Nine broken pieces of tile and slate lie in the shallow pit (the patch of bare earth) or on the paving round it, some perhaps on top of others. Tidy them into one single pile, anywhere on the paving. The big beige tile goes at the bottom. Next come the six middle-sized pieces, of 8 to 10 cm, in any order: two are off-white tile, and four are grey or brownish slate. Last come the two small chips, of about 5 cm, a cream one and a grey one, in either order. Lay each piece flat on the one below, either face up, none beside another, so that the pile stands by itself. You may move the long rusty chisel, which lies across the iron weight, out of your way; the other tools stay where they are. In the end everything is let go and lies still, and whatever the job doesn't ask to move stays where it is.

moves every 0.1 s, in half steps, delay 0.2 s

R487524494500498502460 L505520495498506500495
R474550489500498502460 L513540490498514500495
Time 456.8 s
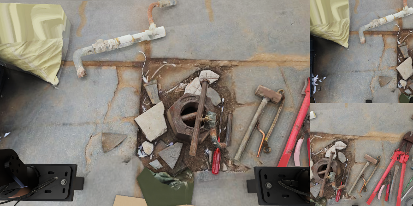C569 R585559318501589546600499500092 L409558322502588547600500496092

R460560487502496502469 L518556486500520500500
R456558483502498502487 L524554481502524500500
R456556483502500500494 L528552478504526499500
R458558485 L528554480504526499500
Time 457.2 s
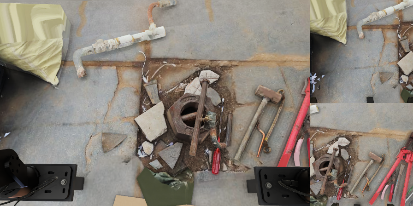C569 R579569316498589545600500505041 L410569320505590543599500490088

R460558487504504499500 L528556482502528500500
R462558487504504499500 L530556482502528500500
R462558487 L532558484502530500500
R462558487502504500500 L532558484504530499500
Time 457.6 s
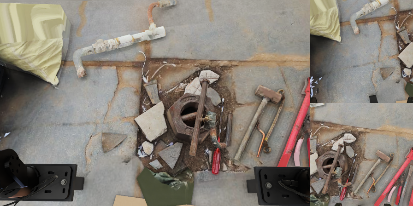C569 R570581313496589545600500508041 L413581317509591540598499479088

R462558489502506500500 L532556484504530498500
R462558489504506498500 L532556484502530498500
R462560489504506498500 L532556484502530498500
R464560488504506499500 L532558484504530499500
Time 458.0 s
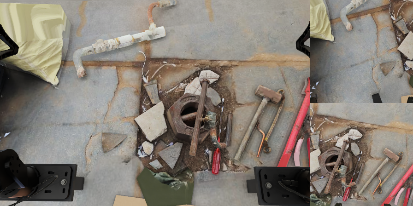C569 R562593310495590544599500512041 L417593314514592537594499467088

R466558490504508499500 L532558484504528499500
R465558490504508499500 L532558484504528499500
R465558490504506499500 L530558486502528500500
R465560490504506499500 L530558484502528500500
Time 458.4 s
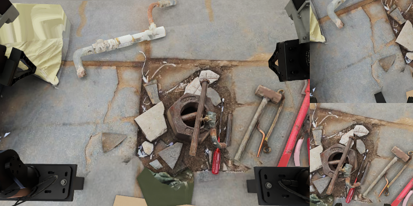C569 R554604308494590544599500514041 L420605311518592533589499455088

R465562490502506498500 L530560484502530498500
R463564491500506498500 L530562484502530498500
R463564491502508498500 L530562484502530498500
R463564491502508498500 L532564484500528498500
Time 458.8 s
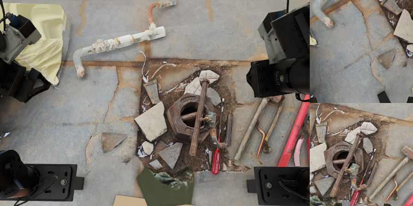C569 R546615305492590544599500517041 L423616308521593531583499444088

R465564490502508498500 L532566482498528498500
R465564492502506498500 L532568482498528498500
R465564490504506498500 L530568480498528498500
R465564490504506498500 L530566480498528498500
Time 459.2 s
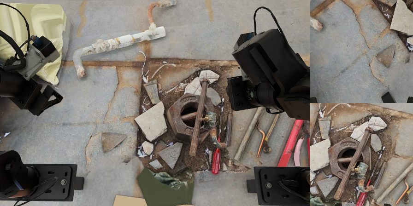C569 R538627303492590543598500518041 L427628305524593527575500434088

R466564490502506498500 L530566480498528498500
R465564490502506498500 L532566480498528498500
R465564490 L531568478496528499500
R463564491504504498500 L531568476496526499500
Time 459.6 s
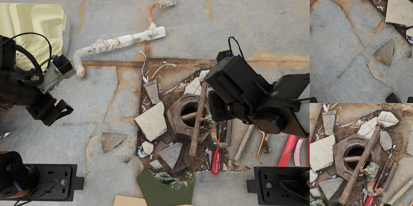C569 R530638301491590543598500520041 L430640303526594523565500424088

R465564490 L529568476496526501500
R465564490504504498500 L529568474496526501500
R461562493 L527568474496526501500
R451558498506504501500 L525568473496526501500
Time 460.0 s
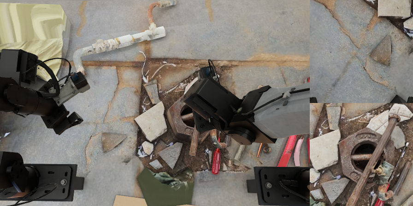C569 R524651297491591541598499522041 L434652300528594518555500416088

R440554504506502503500 L523568473494526501500
R435552508509502505500 L525568473494526501500
R434554506509502505500 L525568475496526502500
R436556504509502505500 L525568475496526502500
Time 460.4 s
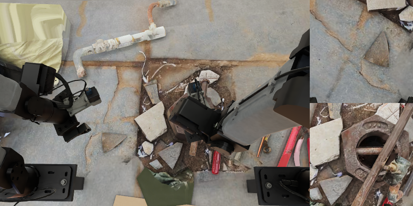C569 R518663294492591540597498524041 L437664297529595513544499410088

R436556504507502505500 L523568473496524502500
R438554504507502505500 L520566481498524502500
R451536508507504505500 L518544496500518502500
R455530508509504505500 L516536502502514502500
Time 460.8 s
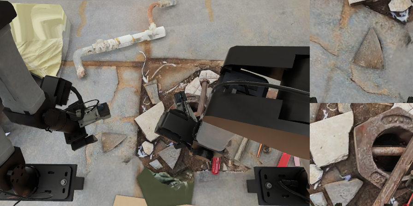C569 R510674292492591540596497526041 L441676291528596507532497405088

R457526509509504507500 L517530508504514499500
R457528508509502507500 L515532504502512500500
R463522509507502505500 L513526504502510500500
R467518510507502505500 L513522506504510499500
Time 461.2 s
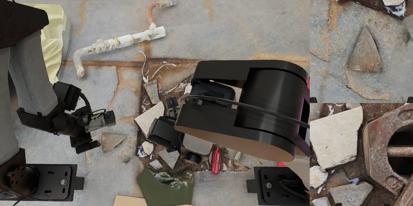C569 R506680291491591540596498527041 L442681290528596504526497403088

R467514510507502505500 L513518506504508499500
R469514510506502503500 L511518505502508500500
R469512510506502503500 L511516505502508500500
R475508509507504505500 L509512509504506499500
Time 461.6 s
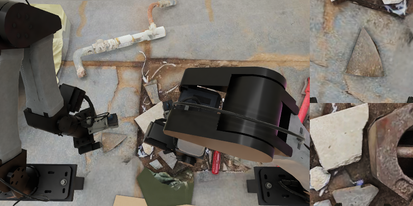C569 R503683290490591540596498528041 L443684290527596504522498403088

R479508509506504503500 L511512509504506498500
R479512509506504503500 L511514509504506498500
R477508509506502503500 L511512509502506498500
R479504509506502503500 L511508507
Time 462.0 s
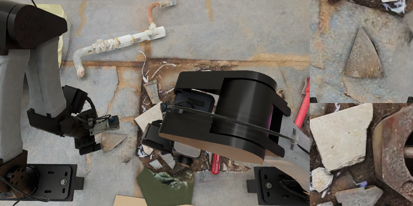C569 R502684290490591540596498527041 L443686290527596504521498402088

R481500510506502503500 L509504509
R483500510506502503500 L509504505
R483500510506504503500 L509504505
R485500510506504503500 L507504505
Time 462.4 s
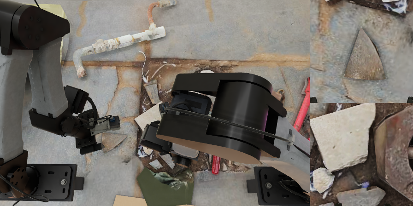C569 R501685290490591540596499528041 L444687290527596504520498402088

R483500510506502503500 L507504505
R485500512506502503500 L507504505
R485500512506502503500 L509504505
R485500510506502503500 L507504505
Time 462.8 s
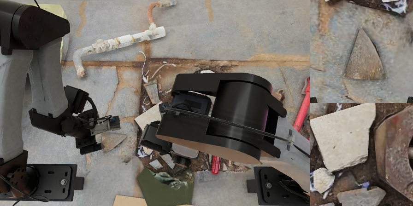C569 R501685290490591540596499527041 L444687290527596504520498402088

R485500510506502503500 L506502503
R485500510506502503500 L506502501
R485502510506502501500 L506502501
R485500512506502503500 L506502501
R487500510506502503500 L506500503
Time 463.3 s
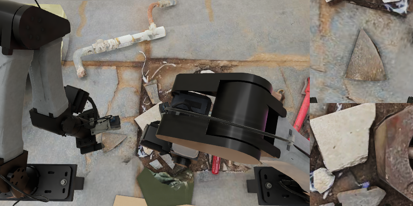C569 R501685290490591540596499527041 L444687291527596504519499402088

R489500509506502501500 L506500503
R491500507506502501500 L506500501
R489498507 L506500501
R491498507 L504500501
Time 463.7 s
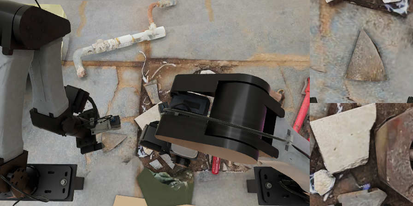C569 R500685290490591541596498527041 L444687291527596504519499402088

R491498507 L504500501
R491500507 L504500501
R491500507 L504500501
R491500507 L504500501
R491500507 L504500501
R491500507 L504500501
R491498505
R491498505
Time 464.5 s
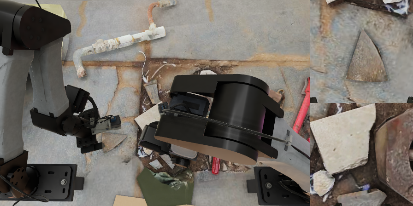C569 R500685291490590542596498527041 L444687291528596505519499402088

R494498503
R496498502
hold
hold
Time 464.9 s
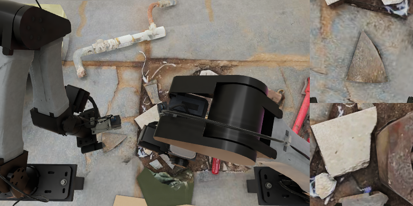C569 R499685291490590543596498527041 L445687291528596504519499402088

hold
R488520503498500500500 L508522497501498504500
R481542506 L515544492499498508500
R484562504496502501500 L517562490498494514500
R496570497494502499500 L510564499498490518500
R501574494492500499500 L507564505500486518500
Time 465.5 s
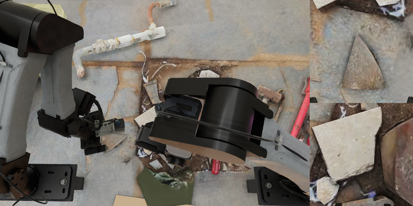C569 R496691292489590543596499527041 L448693289526596501515497401088

R499568494492500499500 L501560510502484516500
R499548492492500501500 L497542506502486512500
R497540492492500501500 L493532507503488510500
R495536495492500503500 L495528509503490508500
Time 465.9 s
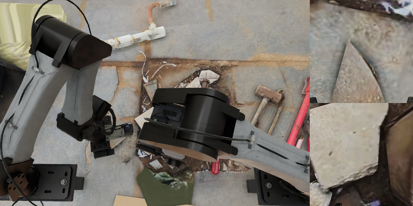C569 R497702292491590542596497526041 L450703288520598500517497402088

R495538495492500503500 L495526507503492506500
R499528494492500501500 L495518509505492505500
R499524494494500501500 L493516507504494503500
R497520494494500503500 L495516509504494503500
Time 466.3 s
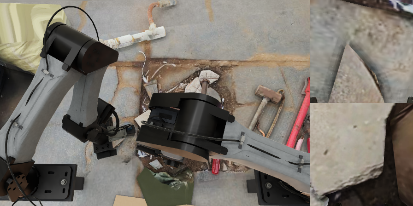C569 R496707291491591541596498526041 L450707288518598500519497402088

R501522494 L493516507502496504500
R503518494494500501500 L493510509504496503500
R501518494494500501500 L493510507504496503500
R499516496 L493512507504496503500
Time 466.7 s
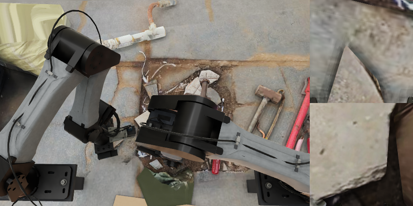C569 R496710291491591541597498526041 L450710288518598501519497402088

R499516496 L493512507502496504500
R501514496 L495510509504496503500
R501510494 L495508509504496503500
R499508494 L493508507502496504500
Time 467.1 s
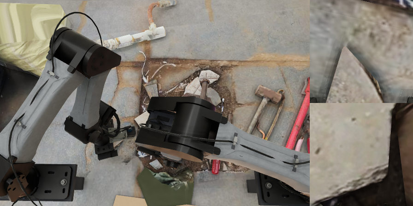C569 R496712292491591541597498526041 L450711288518598501519497402088

R499506496 L493508505502494504500
R499506496 L493508505502496504500
R501506496 L492506503502496504500
R501506494 L493506505502494504500
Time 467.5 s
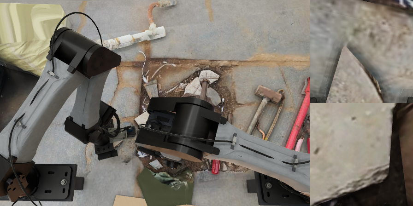C569 R496712292491591541597498526041 L450711288518598501519497402087

R501506494 L493508505502494504500
R501506494 L493508507502494504500
R501504496 L493508505502496504500
R501504496 L493506505502496504500
R501504496 L493506505502496504500
R501504496 L493506505502496504500
R501504496 L493508505502494504500
R501504496 L493508505502494504500
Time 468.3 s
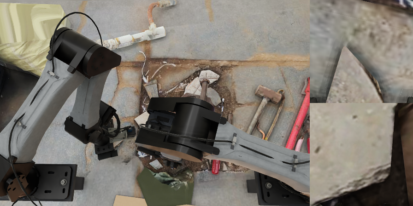C569 R496712291490591540597499526041 L450711288518598501519497402088

R501502496 L493508505502496504500
L493506505502496504500
L493506505502496504500
L493506505502496504460
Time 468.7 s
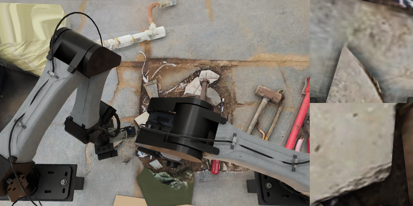C569 R496712291490591540596499526041 L450711288518598501519497402087

L493508505502496504460
L496506497498496500460
L493506495498496500460
L493506495498496502460
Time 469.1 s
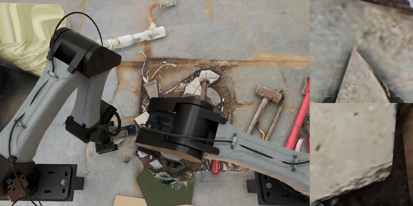C569 R496712291490591539596499526041 L450711290517599503519500402058

L493506495498496502460
R495500509 L498486498
R488500518 L501466504
R479498525 L493446507500492500490
R475498525 L486432514502488498490
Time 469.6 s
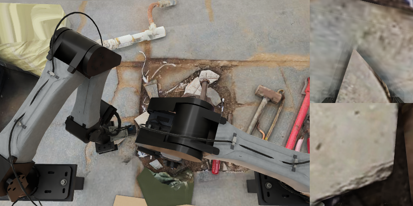C569 R495712291489592539597500526041 L449710289516599502519499402058

R469494526 L470436518504482498490
R464492531 L454446520504476499490
R460488533 L441456513502476500490
R456488536 L437464514502476500490
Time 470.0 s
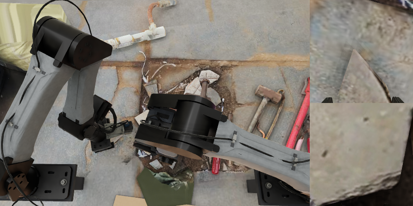C569 R493713293491593537597499526041 L446702290516599503527498404058

R447486541507498505500 L436468516504478499490
R439486546507498507500 L438470518504480499490
R441486546507500511500 L436472516506482499490
R441486544508500515500 L436474516506482499490
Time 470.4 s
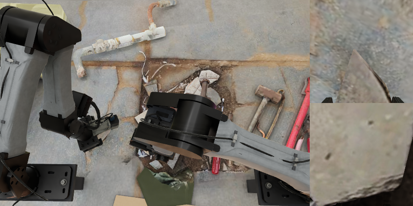C569 R493713293496594535596494527040 L435698291515599503541497409058

R442486538509502521500 L437476510504484499490
R443486531509504525500 L445476511504488501490
R445486527509504525500 L457478509504492501490
R445484525507504527540 L463480507504492501490
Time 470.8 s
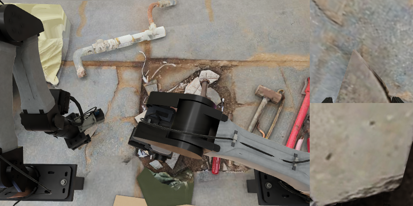C569 R493713293496594535596494527040 L425696294515599507552498415058

R446484521507506527540 L466482504502492500490
R430484517504504532533 L470482504502492500490
R417486513500502534516 L479482507
R500500500500500500509 L500500500500500500490
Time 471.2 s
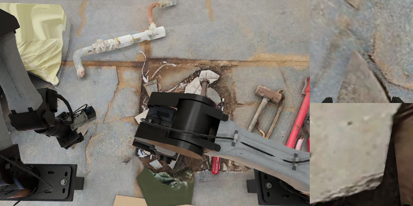C569 R495712294497592540596492526083 L420695294515599507556498417058

R500500500500500500500 L500500500
R518502498501500494500
R508498501
R510500501 L496498502
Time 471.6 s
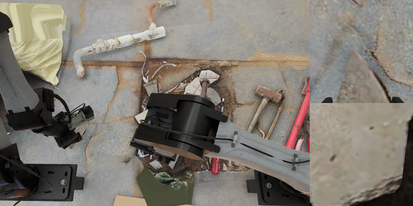C569 R491712294491592539597498526091 L419695294515599507556497417058

R510500501 L496498502
R509500505504496498500 L484496502504494501490
R507498507508490501500 L470492500506490503490
R509500509510486501500 L459490495504488503490
R519504508509484495500 L458488489502488502490
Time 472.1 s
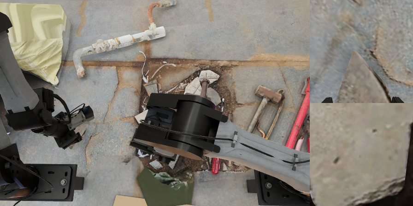C569 R489711294487591540596502527091 L418695294515599508557498418058

R525506505507488491500 L472488487500494502490
R525504507507488491500 L477486491500494502490
R521504509507488495500 L477484493
R521504509507490493500 L477484497502494502490
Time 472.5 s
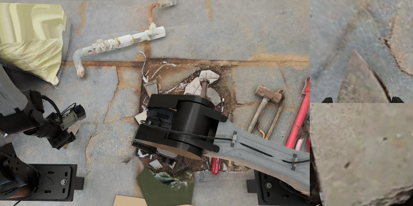C569 R489711295483589542594503533091 L413695294514599510562499421058

R525508507505494491500 L478484501
R521508505503496492500 L482484498502496502490
R519506506503498492500 L484484498
R515508510503498494500 L484484500502496502490
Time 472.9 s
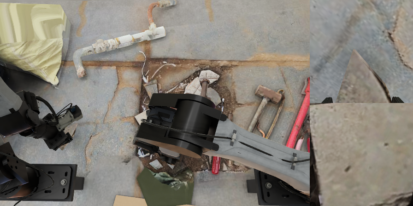C569 R489711296481588543593502536091 L410695293513599510564499423058

R512510513503498494500 L484486500
R510510513503498494500 L486486502502494502490
R504508516 L486486502
R504506514 L488486503
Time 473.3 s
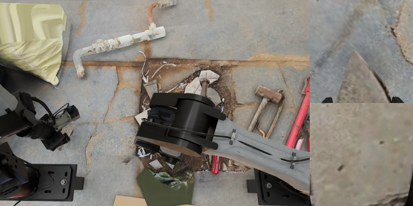C569 R490713296482588543593501536092 L408694292513599510565499424058

R506504513 L490488503
R507502511 L492488503
R507502509 L492488503
R507502509 L492488503
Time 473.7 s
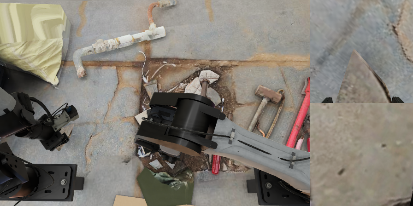C569 R490713297482588543593501537092 L407694292513599510565499424058

R507502509 L492488503
R507502509 L492488503
R507502509 L493488505
R507500509 L496490501
R507500507 L500494498
R507500507 L501496496
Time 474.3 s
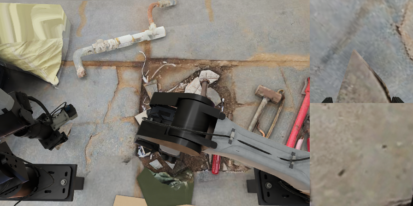C569 R490713297482588543593501538092 L406693294512599511566501425058

R507500507 L499496496
R507500507 L499496496
R507500507 L499496496
R507500507 L499496496
R507500505 L499496496
R507500505
R507500505
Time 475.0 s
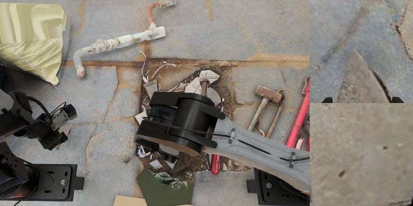C569 R489713297482588543593500538092 L406693293512599511566500425058

R507500505
R507500505
R507500505
R507500505
R507500505
R507500505
R507500505
R506502503494502497500
R506502501485502494500
R506502501477500493500
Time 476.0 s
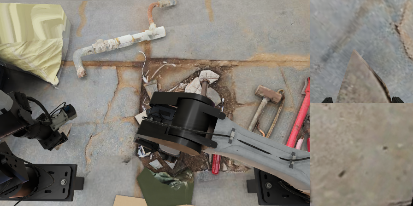C569 R489714297483589542592500538092 L406692293512599511566500425058

R506500499473500491500
R508498497475500493500
R508498497479500495500
R508498497483500496500
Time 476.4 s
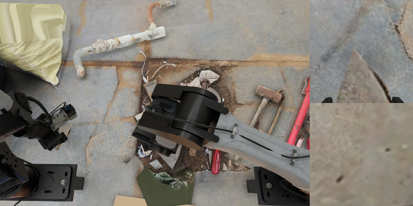C569 R489714297487594531593500538092 L406692293512599511566500425058

R508496499487498496500
R508494499492498497500
R508494499494498499500
R508494499
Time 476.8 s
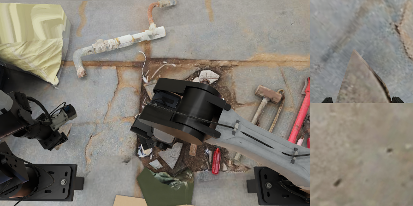C569 R489715297488596526593501537092 L406692293512599511566500425058

R508494499
R510494499
R510494499
R510494499
R510494499
R510494499496498499460
R510494499496498499460
R508494499496500499460
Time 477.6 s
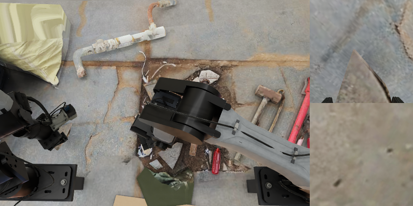C569 R490715297488596526593501538091 L406692293512599511566500425058

R508494499496500499460
R508494499496500499460
R502478502498500496490
R495462507499500492490
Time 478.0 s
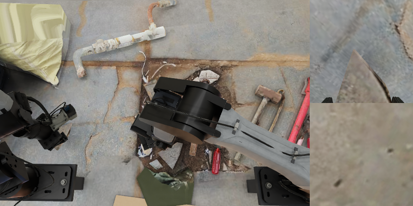C569 R490715297488596526592501538091 L406692293512599511566500425058

R488444503500498488490
R478430503506498487490
R455438498509494491490
R431448495510492497490
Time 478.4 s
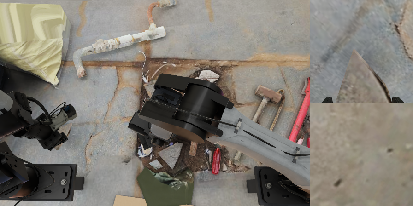C569 R491712297495597522591495541091 L406692293512599511566500425058

R408460489509488505490
R387464484505486511490
R375472471502480514490
R386484458498478512490
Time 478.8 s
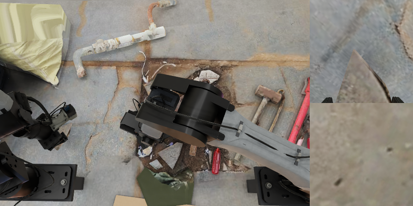C569 R487708298504597526589485543091 L406692293512599511566500425058

R418492458495482509490
R430494458495484507490
R431492462495484507490
R423490463495484511490
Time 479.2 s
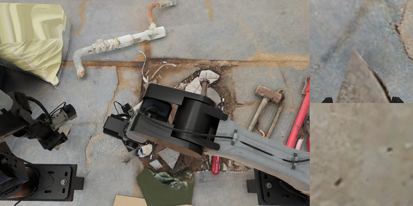C569 R477707296502596527587485548091 L406692293512599511566500425058

R425486463496484513490
R431484462495484511490
R439486463495486509490
R439488463495486511490
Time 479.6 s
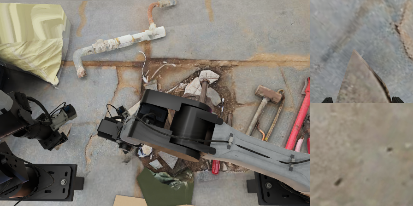C569 R472708295501596527585484551091 L406692293512599511566500425058

R439488463495486511490
R439486463493486511490
R439486463493486511490
R445486463493488509490
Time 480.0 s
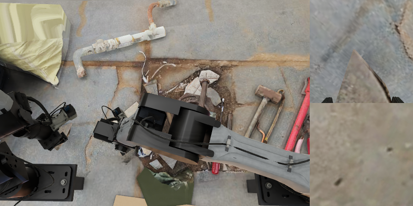C569 R470708294501596527583484553091 L406692293512599511566500425058

R449486464493490511490
R453486464493490511490
R455486465493490511490
R455486465493490511490
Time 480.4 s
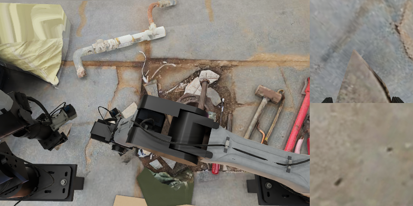C569 R468708294502596527583483554091 L406692293512599511566500425058

R455486465493490511490
R453486466493490511490
R455486465493490511490
R458488469493492511490
R466490474493494509490
R467490476493494509490
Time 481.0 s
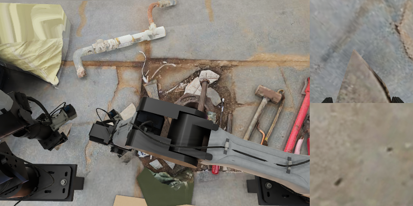C569 R467708292500596527582484555091 L406692293512599511566500425058

R467490476493494509490
R467490476493494509490
R467490478493494509490
R467490476493494509490
R471490479493496509490
R476492483495496507490
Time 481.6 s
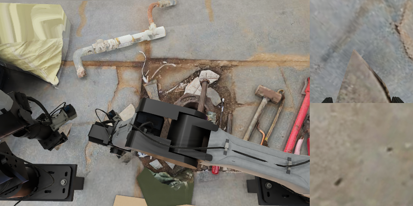C569 R466708292499596527581485556091 L406692293512599511566500425058

R478492483495498507490
R476492485495498507490
R476492485495496507490
R478492485495496507490
R480492484495496507490
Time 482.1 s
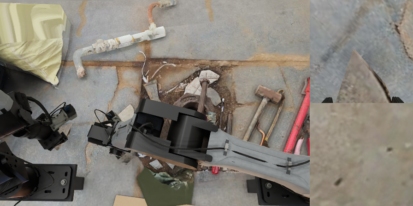C569 R465707291499596527581485556091 L406692293512599511566500425058

R480492484495498507490
R482494482495498507490
R482492482495498507490
R475496479489496509490
R469498476485496510490
R464500474483496512490
R467498478485496512490
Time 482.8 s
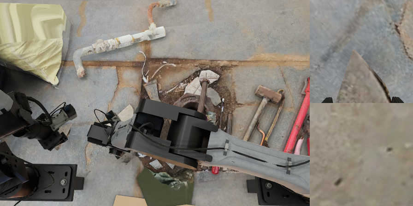C569 R465708291498597525581487557091 L406692293512599511566500425058

R473502479487496510490
R475508481489496509490
R478506483491496509490
R480504484491498507490
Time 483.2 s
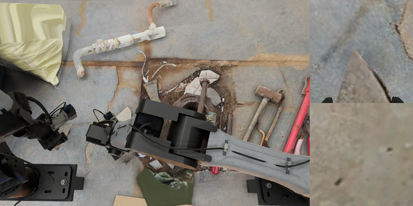C569 R463709289496598521581491558091 L406692293512599511566500425058

R480508484491498507490
R478506485491496507490
R480504482491496507490
R484504482491496507490
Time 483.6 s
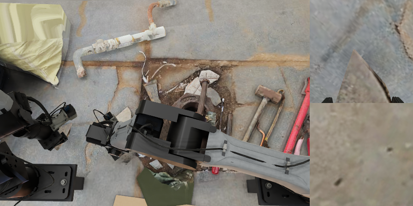C569 R462709289495598522582491557091 L406692293512599511566500425058

R486504482491496507490
R486504482491496505490
R486504482491496505490
R486504482491496507490
R486504482491496507490
R486504482491496505490
R486504482491496505490
R486504482491496507490
R486504482491496507490
R486504482491496505490
R486504482491496505490
R486504482491496507490
R486504482491496507490
R486504482491496505490
R486504482491496505490
R486504482491496507490
R486504482491496507490
R486504482491496505490
R486504482491496505490
R486504482491496507490
R486504482491496507490
R486504482491496505490
R486504482489496507490
R482504482487496512490
R484504482486496514490
R486506482486496514490
R499506480485496508514
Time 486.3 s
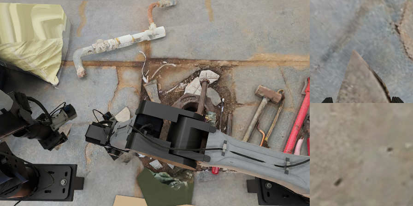C569 R460709290491597521582495558090 L406692293512599511566500425058

R501506480486496504500
R502504482486496504500
R502502484488496503500
R502502484488498503500
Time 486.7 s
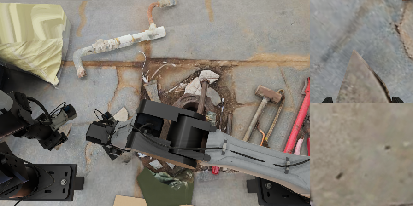C569 R459710289490598519581497558091 L406692293512599511566500425058

R502502484490498503500
R505478473490498503500 L514500502
R506454465490498501500 L527502503
R517432460490502501500 L538502501
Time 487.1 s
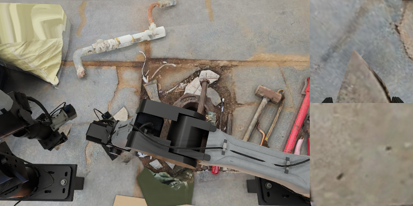C569 R460710289489598519581498558091 L406692293512599511566500425058

R517412462491508505500 L546504498
R523408473493514507500 L549506492496494497490
R525410487493520511500 L551510488494492497490
R537424503493522511500 L550512484492490497490
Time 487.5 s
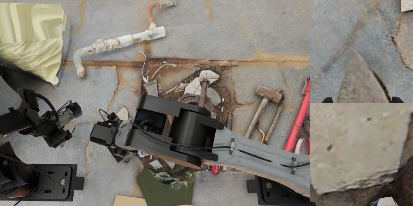C569 R467702286494598517583495556092 L412692296512598514564503423058

R548438514493524509500 L550512482492490497490
R556448531493526507500 L546510482492490499490
R557454537495526507500 L546510480492490499490
R553456538495526509464 L544512480492490499490
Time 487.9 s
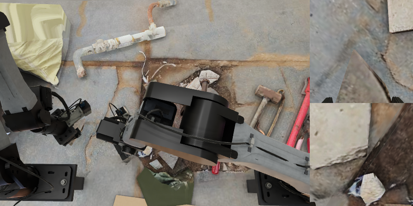C569 R477694289495598518588496547092 L420692297513598513564502423058

R551456538495524509464 L544512480492488499490
R553456540495524509482 L542512483494488501490
R553456540495524509500 L541512489494490501490
R553458538495524509500 L539514489494490501490
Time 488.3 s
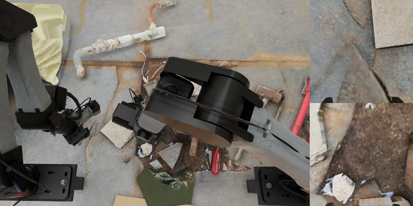C569 R488690297498598518594496534056 L428692297513598513565501424058

R551458538495524509500 L539514493494490501490
R549458540495522511500 L540514497496490502490
R550458542497522510500 L540514501498490502490
R549458540495522511500 L541514503498490502490
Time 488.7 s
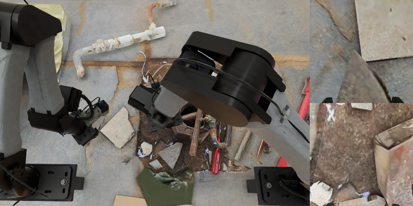C569 R499686305501598517598496521056 L435693296513598511565500424058

R549460538495522511500 L539512503498490502490
R551462538495520511500 L541512505498490502490
R551462538495520511500 L541510509500490502490
R551462536495518509500 L542508515502490502490
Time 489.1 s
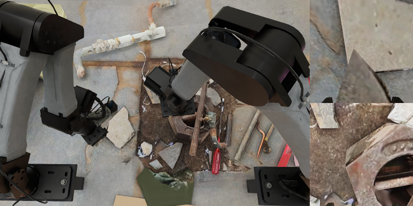C569 R510682314503598518600496506056 L441694296512599510566499425058

R551462534495518509500 L540506515502492500490
R552464532495518509500 L536504518504492499490
R552468530495516509500 L535502520504494499490
R534474516493510509500 L527500519504494499490
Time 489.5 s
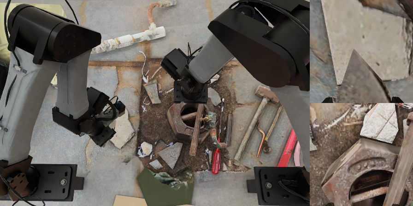C569 R522678324505598518600496491056 L447695296512599509568499426058

R525480509495508511500 L523500519506494499490
R517482508495506511500 L520500518506496499490
R517484508495508511500 L518500516
R513484508495506511500 L518500516
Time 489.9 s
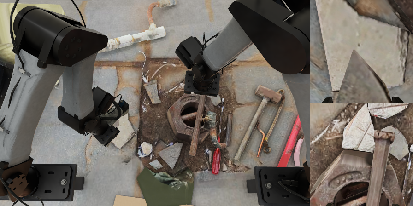C569 R528678328506598516599496485056 L449696296511599509569499427058

R507486505497504510500 L516500516
R501488504497502510500 L518500516
R499490504498502512500 L518498516
R499494504498502512500 L516498516
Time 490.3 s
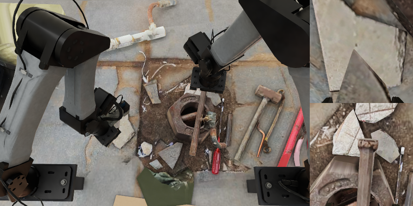C569 R533678330508599515598496481056 L450696295511599508569499428058

R494494501497502510500 L514498516
R492496501497502510500 L516498518
R492498503497502510500 L518500516
R492498503497502510500 L518500516
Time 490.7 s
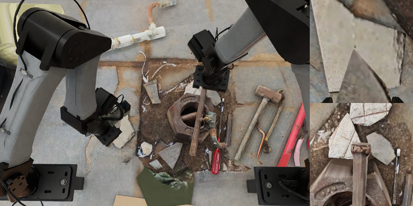C569 R535678331508599515598496479056 L450696295511599508569498428058

R488498502499500510500 L516498516
R484498498497500510500 L512498515
R484498498497498510500 L512498515
R484498498497498510500 L512498515
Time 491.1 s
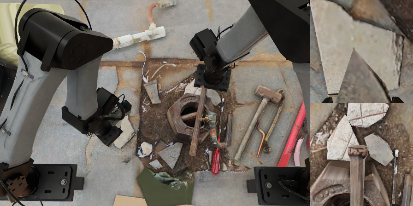C569 R536678331508599515597496477056 L451696296511599508569499428058

R484498498497498510500 L512498517
R484498498497498510500 L512498515
R484498498497498510500 L512498513
R484498498497500510500 L509500511
R486498498499500510500 L507500511
R490498499501500508500 L507500511
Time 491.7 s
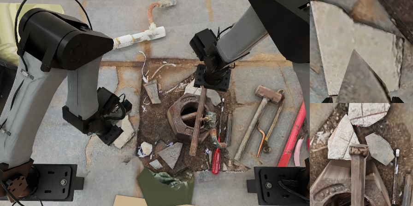C569 R535678331506599514598497478056 L452696296511599509569499428058

R492498501 L507500509
R496498497 L507500509
R496498497 L507500509
R498498496 L507500509
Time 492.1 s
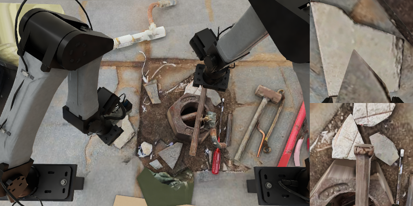C569 R534678331504599515598499478056 L452696297511599510569499428058

R498498496 L507500509
R498498496 L505500507
R498498496 L502500504
R496498497
R497498494
R499498494
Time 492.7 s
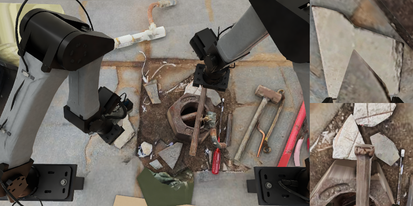C569 R534678332503599515598500478056 L453696297511599510569499428058

R499498494
R499498496
R501498496
R501498496
R499498494
R504520501500500498500 L512514517
R511540507 L520528532
R511540505499502496500 L518528528
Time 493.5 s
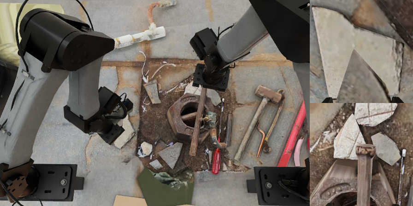C569 R534678332503599515598501478056 L453696298511599510569500428058

R510544503 L501538506
R501538510 L486544484491502505490
R500540514 L483548480489502507490
R503532508 L484538486493500505490
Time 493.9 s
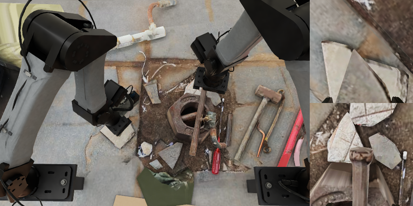C569 R535685332503599514597500477056 L458699305514598514569500428058

R505528505 L484534486495500505490
R503524506 L481532480493500505490
R503522506 L482532482495500505490
R504520503 L482530484495500505490
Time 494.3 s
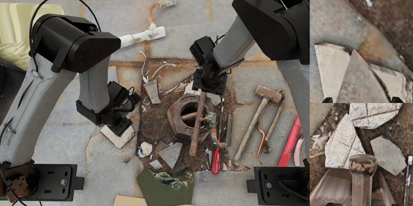C569 R535689333503599514597500477056 L458702305513598512569500428058

R502520504 L482530482495500505490
R502520504 L482530482
R502518504 L482528482
R504516501 L484526482
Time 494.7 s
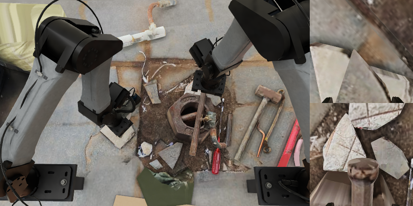C569 R535692333503599514597500477056 L458705305512599512569500428058

R502512504 L484522484
R502508504 L484520484
R502506504 L484518484
R502506504 L484518484
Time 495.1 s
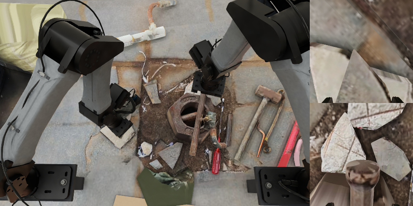C569 R535693333503599514597500477056 L458706305512599512569500428058

R502506504 L484518484
R502506504 L484518482
R504506501 L484518482
R504506501 L484518482
R504506501 L482518482
R504504501 L482518482
R504504501 L484518482
R502504502 L482518482
R502504502 L482518482
R502504504 L482518482
R502504502 L484518482
R504504501 L484518482
R504504501 L486514484
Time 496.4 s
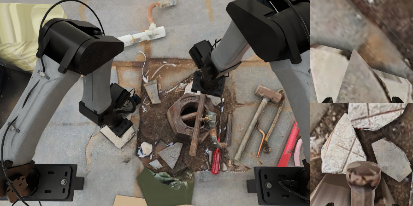C569 R535694333503599514597500477056 L458706305512599512569500428058

R504504501 L489510489
R504504501 L489510489
R504504501 L491508491
R504504501 L495506495
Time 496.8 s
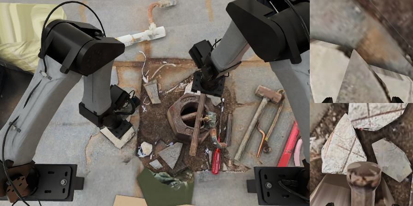C569 R535694333503599514597500477056 L457707304511599510569500428058

R504504501 L496504497
L496504497
L496504497
L496504497
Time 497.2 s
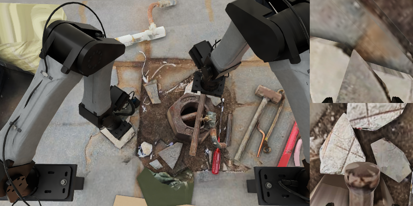C569 R535694333504599514597499477056 L457708304511599510569500428058

L496504497
L496504497
L496502497
L496502497
R500500500500500500460 L496502497500500500535
R500500500500500500460 L496502497498500500535
R500500500500500502466 L495502495498500500527
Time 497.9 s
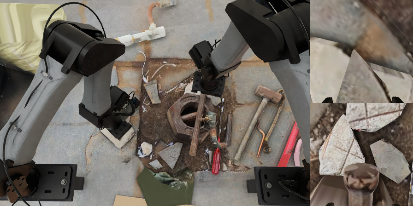C569 R535694333505599515597499477034 L457708304511599511569500427064

R500500498498500500480 L490504501
R502500498498500500480 L490504503
R500500500500500500480 L490504503
R498498496500498500490 L493478507
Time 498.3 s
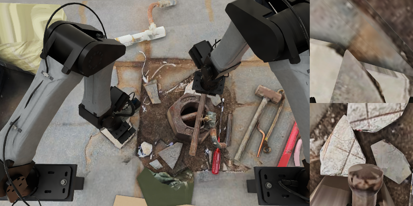C569 R535694334504599515597499477021 L457707302512599509568498427091

R495498495 L495454511
R493496493502494500490 L507430511
R489494489502490500490 L521412509508498497500
R486494486502488500490 L544424494511498493500
R482492482504484499490 L557440471509496491500
R475490477504480498490 L565462454507494491500
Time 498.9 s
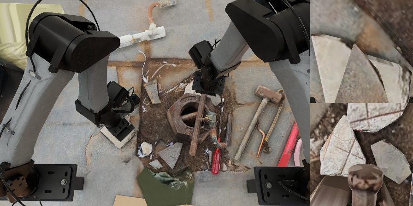C569 R535694334504599515597500477021 L459698303512599511568500427091

R470488470504476498490 L567470453509490491500
R471486461502474498490 L567478459509486489500
R474486453499472496490 L567482459509486489500
R473486449498470496490 L565484459509484489500
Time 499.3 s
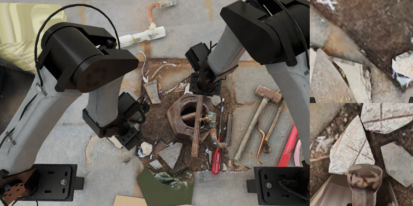C569 R531694333502598520599501486021 L470695294516598514566500425091

R473488447496470499490 L565488457509484491500
R475490449494472499490 L565490457509484491500
R478492450492474499490 L567492459509484489500
R478494452490476501490 L570496461511484489500
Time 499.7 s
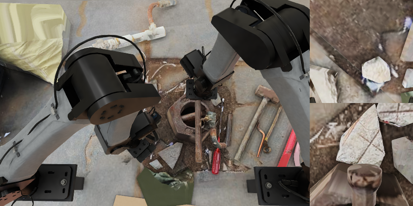C569 R528694329501598522600499498021 L479694285519597518567501425091

R480496452488478502490 L562498462509484491500
R485496458488484503490 L539500475505486495500
R485496458488486503490 L528502480506486497500
R487496457487488506490 L524502483506488497500
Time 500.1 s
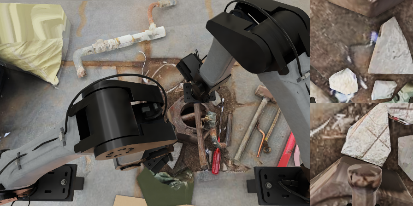C569 R526694327502597522600497505021 L491694278524594523568500427091

R486498455487486506490 L526502479506490497500
R486498455487486506490 L522500483504492498500
R486498453487486506490 L517500488504492499500
R486498453486488504490 L513500490504494499500
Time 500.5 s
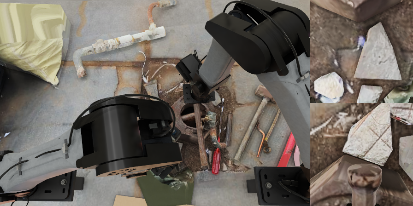C569 R526694327502597522600497507021 L495694276525593526570500429091

R486500451486486504490 L513500488504494499500
R484500452486488504490 L511502489
R486500451485488506490 L513502488
R486500449485486506490 L513500490502496500500
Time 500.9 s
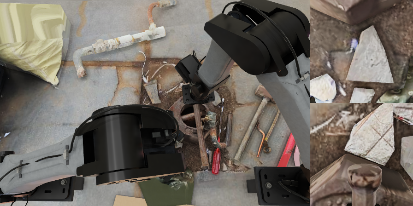C569 R525694326502597522600496508021 L498695274526593527571501430091

R486500449485488506490 L507500493
R486500449485488506490 L501500496
R486500449484488504490
R486500449485488506490
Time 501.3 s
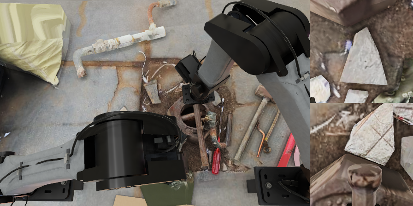C569 R525694326502597522600496508021 L499695273526592528572500430091

R486500451485488506490
R486502449484488504490
R486500449485488506490
R486500451485488506490
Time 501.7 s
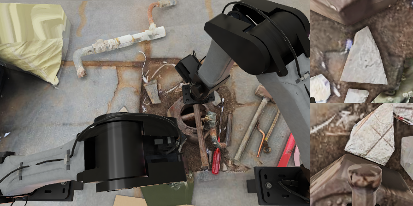C569 R525694326502597522600496509021 L499695273525592528572501431091

R486502449484488504490
R486500449485488506490
R486500451485488506490
R486502449484488504490
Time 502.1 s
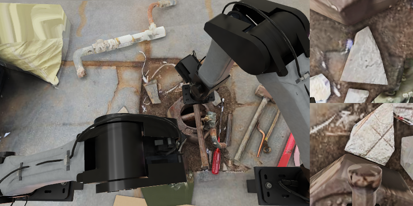C569 R525694326502597522600496509021 L499695273525592529573501431091

R486500449485488506490
R486500449485488506490
R486500449485488506490
R486502449484488504490
R486500449485488506490
R486500455485488506490
R488502455485490506490
R488502455485490506490
R488502451485490506490 L511522509
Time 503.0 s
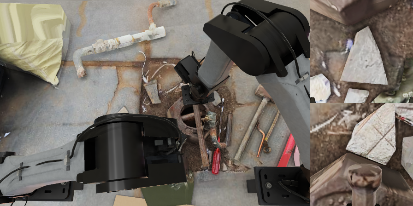C569 R525694326502597523599496510021 L499695273525592529573501431091

R487502447485492506490 L520542518
R487502445485492506490 L523558525
R489502443485492506490 L522558528
R489502445483494506490 L515540524500502500500
R491504445483494506490 L512534519
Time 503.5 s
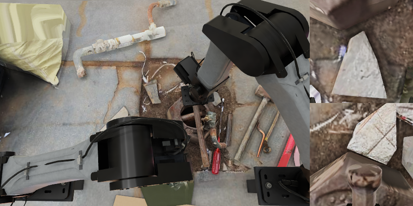C569 R525694325502597524599496511021 L503703275525592529573502431091

R491504445483494506490 L510532515
R491504445483494506490 L510532515
R491504445483494506490 L505524511
R491504445483496506490 L507518509
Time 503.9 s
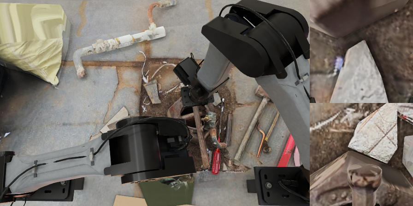C569 R524694325502597524599495512021 L505709277525592530572503431091

R493504444483496506490 L507516509
R493506444483496506490 L505518509
R493506446481496506490 L503514508
R493506444481496506490 L503514508
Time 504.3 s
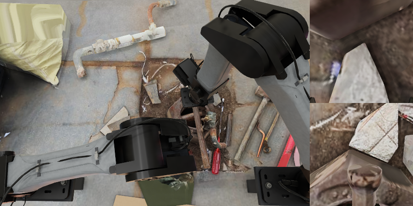C569 R524693324502597524599495512021 L505712277525592529572503431091

R493506442481496506490 L507512507
R493506442481496506490 L507512509
R492506440481496506490 L505510507
R493506442481496506490 L503506508
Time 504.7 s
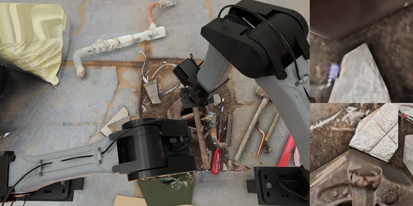C569 R524693324502597524599495513021 L505715277524592529572503430091

R495506446483498506490 L503504508
R496506450483498506490 L503504508
R496506452483498506490 L501504506
R496506454483498506490 L503502508
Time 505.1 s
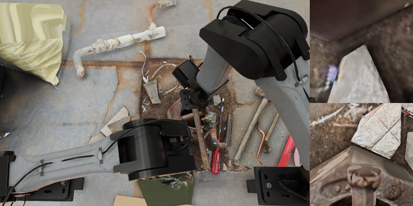C569 R524693322501597524599496514021 L506715278525592529572503430091

R496506454483498506490 L501504508
R496506454483498506490 L501504506
R496506454483498506490 L503504506
R496506454483498506490 L501504506
R497506458485498506490 L501504508
R497506460485500506490 L501502508
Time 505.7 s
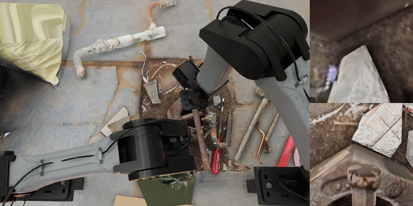C569 R524693322501597523599496514021 L506715278525592529572503430091

R498506466486500504490 L501504506
R498506472488500503490 L501504506
R499506474488500503490 L501502508
R499504474488500503490 L501504506
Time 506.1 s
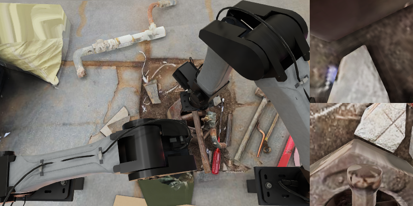C569 R523693320500598521599497514021 L506715278525592529572503430091

R499506474490500503490 L501504506
R499506474490500503490 L501504506
R499506474488500503490 L501502508
R499506474488500503490 L501502508
R499504474490500503490 L499502506
R499504474490500503490 L501502504
R499506474488500503490 L499502504
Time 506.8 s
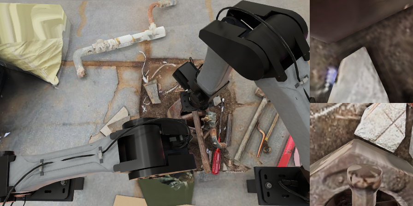C569 R523693320500598521599497514021 L506715278525592529572502430091

R499506474490500503490 L499502504
R499504476490500503490 L499502504
R499506476490500503490 L499502504
R498502484494500503490 L499502504
R497498492499500504490 L499502504
R497498492499500504522 L499502504500500500460
R497498490496500502522 L499502504500500500460
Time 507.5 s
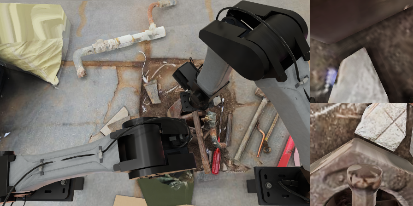C569 R523693320499598521599498515021 L506715278526592529572502430091

R497498494498500502518 L496502502500500500460
R496494513 L498502500498500500460
R500494518506502501500 L498502500498500500460
R499494522508504499500 L498502500498500500460
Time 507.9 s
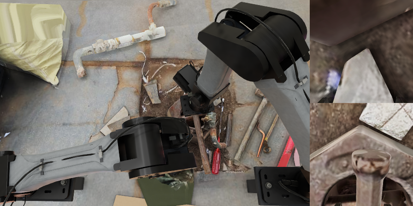C569 R523694315497599515599500516041 L506715278526592529572502430065

R496472529508504499500 L500478498
R493450537510504499500 L502456498
R489424542512504500500 L484438498498494500490
R482406551517504504500 L478420503499486496490
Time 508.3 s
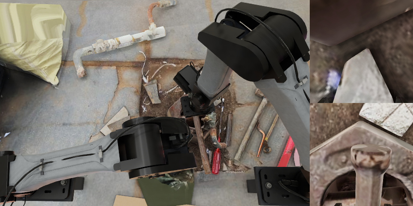C569 R524694313499599512599499516041 L505715278525592529572502430065

R494416561517518504500 L471420512501478492490
R509434569516530502500 L466428520503472490490
R521460574516542500500 L455440528503470490490
R527472589520550499500 L445448529505468493490
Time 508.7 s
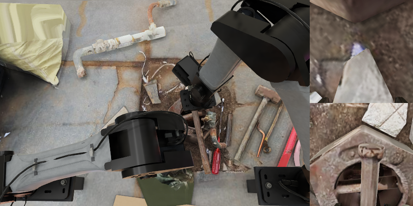C569 R522683316498599513599500513041 L497707278521593529576503435065

R525476602524552499540 L441454530505468493490
R525480606526554497540 L443456531505470493490
R533486599524556495530 L444456533505470491490
R540494594521556491512 L442458534505470493490
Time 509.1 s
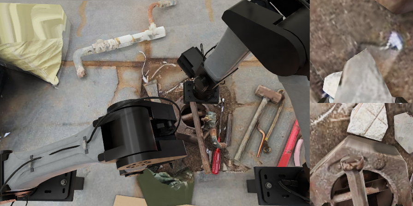C569 R526681323500599515600501492081 L484703281517593531585503447065

R546502589519556490506 L440460532505470495490
R548504589519556490500 L440460532505470495490
R550512592519550490500 L438460534505470495490
R550520594519544490500 L436462532505472495490
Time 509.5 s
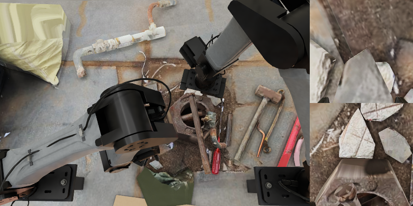C569 R530682332506598517595499468091 L472700285513593534592502460065

R550532590517532492500 L434462533505472495490
R548536581515522492500 L435466530506474497490
R540522559513514490500 L456474518504484501490
R527504551513510490500 L479482507502494502490
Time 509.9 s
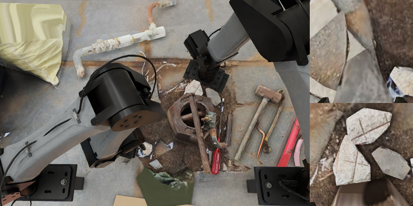C569 R535689340510598518589499454091 L461697290510592537597500475065

R516490548515506492500 L492484503
R514488549517506492500 L494484501
R516490544515506492500 L494484501
R518490544515506492500 L496486501
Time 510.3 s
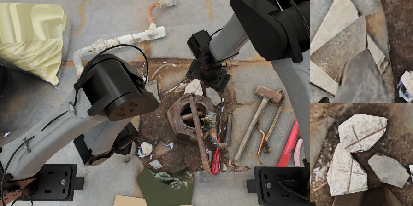C569 R537690341511598517588499452091 L459696291508592537598500478065

R516490544515506492500 L496486501
R517490542515506492500 L496486501
R516490544515506492500 L496486501
R517490542515506492500 L496486501
R517490542515506492500 L498486502
R517490542515506492500 L505488505
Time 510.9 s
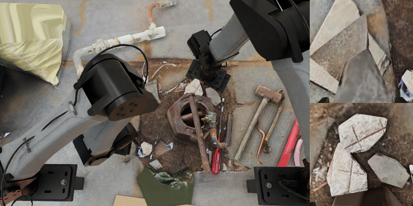C569 R537690341511598517588499452091 L458696290507593537598501478064

R517490542515506492500 L507490507
R517490542515506492500 L507490507
R517492536511506493500 L507492507
R512494529509504493500 L507492507
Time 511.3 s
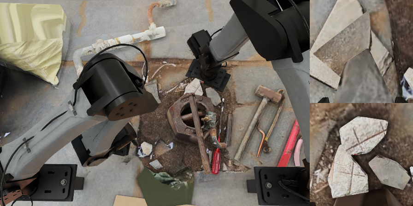C569 R537690343512597520588499452091 L458695290507593537598501478064

R508498515503502496500 L507492507
R505500505 L507492507
R502502504 L507492507
R504502501 L507492507
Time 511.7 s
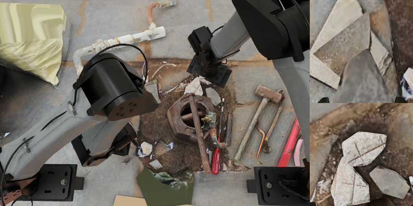C569 R538689346514596523587499451091 L458695290507593537598501478064

R504502503 L505494505
R504502501 L502496504
R504502501
R504502501
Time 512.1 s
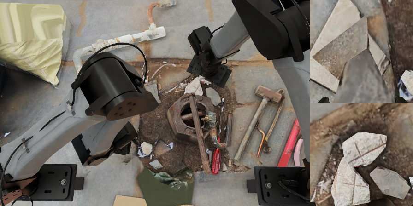C569 R538689346514596523587499451091 L459695291508592538598501478064

R504502501
R512526517502504498500 L492504519500484502490
R522550531 L489510538500470502490
R521544524 L495510537502472500490
R523548523500504498500 L504510548505468493490
R516548534 L500514550503464496490
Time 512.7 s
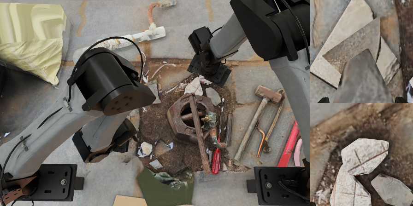C569 R541695349515596522586498448091 L456695294502593538599503487064

R510536531 L502512544503468496490
R513538521 L505516540505472493490
R508538519502500500500 L505520536503476496490
R507540521 L500526532502476498490
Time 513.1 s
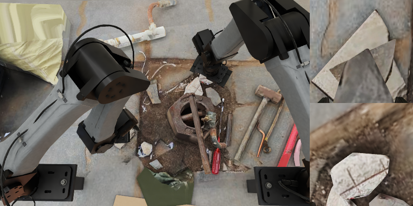C569 R543702353516596522585498447091 L455697300497592539600502502064

R507530511 L494526519500482500490
R505524509 L493530505498488500490
R501520510 L485534496496492502490
R499518510 L485536490497494504490
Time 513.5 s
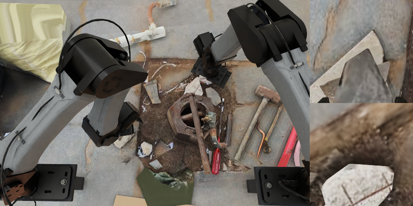C569 R545709355516596522584498446091 L457698305496591541599499510064

R499518506 L487534492496494502490
R501518506 L491532495
R499516506 L494530497
R499512506 L493528495
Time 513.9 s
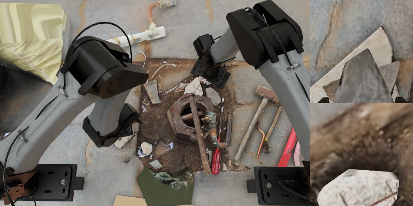C569 R545712356516596522584498446091 L455701304494592539599501512064

R499510506 L493526495
R499508506 L493526495
R501506504 L491522495
R501504504 L491520493
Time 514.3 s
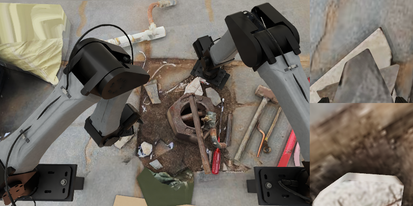C569 R545714356516596522584498446091 L456703305495592540599500512064

R501502504 L491518495
R499500504 L491520493
R499500504 L491520493
R499500504 L491518493
R499500504 L493518495
R499500504 L493518495
L493518495
L493518495
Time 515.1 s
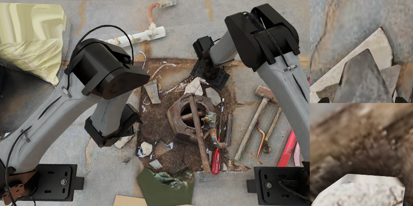C569 R545714356516596523585498447091 L456703305495592540599500512064

L493518495
L493518495
L493514495
L496508497
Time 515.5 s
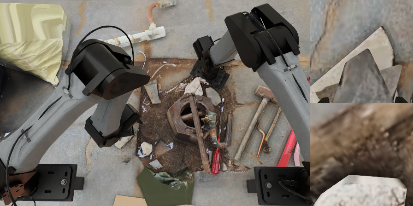C569 R545714356516596523585499447091 L455704304494592539599501512064

L500504498
hold
hold
hold
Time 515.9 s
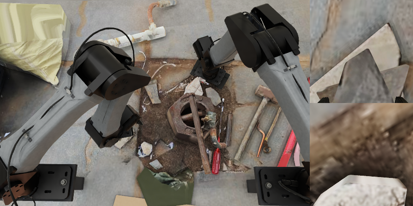C569 R545714356516596523585499447091 L455705304494592539599501514064

R500500500500502500460 L500500500500502500528
R500500500500502500460 L500500500500502500528
R500500500500502500460 L500500498500502502523
R500500500498500500460
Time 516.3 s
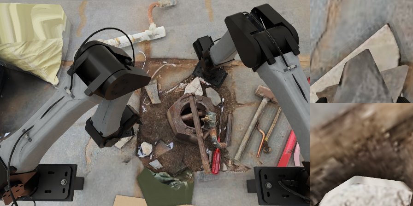C569 R545714356516596523585499447075 L455705304494592539599500514091

R500500500498500500460
hold
R498478512 L500490500
R493458525 L502478504
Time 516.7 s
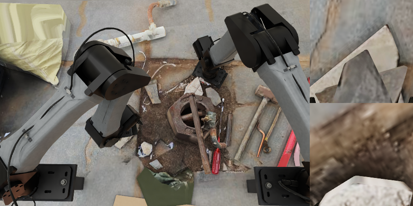C569 R545714356516596523585499447075 L455705304494592540599501514091

R493432525502496500490 L505466505
R489406528504490501490 L509450511
R489382526506482503490 L510442513
R489374524506478503490 L505442509
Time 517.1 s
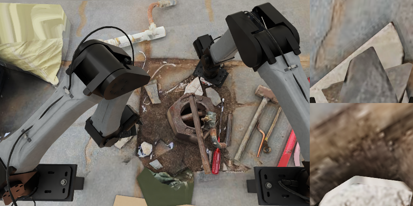C569 R545711356517596520585496448075 L454703304492592538599503514091

R491382511504476503490 L495446509498500498500
R490390499501474504490 L485448508496500499500
R484396488501472504490 L481454508494500497500
R478398483501472504490 L481458506491502495500
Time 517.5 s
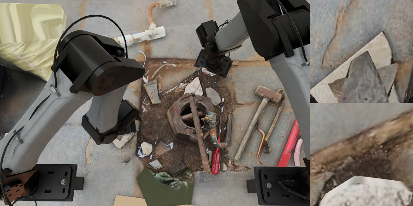C569 R545695359515596524590497457075 L453696305492592538599503516091

R462406473501472504490 L478464505491504495500
R449414462499472504490 L476466505491504495500
R433434450499470504490 L474470503491504495500
R422450441499470506490 L474472503491506495500
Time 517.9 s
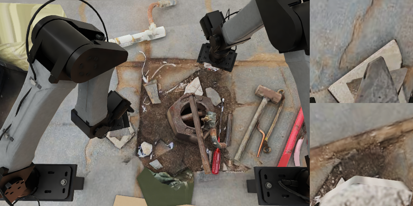C569 R544682356512596526594497467075 L448691306491593535598503519091

R420466438499472506490 L472474504491506495500
R420474442501474506490 L472476504491506495500
R419478446501474506490 L472478505491506493500
R417478448501474506490 L472478505491508493500
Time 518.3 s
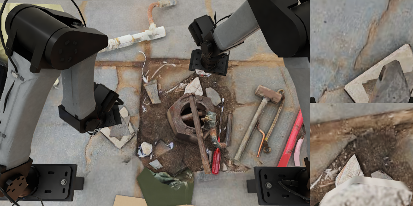C569 R533680347509596526598496481075 L441689307491595531598503521091

R417478450501474506490 L470480504491508493500
R417480450503474508490 L472480504491508493500
R419482448503474508490 L472480504491508493500
R420484444501474506490 L475480507493508493500
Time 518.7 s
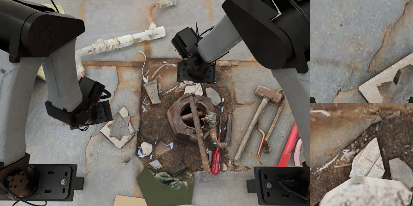C569 R521681340505596527600496495075 L434687308491596526597503522091

R422486443499474504490 L475478507493508493500
R422488443499474504490 L473480507493508493500
R422490443499476504490 L473478511495508493500
R420494444499476504490 L473478513497508492500
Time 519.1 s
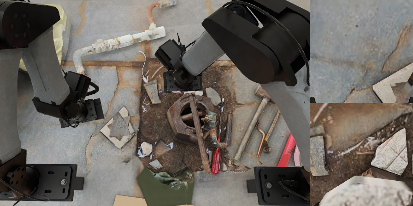C569 R510681332501596528600497508075 L427686309492598520597503524091

R419496446499476504490 L476478517497508492500
R419500448499476504490 L474478519497508492500
R424506443496476502490 L474478519499508492500
R430508438494476501490 L474478530501508492500
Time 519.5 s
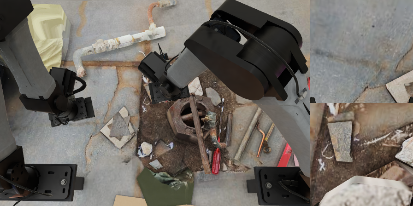C569 R497680324495595529598498521075 L420685307492599514597505525091

R430508438494474501490 L474478534501508492500
R426506439496474502490 L472476536503506492500
R426506439496474502490 L476476535503506492500
R425508437494474501490 L476478535503506492500
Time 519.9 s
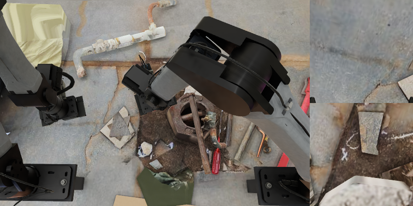C569 R486682317492596528594498533075 L414683308493599510597504526091

R427510437494474501490 L480478535505506493500
R430510440496474501490 L484478534507506493500
R452506452496480501490 L494480529507508493500
R458506457496482501490 L498482529507506495500
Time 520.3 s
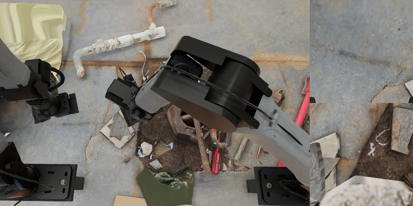C569 R475684309488596527589498545075 L409683309495600507596504526091

R465506462494486501490 L499482526507506495500
R465508462494486501490 L497482527507504495500
R469506462494486499490 L497482527507504495500
R471506463496488499490 L498482529507504495500
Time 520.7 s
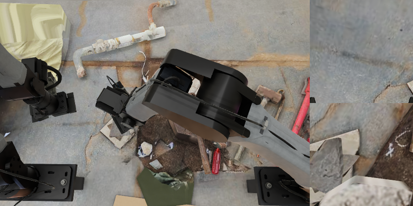C569 R469685305487596526586498551075 L408682309495600506597503525091

R476506469496488501490 L500480528509504495500
R478506471496490501490 L498480529509502495500
R482508472496490501490 L500480528509502495500
R480506472496490501490 L499482526507502495500
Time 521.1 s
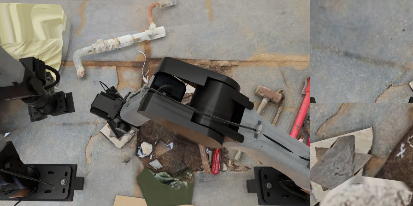C569 R466687303486596525584498554075 L407682310495600505597503525091

R480506470494490501490 L498482529507504495500
R481502474494492501490 L500482528507504495500
R487500475494494501490 L502482528509504495500
R491500479496494501490 L503482526509502495500
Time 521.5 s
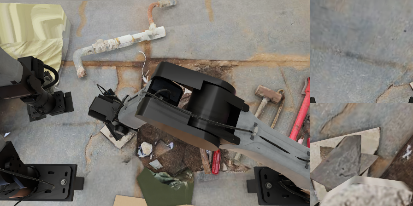C569 R464688302485596525582498556075 L406682310495600505597503525091

R493500479496494501490 L503482524509502495500
R493500479496494501490 L503482524509502495500
R493500479496496501490 L503482524509502495500
R493500479496496501490 L505482522507502495500
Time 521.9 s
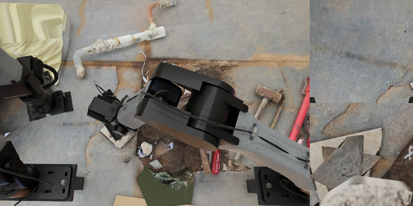C569 R464688301485596525582498557075 L406682310495600505597503525091

R493500479496496501490 L505482522507502495500
R493500479496496501490 L503482524509502495500
R493500479496496501490 L503482526509504495500
R494500483 L505482524507504495500
R497500488 L505482524507502495500
R499498496 L503482526509502495500
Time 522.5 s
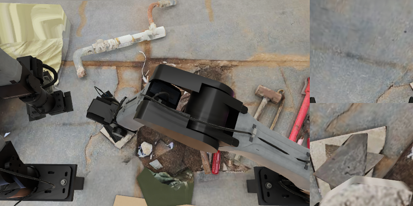C569 R463688299485596524581498558075 L406682310496600505597503525091

R502498498 L504482528509502495500
L503482526509502495500
L503482526509502495500
L503482526510502497500
L503482526510502497500
L503482524509502495500
L505482524507504495500
L505482524507504495500
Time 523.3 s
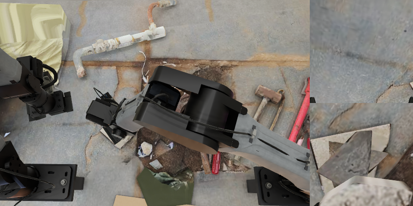C569 R463688299484596523581499559075 L406682310496600504597503525091

L503482526510502497500
L503482526510502497500
L503482524509502495500
L505482524509504495500
L505482524507504495500
R479512507 L505482524507502495500
R461524511 L503482526510502497500
R455524512 L503482526510502497500
R467532506 L503482524510502497500
R476536503 L505482524509504495500
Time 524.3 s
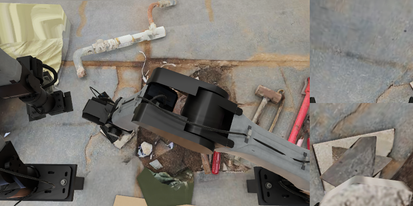C569 R458690300484596523581499559075 L406682310496600504597503525091

R476538505 L505482522507504495500
R484530504 L505482522507502495500
R490528503 L503482524510502497500
R492524501 L503482526510502497500
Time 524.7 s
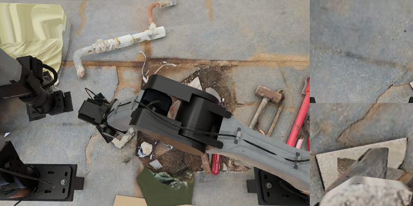C569 R455695301485596523581499559075 L406682310496600504597503525091

R494524501 L505482522507502495500
R496522501 L505482522508502497500
R496522501 L503482526510502497500
R494522501 L503482524510502497500
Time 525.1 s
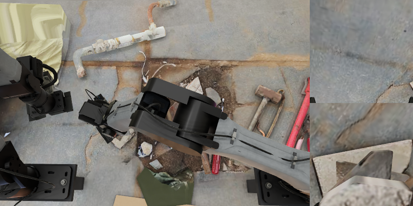C569 R455697301485596523581499559075 L406682310496600504597503525091

R494520501 L505484522507502495500
R494520501 L505482522507502495500
R494514501 L505484524510502497500
R494510501 L503482526510502497500
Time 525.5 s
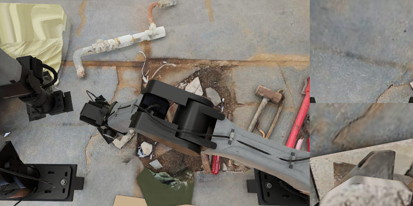C569 R455700301486596522581498559075 L406682310496600504597503525091

R494508501 L505484522507502495500
R492508501 L505484522507502495500
R492508501 L505482524510502497500
R494508501 L503482524510502497500
R494508501 L505484522507502495500
R496508501 L505482522507502495500
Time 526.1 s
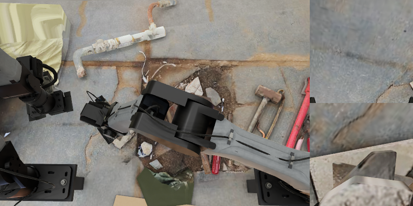C569 R455700301485596523581498559075 L406682310496600504597503525091

R494508501 L505482522508502497500
R494508501 L503482526510502497500
R494508501 L503482524510502497500
R494508501 L503484524510502497500
R496508501 L505484522507502495500
R494508501 L505484522507502495500
R494508501 L505484522508502497500
R494508501 L503482524510502497500
R494508501 L503484524510502497500
R494508501 L505484522507502495500
R496506501 L505484522507502495500
R498504500 L505482522508502497500
L503482524510502497500
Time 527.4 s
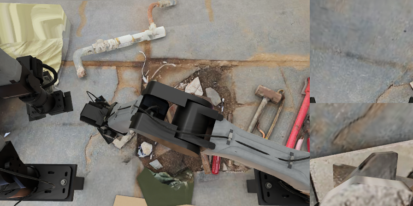C569 R455700301485596523581499559075 L406682310496600504597503525091

L503482524510502497500
L505484522507502495500
L505484522507502495500
L505484524508502497500
R498502500500500500518 L503482524510502497500
R498502500500500500518 L503482524510502497500
R498502500500500500515 L505484522507502495500
L505484522507502495500
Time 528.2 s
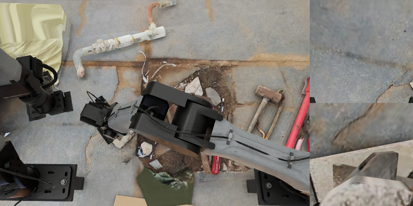C569 R454701301485596523581499559091 L406682310496600504597503525091

L505484522508502497500
L503484524510502497500
R494476503 L503484522510502497473
R489452505 L505484522507502495473
R495426509500498500500 L505482522507502495487
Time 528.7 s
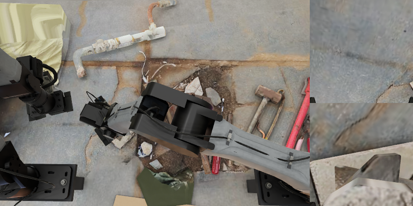C569 R454701301485596523581499559091 L406682310496600504597503525077

R498400514503496506500 L505482522508502497500
R517388520503492508500 L503484524510502497500
R532394526503486510500 L503484524510502497500
R556418529503484506500 L505482522507502495500
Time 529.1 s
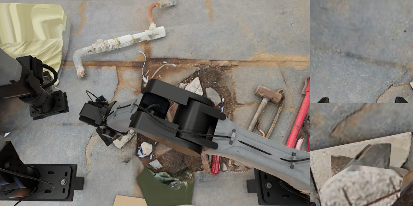C569 R456693300486597522580498560091 L406682310496600504597503525065

R578442530502484502500 L505484522507502495500
R586454525502484500500 L505484524510502497500
R585456521500482500500 L503482524510504497500
R579454522500480502500 L505484522507502495500
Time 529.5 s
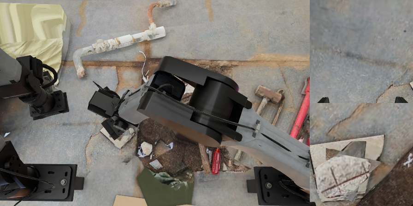C569 R467686304482596523577499564091 L406682310496600504597503525065

R578452524502480504500 L505484522507502495500
R580454524502480504500 L505484522507502495500
R581458520500478502500 L503484524510502497500
R581458520500478502500 L503482524510502497500
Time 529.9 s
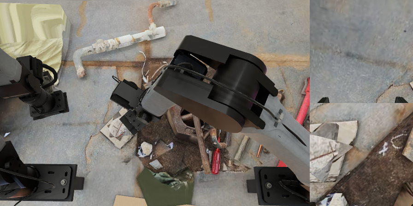C569 R480682308480595523573499569091 L406682310496600504597503525065

R579458520501478504500 L505484522507502495500
R579458520502478504500 L530488530511504495500
R579458518502476504500 L555492539513504494500
R581460518502476504500 L578498543513502494500
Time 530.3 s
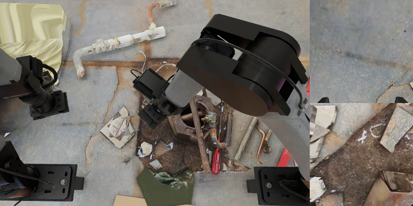C569 R494679312479595521568499574091 L406682310496600505597503525065

R579460518501476506500 L587502535509498495500
R579462516501476506500 L587508531507492495500
R578462514503476506500 L584512528505490495500
R576462513503474506500 L582514526503490496500
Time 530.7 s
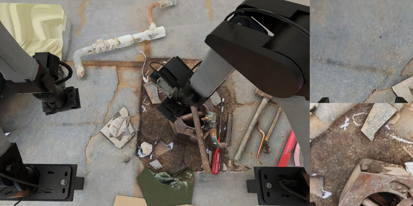C569 R508676316477595520562499578091 L419682316497599510598501521065

R576462513503474506500 L582512528504490498500
R576462515503474508500 L584514524504490498500
R578462512503474508500 L583514520502490498500
R578464508503472508500 L581514516500488498500
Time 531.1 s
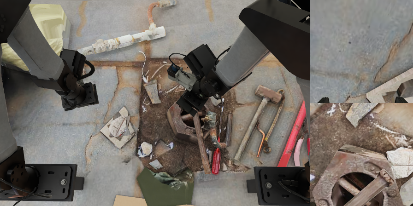C569 R521673320474595519557499582091 L432685321498599513598500522065

R577464504501472506500 L581514518502488500500
R577468500501472506500 L581512520504490499500
R575468503503472508500 L581514518502490500500
R575476503503472508500 L579514518502492500500
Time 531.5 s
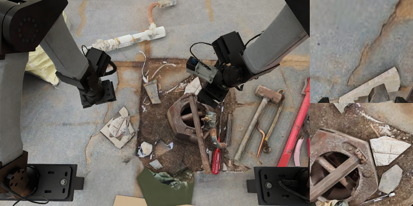C569 R535670325472595516550500586091 L446688324497599513597500524065

R573484503503472508500 L581514520502492498500
R566500508505472509500 L583512518502492498500
R559516517507472509500 L583512518502492500500
R546540512505472509500 L583514518504492499500
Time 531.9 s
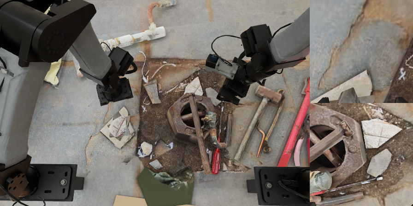C569 R549669326470594514544501590091 L459690327496599514597500526065

R536558499501472508500 L583514518504494499500
R525568493501474508500 L581514518502494500500
R518564498503476510500 L579512516502494500500
R508542499505482509500 L558508513502494498500
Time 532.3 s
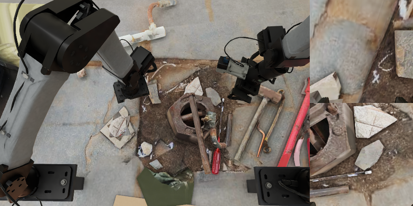C569 R557680329467594511534501594091 L472693330495599514596501527065

R506532499505484507500 L547506508
R504528501505486507500 L541508505
R506530501503488508500 L543508505502498500500
R506526497501490508500 L539506503
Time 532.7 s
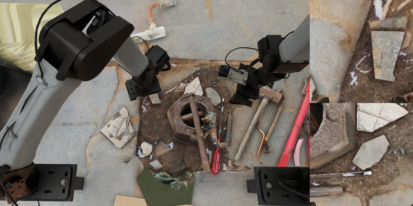C569 R559688329465593509527500596091 L480694333495599515595500530065

R504518498501492508500 L532506502
R502514498501494508500 L526506501
R501512496501494508500 L524504501
R501512494501494506500 L524504499
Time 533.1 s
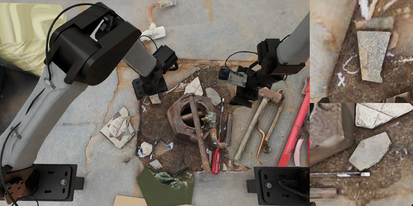C569 R560693330464593508524500597091 L485695334495599517595500530065

R501506494501496506500 L520502497
R501506496501496506500 L520504497
R504506498501496506500 L520504497
R503504496501498508500 L518504498
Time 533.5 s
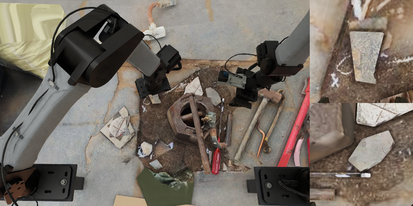C569 R561696330464593507522501598091 L487695335495598517595500531065

R501500494501498508500 L514502496
R499496494501498506500 L509502495
R497496494501498506500 L507502495
R497494494501498506500 L507502495
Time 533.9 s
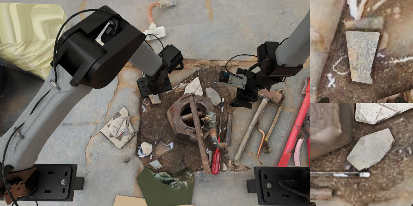C569 R561697330464593507521501598091 L489696335495598517595500531065

R498494496501498506500 L506500497
R498494496501498506500
R497494494501498506500
R497496494501498506500
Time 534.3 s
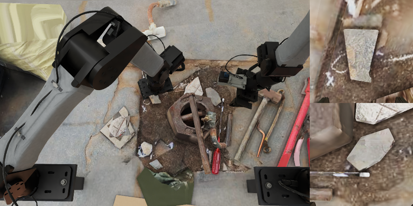C569 R561697330464593507521500598091 L489696334495599516595500530065

R497496492501500506500
R497496492501500506500
R497494490499500506500
R497496488499498506500
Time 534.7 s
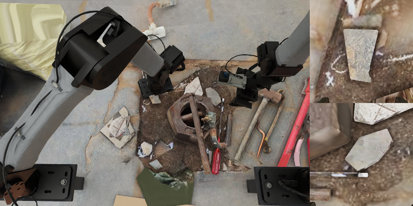C569 R561697331464593508521499598091 L489696334495599516595500530065

R497496488499498506500
R497496488499500506500
R497494488499500506500
R497494488499498506500
R497496488499498506500
R497496488499500506500
R497496488499500506500
R497496488497500506500
R496496486497498506500
R497494488499498506500
R497494488499500506500
R497496488497500506500
R497494488497500506500
R481514492499496506500 L497526506
R465536496497492508500 L496552513
R456550500497490508500 L490568513498502502500
R452548500497490508500 L486566514
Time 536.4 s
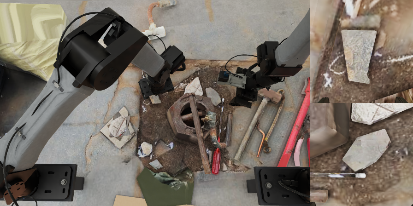C569 R560700332464593508520499598091 L490699335495599516595500530065

R464530501499494506500 L494540517
R474524501499496506500 L497526521
R480524501499498506500 L499520524503502496500
R481524496499498506500 L497520523
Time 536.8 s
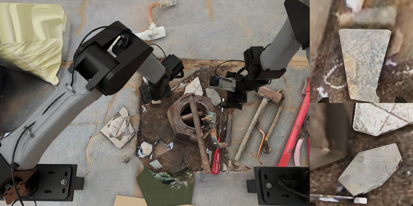C569 R555707333463593506515500599091 L489709334493599514596503529065

R483516492497498506500 L494518515
R485512492497500506500 L494516513
R487510496499500506500 L496512513
R489512491499500506500 L498512514
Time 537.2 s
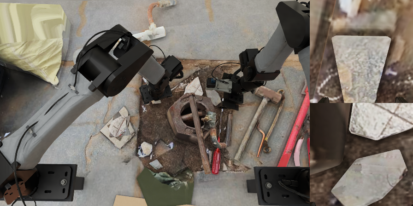C569 R553712333463593506514500599091 L489712335493599515596502528065

R489508489497500506500 L498508514
R489506491497500506500 L498508512
R489506493499500506500 L496510513
R489506491499500506500 L496510513
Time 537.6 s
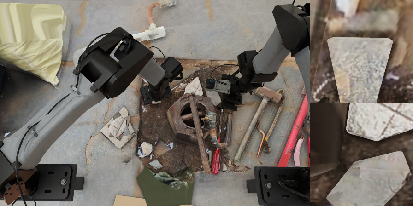C569 R553714333463593506514499599091 L489714335493599515596502528065

R489506489497498506500 L496508513
R489502489497498506500 L496504513
R491502489497498504500 L498500514
R492502487 L498500512
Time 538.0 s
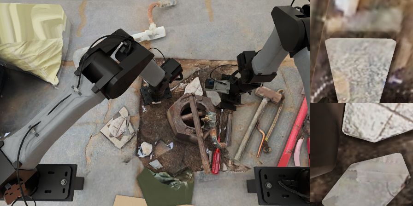C569 R553715334462592507515499599091 L489715335493599515596502528065

R492502485 L496500513
R492502487 L496500513
R492502487 L495500511
R492502487 L495500511
R492502487 L495500511
R492502487 L495500511
R492502487 L495500511
R494502487 L493500509
R494502487 L495500505
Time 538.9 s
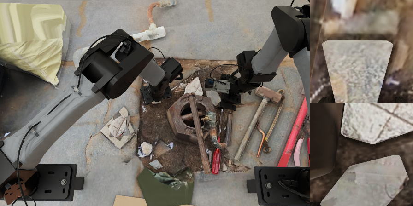C569 R552715334461592507514499599091 L489715336494599515596501528065

R494502487
R494502487
R494502487
R494502487 L500500498500502500460
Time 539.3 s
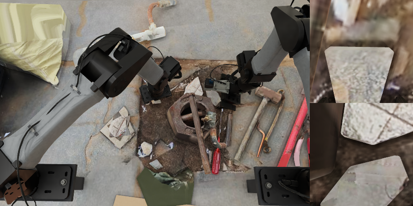C569 R552715334461592507514499599091 L488715337495599516596501528065

R496502486 L498500498498502502460
R498502488 L500500498498500500460
R501502490 L500500498500500500460
R501502490 L500500500500500500460
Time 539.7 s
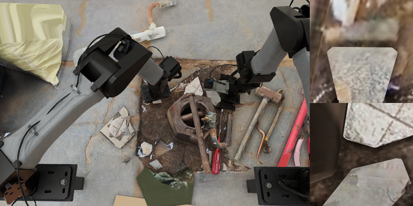C569 R551715334460592506514499599091 L489715337495599515596501528042

R501502490 L498500498500500502460
R502500502 L507480509
R503500512 L515458520
R503498526 L510434515502504500490
R505500536 L507412511506506497490
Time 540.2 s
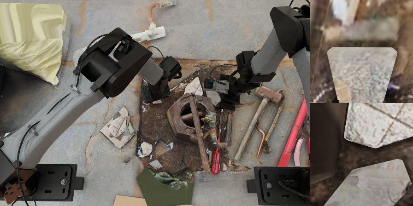C569 R551715334460591505514501599091 L488715336493599514596503528042

R507500541504500499494 L495398495505510495490
R509500543504500498494 L493396493509512493490
R512502545504502498494 L484408482507514495490
R514502549 L472422469504514498490
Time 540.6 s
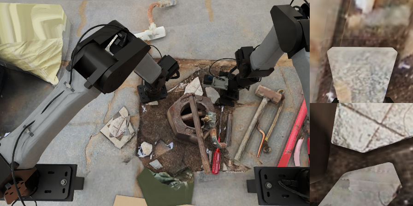C569 R551715338459591503513503599086 L485706332493599513597503524042

R516502546503502496495 L467432462504514498490
R500500500500500500500 L500500500500500500490
R500500500500500500500 L500500500500500500490
R502500488 L505500505
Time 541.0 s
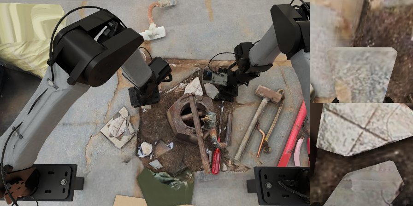C569 R550715342458591503513503599081 L479700326493599513598504518042

R502500488 L491494489
R503500490 L495492495
R503500490 L500490500
R503500490 L500490500
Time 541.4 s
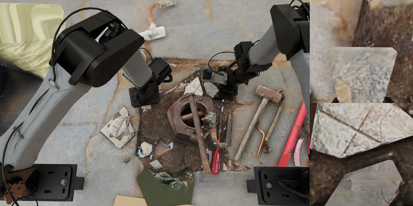C569 R550715342458591503513502599081 L479701326494599513598503518042

R503492490500500498500 L493470491502504498490
R503484490504500498500 L486450484502508498490
R502484488 L474436469502512498490
R503484494 L481426476505514493490
R502480504500514498500 L476428473507514493490
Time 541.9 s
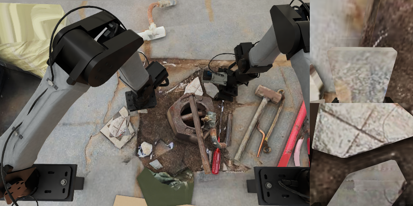C569 R550715340458591504513502599081 L474699320493599512599505515042

R501476506501528496500 L467438464505514495490
R499474506499544496495 L462446456504514498490
R500474512497554494495 L462448454504516498490
R503474520497560494495 L462448456503516496490
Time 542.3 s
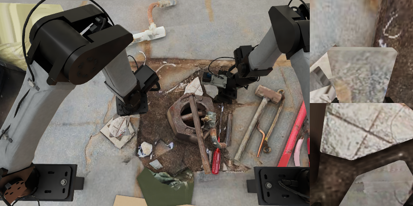C569 R549715338458590508521501598078 L468692313495599513600504509042

R503476524499564494500 L464450456503516496490
R505478526499562494500 L462454454503516496490
R499480526499558496500 L464460458504514498490
R495480525499544496500 L476468471502512498490
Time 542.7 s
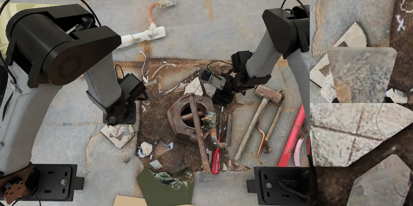C569 R549715338464592518547501588074 L460687304497599513600503501042

R498484516500532498500 L483476478504510498490
R502486514500524498500 L488478483505508495490
R502490512500520498500 L486480482503508496490
R502490512502516498500 L486482484504506498490
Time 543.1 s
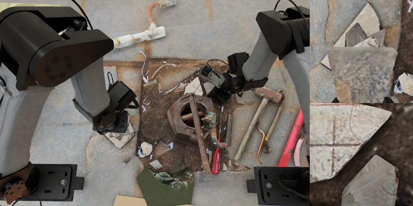C569 R547715340468592523562502579073 L456685299498599514600502496042

R503494512502512498500 L491486489504506498490
R505496509502508498500 L495490493503504496490
R505498507504506498500 L495492493504504498490
R505498507504504498500 L491496489
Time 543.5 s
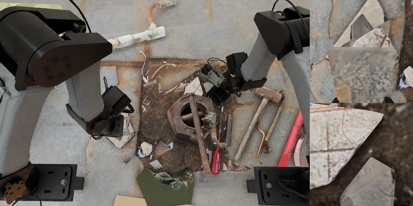C569 R547715340469592524566502575073 L453685296500599515600501493042

R505500507 L486498484500504500490
R507502505 L483502480
R507502505 L483502480
R507502505 L486500484
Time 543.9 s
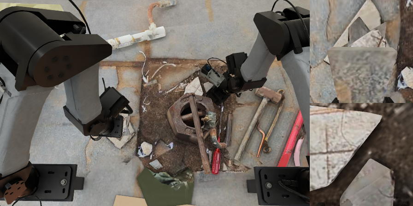C569 R547715341469592524566502575073 L453685296502599517600499491042

R507502505 L491498489
R507502505 L491498489
R507502507 L491498489
R507502507 L491498489
R507502507 L491498489
R507502505 L491498489
R507502507 L493498491
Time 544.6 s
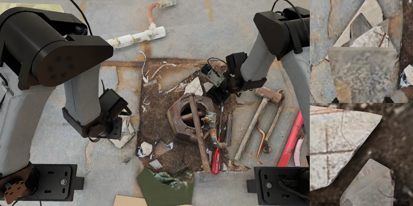C569 R547715341469592524566502575073 L452685295501599516600500490042

R507502505 L495498493
R507502505 L495498493
R507502505 L498498496
R507502505 L498498496
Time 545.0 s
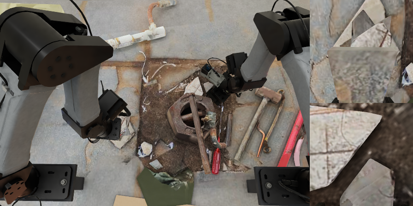C569 R547715341469592524566502575073 L452685294501599516600500490042

R507502505 L498498496
R507502505 L498498496
R507502505 L498498496
R507502505 L498498498
R507502505
R507502505
R507502505
R507502505501504496460
R507502505501504496460
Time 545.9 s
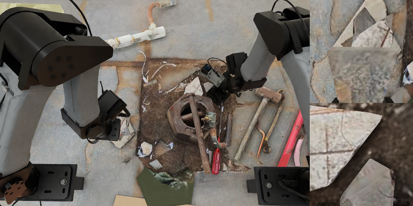C569 R547715341469592524566502575073 L451685294501599515600501490042

R505502505501504496460
R505502505502502498460
R505502505502502498460
R505502505502502498460
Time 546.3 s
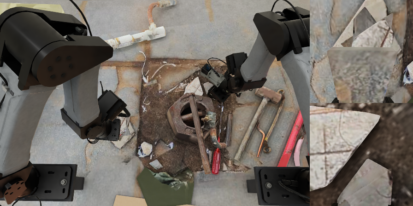C569 R547715341470592525567502575046 L451685294501599515600501490042

R503482520 L512514515
R500462534 L522530528
R501434540 L522544528
R502408544506502497490 L519550524
R498388549510502499490 L509544511
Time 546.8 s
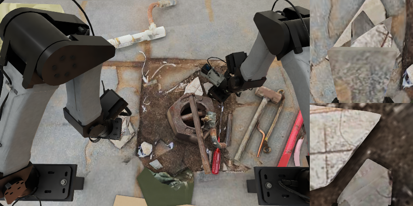C569 R547714340470593521567504574046 L453688296501599516600500491042

R494380551514502500490 L505538507
R487386538514502500490 L505530507
R482402520512504498490 L505524507
R483422512508504499490 L505520507
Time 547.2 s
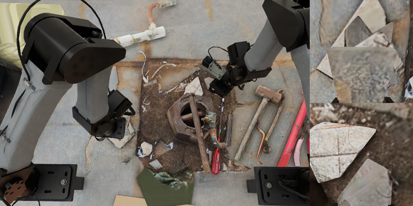C569 R546701342470593522566504575046 L454694297500599515600501490042

R487434510508504497490 L507516507
R492440513508506497490 L507514505
R492442517510506497490 L507512505
R493444521510506497490 L505512505
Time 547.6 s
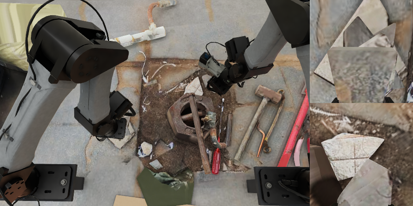C569 R542694339470593521566505575046 L454696297500599515600501490042

R495448523510506497490 L507512505
R497450523510504499490 L507512505
R499450520510504499490 L505510505
R498452518510504499490 L505510505
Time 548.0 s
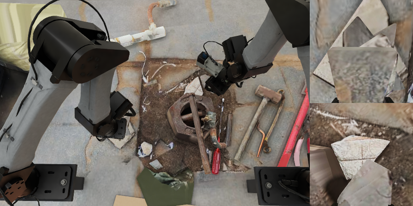C569 R540691338470593521566505575046 L454696297500599515600501490042

R497452521510504499490 L505510505
R499456524512504497490 L505510505
R502460528512504497490 L505510505
R504462528510504497490 L505510505
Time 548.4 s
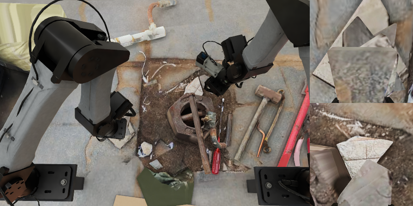C569 R539689337470593521566505575046 L454696297500599515600501490042

R506464530510506499490 L504506503
R506464530512504498490 L502506502
R504464532512504498490 L504504503
R504464532512504498490 L502504502
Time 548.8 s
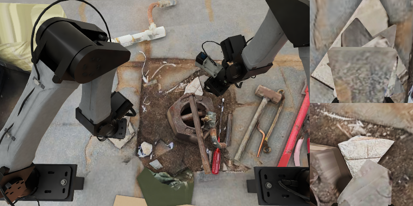C569 R539689336470593520566505575046 L454697297500599515600501490042

R504462532512504498490 L504504501
R504462532512504498490 L502504502
R504462532512504498490 L502504502
R504462532512504498490 L502504502
R504462532512504498490 L502504502
R504468528510504499490 L502504502
R504482518506502499490 L502504502
R507496505 L502504502
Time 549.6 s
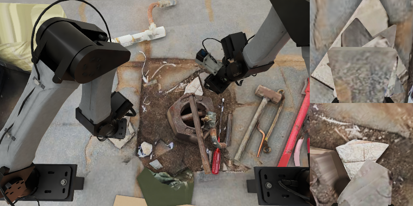C569 R538685339471592524567502574046 L454697297500599515600501490042

R506500501
R504500499
hold
R504500499
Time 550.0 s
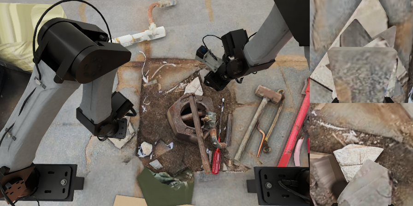C569 R539685340471592525567501574046 L454698298500599515600501490042

R504500499
R504500499
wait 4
L500500500500502500540
L500500500500502500540
L500500500500502500537
L500500498500502500507
hold
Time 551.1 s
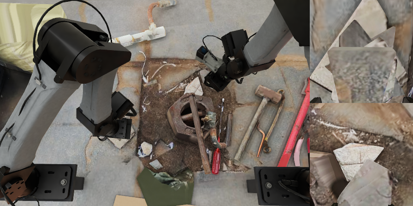C569 R539685340471592525567501574046 L454698298501599515599501490083

hold
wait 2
R490484497 L500482500
R477466493504500499490 L505464505
R455468479 L507444511
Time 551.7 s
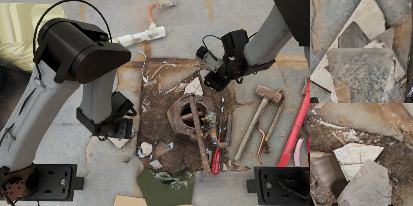C569 R539684340471592525567501574046 L455698298501599516599501490085

R435480466 L508428517
R426498455 L494428517501500496500
R430504454496506501490 L475434513500502498500
R432504458498508500490 L462446515498504498500
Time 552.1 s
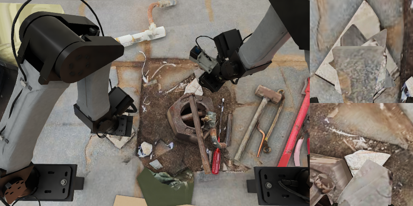C569 R530680335471592526565499576046 L455689299501599515599501489085

R433502462498510500490 L456454516498506498500
R432504460500510500490 L452464516498508498500
R433504462500510500490 L449468514498510498500
R434504460500510500490 L447474513498512498500
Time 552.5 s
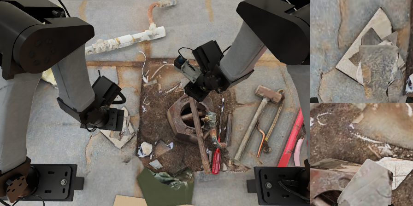C569 R517680327470592525564500577046 L447683302500599514600501490085

R435506462500510500490 L445476513498512498500
R433506464500510500490 L445478513498514498500
R429506467500510500490 L445480515498514498500
R426506471502510502490 L447480515498514498500
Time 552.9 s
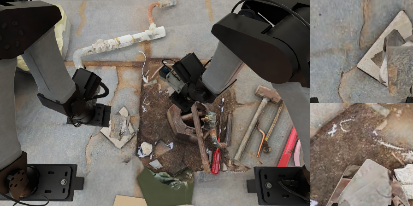C569 R506680319471592525564500577046 L437681304500599511599501489085

R426508471500510500490 L448480517498514498500
R427512467500508498490 L448480519500516498500
R429516467500508498490 L446480521502514498500
R431522464500508498490 L447478527502514498500
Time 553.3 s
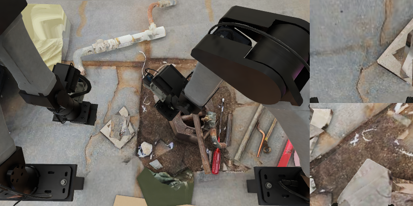C569 R492678312469592526564500577046 L425680304500600506599500486085

R437526462499510496490 L448478533504514498500
R438528459499510496490 L449478541506514499500
R439526463499510496490 L451478541506514499500
R457526477499508496490 L466480535506512499500
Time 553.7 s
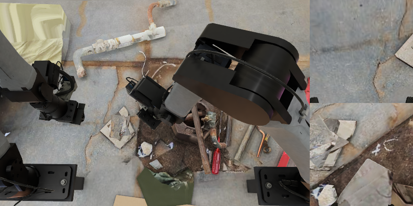C569 R481678305469592526564500577046 L417679305501600503599500484085

R465526482500508498490 L474480532508510499500
R472526483499508496490 L481480529508508499500
R471528481499506496490 L481482527506506499500
R474526483501506496490 L483482528506504499500
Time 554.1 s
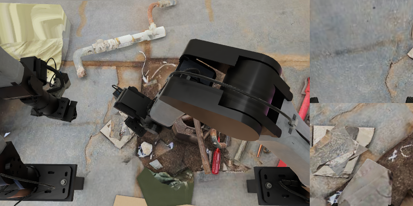C569 R474678301469592526566501575046 L411679307501600503598500480085

R478526487501504496490 L485482528508504499500
R485526490501506496490 L487482526508502499500
R487526492499504496490 L487482524506502497500
R487526492499504494490 L487482526506502497500
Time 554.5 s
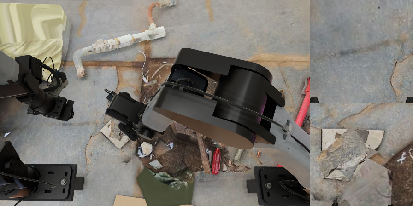C569 R470678299469591526566501575046 L409678307501600502597500478085

R491526493499504494490 L491482527508500499500
R489526493 L491482525508500499500
R489528491 L489482524508500499500
R491528493 L491482523508500499500
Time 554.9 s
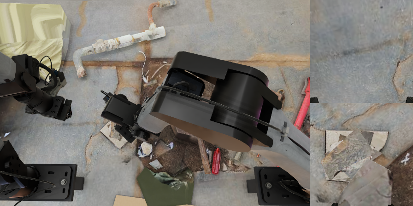C569 R468678298470592526566501575046 L408678308501600502597499477085

R495526495 L493482525508500499500
R500526498 L495482525508500499500
R502526500 L497482525508500499500
R500526500 L497482523506500499500
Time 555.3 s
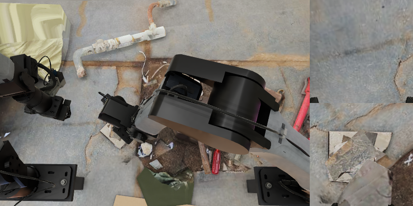C569 R467678297470592525567501575046 L407678308501600502597499477085

R500526500 L497482523506500499500
R500526500 L497482525508500499500
R500526500 L497482525508498499500
R502526500 L497482523508498499500
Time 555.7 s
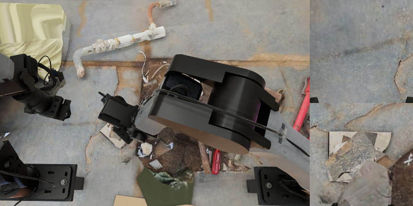C569 R466678297470592526567501575046 L407678308501600501597499476085

R504522498 L497482523508498499500
R502512498 L497482523508500499500
R498506498 L497482523508500499500
R498506500 L497482523508498499500
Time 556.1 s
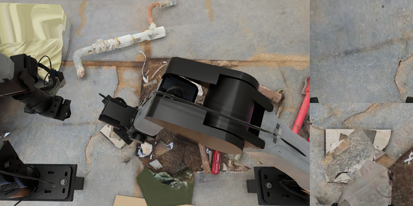C569 R467681297472592526567500574046 L407678308501600501597499476085

R498506498 L497482523508498499500
R498506498 L497482523508498499500
R498506500 L497482523508498499500
R498506500 L497482523508498499500
R498506500 L497482523508498499500
R498506500 L496486519506498499500
R498506500 L497494510
R500506498 L499498504
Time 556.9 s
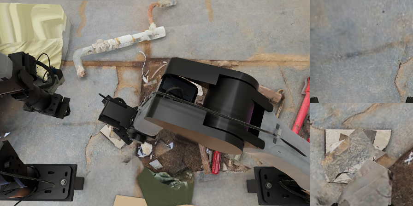C569 R467681297472592526567500574046 L407676310502600504597500476085

R502504498
hold
hold
hold
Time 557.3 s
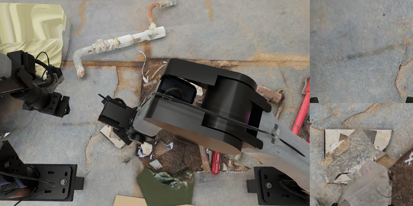C569 R467681297472592526567500574046 L407676311502600505597499477085

R475514507
R454524516502500502490
R457522513
R465524510
R469526510
R467526512
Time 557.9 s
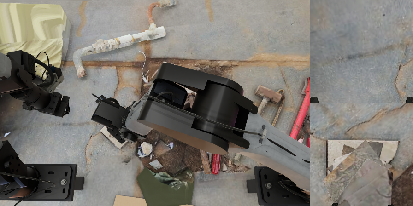C569 R460685299472592527567499574046 L407676311502600505597499477085

R479518509
R487518506
R492518503
R496520502
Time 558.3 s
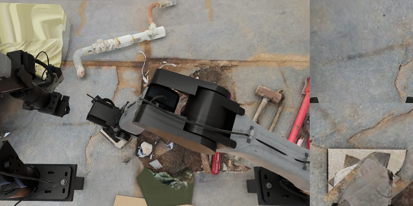C569 R456690301471592527567499574046 L407676311502600505597499477085

R498520500
R496518501
R494516503
R494510503
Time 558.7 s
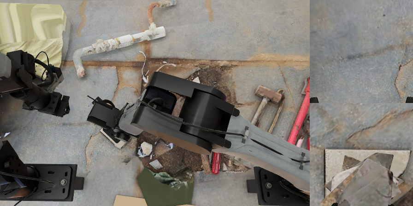C569 R456693300472592527567499574046 L407676311502600505597499477085

R494506503
R492504503
R492504503
R492504503
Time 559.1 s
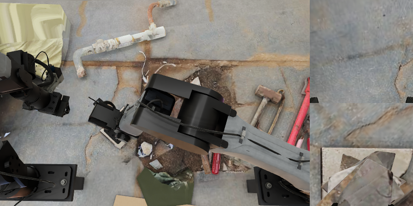C569 R456695300473593526567499574046 L407676311502600505597499477085

R494502503
R494502503
R494504503
R494502503
R494502503
R494502503
R494502503
R494502503
R494502503
R494502503
R496500502
R498498500
R498498500500500502540
R498498500500500502540
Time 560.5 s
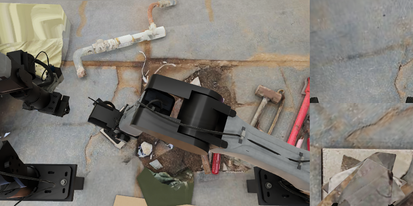C569 R456695300473592527567499574046 L407676311502600505597499477085

R500500500500500500537
R504502499500500498507
R504500499
R506500497
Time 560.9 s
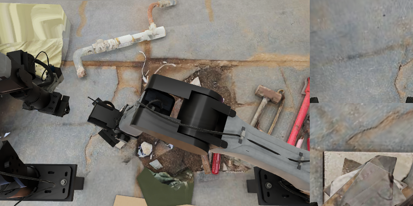C569 R455694301471592527567499574090 L407676311502600505597499477085

R506500497
R506500497
R496478502
R487456506
R489428507498502500500
R487402512498506502500
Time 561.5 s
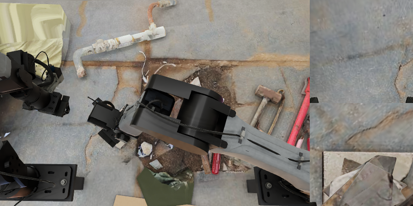C569 R456694300473593527567498574090 L407676311502600505597499477085

R499386520499512504500
R518386528499518504500
R548416532498520500500
R576446543496524497500
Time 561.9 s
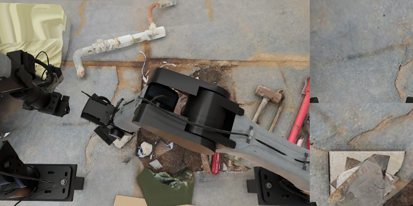C569 R455682301474593527570499572090 L407676311502600505597499477085

R593468549495524495500
R593476549495524495500
R582476546496524499500
R574474545496522501500
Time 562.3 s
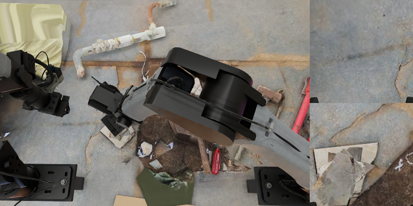C569 R468680307481595527578498563090 L407676311502600505597499477085

R574474545496522501500
R574478545496522501500
R574478545496522502500
R576480543494522503500
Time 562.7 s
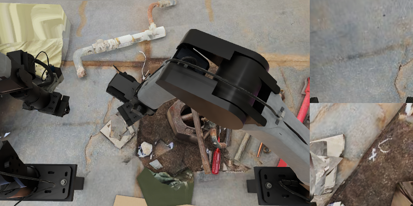C569 R480680314487595527585497553090 L407676311502600505597499477085

R576480543494522503500
R572480543494520503500
R570480542492520503500
R570480540493520505500
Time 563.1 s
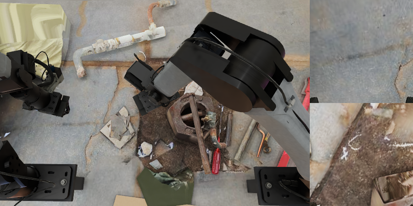C569 R492682322492596526591496542090 L407676311502600505597499477085

R571480537493520505500
R571482535493518505500
R569482538493518505500
R569484538493518505500
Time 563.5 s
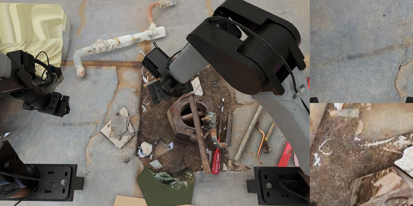C569 R504683330496597525595496530090 L407676311502600505597499477085

R571492535491518505500
R570500531490516503500
R566514528490516503500
R559526523488514502500
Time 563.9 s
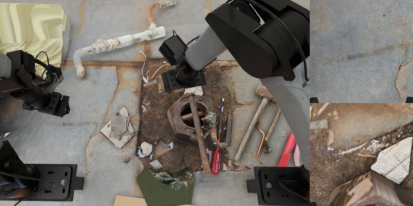C569 R516683338498597524598498518090 L407676311502600505597499477085

R542526511488510502500
R531532502488508503500
R520532501490506503500
R518534502492506503500
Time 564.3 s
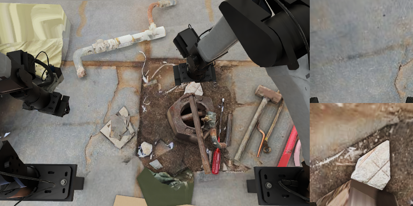C569 R523687342501598521600497509090 L407676311502600505597499477085

R518528500492506503500
R516522500493508505500
R512518502495508505500
R510516503495508505500
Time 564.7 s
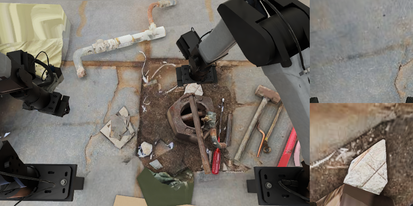C569 R526692343502598519600497507090 L407676311502600505597499477085

R510516501495506505500
R508510499495504505500
R510510499495506505500
R508512501495506505500
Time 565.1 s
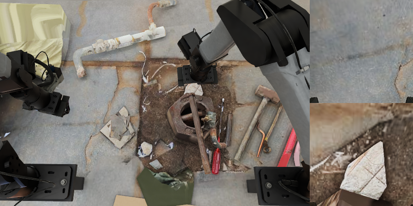C569 R527695344502598518600497504090 L407676311502600505597499477085

R508510499495506505500
R507506495495504505500
R507502493495502505500
R505502495495502505500
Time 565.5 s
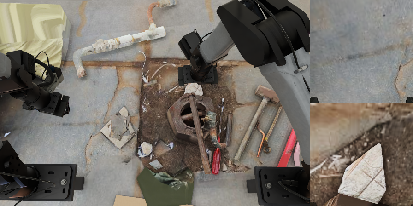C569 R527696344502598518600497503090 L407676311502600505597499477085

R505502493495502505500
R505502493495502505500
R505502493495502505500
R505502493495502505500
R505502493495502505500
R505502495
R503500494
R501500494
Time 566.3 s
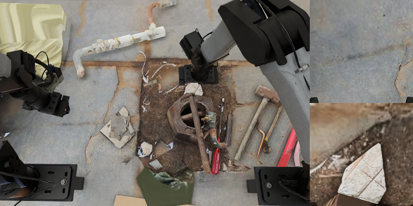C569 R528696345501599517600499502090 L407676311502600505597499477085

R501500494
R501500494
R503500494
R503500494
R503500494
R503500494
R503500494
R503500494
R501500496
R501500496
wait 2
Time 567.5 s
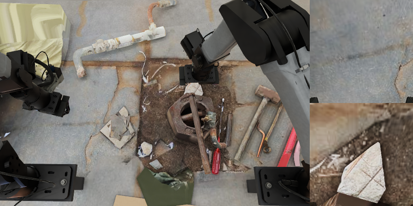C569 R528696344501599516600499502090 L407676311502600505597499477085

R503526506
R502550512
R502548514
R500546514502502500500
R495536523
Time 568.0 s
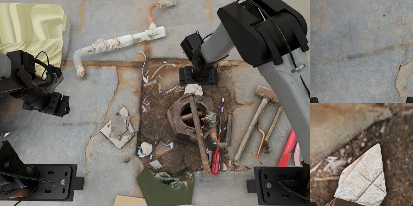C569 R529703344502599514600498501090 L407676311502600505597499477085

R491534527506500501500
R493526523
R494522519
R494520519
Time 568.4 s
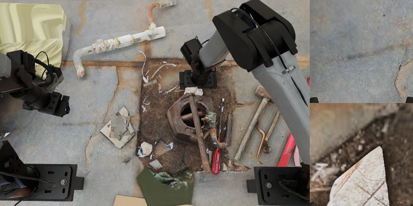C569 R529709344502599514600498501090 L407676311502600505597499477085

R494520519
R494518517
R494514517506500503500
R494514519506500503500
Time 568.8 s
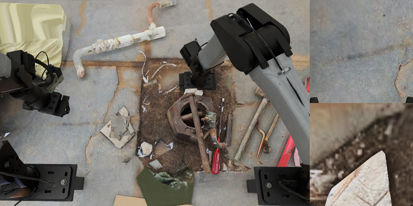C569 R529712344502599513600498500090 L407676311502600505597499477085

R494510517
R494510517
R492508517
R492504517
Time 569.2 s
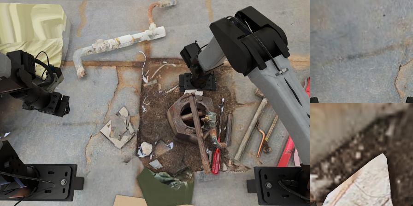C569 R529714345502599514600498500090 L407676311502600505597499477085

R492502517
R492500517
R492500517
R494500515
R494500515
R496500513
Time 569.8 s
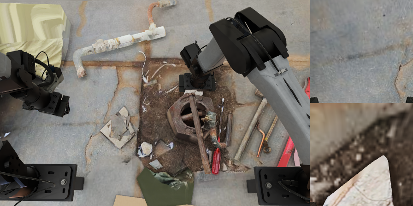C569 R529715345502599514600498500090 L407676311502600505597499477085

R495500511
R495500511
R495502509
R495502509
R495500511
R495500511
R495500511
R495500509
R495500509
R495500509
R495500509
R495500509
R497500508
R499500504
hold
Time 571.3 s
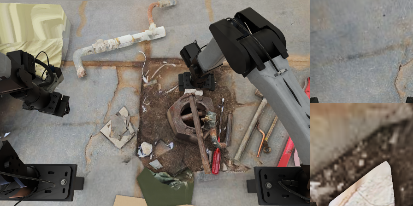C569 R528714347501599516600499500090 L407676311502600505597499477085

hold
hold
R500502502500500500460
R500502500500500500460
R500500500500500500460
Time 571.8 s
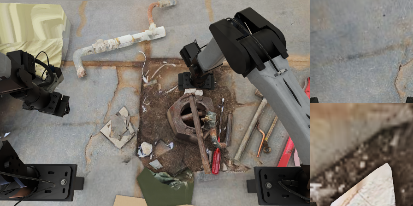C569 R528715347500599516600499500069 L407676311502600505597499477085

R504502499500500498460
R504500499500500498460
R504500499500500498460
R498482516
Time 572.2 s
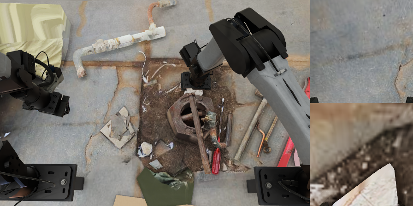C569 R528715347500599516600500500066 L407676311502600505597499477085

R490464535
R481442543
R474422546504498499490
R461406539506494501490
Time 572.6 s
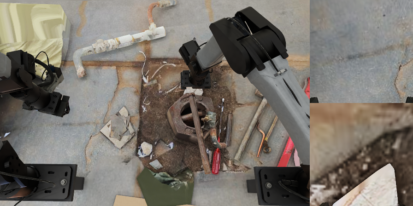C569 R527713349501599514600499500066 L407676311502600505597499477085

R443388545510492503490
R429380545513490504490
R421382532513488504490
R418392518511486505490
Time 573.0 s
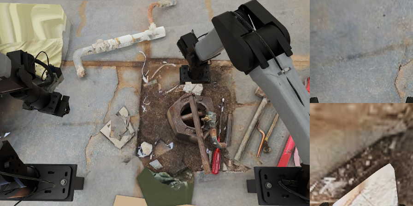C569 R524704350502599511600498502066 L407676311502600505597499477085

R420398508508486503490
R423406496508488503490
R420410490508488503490
R421418478508488503490
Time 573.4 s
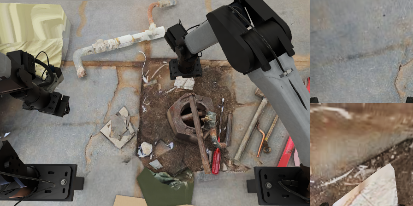C569 R514694349501599512599498510066 L407676311502600505597499477085

R423426467506490503490
R430440454506490501490
R436450444504492499490
R440460437502492498490
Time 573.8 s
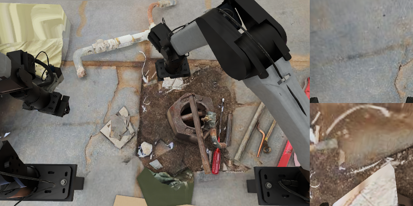C569 R501687344497599515598500518066 L407676311502600505597499477085

R442462439504492498490
R442462441504494499490
R442460443506494499490
R441458445506494499490
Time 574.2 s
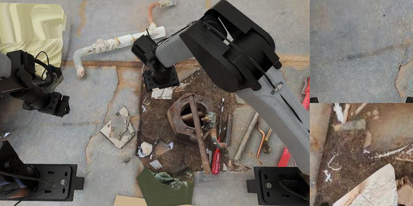C569 R490687331497599513597500525066 L407676311502600505597499477085

R442458443506494499490
R441458445506494499490
R439456447508494501490
R433456450508492501490
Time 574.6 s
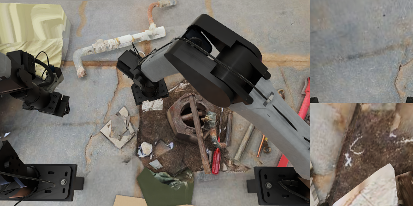C569 R483686322497599512596500530066 L407676311502600505597499477085

R429454452508492503490
R424454455511492505490
R428460459510494503490
R448464472508498501490
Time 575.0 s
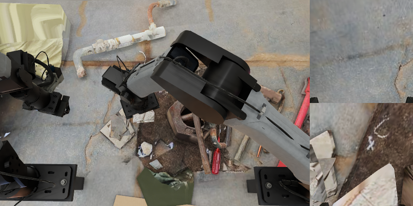C569 R474685311496599511593500536066 L407676311502600505597499477085

R457472477508498501490
R467482478508498499490
R473486477506498497490
R477490477506498497490
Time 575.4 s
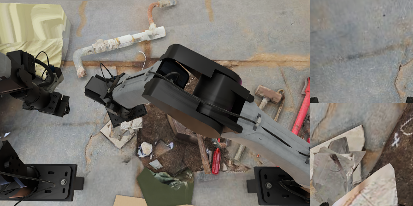C569 R466681306494599513592501539066 L407676311502600505597499477085

R483494478506498497490
R488496481505500495490
R488496485505500495490
R488496487506500497490
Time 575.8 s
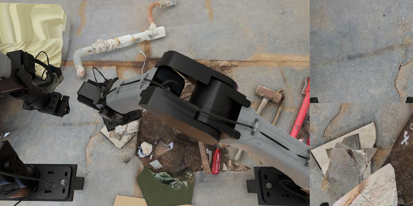C569 R462681302493599513592501540066 L407676311502600505597499477085

R493496491506500497490
R493496489505498495490
R490494487505498495490
R491494489506498497490
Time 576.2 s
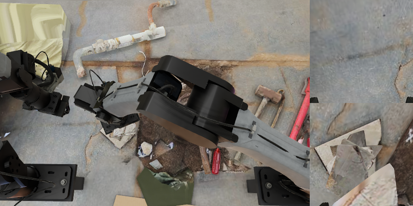C569 R461681301493599513591501541066 L407676311502600505597499477085

R493494493506500497490
R498494498506500497490
R500494500506500497490
R500496500506500497490
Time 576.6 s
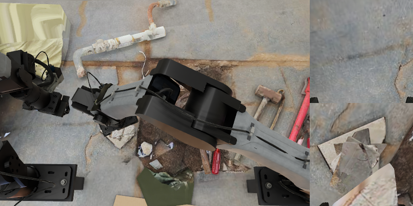C569 R460681299493599513591501541066 L407676311502600505597499477085

R500496500506500497490
R500496500505500495490
R500496500505500495490
R500494500506500497490
R502494498506500497490
R502494498506500497490
R502494498506500497490
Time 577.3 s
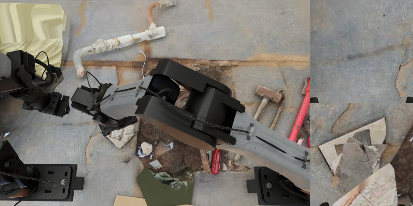C569 R459681299493599513591501541066 L407676311502600505597499477085

R502496498505500495490
R502494498506500497490
R502494500506500497490
R502494498506500497490
R502494498506500497490
R502494498505500495490
R502496498505500495490
R502494498
R502494498
R502494498
R502494498
R502494498
R500494500
R500494500
R500494500
R481508510
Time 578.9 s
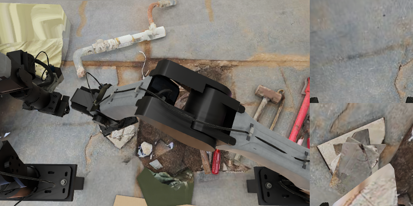C569 R460681299494599514591500541066 L407676311502600505597499477085

R464516521
R466518520
R478522517
R484524514
R484524514
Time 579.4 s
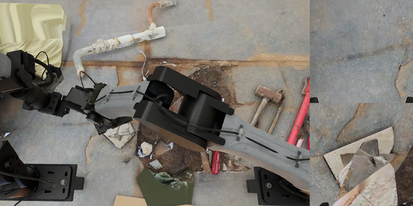C569 R455684302494599513591500541066 L407676311502600505597499477085

R491518509
R495514507
R497510504
R499512504
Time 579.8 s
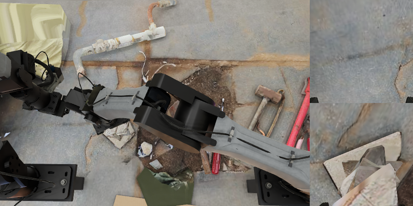C569 R452689302494599513591500541066 L407676311502600505597499477085

R501510504
R502510504
R501510504
R501508504
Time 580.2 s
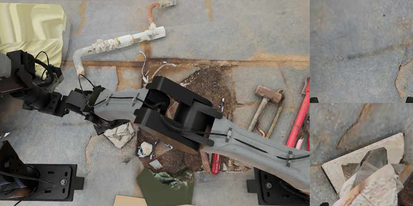C569 R452691302494599513591500541066 L407676311502600505597499477085

R499506506
R499502504
R501502504
R501502504
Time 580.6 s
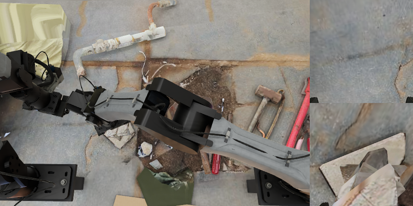C569 R452692303494599514591499541066 L407676311502600505597499477085

R501502504
R501502504
R501502504
R501502504
R501502504
R501502504
R501502504
R501502504
R501502504
R501502504
R501502504
R501502504
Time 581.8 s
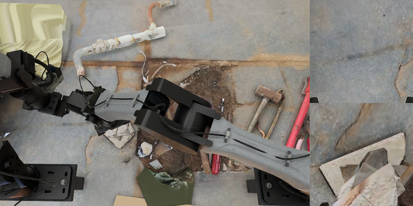C569 R452692303495599514591499541066 L407676311502600505597499477085

R501502504
hold
hold
R501502504502500502527
R500502502502500502527
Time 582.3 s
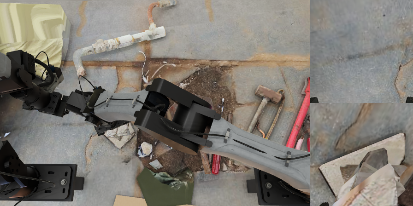C569 R452692303495599514591499542066 L407676311502600505597499477085

R502502502502500500522
R511504495
R509504493
R509504493
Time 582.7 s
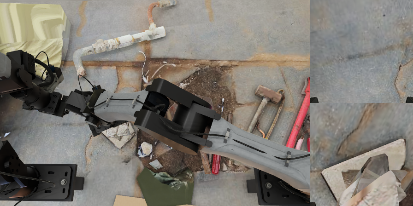C569 R451692304494598517591499541091 L407676311502600505597499477085

R501480496
R494456499
R501432492498496500500
R502414488501492506500
R525416475505484509500
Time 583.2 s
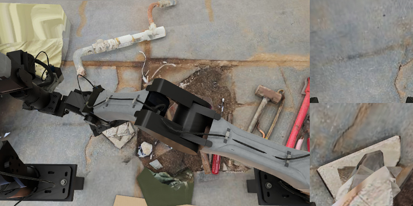C569 R453691303497599516591496541091 L407676311502600505597499477085

R532418468510478513500
R551442455511472511500
R564468446511470505500
R573488440510468503484
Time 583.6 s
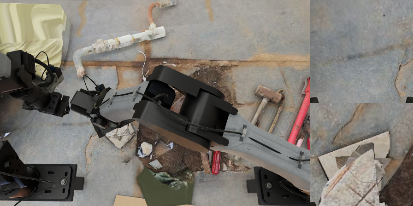C569 R458683301488597521588500548091 L407676311502600505597499477085

R573492442508470503484
R570490447509470505492
R564486450509470507500
R562486448509470509500
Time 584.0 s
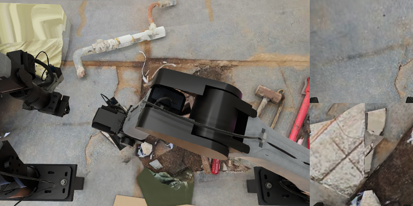C569 R471687292482595525580499560076 L407676311502600505597499477085

R564490448509468507500
R566498445509468507500
R562502450509470507500
R546498462504478503500
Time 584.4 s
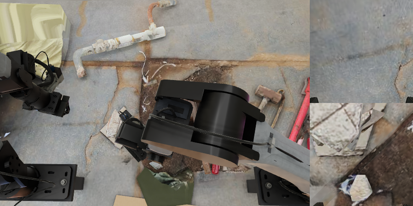C569 R480689285472592528570500571076 L407676311502600505597499477085

R544508464502480500500
R542516468502482500500
R552526463499482496500
R554526465499484492500
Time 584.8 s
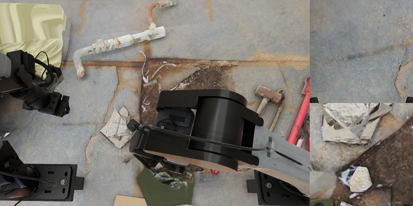C569 R484690282462587530563500578076 L407676311502600505597499477085

R545520470497484494500
R533514474498486498500
R533514474498488496500
R535516471496488497500
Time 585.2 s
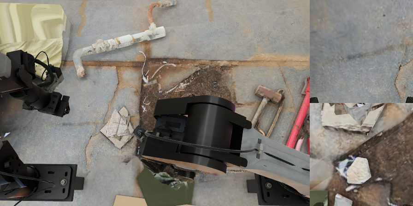C569 R487693280460587531559499581076 L407676311502600505597499477085

R529510474494490497500
R529510474494490497500
R527510474494490497500
R527508474494490497500
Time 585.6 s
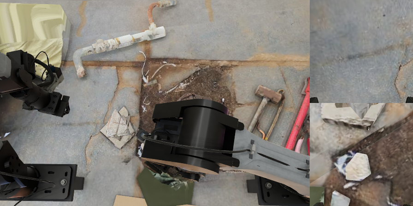C569 R489695279459586531557498582076 L407676311502600505597499477085

R525504475493492495500
R519500475491492495500
R517498478492494497500
R517498478492494497500
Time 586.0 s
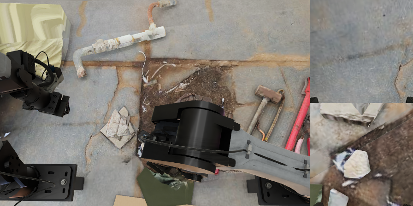C569 R490697279459586531556497583076 L407676311502600505597499477085

R517498478492494497500
R517498478492494497500
R517498478492494497500
R517498478492494497500
R517498478492494497500
R510496483494494499500
R500494488496496501500
R495492495
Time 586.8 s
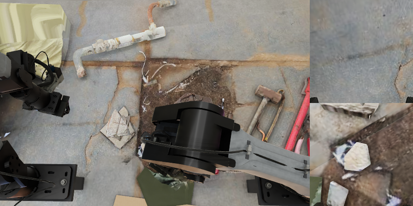C569 R493697277460588528554498584076 L407676311502600505597499477085

R494492497
R494492499
R494492499
R494492499
R494492499
R494492499
R494492501
R492492501
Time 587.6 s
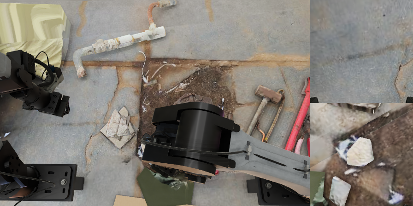C569 R493698276460588527553498585076 L407676311502600505597499477085

R492492501
R490492503
R490492503
R490492503
R490492503
R475510513498498500491
R460528521496496497491
R447544529496496497495
R456552532495496495500
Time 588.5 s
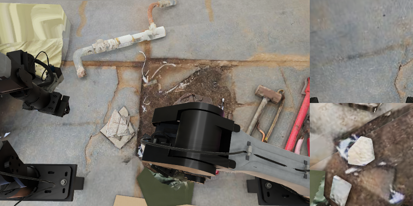C569 R491698276461588525552499585068 L407676311502600505597499477085

R488554520495498491500
R503556512497498490500
R505554509497498492500
R505554511497500492500
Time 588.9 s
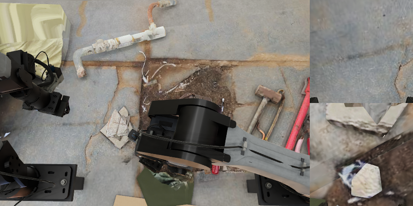C569 R482703280460589524550500586068 L407676311502600505597499477085

R509544511497500492500
R511542509497502494500
R511540507
R515542506497502494500
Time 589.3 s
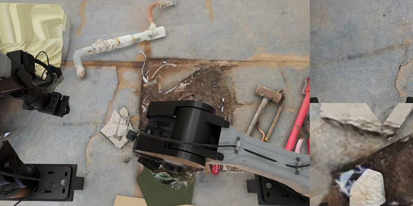C569 R481707281461589523549499587068 L407676311502600505597499477085

R517536506499502494500
R515536508499502494500
R515536508
R515536508
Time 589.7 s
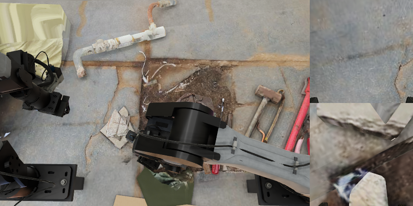C569 R480709281461589522549500587068 L407676311502600505597499477085

R519534506497504494500
R519530506497504494500
R519528506497504494500
R517526506497504494500
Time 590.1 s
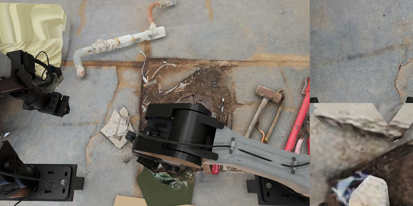C569 R480711281461589522549499587068 L407676311502600505597499477085

R519526506497504494500
R519526506499504494500
R519526506499504494500
R519526506497504494500
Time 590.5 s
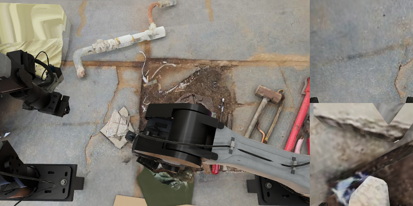C569 R480711281461589522549500587068 L407676311502600505597499477086

R519526506497504494500
R519526506497504494500
R519526506499504494500
R519526506499504494500
R521526505497504494500
R519526506497502494500
R521526505497504494500
R519526506499504494500
R521526503499504494500
R521526505499504494500
R519526504
R519526504
R519526504
R519526504
R519526504
R519526504
R518520502
R511510505
R501502504
hold
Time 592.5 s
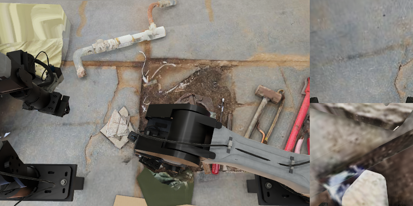C569 R482714281464591522549499587068 L407676311502600505597499477086

hold
hold
R498502502500500502460
R500500502500500502460
R502502502500500500460
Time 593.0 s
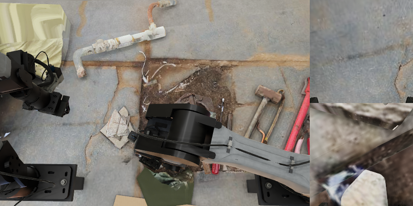C569 R482714281463590522550499587046 L407676311502600505597499477086

R500500500500500500460
R500500500500500500460
R500500500500500500460
R498476500
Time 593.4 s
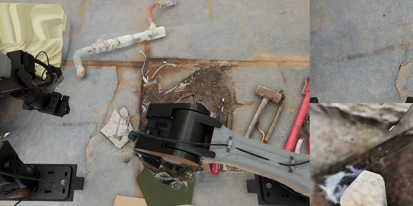C569 R482714282464590522550498587041 L407676311502600505597499477086

R496450501
R498424500
R486400502501502506490
R475390507501504510490
R476390505501506510490
R484396504501508506490
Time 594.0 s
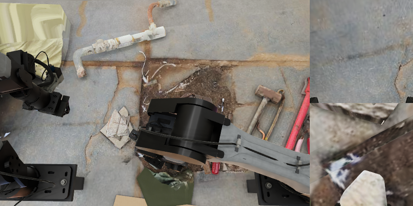C569 R484704281466592522550498586041 L407676311502600505597499477086

R487398506501508506490
R479400511503508506490
R472400518503510508490
R462410531503510508490
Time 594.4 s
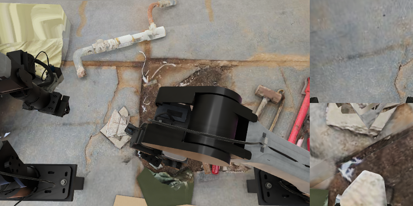C569 R483690282467592521553499585041 L407676311502600505597499477086

R455420542505510507490
R448440549505510507490
R438448548507508511490
R439452544508506513490
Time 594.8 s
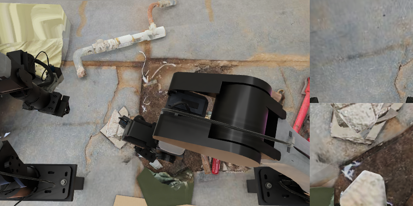C569 R479682286470593522556499583041 L407676311502600505597499477086

R450458535507506511490
R460464531505504509490
R463468527505504507490
R467472526505504507490
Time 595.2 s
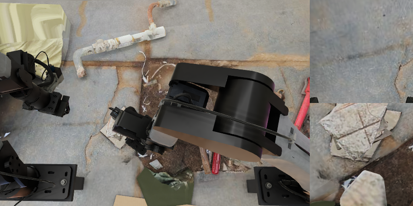C569 R474679289468592523557499582041 L407676311502600505597499477086

R469474524505504507490
R471478522505504505490
R474480521505504505490
R478482517505502505490
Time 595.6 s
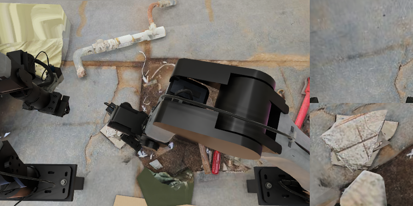C569 R471678292468592524558500581041 L407676311502600505597499477086

R486488514
R489490511
R491490509
R491490509
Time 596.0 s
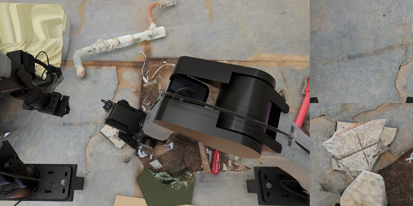C569 R469677293466591524559500581041 L407676311502600505597499477086

R491490509
R491490509
R491490509
R491490509
R493492509
R495492507
R497494504
R497494504
R497494504
R497494504
R497494504
R497494504
R495494505
R496494502
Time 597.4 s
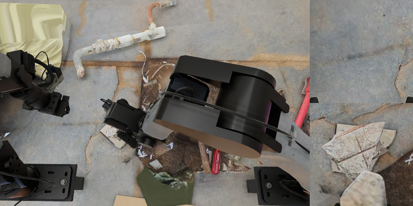C569 R469676294466591525559500581041 L407676311502600505597499477086

R496494502
R496494502
R496496502
R496496501
R496496501
R496496501
R475504509
R454512518
R442526521
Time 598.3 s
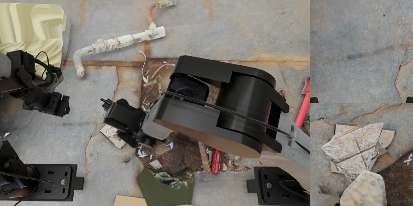C569 R468676294466591526559499581041 L407676311502600505597499477086

R458540515
R479542507497500494490
R488542503
R490540501
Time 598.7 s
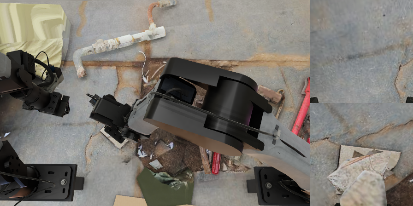C569 R458678298464590526559500581041 L407676311502600505597499477086

R494540501
R502534498
R508532497
R507530495
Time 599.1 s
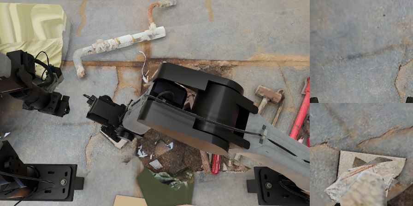C569 R455682299464590526559500581041 L407676311502600505597499477086

R507532495
R507532495
R508532497
R506526497
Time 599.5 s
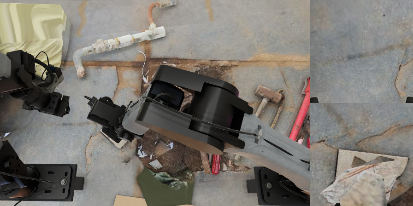C569 R456685299466590526559500581041 L407676311502600505597499477086

R504522498
R502518498
R502514498
R502514498
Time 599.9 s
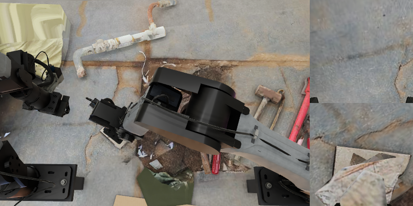C569 R456687299466591526559499581041 L407676311502600505597499477086

R502514498
R502514498
R504514498
R504514498
R506514497
R504510498
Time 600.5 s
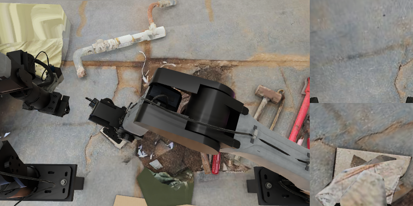C569 R456688299466590526559499581041 L407676311502600505597499477086

R504508498
R502508498
R502508498
R502508498
R502508498
R502508498
R502508498
R502504498
hold
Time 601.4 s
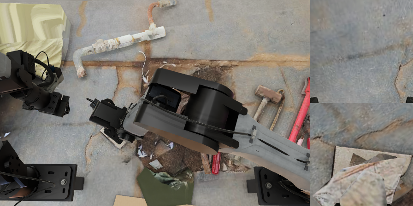C569 R456689299466591525559499581041 L407676311502600505597499477086

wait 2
R500500498500500500540
R500500498500500500540
R500500500500500500537
R500500498500500500507
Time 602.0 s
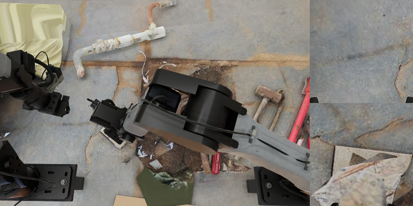C569 R456689299466591526559499581079 L407676311502600505597499477086

R502502498
hold
hold
R504502498
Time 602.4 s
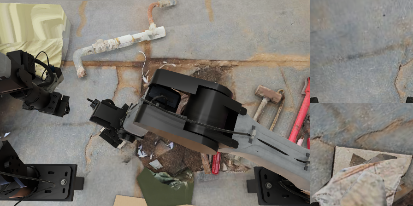C569 R456689299466590526559500581084 L407676311502600505597499477086

R496478501
R490452503
R499432494
R499406490
R517414472503500506500
R541446457
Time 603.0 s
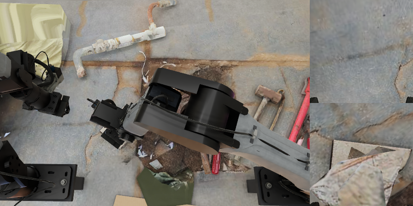C569 R458685298468591525559499581084 L407676311502600505597499477086

R559490440
R566512433
R564516435498502496468
R557510442498502498468
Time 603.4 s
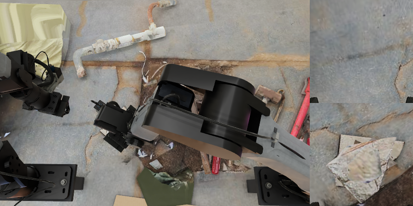C569 R465682291467591526559499581084 L407676311502600505597499477086

R554506445498504500484
R554508445
R555510445
R559516444
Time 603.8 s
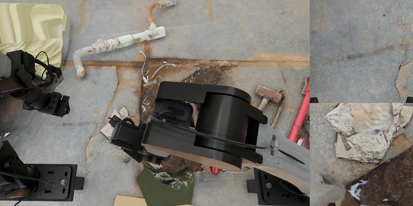C569 R474687283468591525559499580053 L407676311502600505597499477086

R565522443
R570528445497502494500
R563528458497504490500
R564530464497504488500
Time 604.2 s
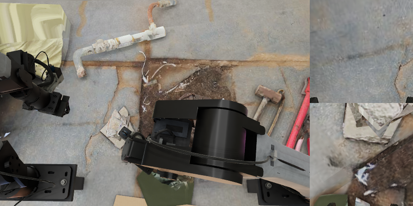C569 R480689274464590525559501581053 L407676311502600505597499477086

R555526469499504492500
R552524467499502492500
R553522471499502492500
R547518476499502492500
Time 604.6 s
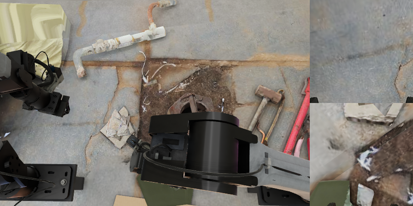C569 R485692270466591525560501580053 L407676311502600505597499477086

R544516480499502492500
R542516481499502492500
R540514483499502494500
R538510485501500494500
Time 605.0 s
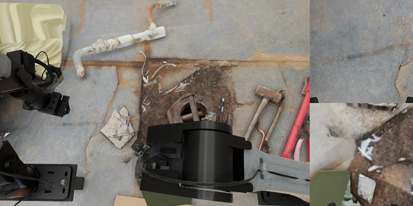C569 R488694267466591524560501580053 L407676311502600505597499477086

R538512485501500492500
R538512485501500492500
R535510488499500492500
R533508490499500492500
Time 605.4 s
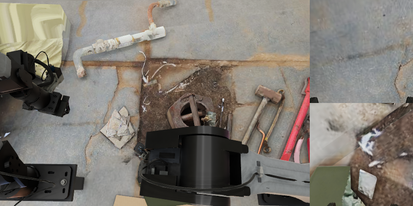C569 R489695266466591525560501580053 L407676311502600505597499477086

R531506492499500494500
R529506492499500494500
R531506492499500492500
R529506492499500492500
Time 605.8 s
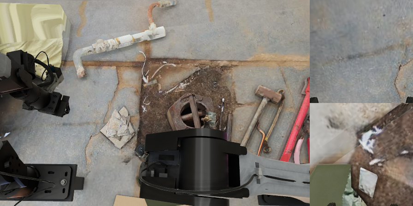C569 R490696265466591525560501580053 L407676311502600505597499477086

R529504492499500492500
R529504492499500492500
R529504492499500492500
R529504492499500492500
R529504492499500492500
R521504493
R514502496
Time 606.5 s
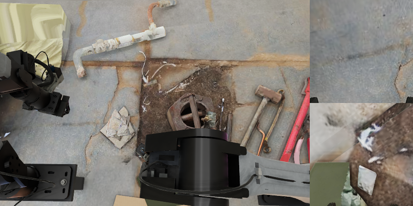C569 R492696265467591524561500580053 L407676311502600505597499477086

R506500499
R506500499
R506500499
R506500499
R504500499
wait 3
R504500499
hold
hold
R493520509502500500493
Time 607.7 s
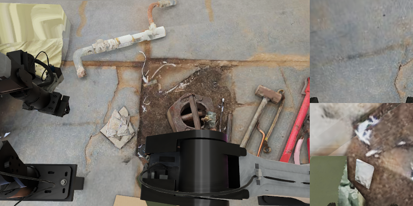C569 R493696265469592524561500580052 L407676311502600505597499477086

R484540518502500500493
R475556525
R465552529
R467536526
R472532520
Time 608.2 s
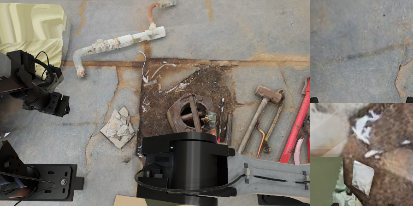C569 R492704266470592525561498579047 L407676311502600505597499477086

R478530515
R483532512
R485522512
R485518510
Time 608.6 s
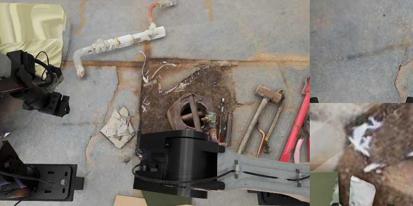C569 R490709268470592525561498579047 L407676311502600505597499477086

R483516510
R485520508
R485518508
R485518508
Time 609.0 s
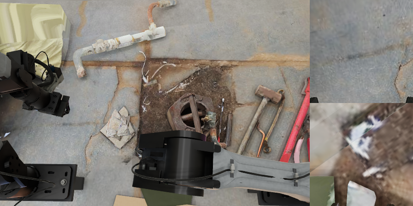C569 R489712269470592526561498579047 L407676311502600505597499477086

R487516508
R487516506
R488514502
R488514502
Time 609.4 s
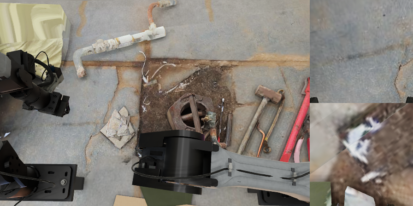C569 R489713270470592526561498579047 L407676311502600505597499477086

R490514501
R490514501
R490512501
R490512501
R490512501
R490512501
R490508503496496502492
R491504505496496502492
R495508505496496501495
R495508505
R493510505
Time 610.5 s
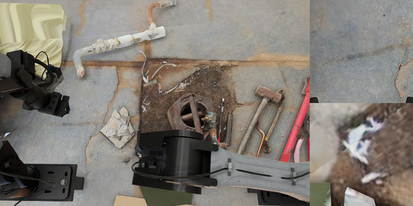C569 R488713270470592526561498579039 L407676311502600505597499477086

R493512505
R493510505
R493508505
R493508505
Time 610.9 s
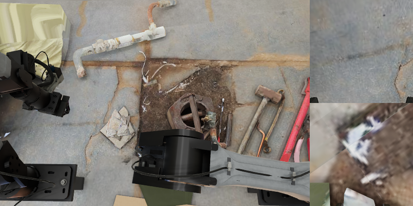C569 R488714270470592525561498579039 L407676311502600505597499477086

R493506505
R493506505
R494506503
R494504503
R494504503
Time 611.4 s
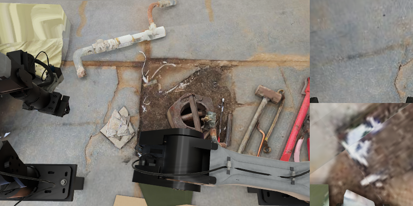C569 R488714270470592525561498580039 L407676311502600505597499477086

R494504503
R494504503
R494504503
R496502502
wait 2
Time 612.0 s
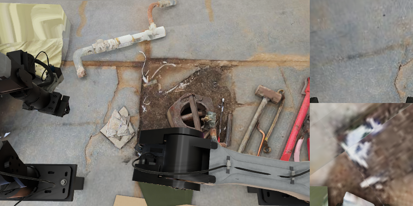C569 R488714270469592524560499580039 L407676311502600505597499477086

hold
hold
R498500500500500502462
R498500500500500502462
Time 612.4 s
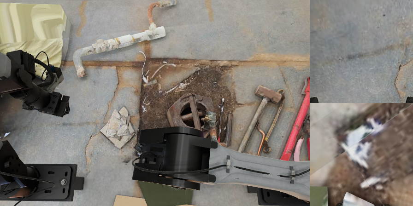C569 R488714270469592524560499580039 L407676311502600505597499477086

R500500500502500500473
R500500500502500500473
R500500502502500502473
R492474503
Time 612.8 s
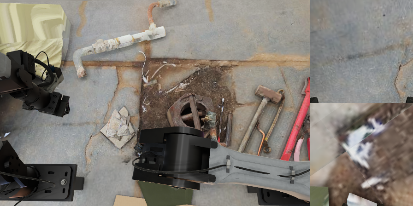C569 R488715270469592524560500580029 L407676311502600505597499477086

R484450504
R485422506502502502490
R477398507502506504490
R464386515503510508490
R464386521503514508490
R466396531503516508490
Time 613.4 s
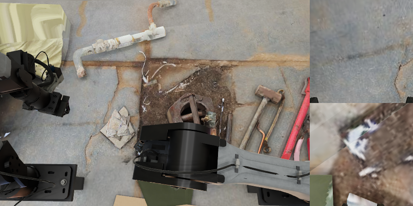C569 R488704270472593523560498580029 L407676311502600505597499477086

R465402541505518507490
R460410551505520507490
R455414558505520507490
R440420566505520509490
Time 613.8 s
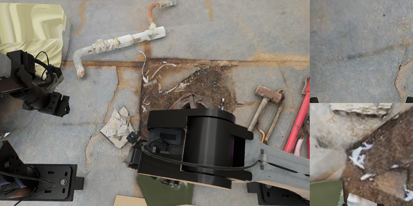C569 R485692275475594524565498576029 L407676311502600505597499477086

R422420572508518513490
R417418573508518515490
R422420570508516513490
R436432554508514513490
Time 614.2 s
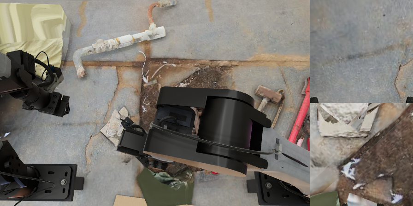C569 R479686284478594526571497570029 L407676311502600505597499477086

R440436548508512513490
R447438543507512511490
R445438543507512511490
R449442541510510513490
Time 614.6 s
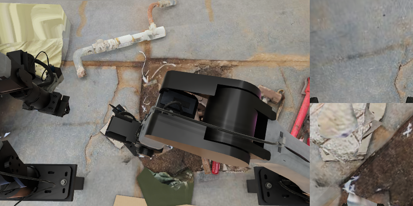C569 R474682290480594526574497567029 L407676311502600505597499477086

R454444536509510511490
R464450531507508509490
R464452531507508509490
R466452531507508509490
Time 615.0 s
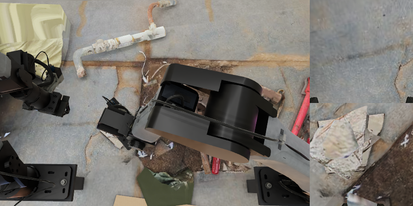C569 R470679293479594528576498565029 L407676311502600505597499477086

R469456524507508509490
R471458524507508509490
R471458524507508507490
R473458524507508507490
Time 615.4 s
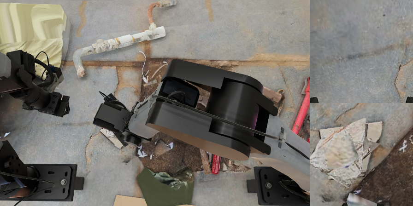C569 R468678295479594528577498564029 L407676311502600505597499477086

R474462521507506509490
R480466517507506507490
R482466514507506507490
R480466515507504507490
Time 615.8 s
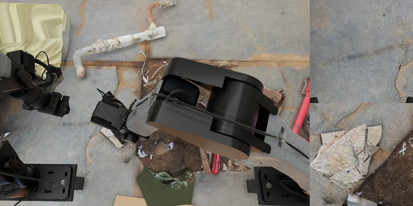C569 R467677297479594528578499563029 L407676311502600505597499477086

R482466514507504507490
R482466514507504507490
R482466514507504507490
R482466514507504507490
R482466514507504507490
R481468512507504507490
R481470510505504507490
R483474508505504505490
R487482506
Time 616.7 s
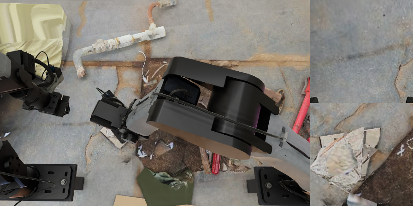C569 R466675298478593530579498562029 L407676311502600505597499477086

R486484504
R488484502
R488484502
R488486502
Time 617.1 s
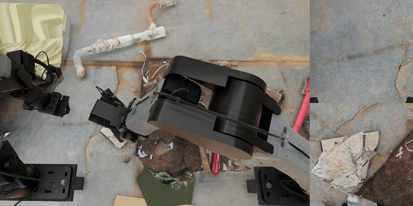C569 R466675298478592531579498561029 L407676311502600505597499477086

R488486502
R488486502
R490486501
R488486502
R490486501
R490486501
R492488499
R492488499
R467498508
R444508517
R448514517
R475548507
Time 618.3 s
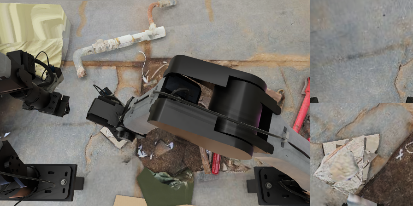C569 R460671301475591533579500561029 L407676311502600505597499477086

R498572498495498489490
R496574499495498489490
R498558498495498491490
R500552498497498494490
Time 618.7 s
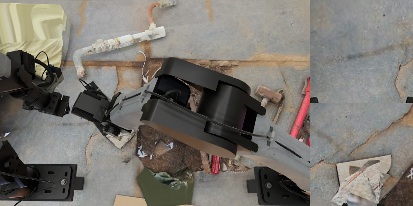C569 R453674303474591533579500561029 L407676311502600505597499477086

R505552495497498494490
R511558493497498492490
R513558492497498492490
R513554492497498494490
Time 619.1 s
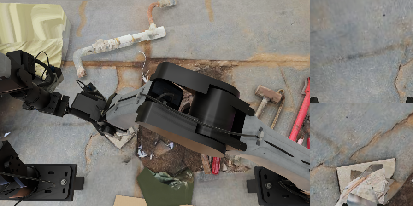C569 R451677304474591533579500561029 L407676311502600505597499477086

R513550492497498494490
R511546493
R511544493
R511544493
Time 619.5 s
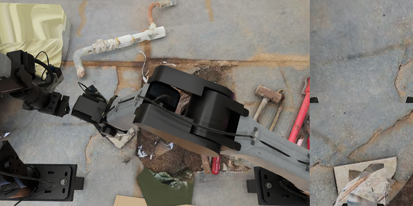C569 R451680304475591533579500561029 L407676311502600505597499477086

R511542493
R511540493
R511536493
R511534493
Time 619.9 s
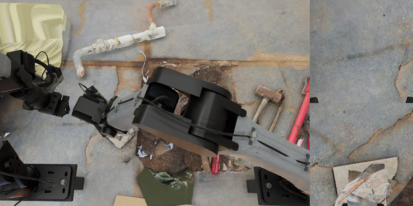C569 R451681304475591533579500561029 L407676311502600505597499477086

R511534493
R511534493
R511534493
R513534492
R513530492
R509520495
R503512496
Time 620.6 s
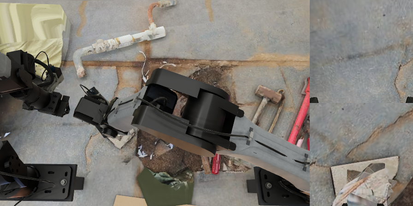C569 R452684303476592532579499561029 L407676311502600505597499477086

R503512496
R503510496
R503510496
R503510496
R503512496
R503512496
R503510496
R503508496
R501508496
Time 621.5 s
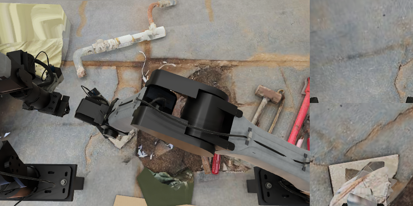C569 R453684303477592532579499561029 L407676311502600505597499477086

R502508498
R504508498
R503508496
R503508496
R503508496
R503508496498500498540
R503508496498500498540
R503508496498500500534
R503508496498500498506
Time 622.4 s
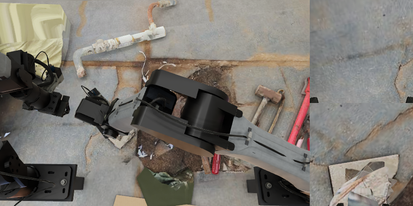C569 R452684303476592532579499561066 L407676311502600505597499477086

R505510495
R505510495
R507510495
R507510495
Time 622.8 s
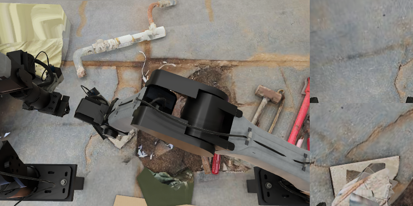C569 R452684304476591533579499561071 L407676311502600505597499477086

R502490498
R492468501
R494444501
R492422501
R499402496501498506500
R507392491503498508500
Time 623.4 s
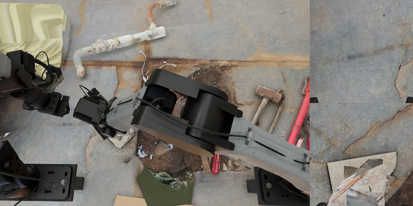C569 R453683303480593531579497561071 L407676311502600505597499477086

R530406480
R547428470
R548450468
R541460473
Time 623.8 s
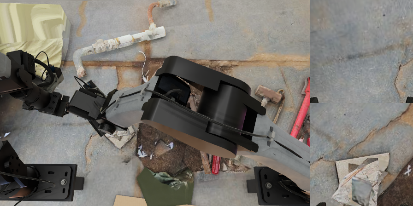C569 R456669302477592532579499561071 L407676311502600505597499477086

R529464476
R522468479
R516468480
R516470480
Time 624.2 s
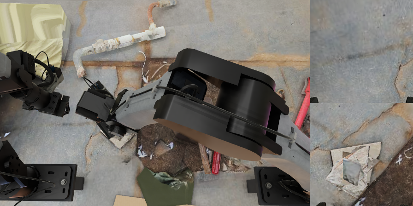C569 R462666300478592532579498561071 L407676311502600505597499477086

R516470480
R514472482
R512472482
R514472482
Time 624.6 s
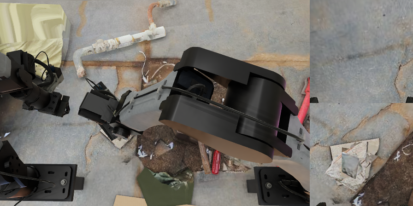C569 R464664298478592532579498561071 L407676311502600505597499477086

R510474485
R506476487
R505480489
R505480489
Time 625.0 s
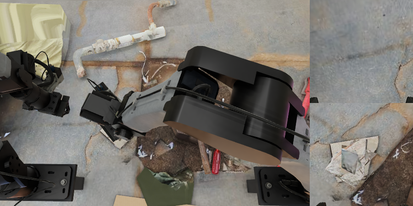C569 R465663298477592532579498561071 L407676311502600505597499477086

R507480489
R507480489
R507480489
R505480489
R505480489
R505480489
R505480489
R505480489
R501482492
R501490496
R504498498
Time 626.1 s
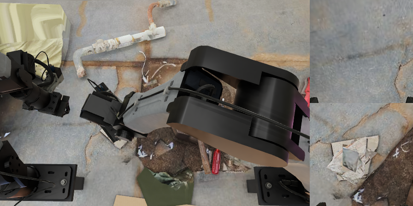C569 R465661297476592532579499561071 L407676311502600505597499477086

R508502497
R506500497
R504500499
hold
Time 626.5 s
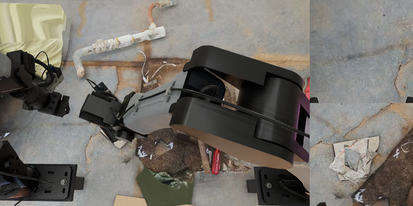C569 R465661296476592532579499561071 L407676311502600505597499477086

hold
hold
hold
hold
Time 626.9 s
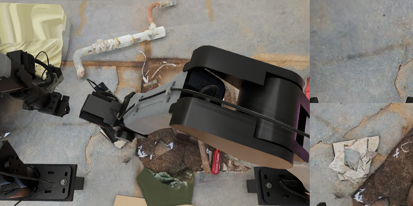C569 R465661296476592532579499561071 L407676311502600505597499477086

hold
hold
hold
hold
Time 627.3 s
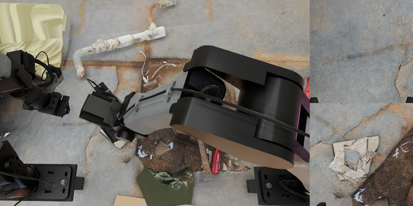C569 R465661296476592532579499561071 L407676311502600505597499477086

hold
hold
hold
hold
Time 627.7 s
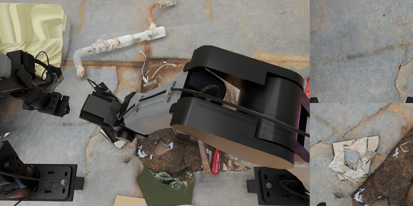C569 R465661296476592532579499561071 L407676311502600505597499477086

done
